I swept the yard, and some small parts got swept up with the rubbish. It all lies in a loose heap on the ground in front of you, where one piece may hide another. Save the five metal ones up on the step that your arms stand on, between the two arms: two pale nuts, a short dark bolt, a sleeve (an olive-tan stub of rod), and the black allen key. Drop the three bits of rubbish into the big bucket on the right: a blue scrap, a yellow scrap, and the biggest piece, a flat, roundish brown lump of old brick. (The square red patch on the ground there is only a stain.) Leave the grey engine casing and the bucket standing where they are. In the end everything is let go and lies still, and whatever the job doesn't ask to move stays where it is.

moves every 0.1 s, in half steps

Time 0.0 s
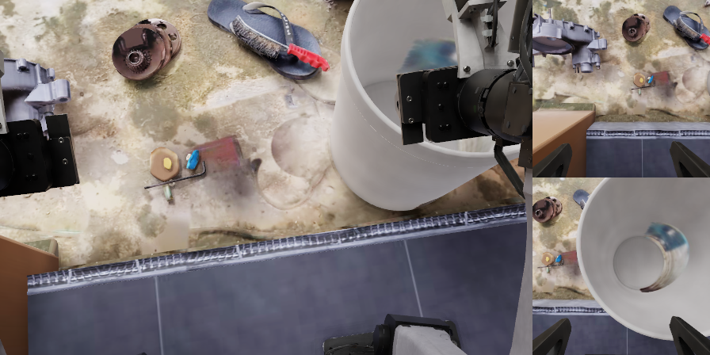C573 R547628313493588547599500515092 L436632298493589546599502512092

R479498503
R459494507498500500500
R415496515494502499495
R388496522492506499495
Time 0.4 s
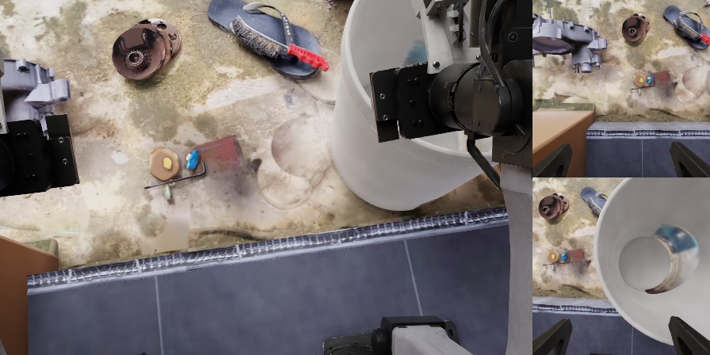C573 R537628315491589544598500520089 L436632298493589546599502512092

R368512524488510498490
R368528522486518498493
R372552522482522496489
R376566525482522496492
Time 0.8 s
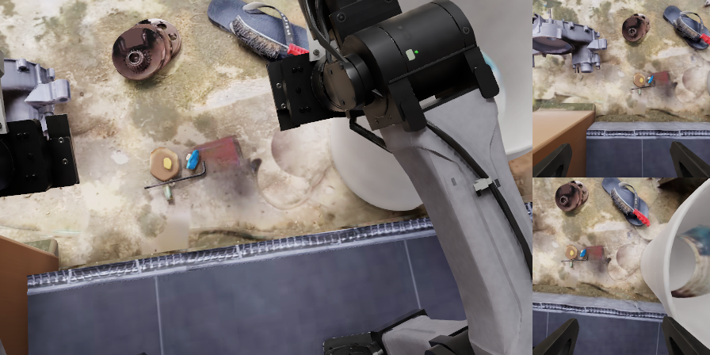C573 R512635318492593535598501522076 L436632298493589546599502512092

R382580525485522494487
R383586530488520497491
R387596532488518498487
R391604535488518500491
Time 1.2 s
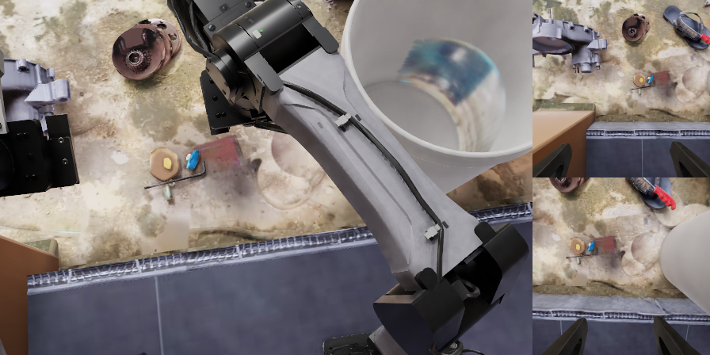C573 R493653321498597522598498518060 L436632298493589546599502512092

R395614533488516500488
R394618529488512500492
R394622525488510502489
R397626521485508504493
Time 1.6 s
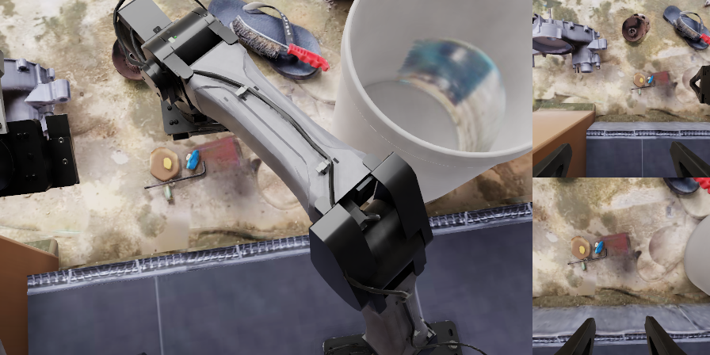C573 R478675325502599513599496514046 L436632298493589546599502512092

R403634518483508504491
R405638516483508504494
R410644513483506504495
R414646507483506504500
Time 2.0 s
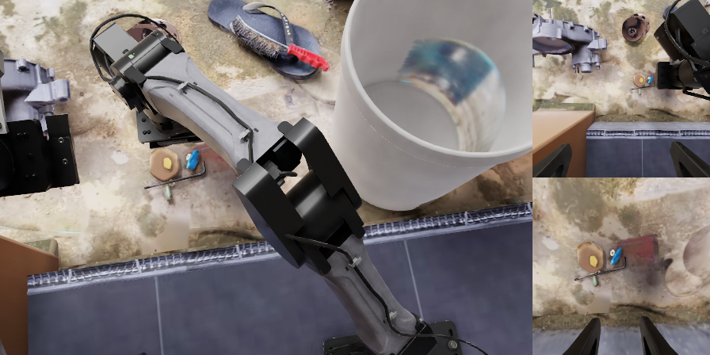C573 R465700328503600504599497512038 L436632298493589546599502512092

R425642503485506504500
R431638501488504502500
R448606497492504503500
R460576497496502503500
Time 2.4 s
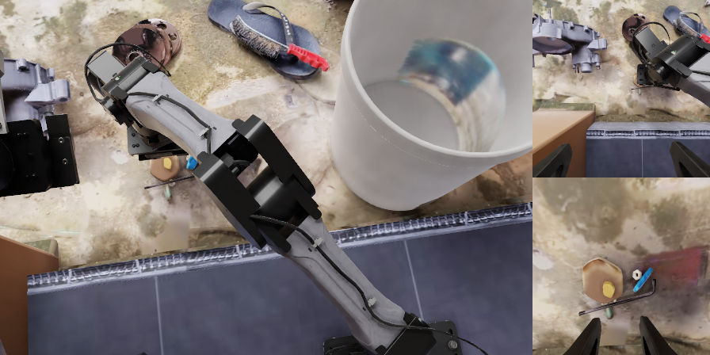C573 R457722330503600499599497511037 L436632298493589546599502512092

R477536493
R482512496
R487504494
R491506491
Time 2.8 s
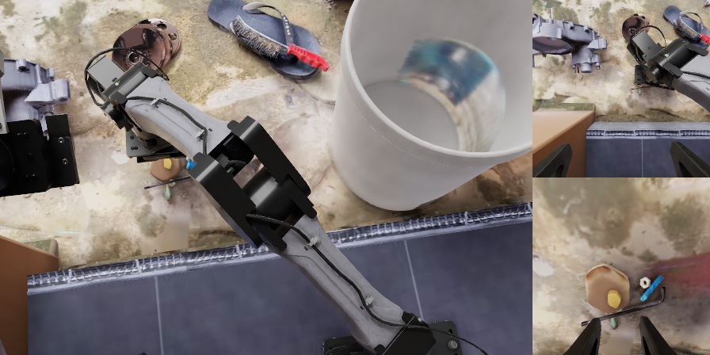C573 R455724330501600500599499511037 L436632298493589546599502512092

R493506489
R493506489
R496506487
R500508488494502497500
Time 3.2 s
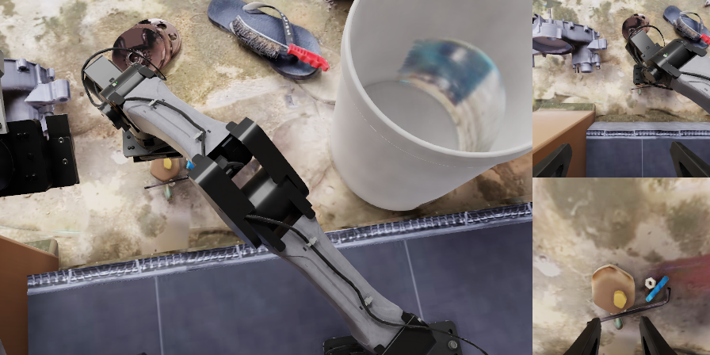C573 R453724330500600500599500510037 L436632298493589546599502512092

R505506489495502495500
R509504491495502495500
R513500492497500496500
R511500493
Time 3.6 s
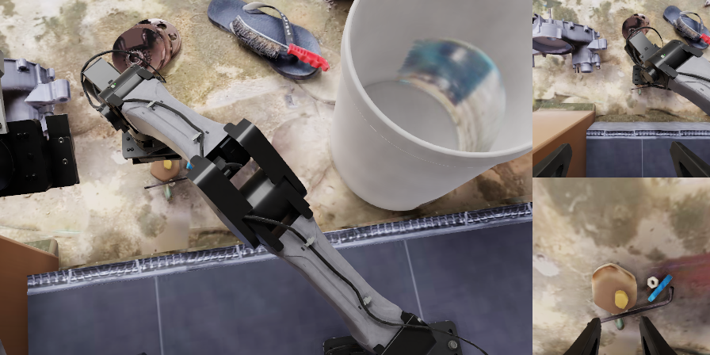C573 R453725330500600499600500510037 L436632298493589546599502512092

R509500495
R509500495
R506500497
R506500497
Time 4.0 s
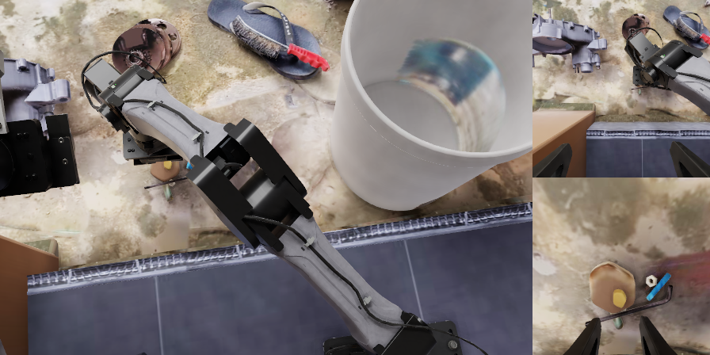C573 R454725329501600498600499510037 L436632298493589546599502512092

R504498499
R502496500
R499494504
R498492504
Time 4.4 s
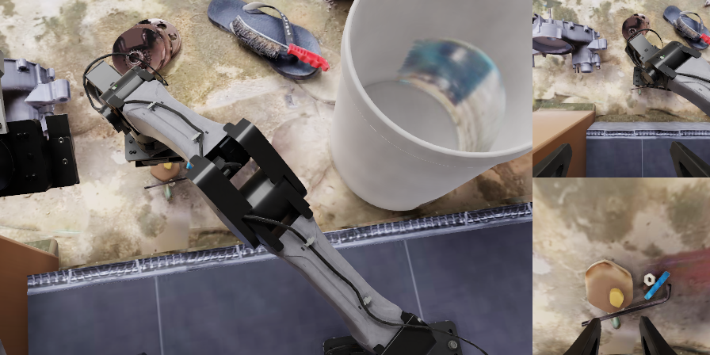C573 R454726328502600497600498510037 L436632298493589546599502512092

R498492504
R498492504
R491506505
R487518506
R485520506
R487530506
R490540503
R492546501
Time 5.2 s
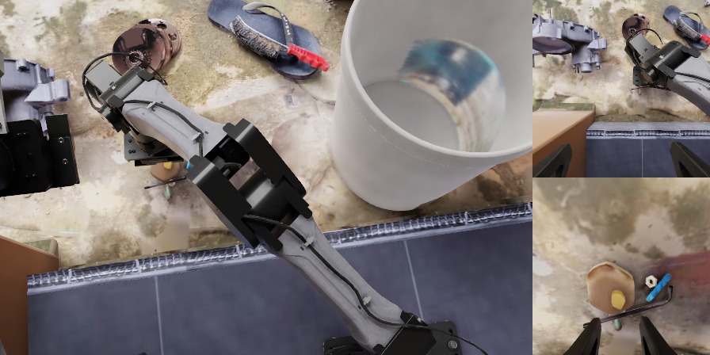C573 R454727329502600497600499510037 L436632298493589546599502512092

R490546503
R487542504
R487542504
R489542505
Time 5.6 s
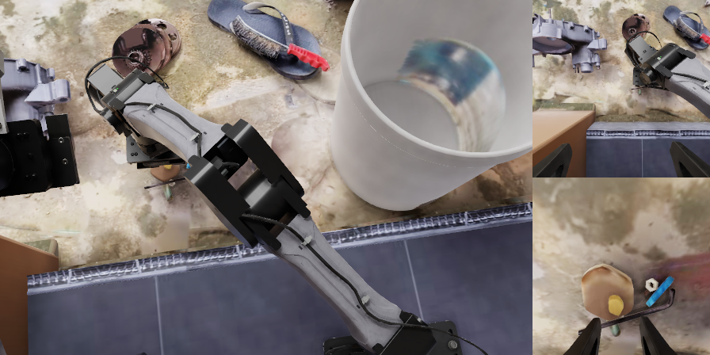C573 R454729329502600497599498510037 L436632298493589546599502512092

R490540503
R492538501
R490532503
R490532503
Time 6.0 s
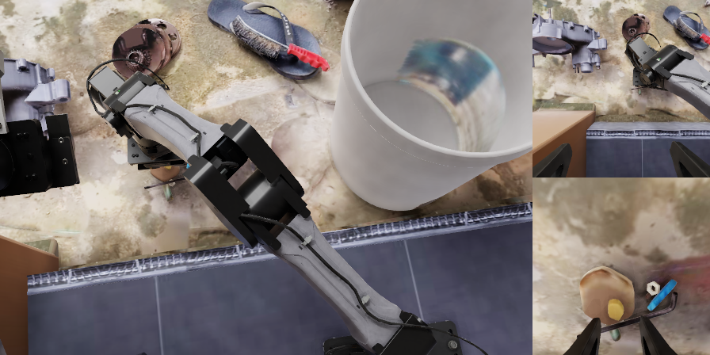C573 R454730328502600497600498510037 L436632298493589546599502512092

R490530503
R490528503
R492526501
R494518501
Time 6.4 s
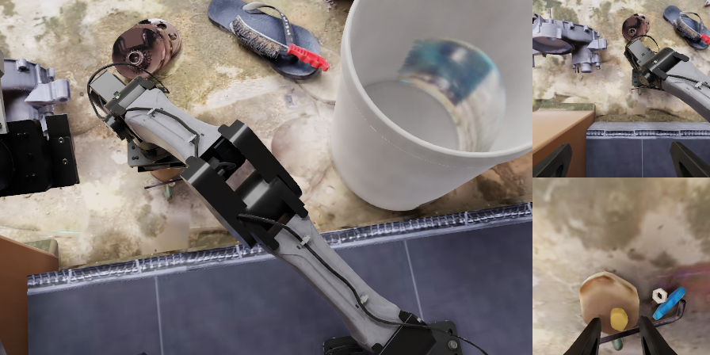C573 R453733328502600498599499510037 L436632298493589546599502512092

R498508502
hold
hold
hold
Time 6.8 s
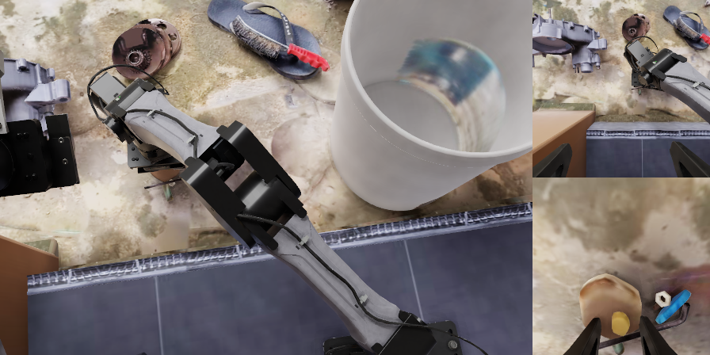C573 R453734328501600498599499510037 L436632298493589546599502512092

R500500502500500498463
R500500502500500498463
R500500502498500500487
R498500502498500500488
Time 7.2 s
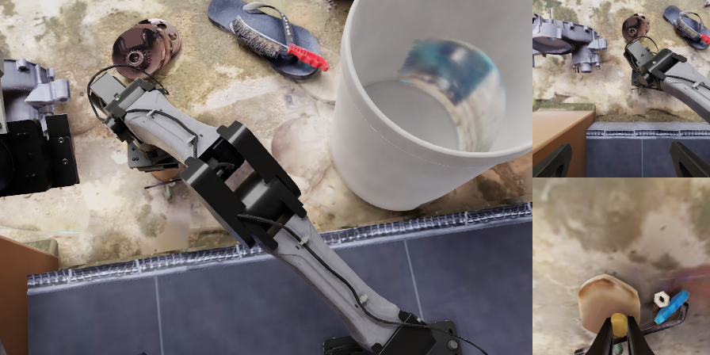C573 R453734328502600498599498510014 L436632298493589546599502512092

R498498502498500500488
hold
R493482505501500504490
R489466511505500507490
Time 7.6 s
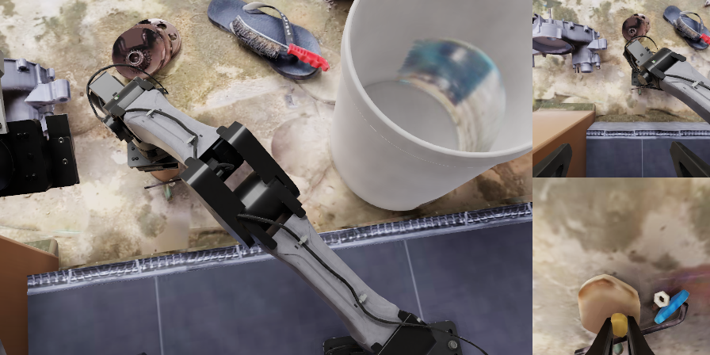C573 R453734328503600497599498510014 L436632298493589546599502512092

R491456509503500506490
R491448507503500504490
R495414507505500505490
R499378508505500505490
R517328508510500503490
R533286510514500504490
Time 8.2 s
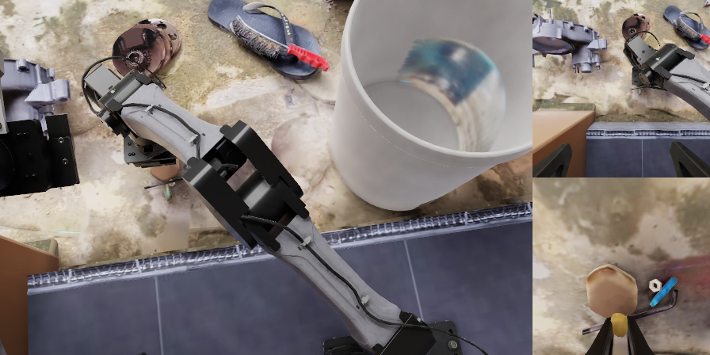C573 R453724329501600499599499510014 L436632298493589546599502512092

R555266513520500503490
R578274506518500498490
R604300503517500492490
R619318503518500488490
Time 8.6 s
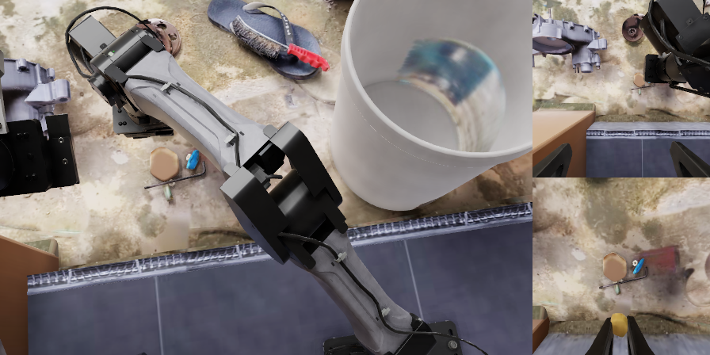C573 R458692332495599511599504510014 L436632298493589546599502512092

R629326500518500486490 L503516506498504502500
R629324498520498486490 L506532513498508502500
R635324497522498487490 L513578524491524505486
R642328496524498487490 L518608535491540509486
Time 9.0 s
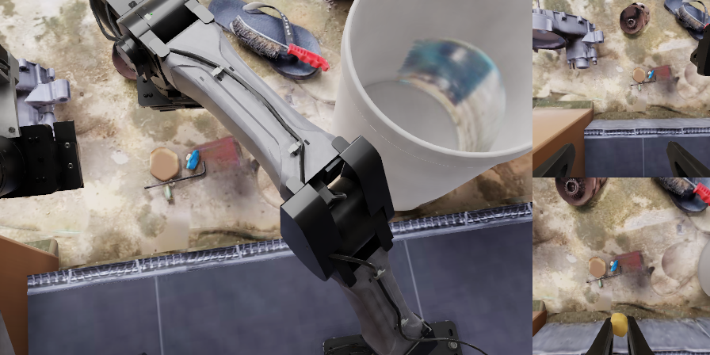C573 R473669334498598521600501508014 L437641299495591540600502508082

R648332497524498489490 L521638543488564515478
R652334497526496489490 L520650551488582519485
R658338498528496489490 L521660557486598518477
R660342496527494491490 L524668562482608518484
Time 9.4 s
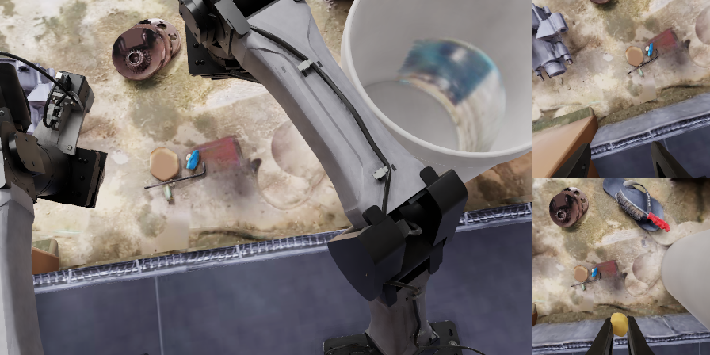C573 R493647337500595532600498507014 L439668302502597526596506471053

R668356493527494491490 L525670560482614518478
R674370492525494491490 L525672556482618518486
R681398489523494491490 L524674551482614518483
R679420488523490491490 L521676545480610518490
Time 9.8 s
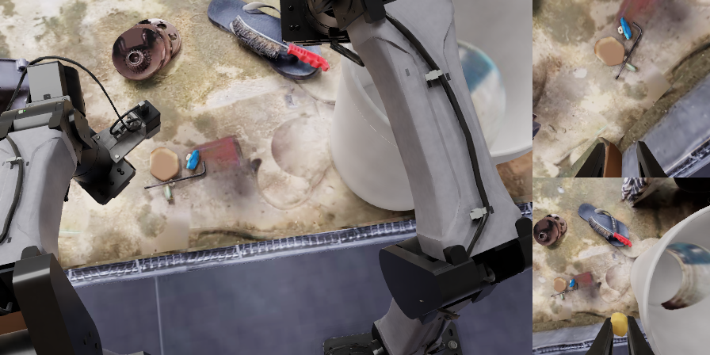C573 R521632340504591541600495503014 L442697309507599509566502425028

R667462487521488495490 L515672540482596518492
R652492497523484497490 L512668536486584516500
R608508508524482499490 L506628529493558511500
R570506517526482499490 L503592527499538508500
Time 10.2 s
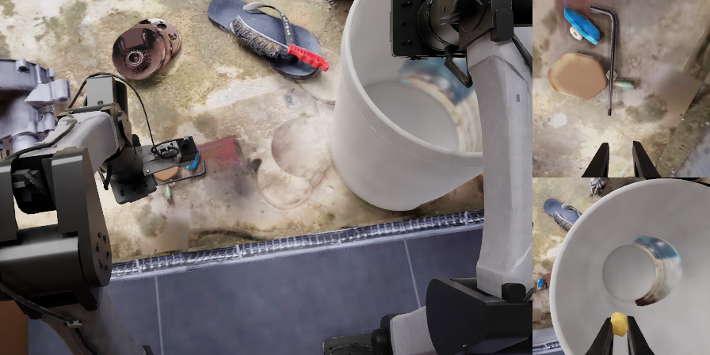C573 R548636337507591541600492501014 L444723313504600497534496406023

R528486520526482499521 L499544522503520506500
R504468517526484499521 L500518516503512504500
R497456512526488501517 L503506508500508502500
R498460502522492501500 L504506501498508502500
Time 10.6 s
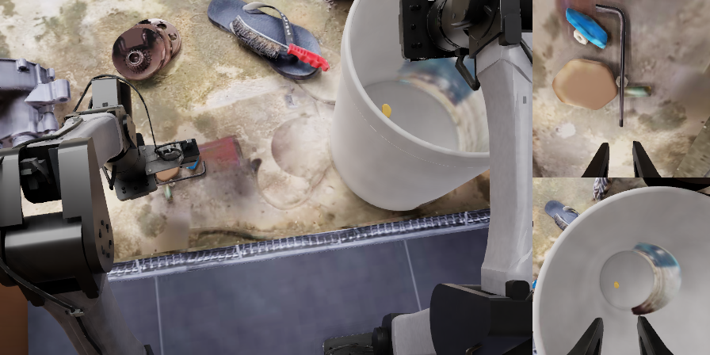C573 R549638340504589545600492506033 L444726316502600500530500405023

R498462498518494500500 L504506497496506501500
R501464494518496500500 L505506495494506501500
R502466496516498500500 L505506493494504501500
R502478498510498501500 L503504492494502501500
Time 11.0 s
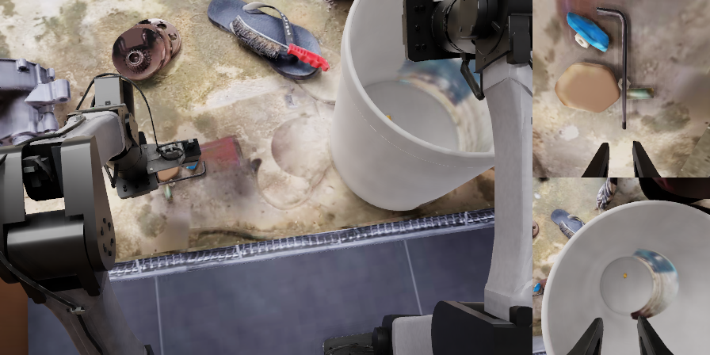C573 R549634339503586551599492507033 L444726317501600500528500404023

R502492502 L502502488
R499504504 L501502490
R500504502 L502502488
R500504502 L501500490
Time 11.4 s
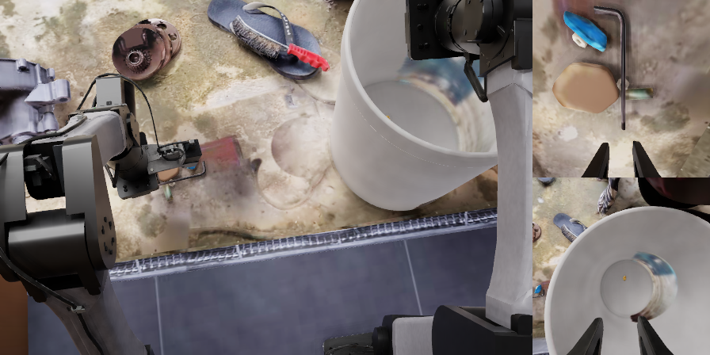C573 R549633339502585552599492508033 L444727317501600500527499404023

R500506502 L501500490
R500506502 L501500494
R500504502
R500504502
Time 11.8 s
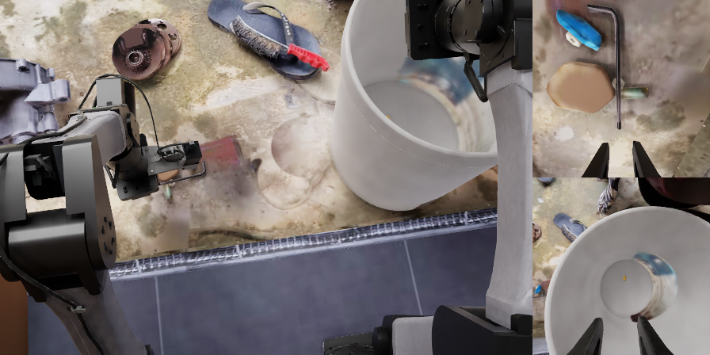C573 R549633339502585552599492508033 L444727316501600498527498404023

R500504502
R500504502
hold
hold
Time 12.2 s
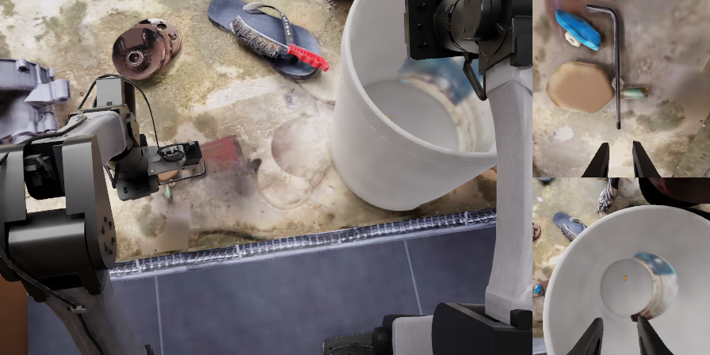C573 R549633339502586552599492508033 L444727316501600498527498404023

hold
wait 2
L503516504
L505528507
L505528507502500500500
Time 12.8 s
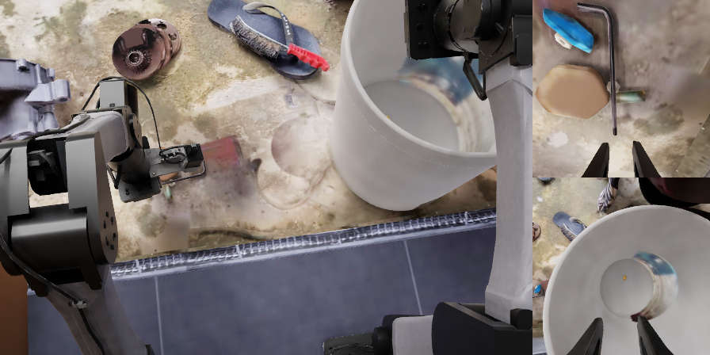C573 R549633339502586552599492508033 L445729314501600495527495404023

L502526512
L497520520510500499500
L497522520510500499500
L498522518508500501500
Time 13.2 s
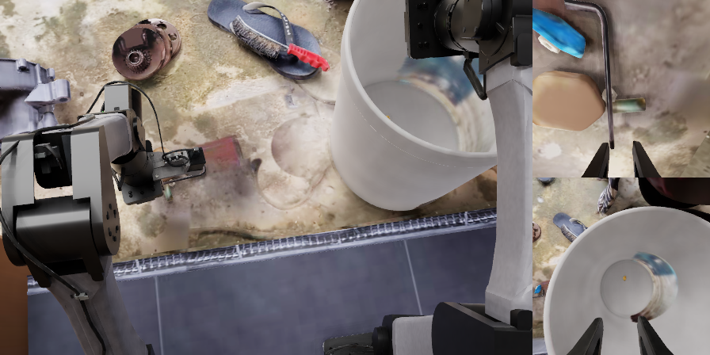C573 R549633339502585552599492508033 L445733314501600494526494404023

L496522516508498501500
L496514518508498501500
L498514518510498501500
L498514518510498501500
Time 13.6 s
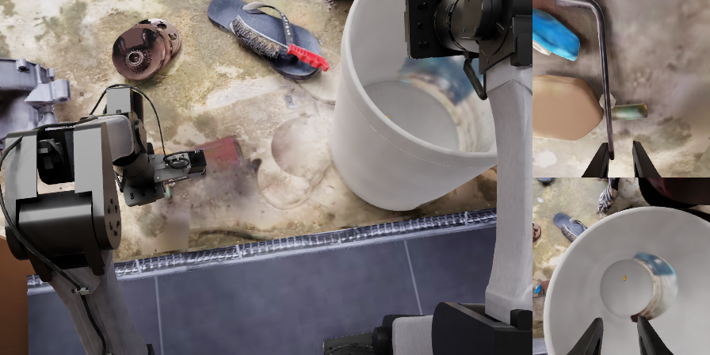C573 R549633339502585552599492508033 L445735314501600494526494404023

L498512518510500501500
L498510514508500501500
L498506514508498501500
L498504514508498501500
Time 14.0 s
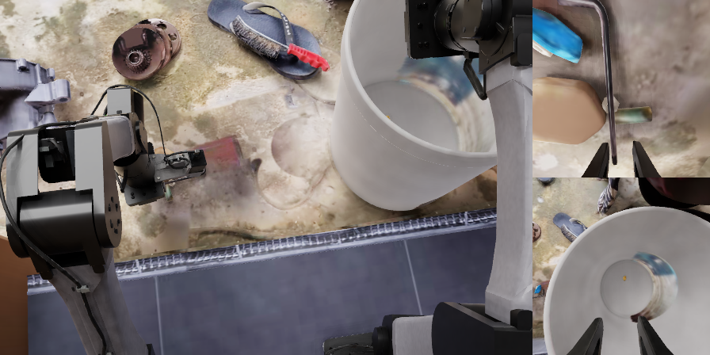C573 R549633339502585552599492508033 L445736315501600495526495404023

L498504514508498501500
L498504512508498501500
L499504510
L498504504
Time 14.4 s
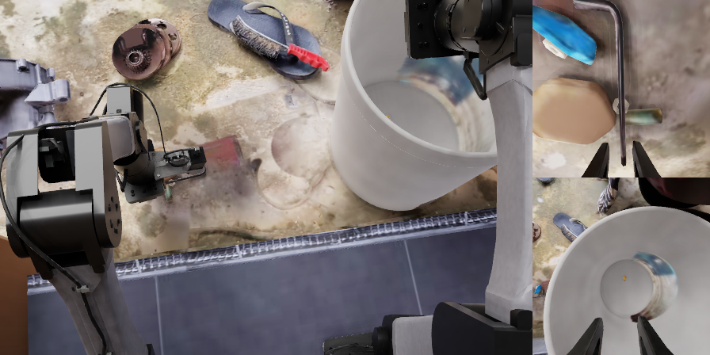C573 R549633339502586552599492508033 L445736317501600498526498404023

L498504498
L499504494
L499502492
L501500496
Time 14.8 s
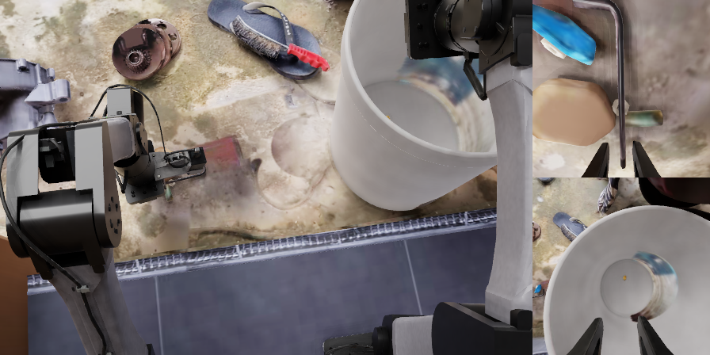C573 R549633339502586552599492508033 L445736316501600498527498404023

L500500498
hold
hold
L500500500498502500477
L500500500498502500477
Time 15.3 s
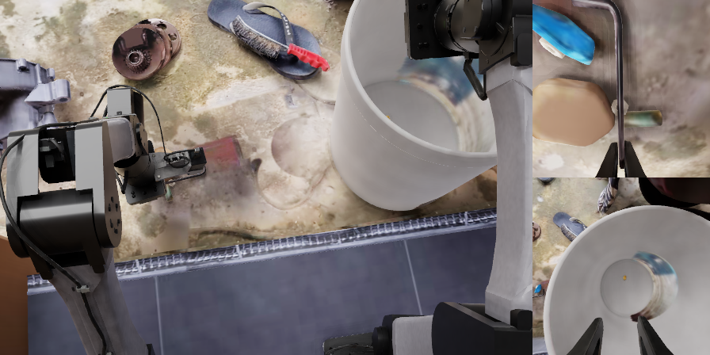C573 R549633339502586552599492508033 L445736316501600498527498404006

L500500500498500500493
hold
hold
hold
L499486506502502500497
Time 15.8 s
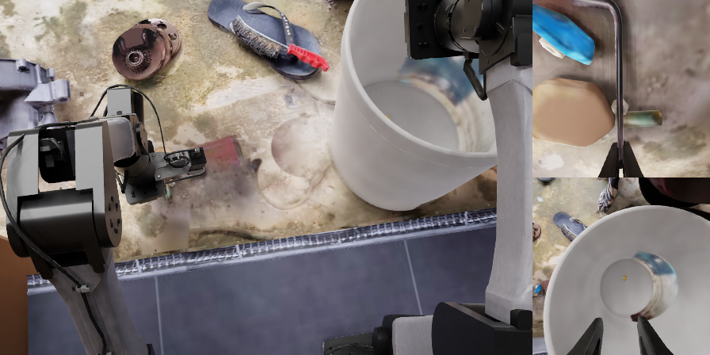C573 R549633339502586552599492508033 L445736316501600498527498404005

L498474514506502501497
L498464512
L499454508504500501497
L499418506504498501497
L501382506504494501497
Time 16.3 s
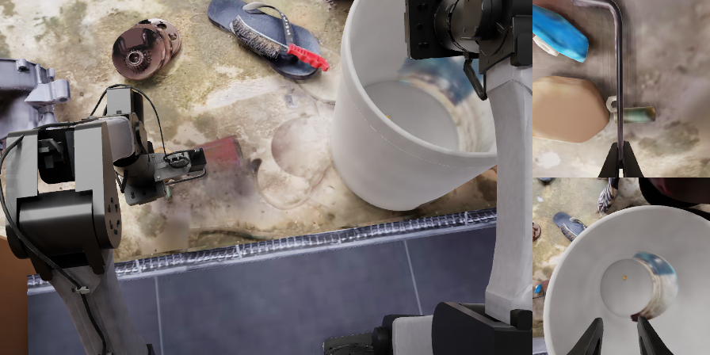C573 R549633339502586552599492508033 L445734315501600496527496404005

L512334500508486499497
L524306489508476499497
L548308452504466499497
L568322422500460498497
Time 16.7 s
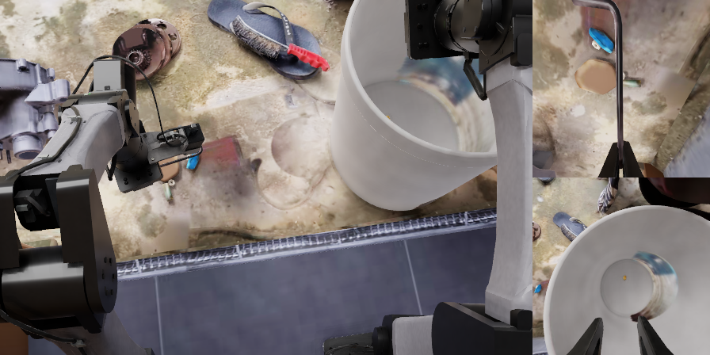C573 R549633339502586552599492508033 L449708315500600502537502407005

L587356388494452497497
L596384361492446497497
L602422344488440497497
L605442342490436499497
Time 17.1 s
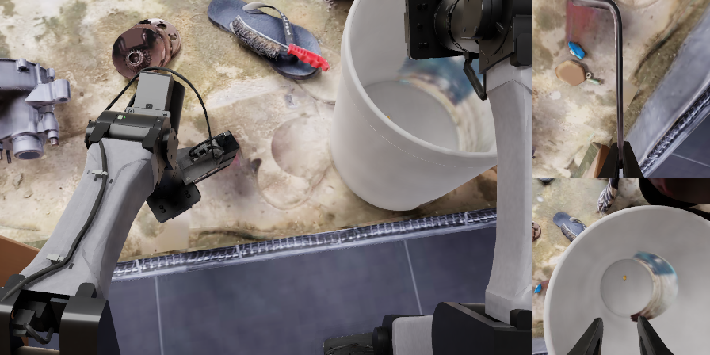C573 R549633339502586552599492508033 L466691298500600501554501416005

L606464344494434499497
L606480348496432498497
L601496352498430498497
L598508359500430498497
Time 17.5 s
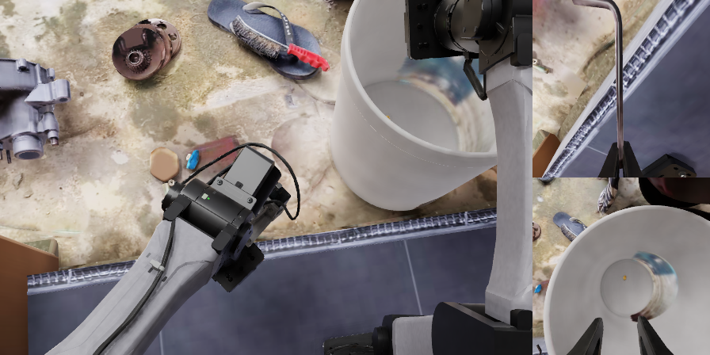C573 R549633339502586552599492508033 L486689273499600498570500429005

L595522371501434496497
L591530383502438496497
L575534415505446493497
L568538442507456489497
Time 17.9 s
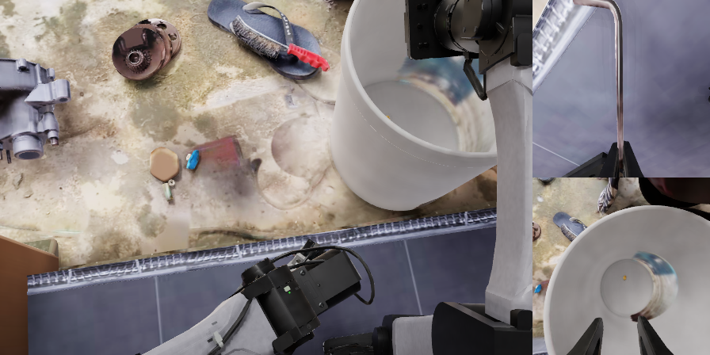C573 R549633339502586552599492508033 L499694253494600497581503442005

L543546475505464489497
L527546493503474488497
L522538503504484486497
L522532505504490486497
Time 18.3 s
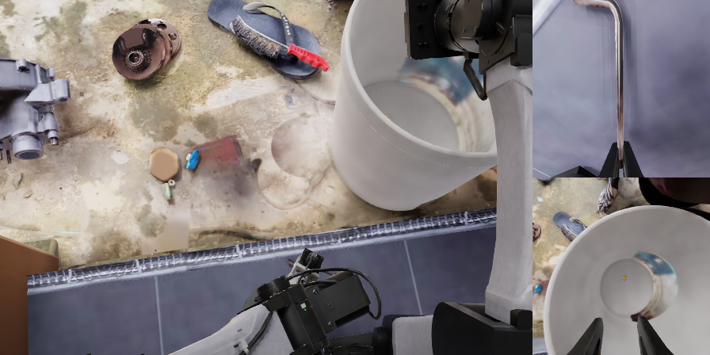C573 R549633339502586552599492508033 L501701251494600498587504452005

L522520505504494486515
L518510504504496486515
L514506502503498488511
L512502502501498490500
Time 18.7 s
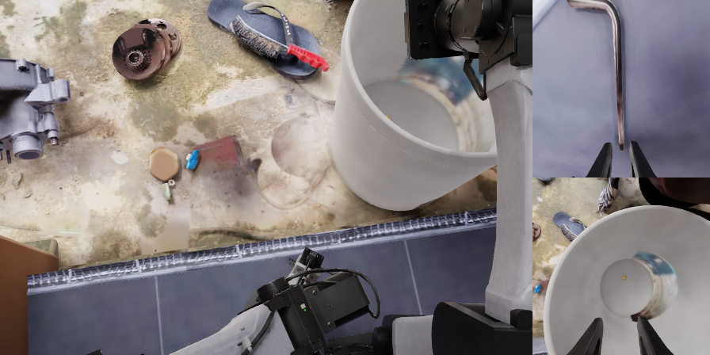C573 R549633339502586552599492508033 L502703251496600499588503453018

L510500501501498490500
L510500499501498492500
L508500499501498492500
L508498499501500492500
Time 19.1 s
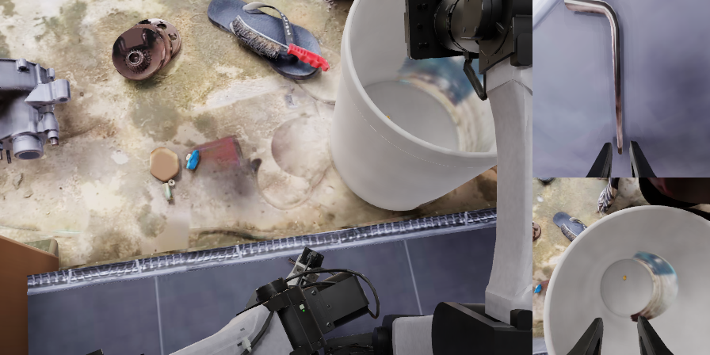C573 R549633339502586552599492508033 L503704251497600499588502453018

L506496499501500494500
L506494499
L504494501
L502496500
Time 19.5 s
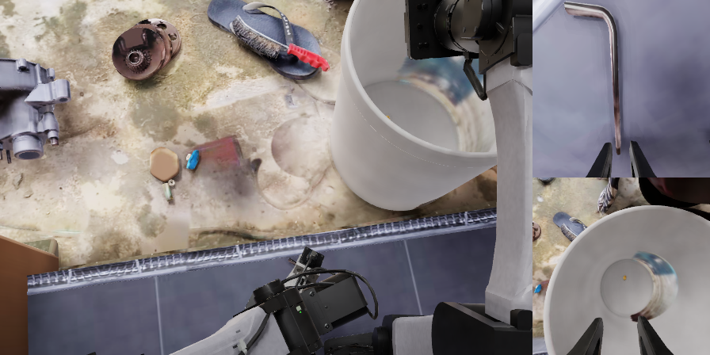C573 R549633339502586552599492508033 L503703252499600500589501454018

hold
hold
R478492497498498498500 L502486500500500498500
R454486496498494498500 L504474501501500496500
R408482492495488495500 L480460514501498496500
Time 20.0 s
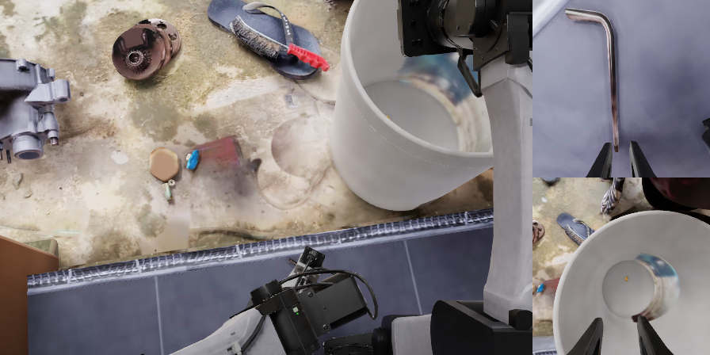C573 R545631339501585552599492511033 L504702252502600501589499454018

R373488486489482495500 L453450524500494500500
R349514481481478490507 L408450545498480504500
R346540476477476487507 L372456558497470510500
R356578474474474483508 L347468561492462513500
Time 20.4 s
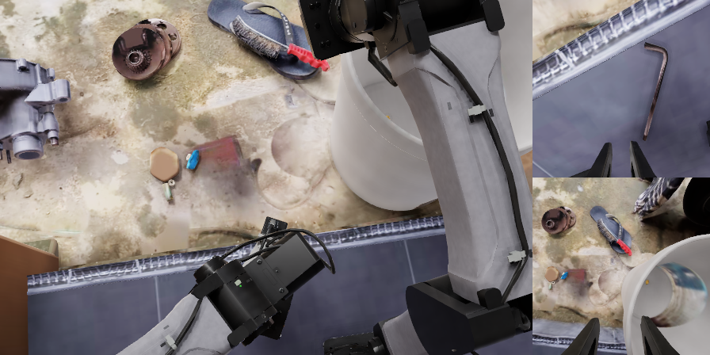C573 R517632338494589546594490531041 L493694262507600504595494470018

R366598475474470483505 L338478554488462515500
R381618481474466481507 L337486548486462514500
R389636484474462481505 L343486547487464510500
R396654491476458481507 L359484549489470507500
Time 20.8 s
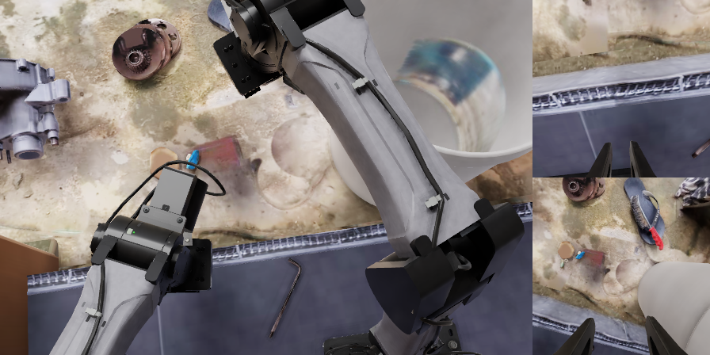C573 R496650334495595530585488551049 L467691273503600503600497503018

R396660497478452483505 L370484554491478505500
R399664499479448487507 L402490540490490503500
R401666500481446490505 L428494529492500503500
R408672496481446492505 L462496513492508503500
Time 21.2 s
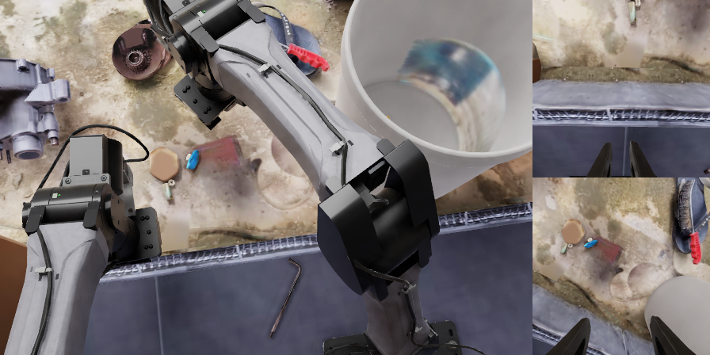C573 R484673333499598518571489569056 L453690280502600502599498516018

R412676495479446491500 L479498505494508501500
R420680492481448494500 L488500500494506501500
R427682491481452494500 L490500499494504501500
R432668495486458498500 L490500499494502501500
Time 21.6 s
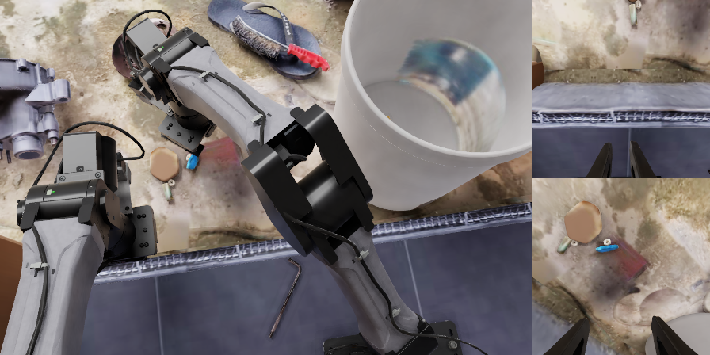C573 R472706331504600503550495587059 L452690280502600502599498513018

R436660500490462501500 L490500499494502501500
R452628500494472503500 L492500497494502501500
R466600498498480504500 L495500495494502501500
R478554497499488506500 L497500494
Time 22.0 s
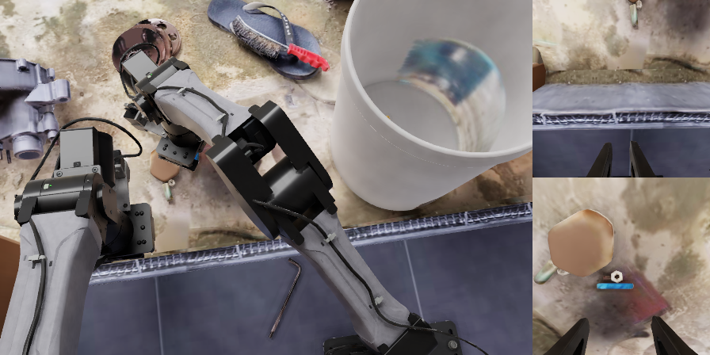C573 R466727332505600499539499592059 L451690281502600501599498512018

R482522500501492506500 L497500494
R484512496499494504500 L497500496
R489512491498494502500 L496500498
R491512489496496501500
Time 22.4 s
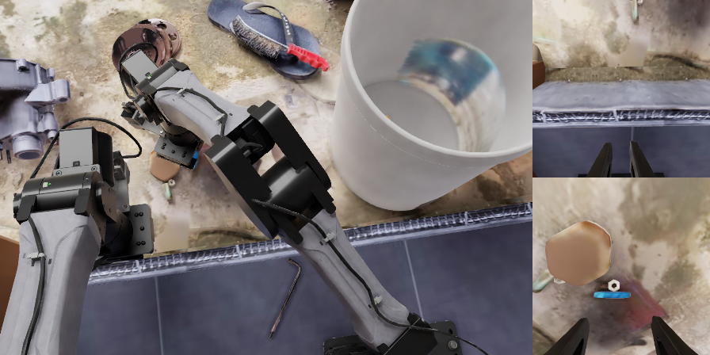C573 R465727333503600501538498593059 L451690280502600499599498512018

R494514487496496501500
R496514487
R497510490
R501508492
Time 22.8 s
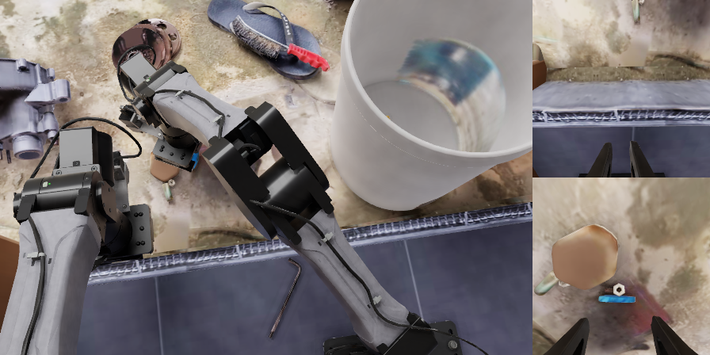C573 R464728332502600500536499593059 L450690280501600499599499512018

R503506494
R504504497
R504504497
R504504497
R504502497
R504502497
R504502497
R504502499
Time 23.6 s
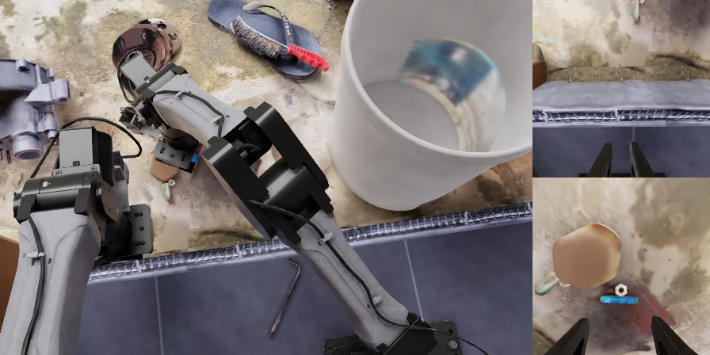C573 R464729331503600500536499593059 L450690280501600499599499512018

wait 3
R498514502
R498524504
R496526503
R495526505
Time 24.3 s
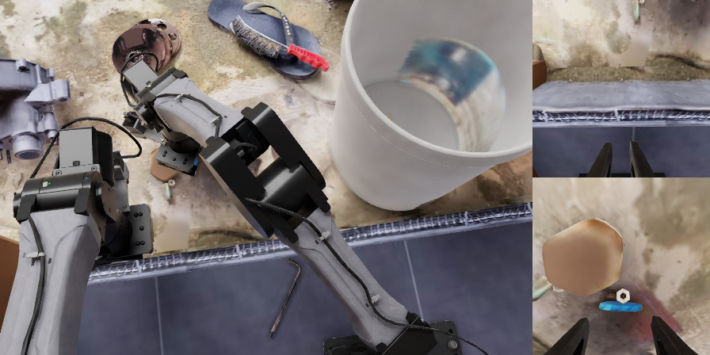C573 R465733330504600498536500593059 L450690280501600499599499512018

R493518507
R491514511
R491514509
R493514507
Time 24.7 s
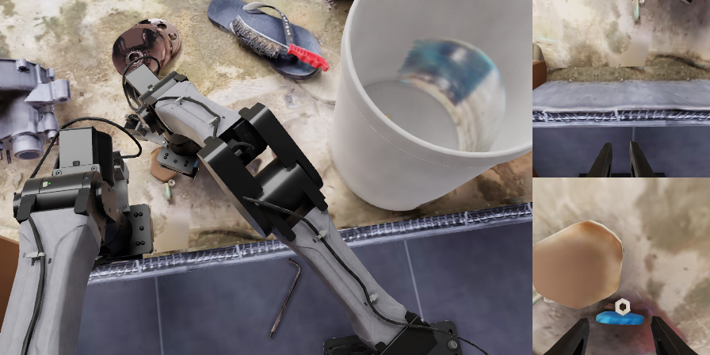C573 R465736331504600498536500593059 L450690280501600499599499512018

R496514503
R498512502502500500500
R498510502
R498506502
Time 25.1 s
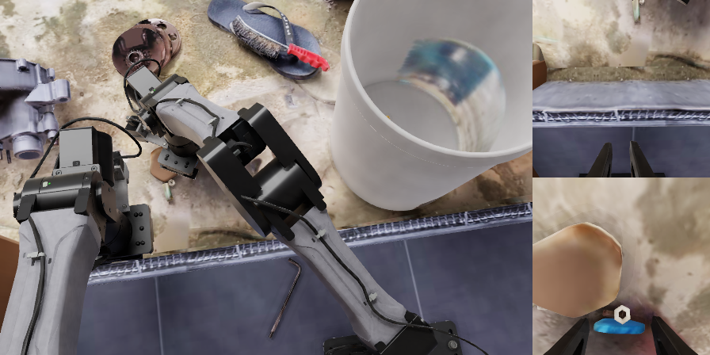C573 R465738331503600499536500593059 L450690280501600499599499512018

R498504502
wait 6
R498498504
R498498504
R499498504
R499498504
R500498502
R498498502500500500460
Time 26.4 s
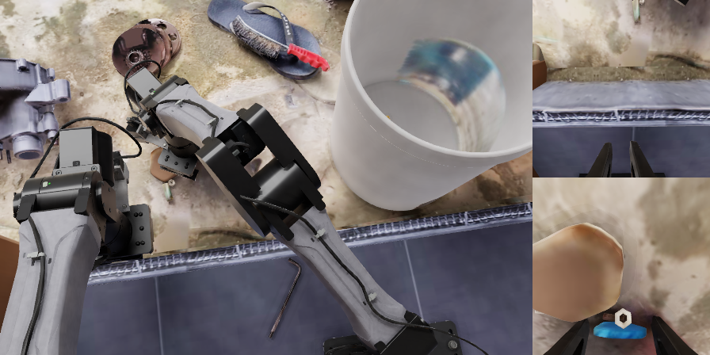C573 R464738331503600499536500593050 L450690280501600499599499512018

R498498502500500500460
R498498502500500500460
R500498500500500500460
R502498498498500500460
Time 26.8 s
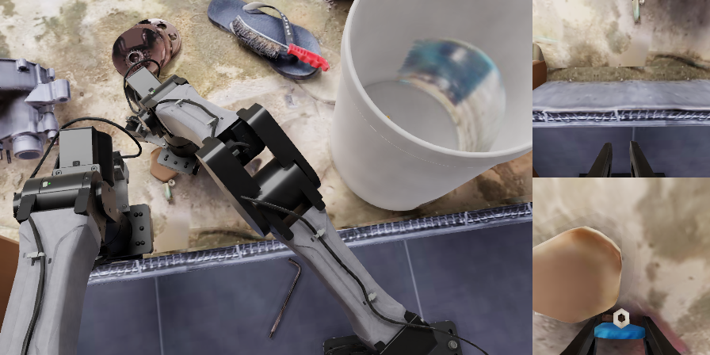C573 R464738331503600499536500593041 L450690280501600499599499512018

R496482503502500502490
R491466509503500504490
R493456507
R495446505
R497412506
R499376506506500503490
R507324507510500501490
R513290508514500502490
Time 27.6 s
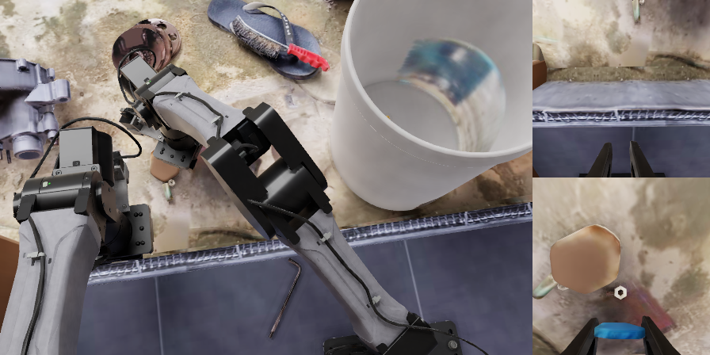C573 R464726332502600501536498593041 L450690280501600499599499512018

R528274506518500500490
R540276503518500498490
R559288497519502494490
R573296497519502492490
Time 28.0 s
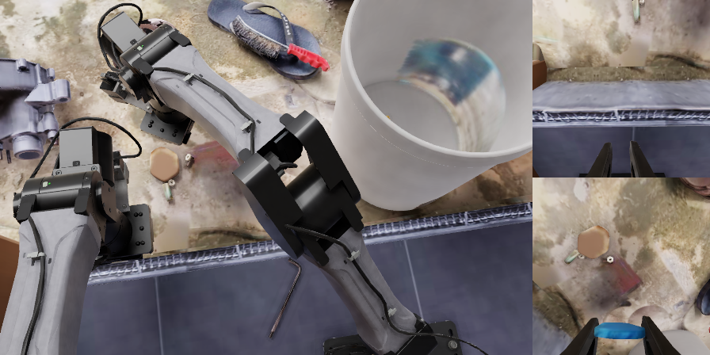C573 R465695334499599512536489593041 L450690280501600499599499512018

R589302495519502492490
R599302496521500493490
R613304502523502493490
R623308503525502493490
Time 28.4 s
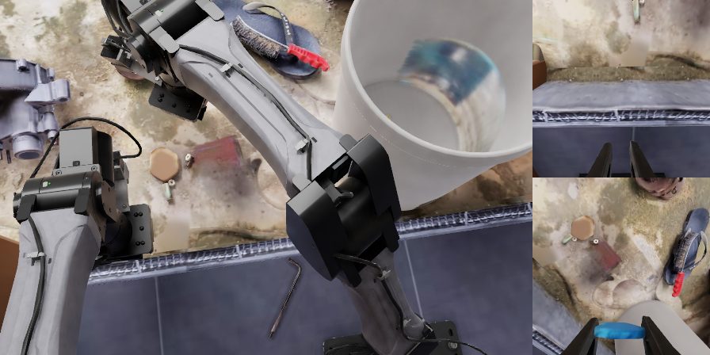C573 R474672334500598521536481591041 L450690280501600499599499512018

R631318498525502493490
R640326494523502491490
R648336493523500491490 L502510514
R656344494523500491490 L504520529500498500500
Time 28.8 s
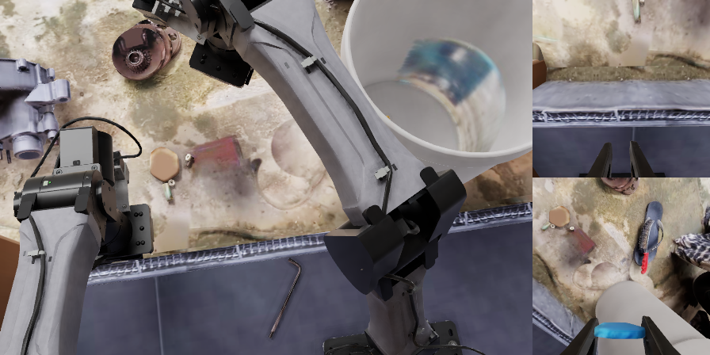C573 R493644338500594535538468587041 L450691280501600498599499512018

R669364489523500491490 L508554564502492500500
R677378488523498493490 L513582592506488501500
R683408485521496493490 L515614619510482501507
R683436487521494495490 L519630635514478502507
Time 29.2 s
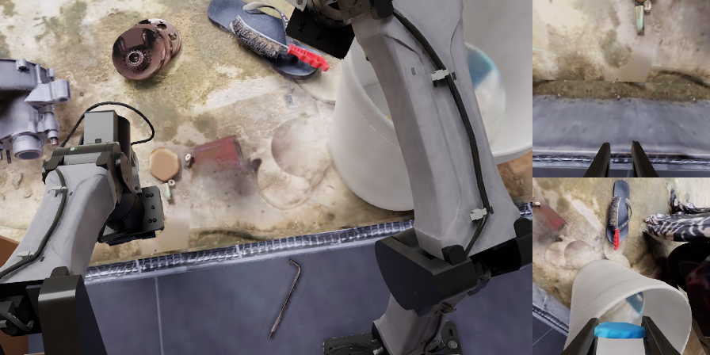C573 R521629338506590543541458581041 L451705290502600491598500518023

R669486489517492496490 L518634641518476502505
R646516506522488499490 L519632639520478503500
R601524517524486501490 L516604611520484503500
R567518527528484502490 L514578584518490502500
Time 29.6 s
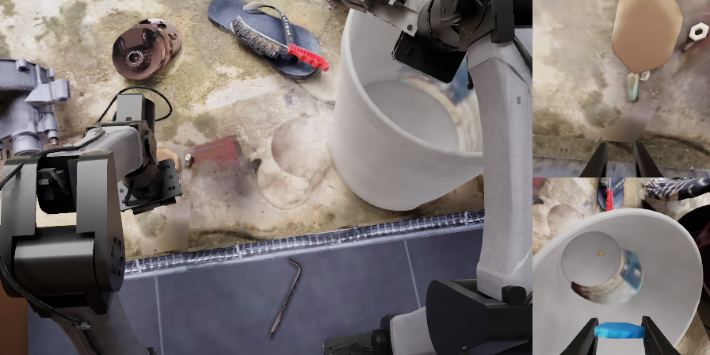C573 R547636335509591541541459581041 L453726306501600493596501527026

R526490530530486504520 L512538552514494502500
R505474523528488504520 L510516534512496502500
R498462516526492503519 L510506519508498501500
R501464506522494503500 L511504511
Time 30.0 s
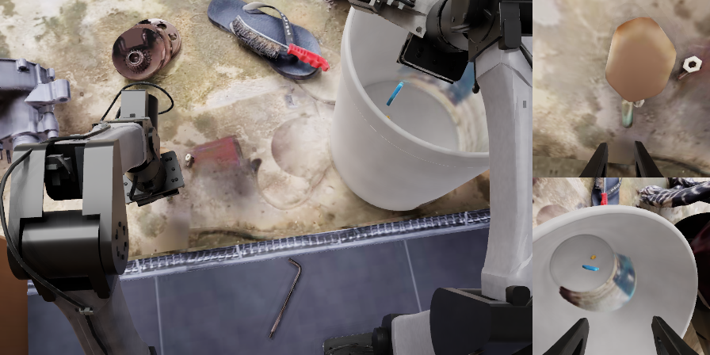C573 R548638338506588546537455581060 L453729311501600498596500530026

R502468500518496502500 L511504507
R504470501516498502500 L509504505
R502474500514500502500 L508504503
R502484502508500501500 L504504501
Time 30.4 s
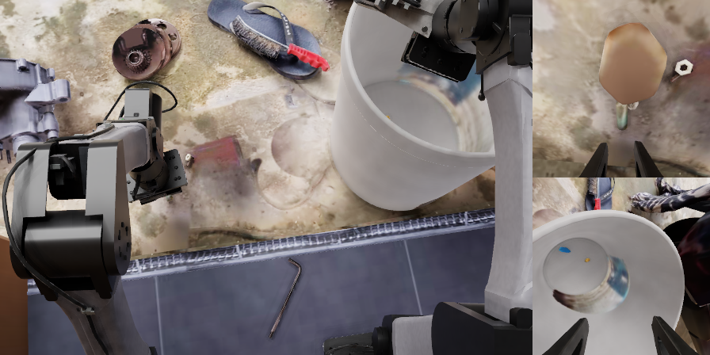C573 R549634338505585552536450578060 L454729312501600500596499529026

L500504498
R502504502 L501504496
R502504500 L499504494
R500504500 L499504494
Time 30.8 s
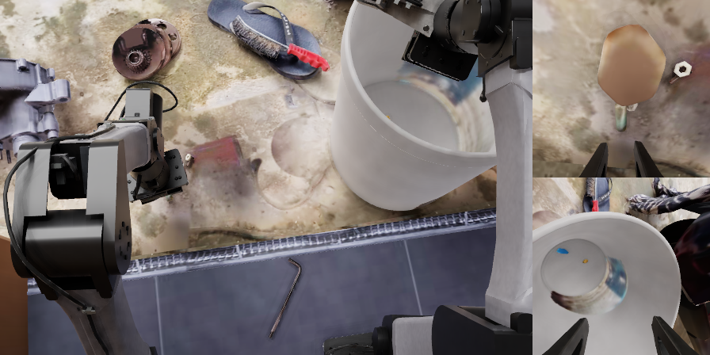C573 R549634338504584553537449578060 L454730312501600500596499530026

R500504500 L499502496
R500504500 L499502496
L499502496
L501502496
L501500496
L501500496
L501500496
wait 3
L500514498
L502526500
L502528502
L501526504
L499520508
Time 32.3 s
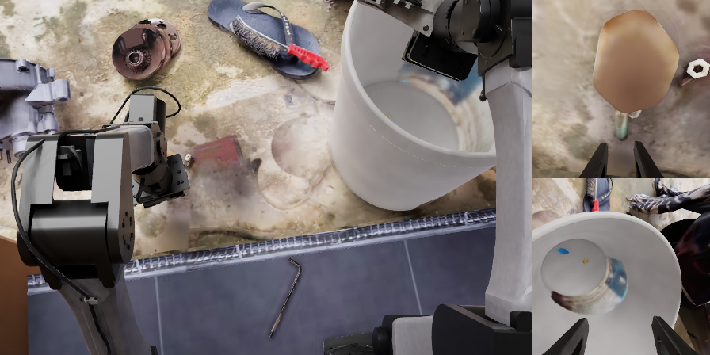C573 R549634339504585553537449578060 L454734311501600498596500529026

L499520508
L499518506
L499518506
L499516508
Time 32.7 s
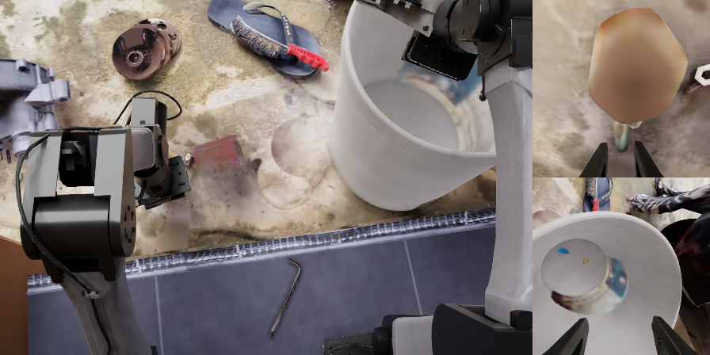C573 R549634339504585553537449578060 L454737311501600498596500529026

L499512508
L499510506
L499508508
L499506506
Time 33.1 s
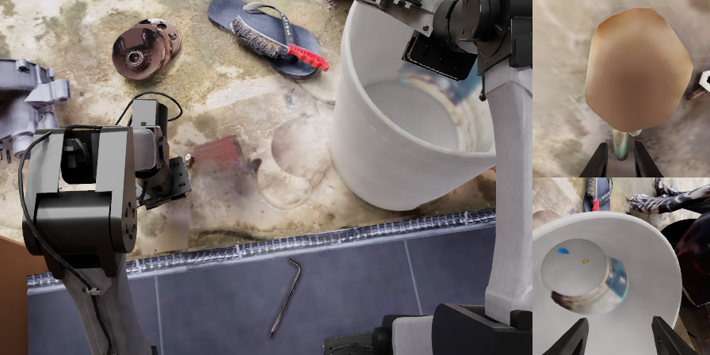C573 R549634339504585553537449578060 L454738311501600498596500529026

L499506504
L499502504
L499502504
L499502504
L499502504
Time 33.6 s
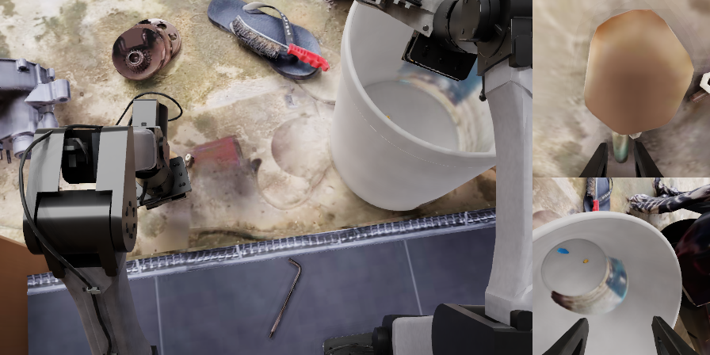C573 R549634339504585553537449578060 L454739312501600499596500529026

hold
hold
hold
hold
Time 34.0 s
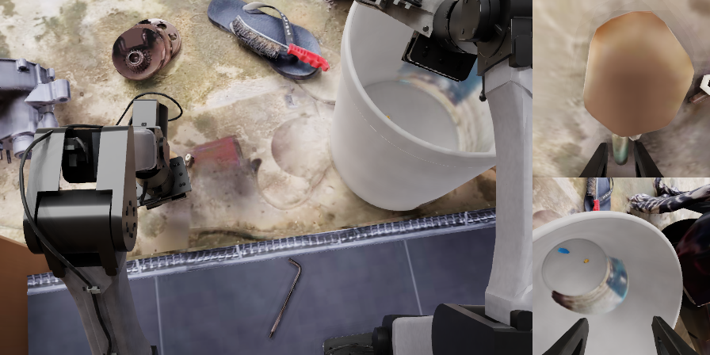C573 R549634338504585553537450578060 L454739312501600499596500529026

L500500502500500500474
L500500502500500500474
L500500502500500500490
L500500502500500500489
L500500502500500500489
L499488508504500499490
L500476516506500499490
L500466514
L499454510
L501420508
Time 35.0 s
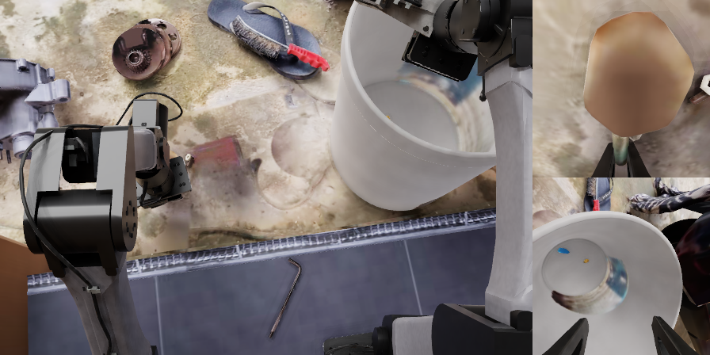C573 R549634338504585553537449578060 L454738312501600499596500529012

L501384506
L509340493502502500490
L517316478
L535312448496504499490
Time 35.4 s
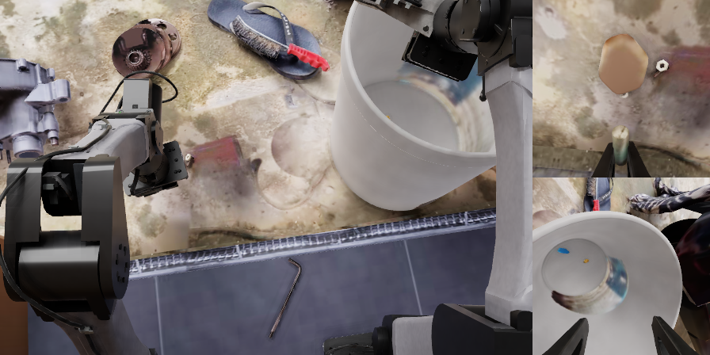C573 R549634338504585553537449578060 L456718313500600504596499528012

L546318421494506499490
L561346383490504499490
L570370360488504500490
L579410335484502500490
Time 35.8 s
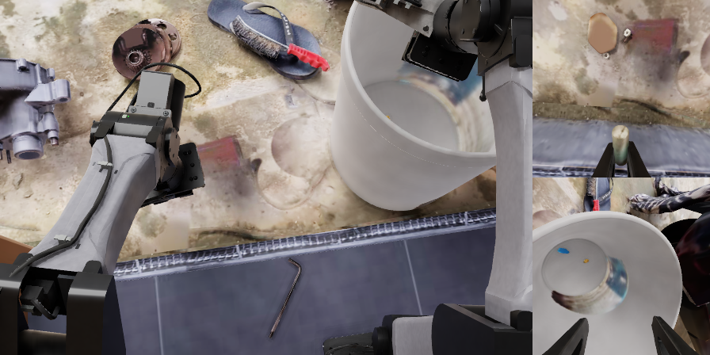C573 R549634338504585553537449578060 L468695302501600507597497522012

L581440321484500502490
L579472319486496502490
L579490324488492502490
L571512340492490503490
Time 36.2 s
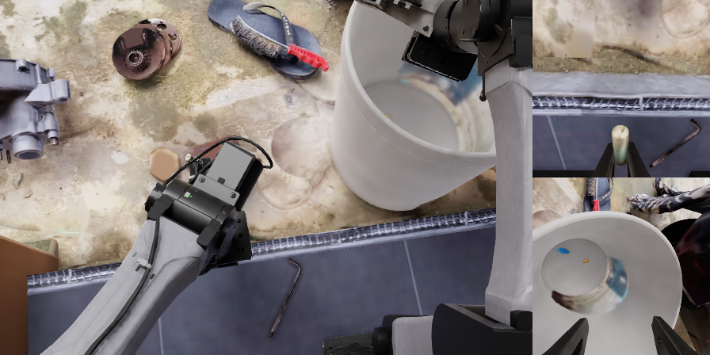C573 R549634338504585553537449578060 L484691275501600501599499514012

L565524355494486501490
L544534389496482501490
L534536426500478498490
L522536469505478495490
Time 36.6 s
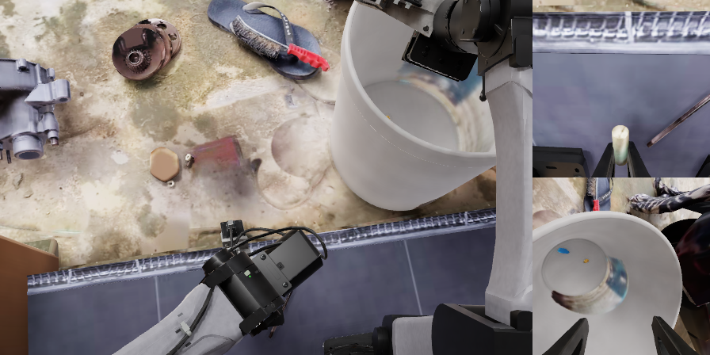C573 R549634338504585553537449578060 L492697257496600497599504515012

L515536492505482493490
L510532501505488493490
L506530503503494494490
L506518503503496494515
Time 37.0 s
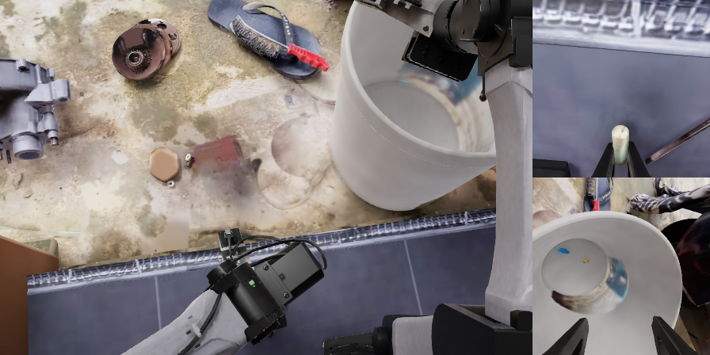C573 R549634338504585553537449578060 L493703256497600498598503521013

L506508503503498494515
L504500501503498494512
hold
L499500496
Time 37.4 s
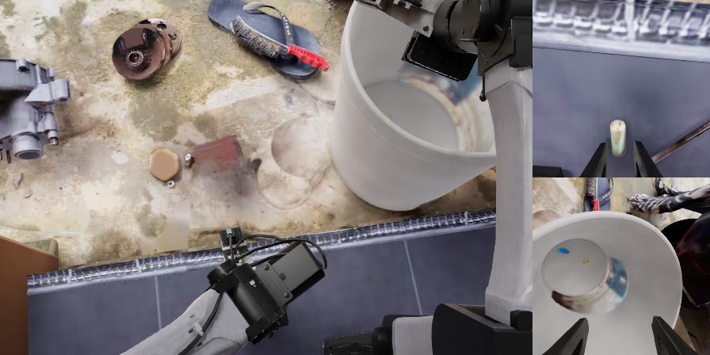C573 R549634338504585553537449578060 L493704257499600499598501521026

L497500496
L498498498
L500496498
L504494501
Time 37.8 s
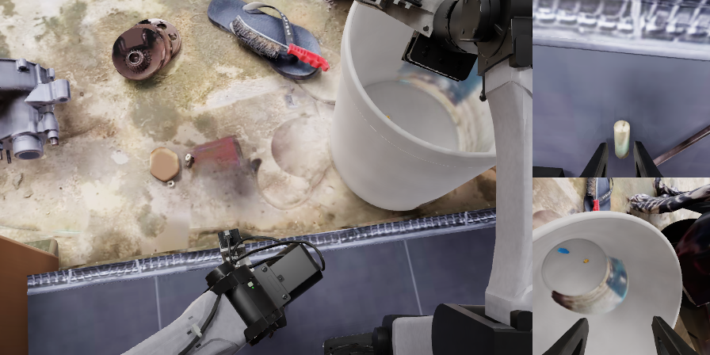C573 R549634338504585553537449578060 L493704256499600499598501522026

L502496500
hold
hold
hold
R482488498 L502486500
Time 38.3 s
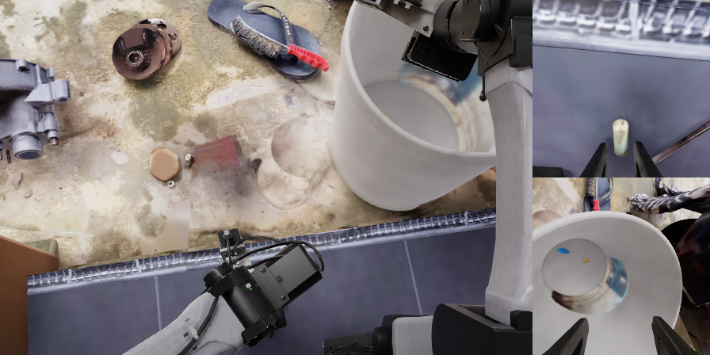C573 R549634338504585553537449578060 L493704256500600500598500522026

R464474497498500502500 L504474501502500496500
R422466492494502501500 L473458509501502496500
R385470483488504502500 L438444514
R358508472479510503500 L382440521495508505500
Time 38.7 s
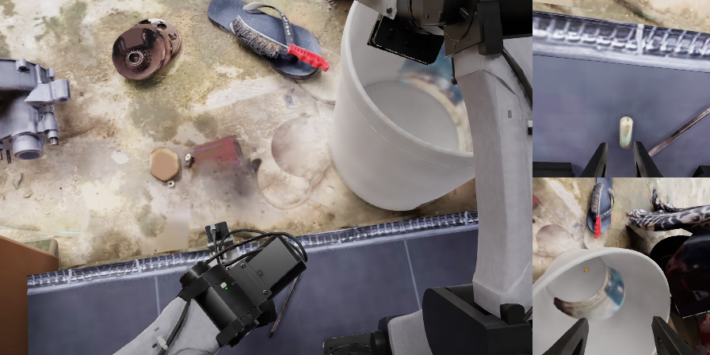C573 R534627340501584554533449579060 L489698260504600504597495525026

R353542467475516503500 L346442521493518509500
R365584465472520500507 L329452515489526511500
R375602472472522500507 L330460509487536510500
R388616478474524501506 L369472502487542506500
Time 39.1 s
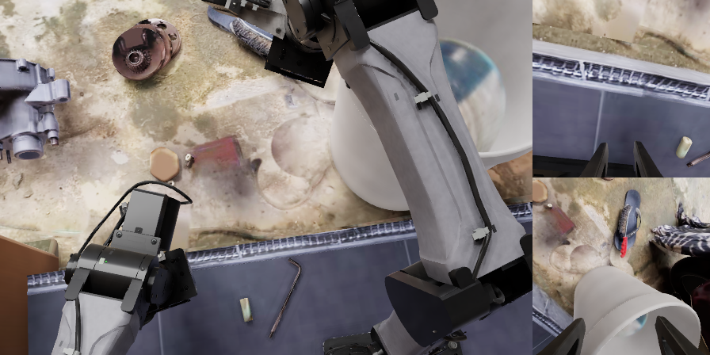C573 R508637335501591542533460585067 L461692266501600504595498531026

R392632480472524500500 L407480500490546503500
R395644485474522501505 L456488496490542501500
R392644492477522503500 L482490496490532501500
R392646496479520503505 L497490496492522499500
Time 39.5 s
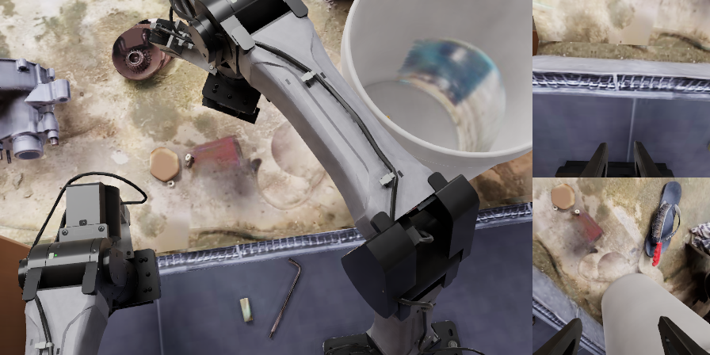C573 R492659332506596527537473589072 L453691266501600503599499517026

R389648498481518508500 L497490496492514499500
R392654494479516507500 L497492496492508499500
R394658491479516509500 L497492496492504499500
R395660487479514509500 L499494496
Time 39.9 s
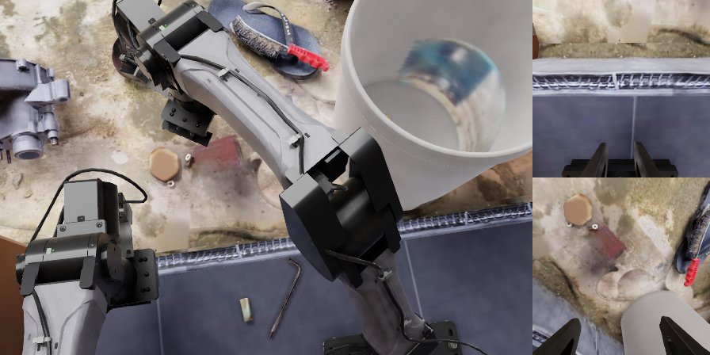C573 R477684331509599514542484589074 L453690266501600501599499513026

R395656489480514512500 L499496496
R392650490482512512505 L501498496
R394648493484512512505
R403648490486510512500
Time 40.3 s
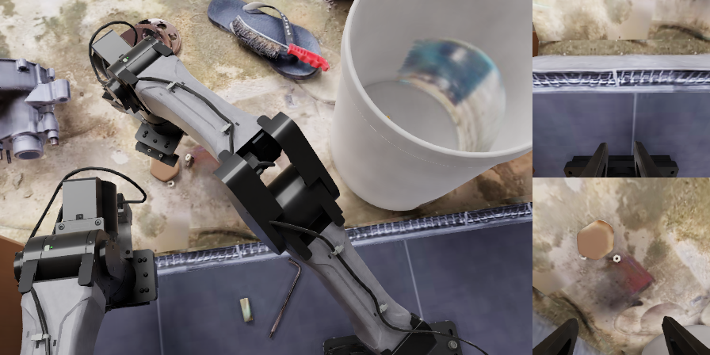C573 R464706331507600506545492589078 L453690265501600499599499512026

R411646485487510510500
R433614486489508509500
R447584487493508507500
R469542488495506505500
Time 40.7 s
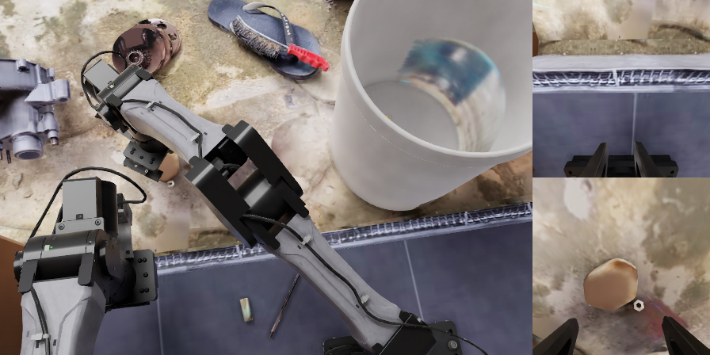C573 R453727330505600500547497588078 L453690265501600499599499512026

R479518491497506506500
R485510490498504504500
R487510488
R489510489
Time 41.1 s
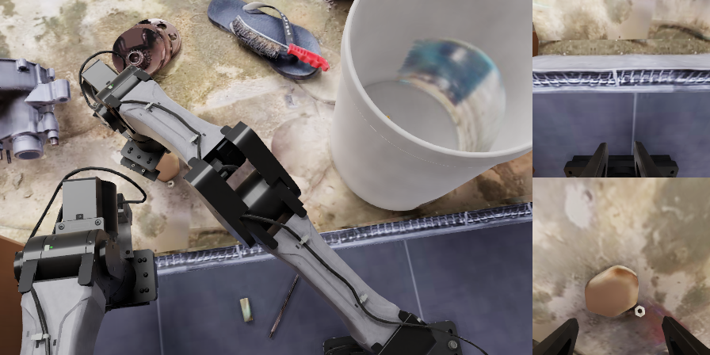C573 R452728330504600501548497588078 L453690265501600499599499512026

R492512487
R492512487
R495512489
R499510494
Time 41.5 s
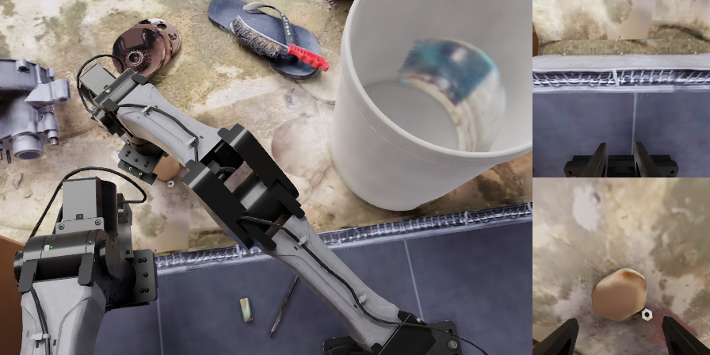C573 R451729329503600500549499587078 L453690265501600499599499512026

R500504498
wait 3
R500514502
R496526503502500502500
R496526503
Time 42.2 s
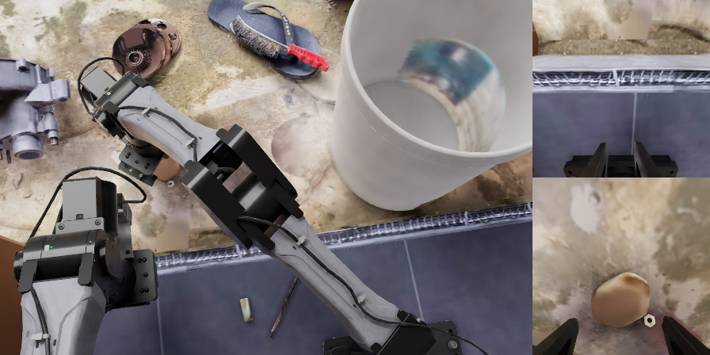C573 R450731329503600500549499587078 L453690265501600499599499513026

R498526504
R500524500
R504530497
R507532493
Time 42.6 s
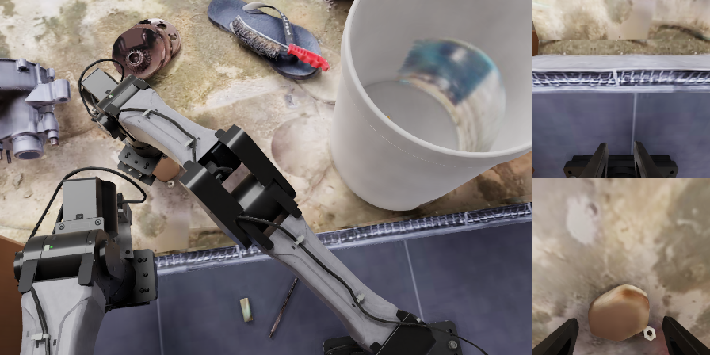C573 R449733330501600501549499587078 L453690265501600499599499513026

R509530493
R511526491497500496500
R511526489495500493500
R511520489495500495500
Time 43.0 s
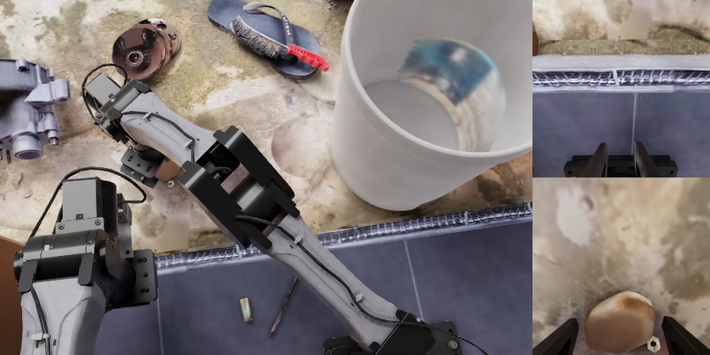C573 R450737329502600500549499587078 L453690265501600499599499513026

R509512493
R507500495
R504496497
R504498497
R504496497
R504496497
R504496497
R504498497
R504498497
R504498497
R504498497
R504498497
R504498497
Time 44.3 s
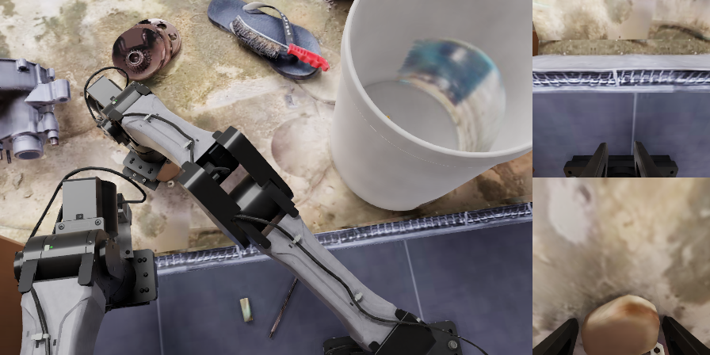C573 R450738329503600500549499587079 L453690265501600499599499513026

R504498497498500498460
R504498497498500498460
R504498497498500498460
R504498499500500498460
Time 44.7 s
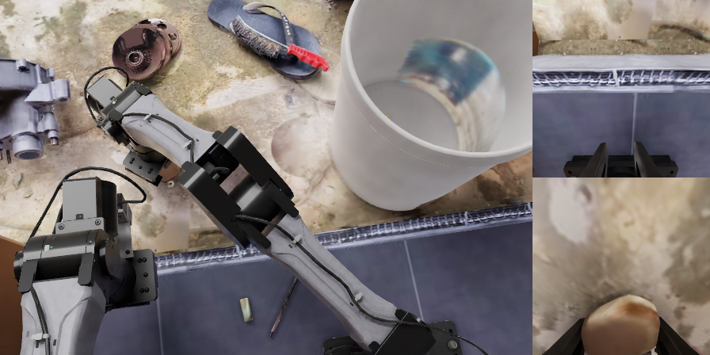C573 R450738329502600499549499587060 L453690265501600499599499513026

R504498497500500498460
R500480502502500500490
R493464507504500502490
R493454507
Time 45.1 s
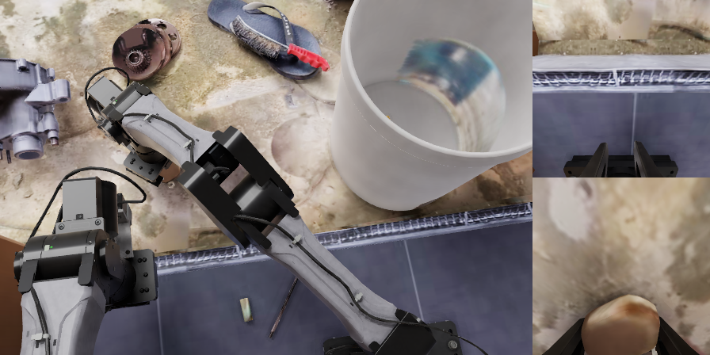C573 R451738328503600499549500587060 L453690265501600499599499513026

R495446507
R493410511506500503490
R490376515509500505490
R491328521515500508490
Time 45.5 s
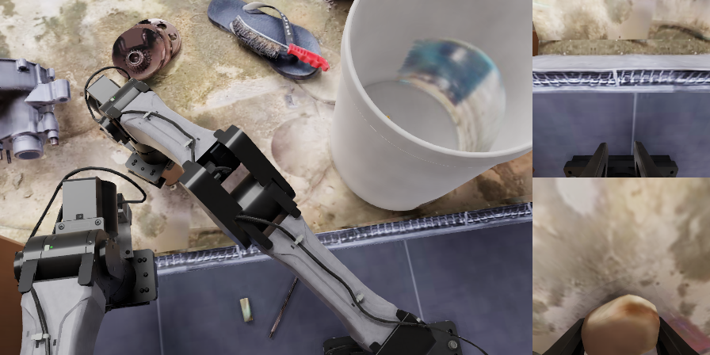C573 R453733326507600495549501587060 L453690265501600499599499513026

R493292527521500511490
R508274529527500509490
R525278527528500506490
R547292524528500502490
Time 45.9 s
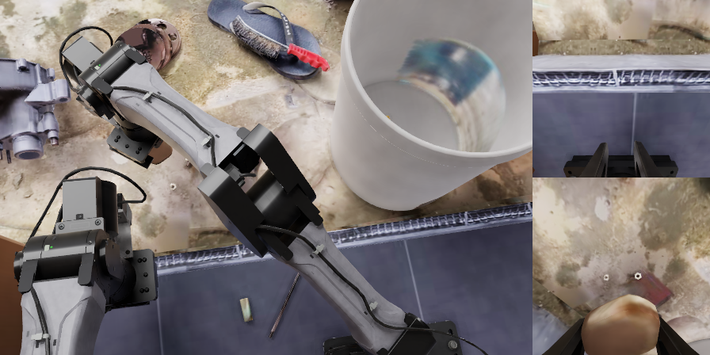C573 R453703327501600503549497587060 L453690265501600499599499513026

R564306522527500497490
R579312528529500498490
R591310532533500498490
R598308535536500499490
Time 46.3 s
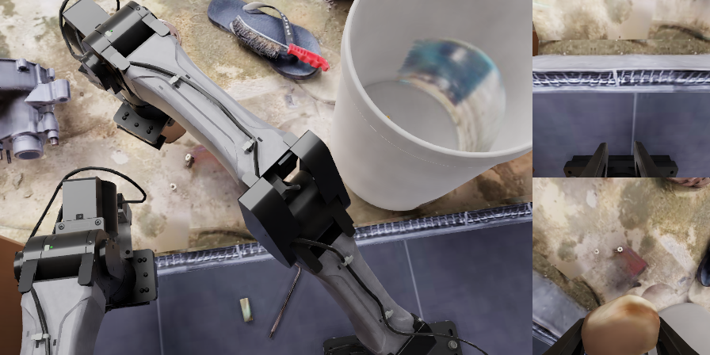C573 R464678328502599510550490586060 L453690265501600499599499513026

R605310531538498499490
R615320531538498499490 L500500514
R621328531540498499490 L501500526
R631336533541498497490 L502512563502496500500
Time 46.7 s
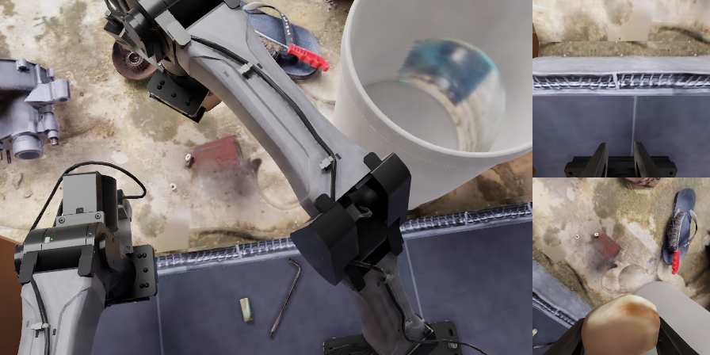C573 R481654331502597522551480584060 L452690268501600498599499513026

R637344531541496497490 L503524589504492501500
R643358530539496495490 L506544624504486501500
R647366531539496495490 L508556646508480501500
R655378530539496495490 L508570656510474501500
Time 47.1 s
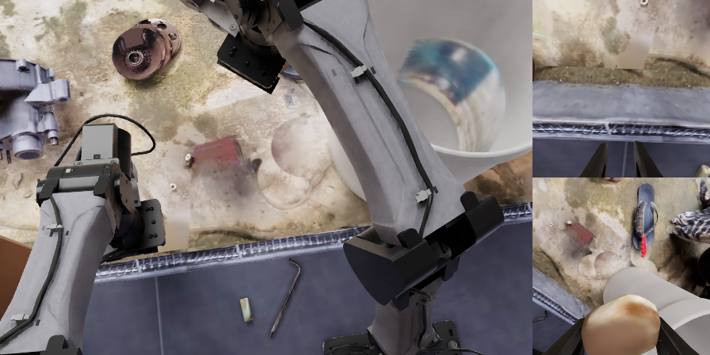C573 R503636334502594534552470580060 L453697285501600495598500519026

R662390529537494495490 L508578656510470501500
R668414525533492494490 L507590648510468501500
R664436527531490494490 L508598640510468501500
R645476532531488496490 L510610614508472501500
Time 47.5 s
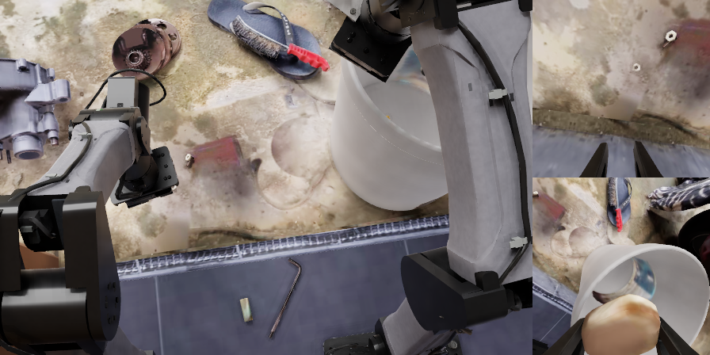C573 R534629332507593537554465577060 L454713308501600496594501533026

R625502546536486499490 L508618594506476501500
R582512555540484499490 L507602559506482501500
R548504565544484500490 L506582535506488501500
R518474569547484498518 L506544517506494501500
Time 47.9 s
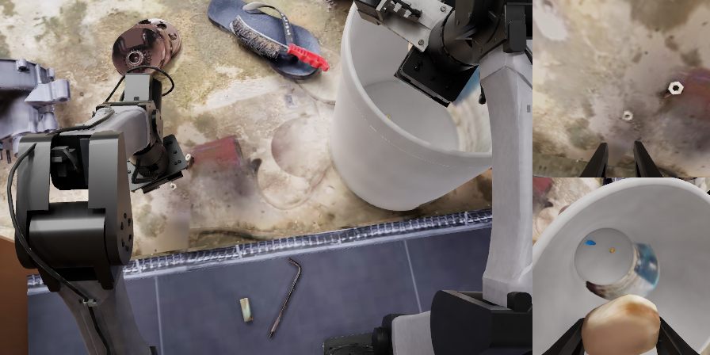C573 R549641331505593535553467579060 L454728317501600498591500541026

R502452567545488498518 L507522511
R502438561543492497516 L506512503
R504442549537496497500 L506512497
R505450543533496498500 L505512493
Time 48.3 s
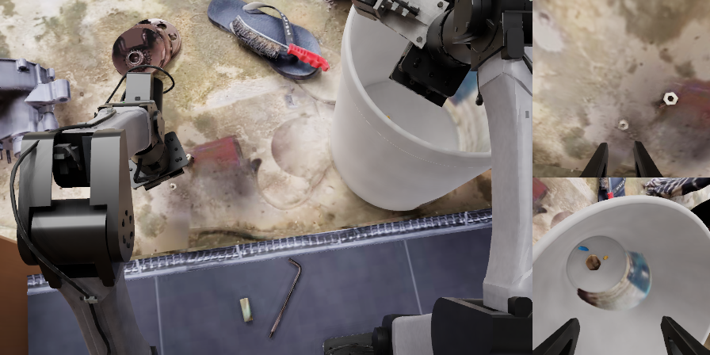C573 R548640334504591542549462578076 L454729319500600501591499542026

R505452539529498498500 L505512491
R506458535527500497500 L503510490
R504466529520500499500 L501508490
R503474525516500498500 L499506492
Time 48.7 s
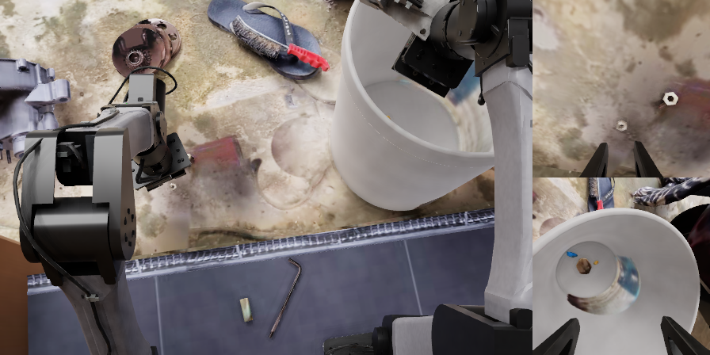C573 R548636337504587549548455575076 L455730319501600500591499542026

R504482517510500499500 L499504492
R503488510506500499500 L499504494
R501492504 L499502494
L499502494
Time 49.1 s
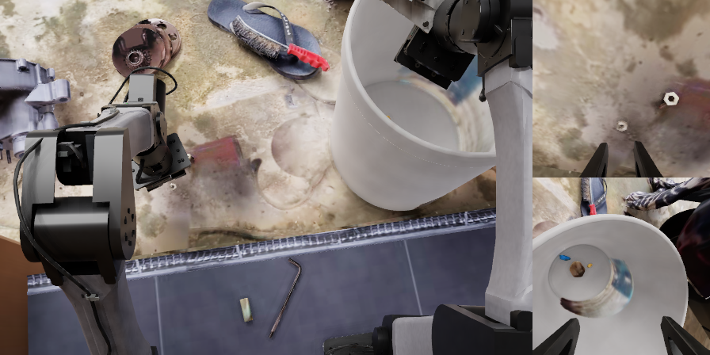C573 R549634339504585553548452573076 L455730319501600500591500542026

L499502494
L499502494
hold
hold
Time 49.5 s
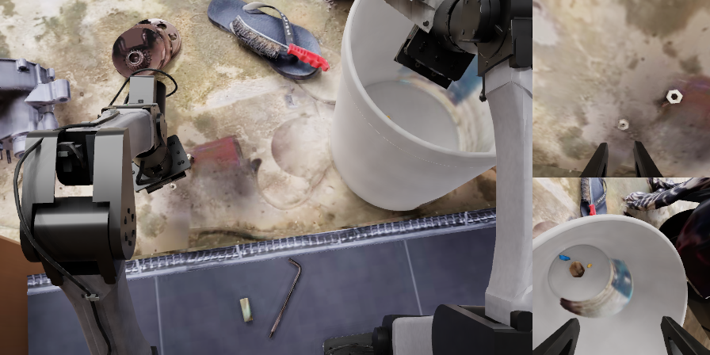C573 R549634339504585553548452573076 L455731318501600499591500542026

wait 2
L504512497496502499500
L509524493494504499500
L509526491494504499500
L506524499
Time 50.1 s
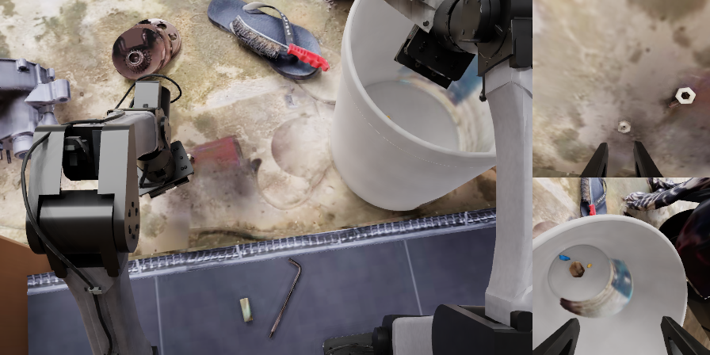C573 R549634339504585553548452573076 L456734316501600495591501541026

L503518506
L501518508
L501518506
L501516504
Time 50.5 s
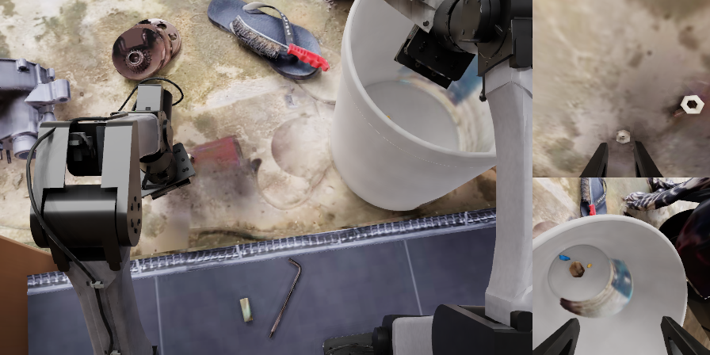C573 R549634339504585553548452573076 L456737316501600496591501541026

L501516506
L501516504
L502512502
L502506502
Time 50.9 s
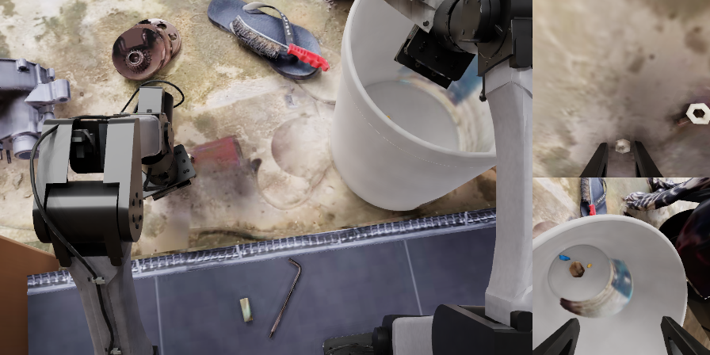C573 R549634339504585553548452573076 L456739316501600496591501541026

L502502502
L501502504
L501502504
L501502504
L501502504
L501502504
L501502504
L501502504
L502502502
L501502504
L502504502
L501502504500500500475
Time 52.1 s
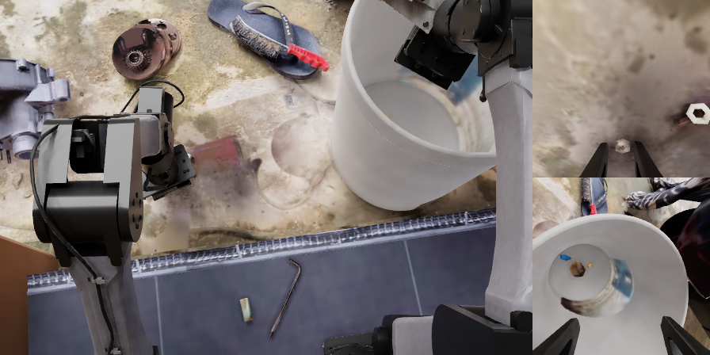C573 R549634338504585553548452573076 L456739316501600496591501541019

L502504502500500500475
L500502502500500500490
L500502502500500500490
L500502502500500500490
L499490508504500501490
L500478516506500501490
L500468514
L500456512
L501424510
L503392508504502501490
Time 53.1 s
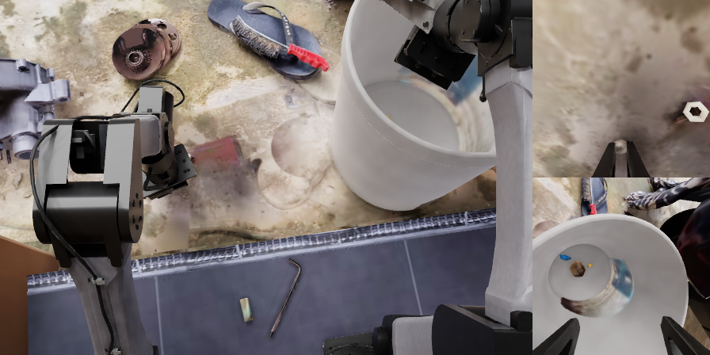C573 R549634338504585553548452574076 L456737316501600496591501540012

L513346496504504501490
L522318483504508501490
L540312457502510500490
L551322430498512500490
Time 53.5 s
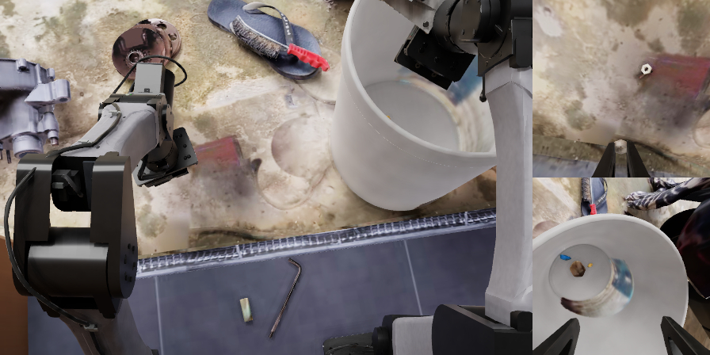C573 R549634338504585553548452574076 L461714316501600502593499536012

L567348398494512499490
L575374370490512501490
L584404349488510500490
L586424346490508501490
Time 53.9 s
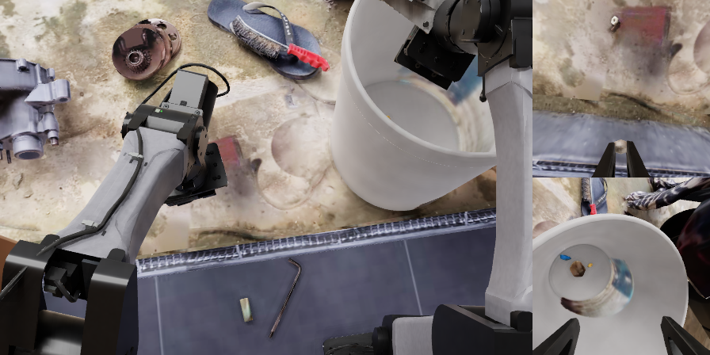C573 R549634338504585553548452574076 L475697301501600502597499525012

L586448346492504501490
L588464348494502501490
L580486359496496501490
L573502370496492501490
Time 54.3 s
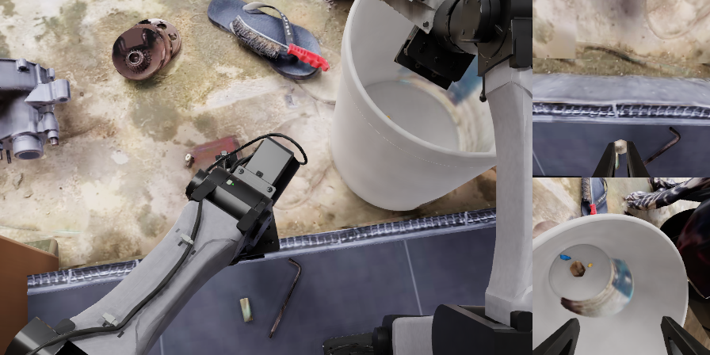C573 R549634338504585553548452574076 L493694278500600499599500515012

L546520405498488502490
L530530437500484498490
L515530474505484495490
L511532495507486493490
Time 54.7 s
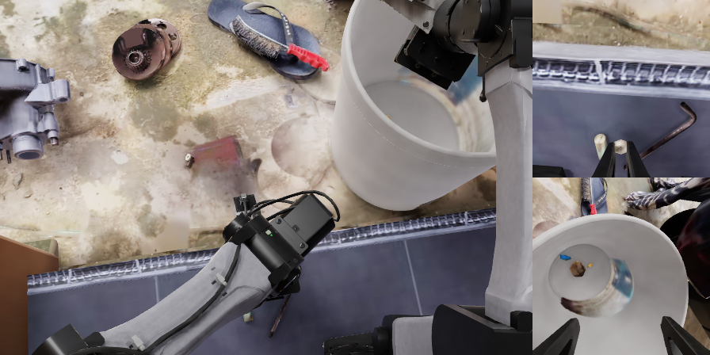C573 R549634338504585553548452574076 L497700267497600497598504518012

L509526505507492493490
L507526505505494495490
L505514505505498495516
L504504502505498495516
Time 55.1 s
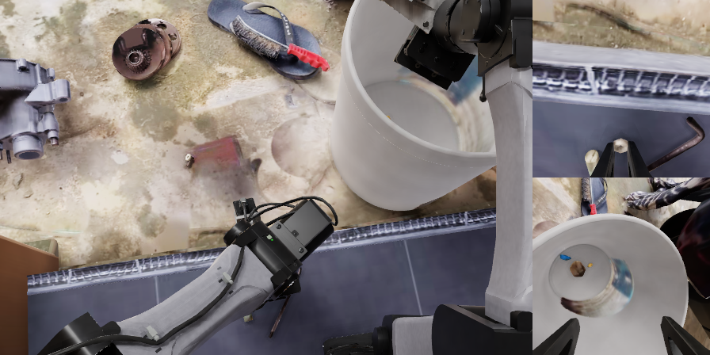C573 R549634338504585553548452574076 L498704267498600498598502521020

L504498502502498496512
L502496500
L500494500
L500494500
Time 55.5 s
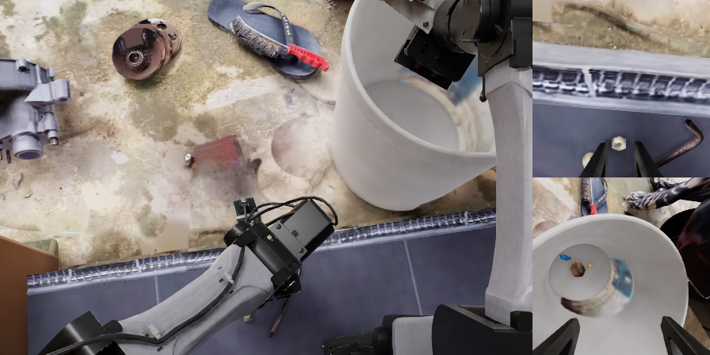C573 R549634338504585553548452574076 L498705268499600498598502521026

L500494500
L500494500
L500494500
L500494500
L500494500
L500494498
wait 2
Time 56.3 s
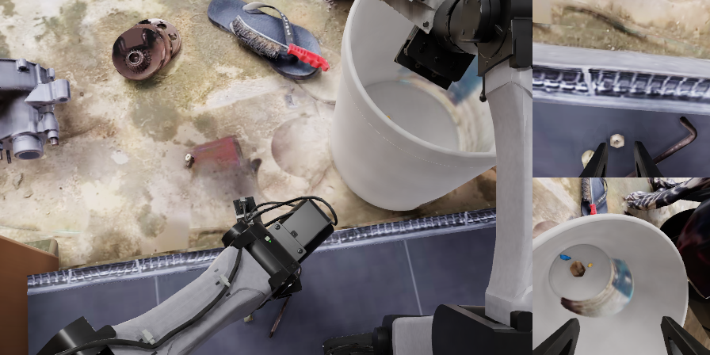C573 R549634338504585553548452574076 L498704268500600500598500522026

L498502498
L498502498
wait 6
L500488498500500498500
L502474500502500496500
L489452523502496496500
L474432545502490498500
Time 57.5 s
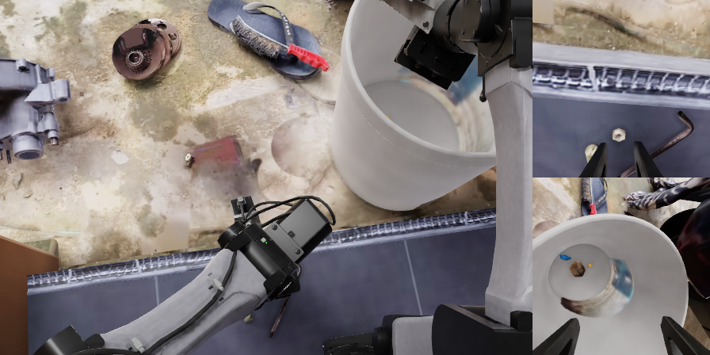C573 R549634338504585553548452574076 L497701269501600500597499523026

L450442594500472500500
L429462628500460500500
L411500644496448501500
L409532644492442503500
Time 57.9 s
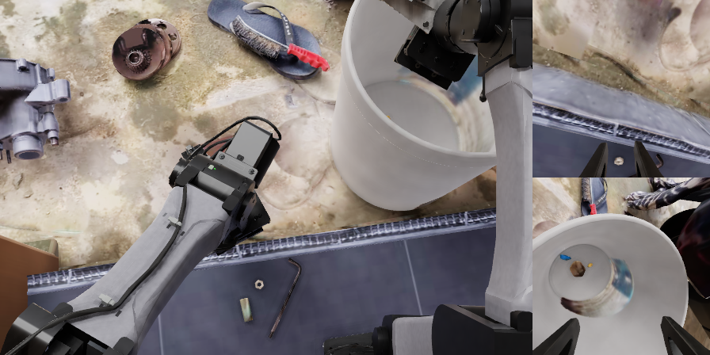C573 R549634338504585553548452574076 L486696290501600501586498550026

L415552644494438501500
L422558653500432500500
L429572660504428499504
L429584662508426499500
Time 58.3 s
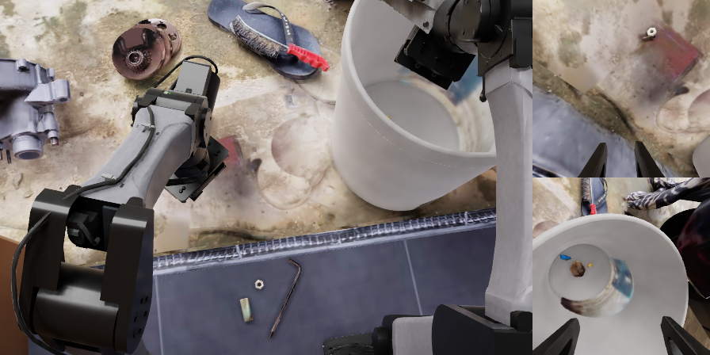C573 R549634338504585553548452574076 L472707311500600496563504578028

L437604647508432499500
L441618630508438501500
L462608594508458501500
L476594565508472501500
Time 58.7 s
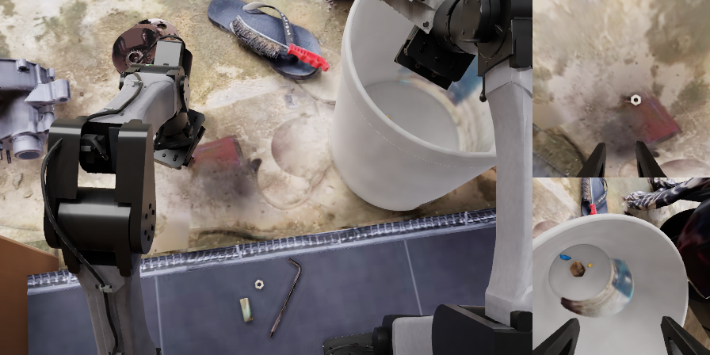C573 R549634338504585553548452574076 L464724327500600495539505592029

L489556541508486499500
L491530537510492499500
L492514533510494499500
L492510529508496501500
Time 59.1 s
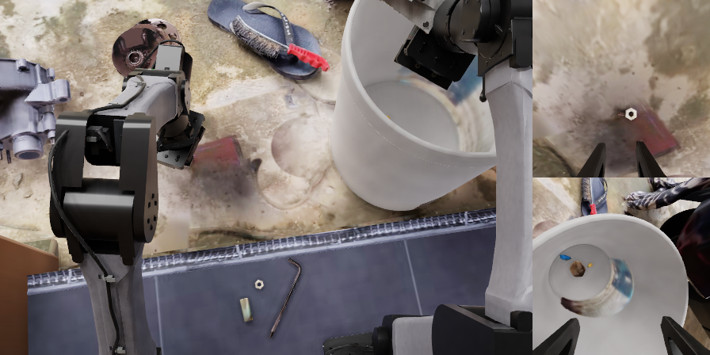C573 R549634338504585553548452574076 L464728329500600496536503593029

L493510525506496501500
L493510523506496501500
L494512517
L493512507
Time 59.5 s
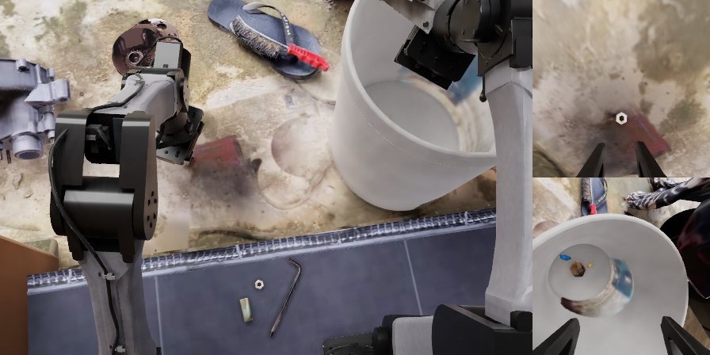C573 R549634338504585553548452574076 L463729332500600499534501594029

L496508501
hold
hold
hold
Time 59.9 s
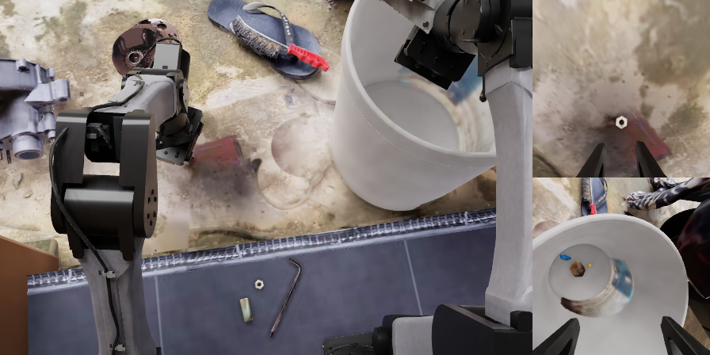C573 R549634338504585553548452574076 L463730332500600499534501594029

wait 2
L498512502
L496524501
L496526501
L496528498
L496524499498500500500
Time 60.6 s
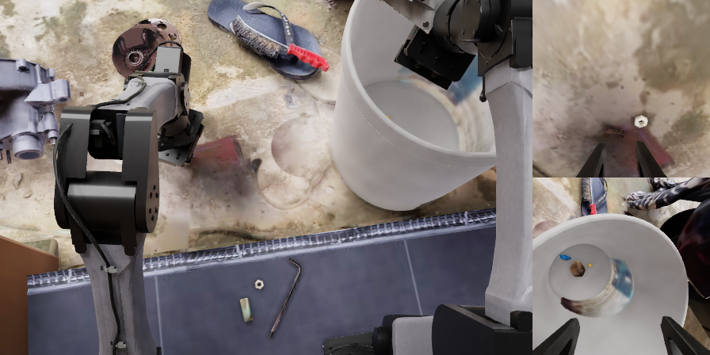C573 R549634338504585553548452574076 L463733332500600499534501594029

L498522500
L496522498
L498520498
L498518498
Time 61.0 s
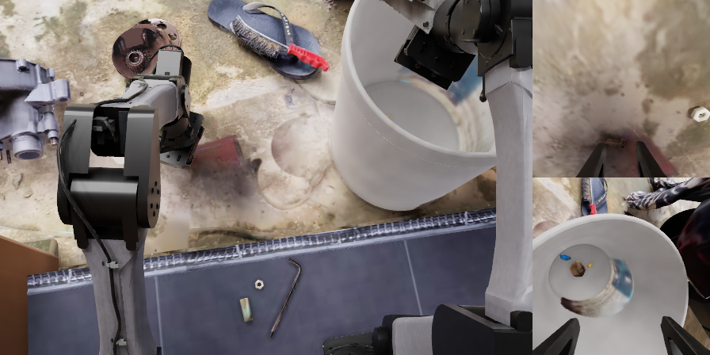C573 R549634338504585553548452574076 L463736332500600499534501594029

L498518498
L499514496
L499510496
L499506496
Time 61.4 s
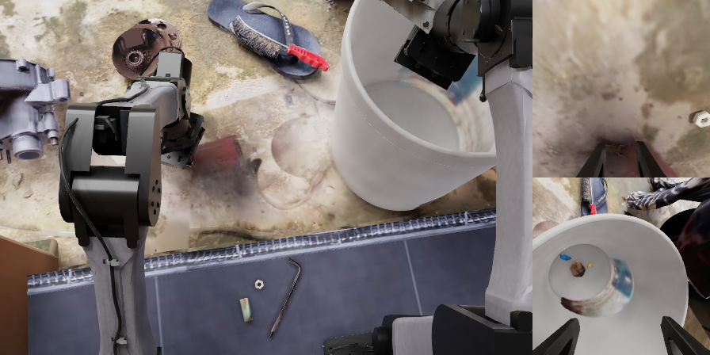C573 R549634338504585553548452574076 L463737333500600499534501594029

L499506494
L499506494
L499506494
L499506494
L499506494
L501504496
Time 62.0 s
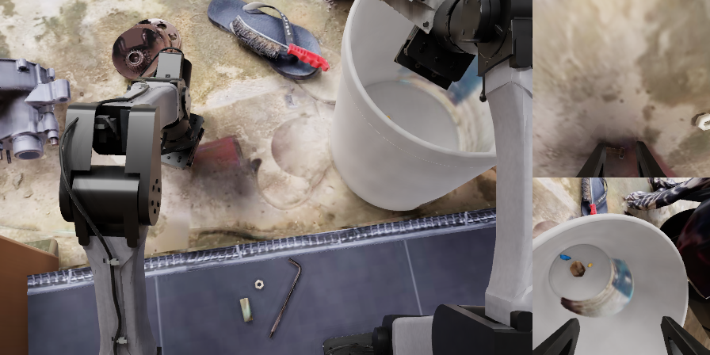C573 R549634338504585553548452574076 L463738332500600499533501594029

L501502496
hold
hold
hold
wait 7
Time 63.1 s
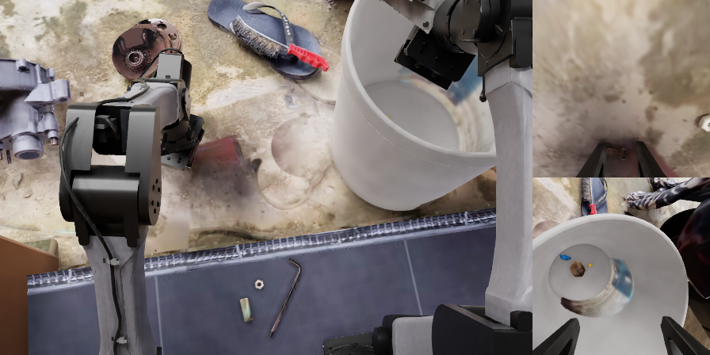C573 R549634338504585553548452574076 L463738332500600498533501594029

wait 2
L501484508504500501500
L500470514506500501500
L500460512
L501450510
L500442528504520501500
L498432546504540501500
L499432558504572501500
L497446554502596500500
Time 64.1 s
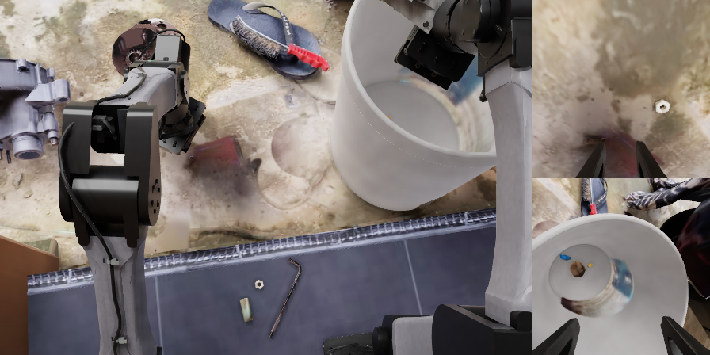C573 R549634338504585553548452574076 L463732340501600504552496585029

L496470528496612503500
L495490511487622504500
L495500511487626504500
L493498521489630505500
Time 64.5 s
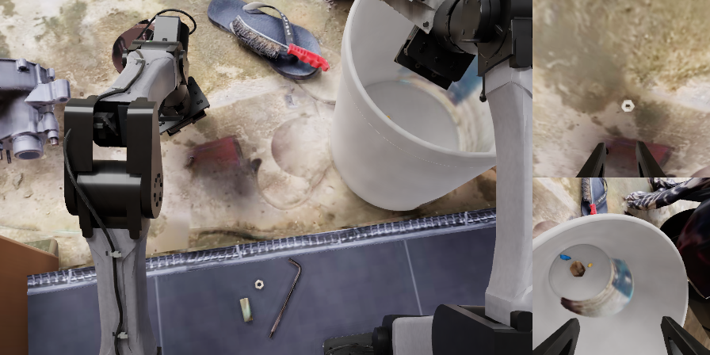C573 R549634338504585553548452574076 L462730346501600503590498544029

L494498528492598503500
L494502531492566503500
L496502514492536501500
L494500497492520501500
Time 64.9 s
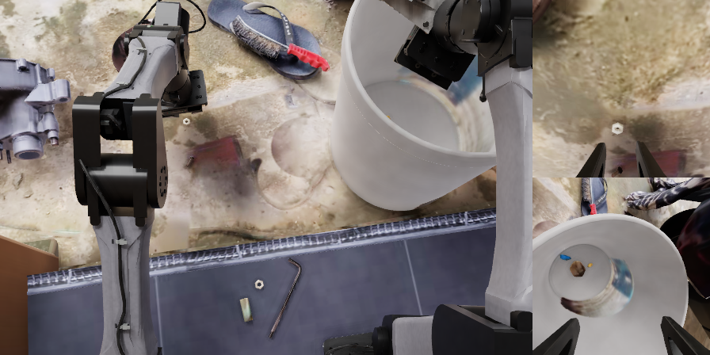C573 R549634338504585553548452574076 L461732352501600503599498513029

L494494485490510501500
L495494489494506501500
L497492494494504501500
L499494496
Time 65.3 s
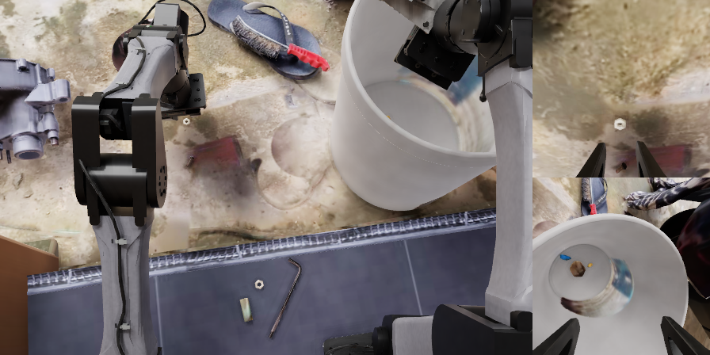C573 R549634338504585553548452574076 L461731350501600500599499510029

L498494498
L498496498
L499500496
hold
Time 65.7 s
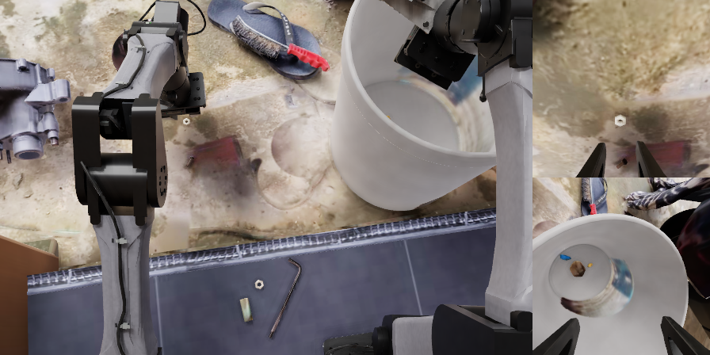C573 R549634338504585553548452574076 L461731350501600498600499509029

hold
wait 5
L500514500
L498524500
L500526500
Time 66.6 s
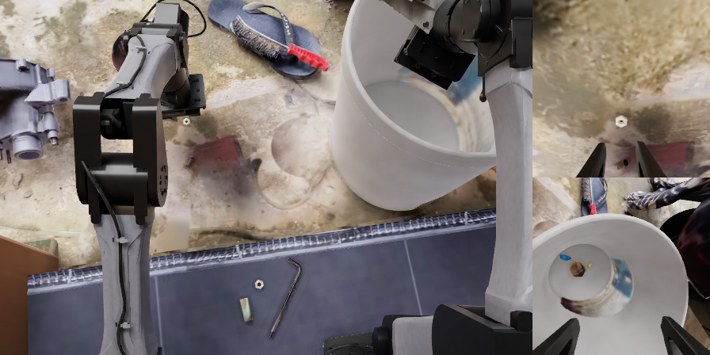C573 R549634338504585553548452574076 L461732349501600497600499509029

L500530502
L499528506
L499528508
L499528508
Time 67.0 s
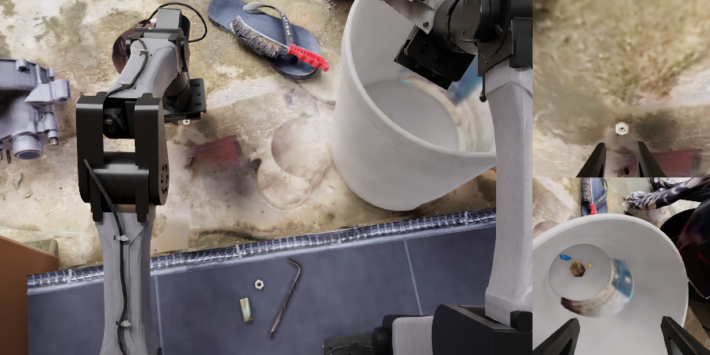C573 R549634338504585553548452574076 L461735349501600496600500509029

L499528508
L501528508
L501526506
L501520506
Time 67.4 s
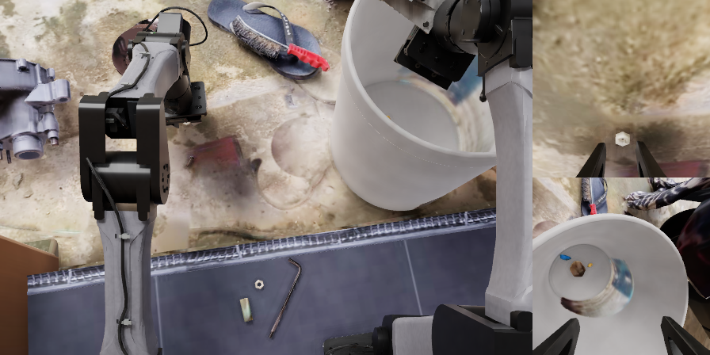C573 R549634338504585553548452574076 L461738349501600496600500509029

L501514508
L501510508
L501510506
L499510506
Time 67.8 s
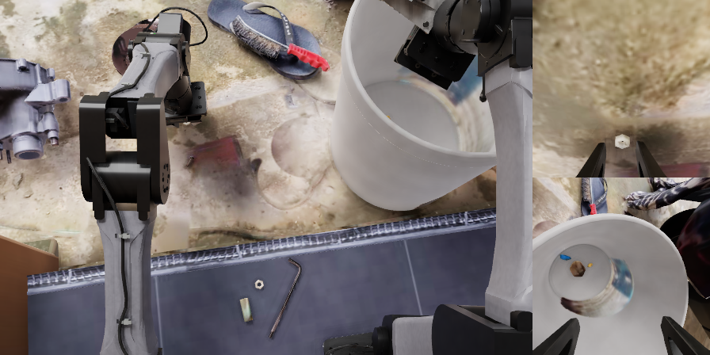C573 R549634338504585553548452574076 L461738349501600497600500509029

L501510506
L500510502
L500508500
L500504500
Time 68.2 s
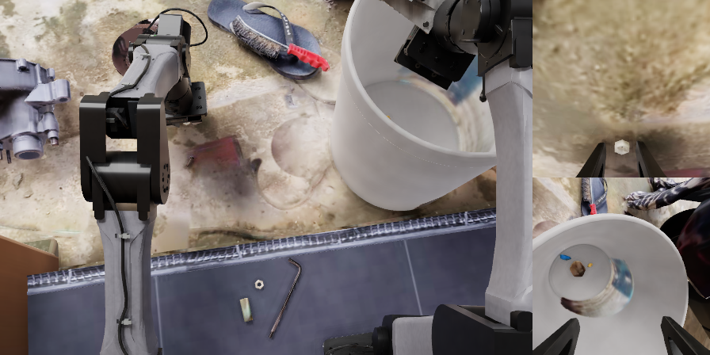C573 R549634338504585553548452574076 L461739350501600498600499509029

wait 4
L500504498
hold
hold
L500504498
L500504498
L500504498498500500471
L500504498498500500471
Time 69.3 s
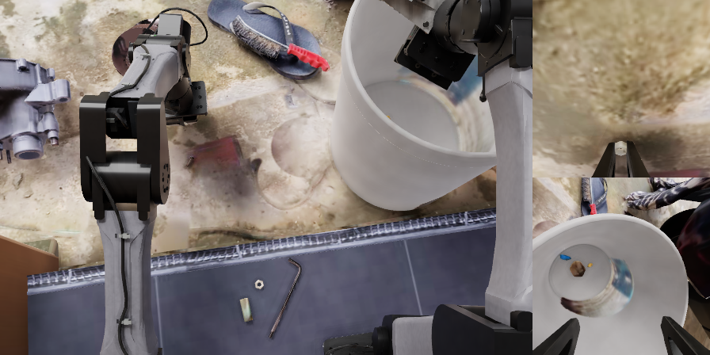C573 R549634338504585553548452574076 L461739350501600499600499509012

L498502498498500502489
L499502496498500502490
L498502498498500502490
L499486504502500500490
L498470512504500501490
L499462508
L499452506
L502420500
L503388492502502500490
L514346466504506501490
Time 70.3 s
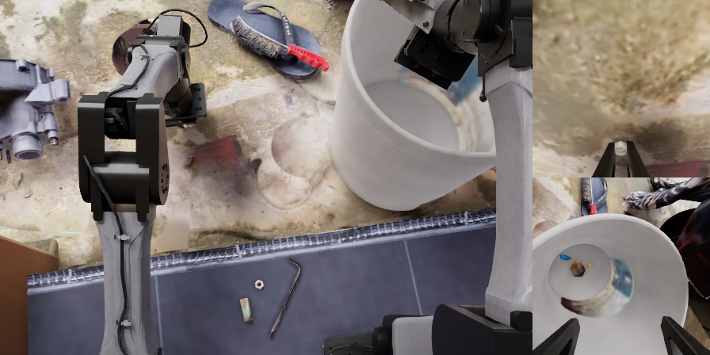C573 R549634338504585553548452574076 L461737348501600497600499509012

L525312443506510501490
L538306410506514501490
L550322395506518501490
L562354375504522501490
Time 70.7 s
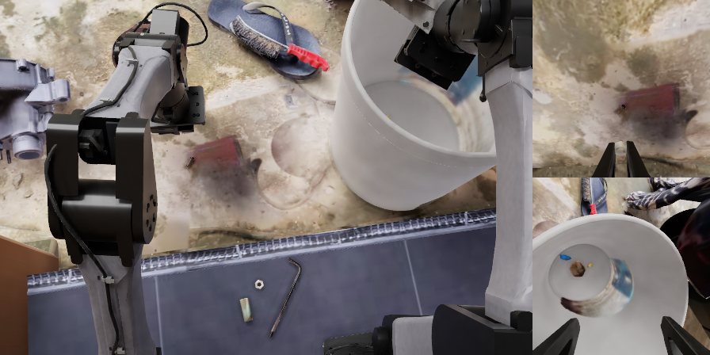C573 R549634338504585553548452574076 L463716336501600499600500507012

L564376363500524500490
L561394354500524498490
L557400354502522498490
L558410348504522499490
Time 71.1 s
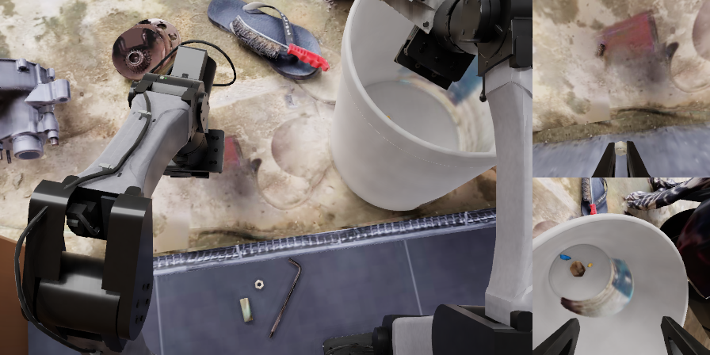C573 R549634338504585553548452574076 L473702310500600498600500492012

L560418344504520499490
L559434340502516498490
L555446338500512498490
L548468341498508500490
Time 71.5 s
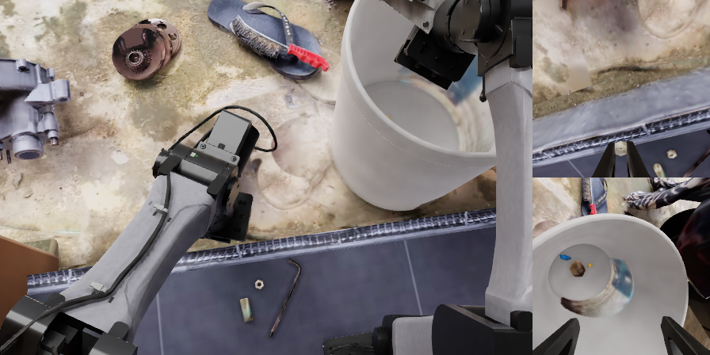C573 R549634338504585553548452574076 L483695286500600500598500479012

L544486346498504500490
L529508383
L516522419498492500490
L509528463500488498490
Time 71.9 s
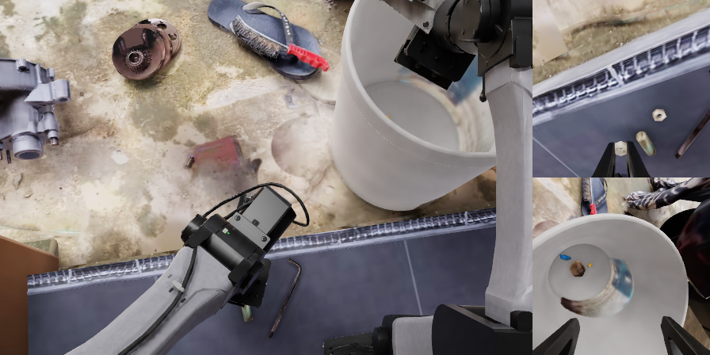C573 R549634338504585553548452574076 L486699266497600496597502475012

L513526492507490495490
L519520506509494491490
L519518508507496493490
L517508508507498493516
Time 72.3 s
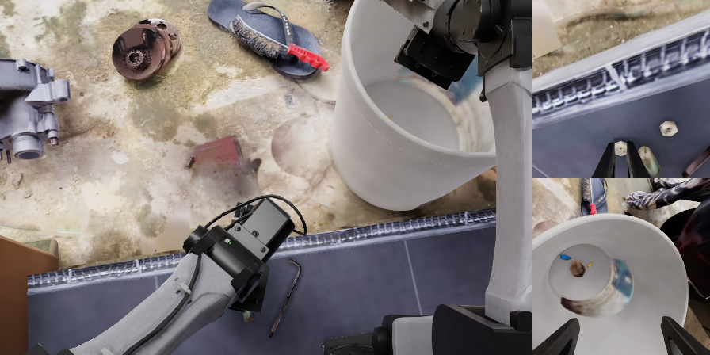C573 R549634338504585553548452574076 L486704266497600497598502478013

L515498506507500493516
L514490504505500495513
L512488503505500495500
L512488502
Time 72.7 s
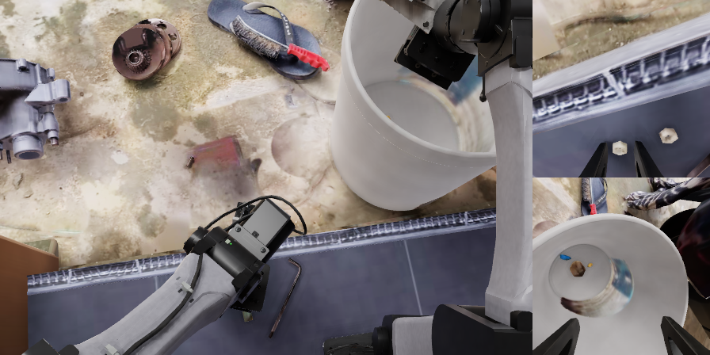C573 R549634338504585553548452574076 L487705266498600498598501478026

L512488502
L510488501
L508488503
L508488503
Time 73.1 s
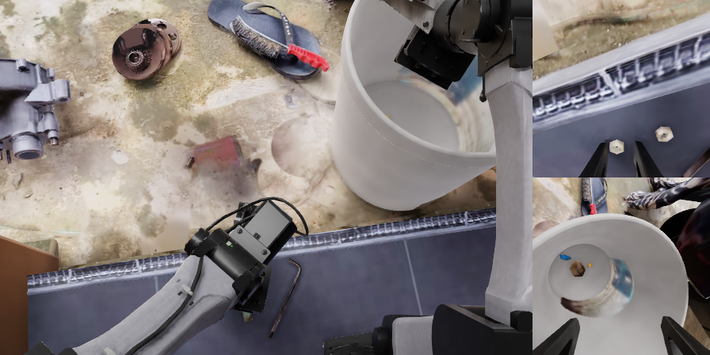C573 R549634338504585553548452574076 L488705266499600499598501478026

L506490503
L504494501
L502496500
L502496500
L502496500
hold
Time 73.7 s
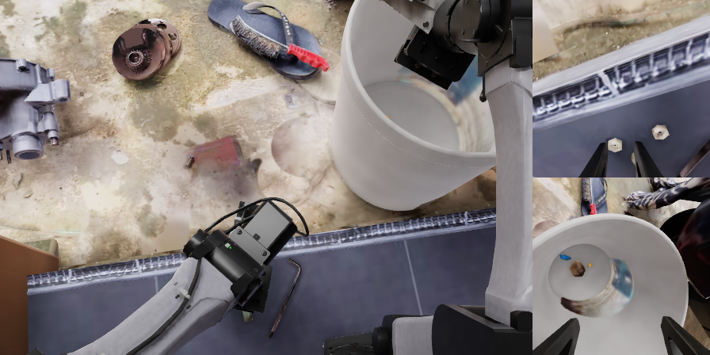C573 R549634338504585553548452574076 L488704266500600500598500478026

hold
L502486500
L502474500500500498500
L494448515500502498500
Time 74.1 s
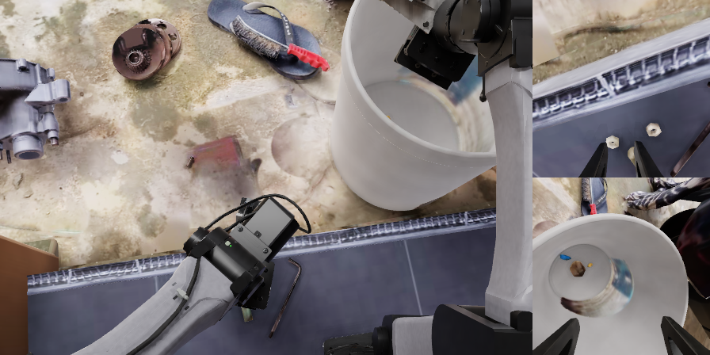C573 R549634338504585553548452574076 L489701268502600501598499478026

L483428526
L459446571496510503500
L436476607493518505500
L421528627489528509500
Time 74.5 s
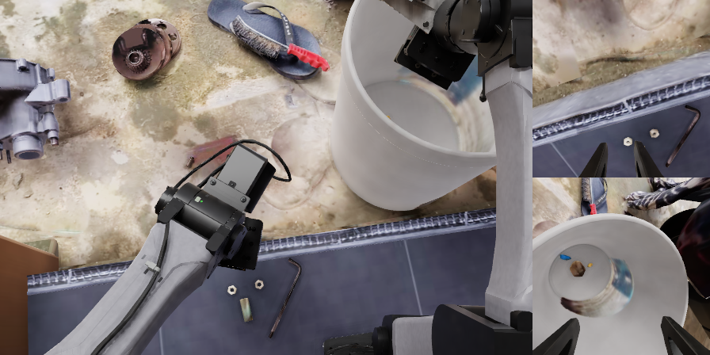C573 R549634338504585553548452574076 L484691283503600505598498480026

L423562631487538508500
L432584637491544505500
L441590650500546500500
L446600656504544499500
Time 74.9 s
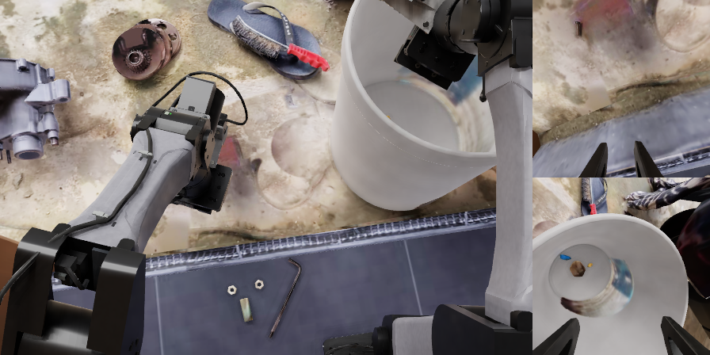C573 R549634338504585553548452574076 L472702304500600497595499468026

L446610652504542499500
L450624637504538501500
L450634621504532501500
L464622580504524501500
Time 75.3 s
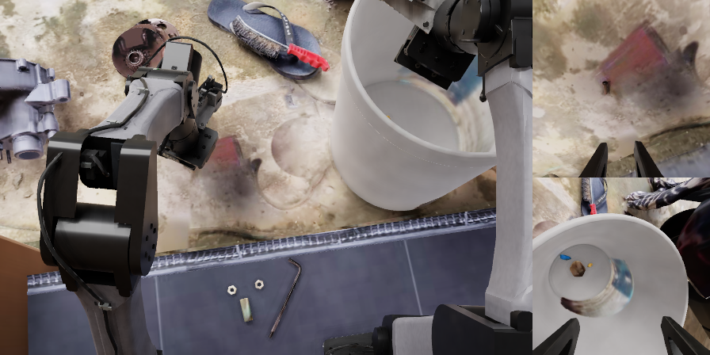C573 R549634338504585553548452574076 L466719325501600497589498454026

L471606551502518500500
L483570524502512500500
L488544517502508500500
L487532510
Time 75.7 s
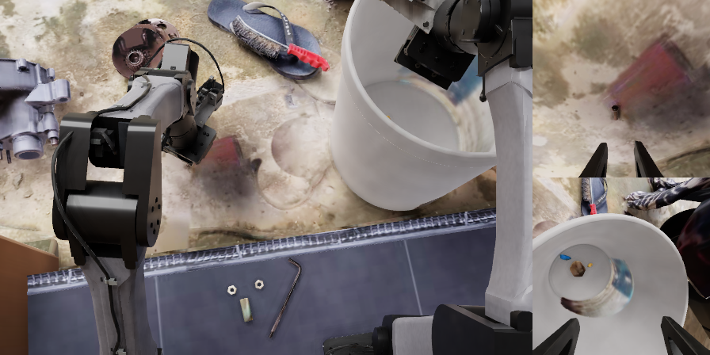C573 R549634338504585553548452574076 L464727329501600498587498450026

L487530506
L486530502
L486532500
L488528498
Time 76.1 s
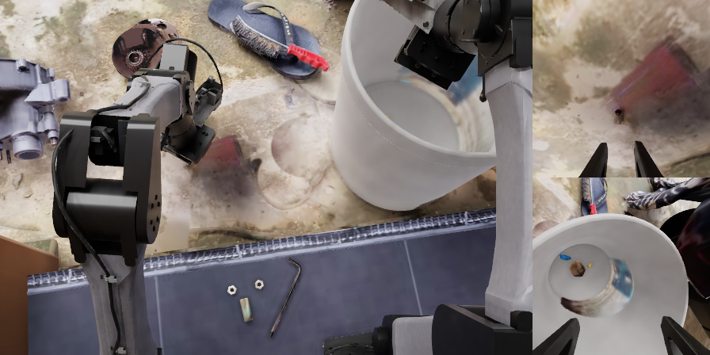C573 R549634338504585553548452574076 L463729330501600498586498449026

L492520499
L498508500
hold
hold
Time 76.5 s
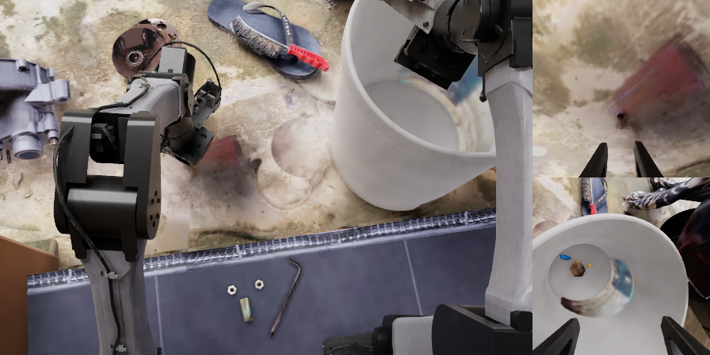C573 R549634338504585553548452574076 L463730330501600498586498449026

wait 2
L500514500
L502526502
L502528502500500500500
L502528502
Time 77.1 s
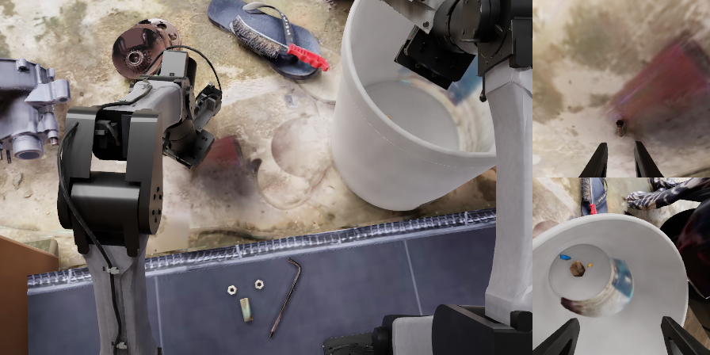C573 R549634338504585553548452574076 L463734330501600498586498449026

L501520504
L501520504
L502522500
L500522498
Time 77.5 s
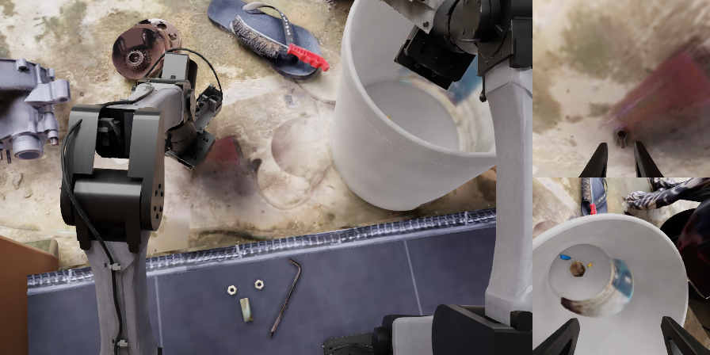C573 R549634338504585553548452574076 L463737330501600499586498449026

L501522496
L502520498
L500516498
L501510496
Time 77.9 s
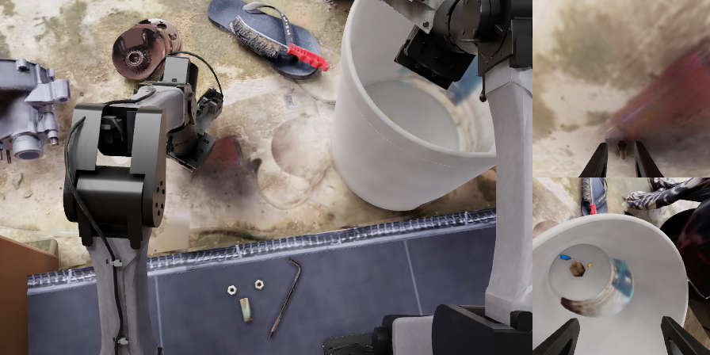C573 R549634338504585553548452574076 L463739331501600499586499449026

L501506496
L501504496
L501504496
L501504494
L501504494
L501504494
L501504494
L501504494
L501502494
L501502494
L501502494
L501502494498500500474
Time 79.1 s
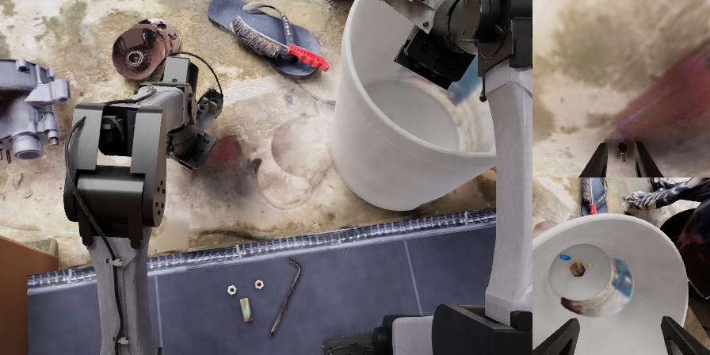C573 R549634338504585553548452574076 L463739331501600499586498449018

L501502494498500500474
L499502496500500502491
L499502496500500502493
L499502496500500502493
L499502496500500502493
L498488504504500502493
L498474512506500501493
L499464510
L499454506
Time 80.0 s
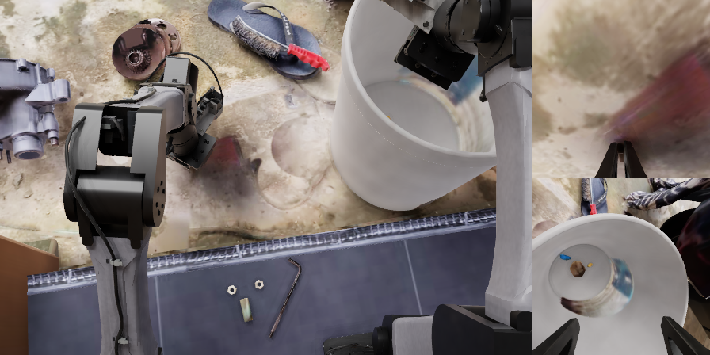C573 R549634338504585553548452574076 L463739330502600499586498449008

L500422502
L500388502
L505344489506500503493
L512314469
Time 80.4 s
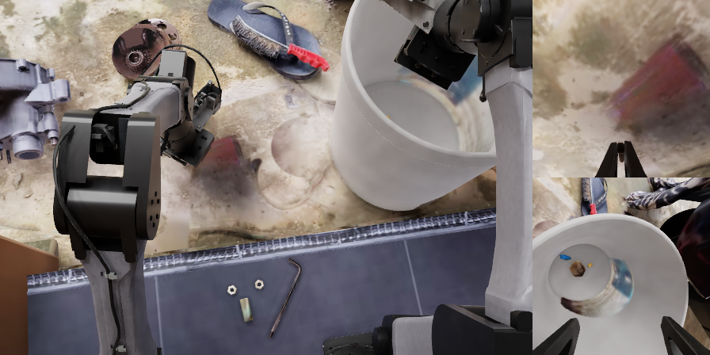C573 R549634338504585553548452574076 L463728329502600501586499449008

L517314428
L525330396496500501493
L533358365492500501493
L535376351492498501493
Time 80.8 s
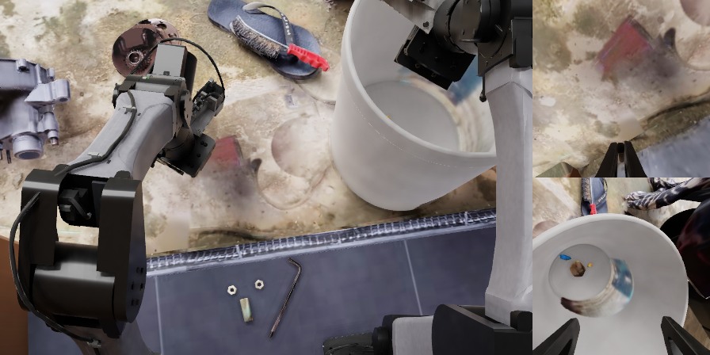C573 R549634338504585553548452574076 L467705316501600502585500447008

L535396337492496501493
L535408337494496501493
L535428333496494501493
L536446329496494501493
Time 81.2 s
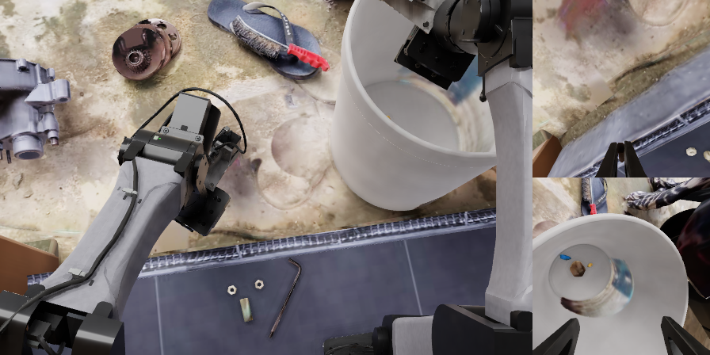C573 R549634338504585553548452574076 L474694291501600500584499446008

L531476335496492501493
L526496346498490502493
L516520389498488502493
L507534428500486500493
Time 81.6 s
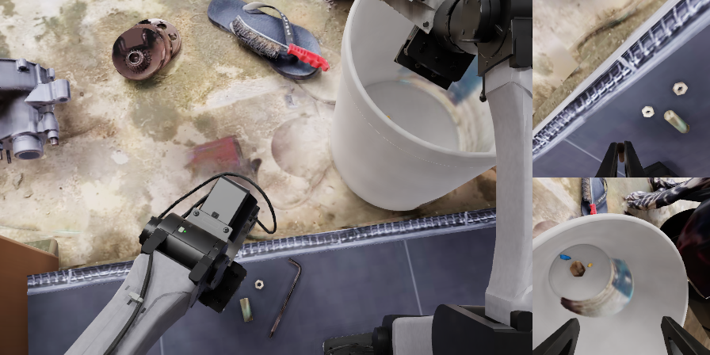C573 R549634338504585553548452574076 L478697267499600497583499444008

L502536470502486500493
L508532497508490497493
L516522516513494494493
L516520520511496493493
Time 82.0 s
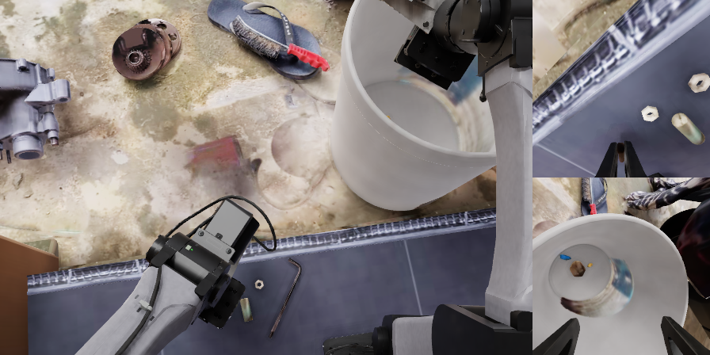C573 R549634338504585553548452574076 L477703263498600495585499448008

L512510518509496495514
L510500515509498495513
L510494515509498495510
L509492511507498495500
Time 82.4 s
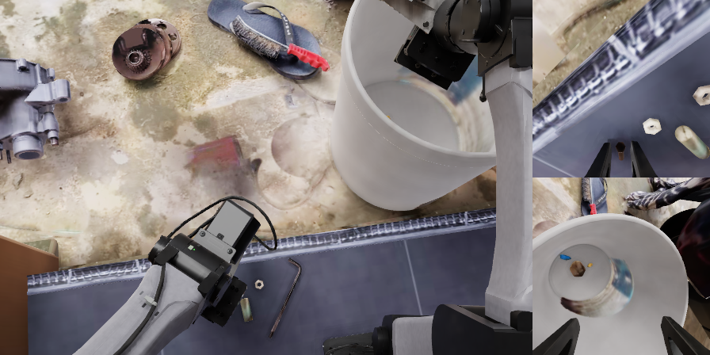C573 R549634338504585553548452574076 L478705264499600496585499448020

L507492509506498497500
L505492509506498497500
L505492507504498497500
L505492507
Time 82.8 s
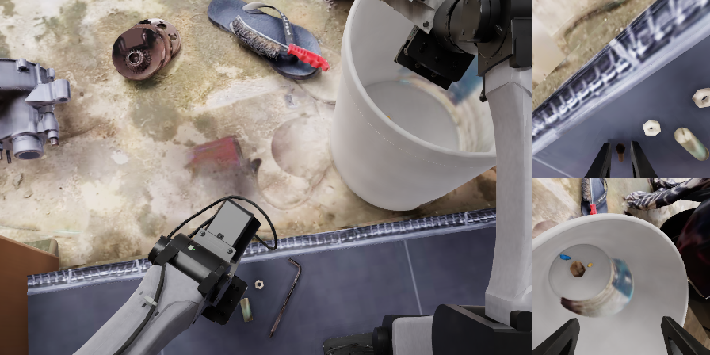C573 R549634338504585553548452574076 L478705264499600497586499449020

L505492507
L503492504
L503494504
L502496502
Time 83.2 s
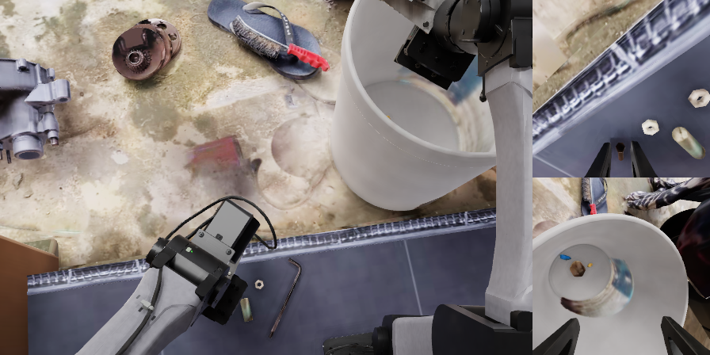C573 R549634338504585553548452574076 L478704265500600498586499449020

hold
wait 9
L502486500
L502474500
L500452498
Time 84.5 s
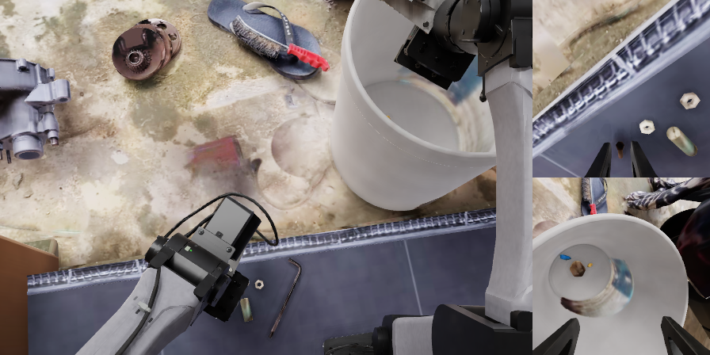C573 R549634338504585553548452574076 L480701267502600501586499449020

L493436489
L490434483493500505500
L485438476491500507500
L481458471487500508500
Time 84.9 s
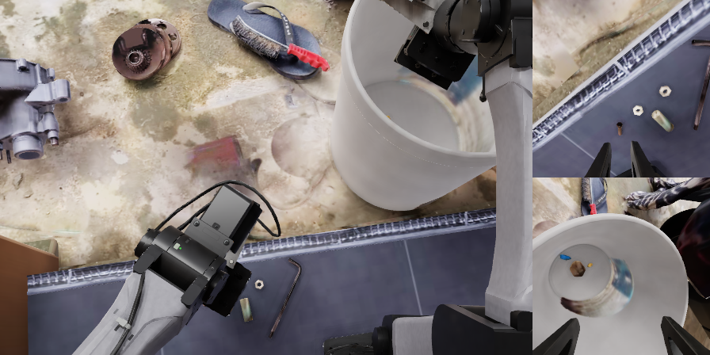C573 R549634338504585553548452574076 L481690268504600504586499449020

L481472471487500508500
L483488476489500509500
L486496480491500507500
L490500485493500505500
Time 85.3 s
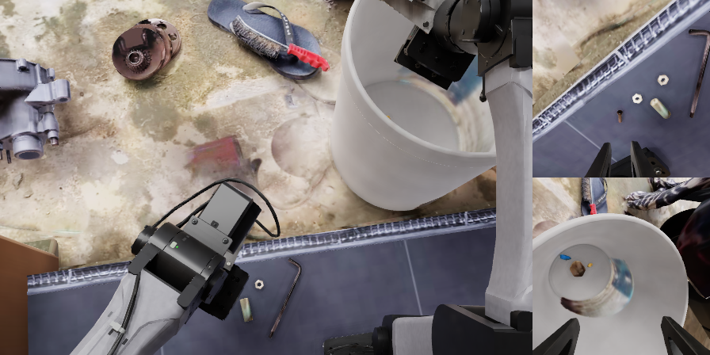C573 R549634338504585553548452574076 L480688267502600501586499449020

L492500487493500505500
L491500489496500503500
L493500491
L495502495
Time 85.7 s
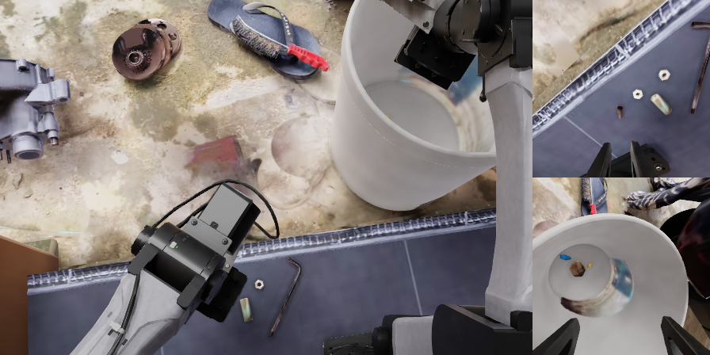C573 R549634338504585553548452574076 L479688266501600500586499449020

L496502498
hold
hold
hold
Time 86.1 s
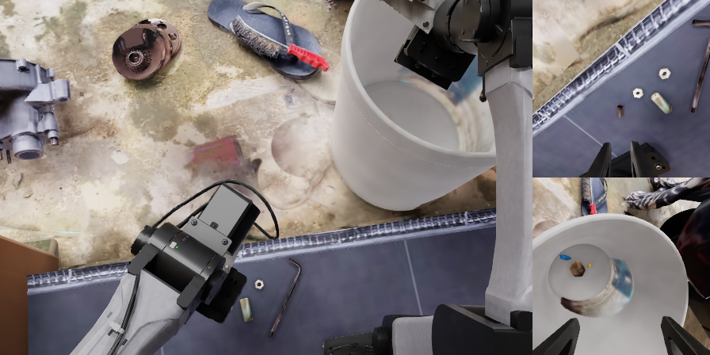C573 R549634338504585553548452574076 L479688265501600499586499449020

hold
hold
hold
hold
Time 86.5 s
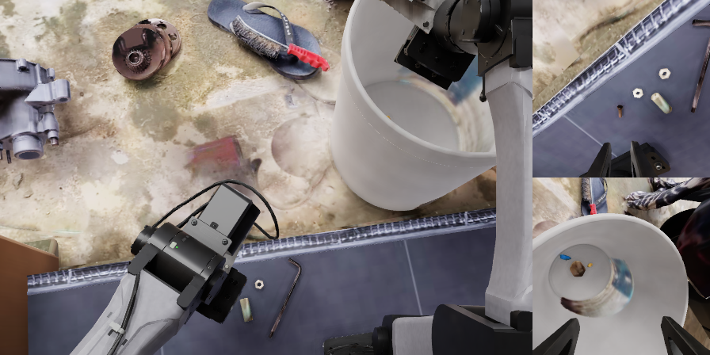C573 R549634338504585553548452574076 L479688265501600499586499449020

hold
hold
hold
hold
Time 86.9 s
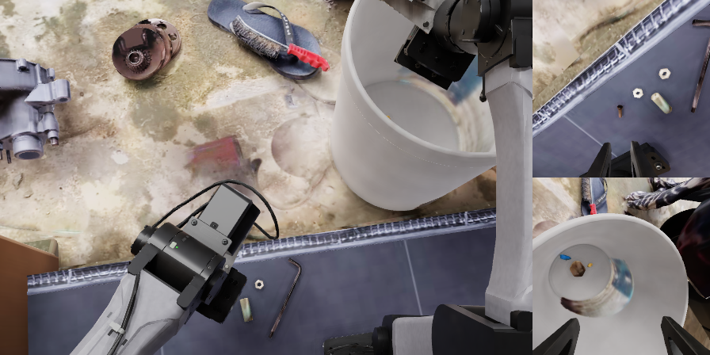C573 R549634338504585553548452574076 L479688265501600499586499449020

done
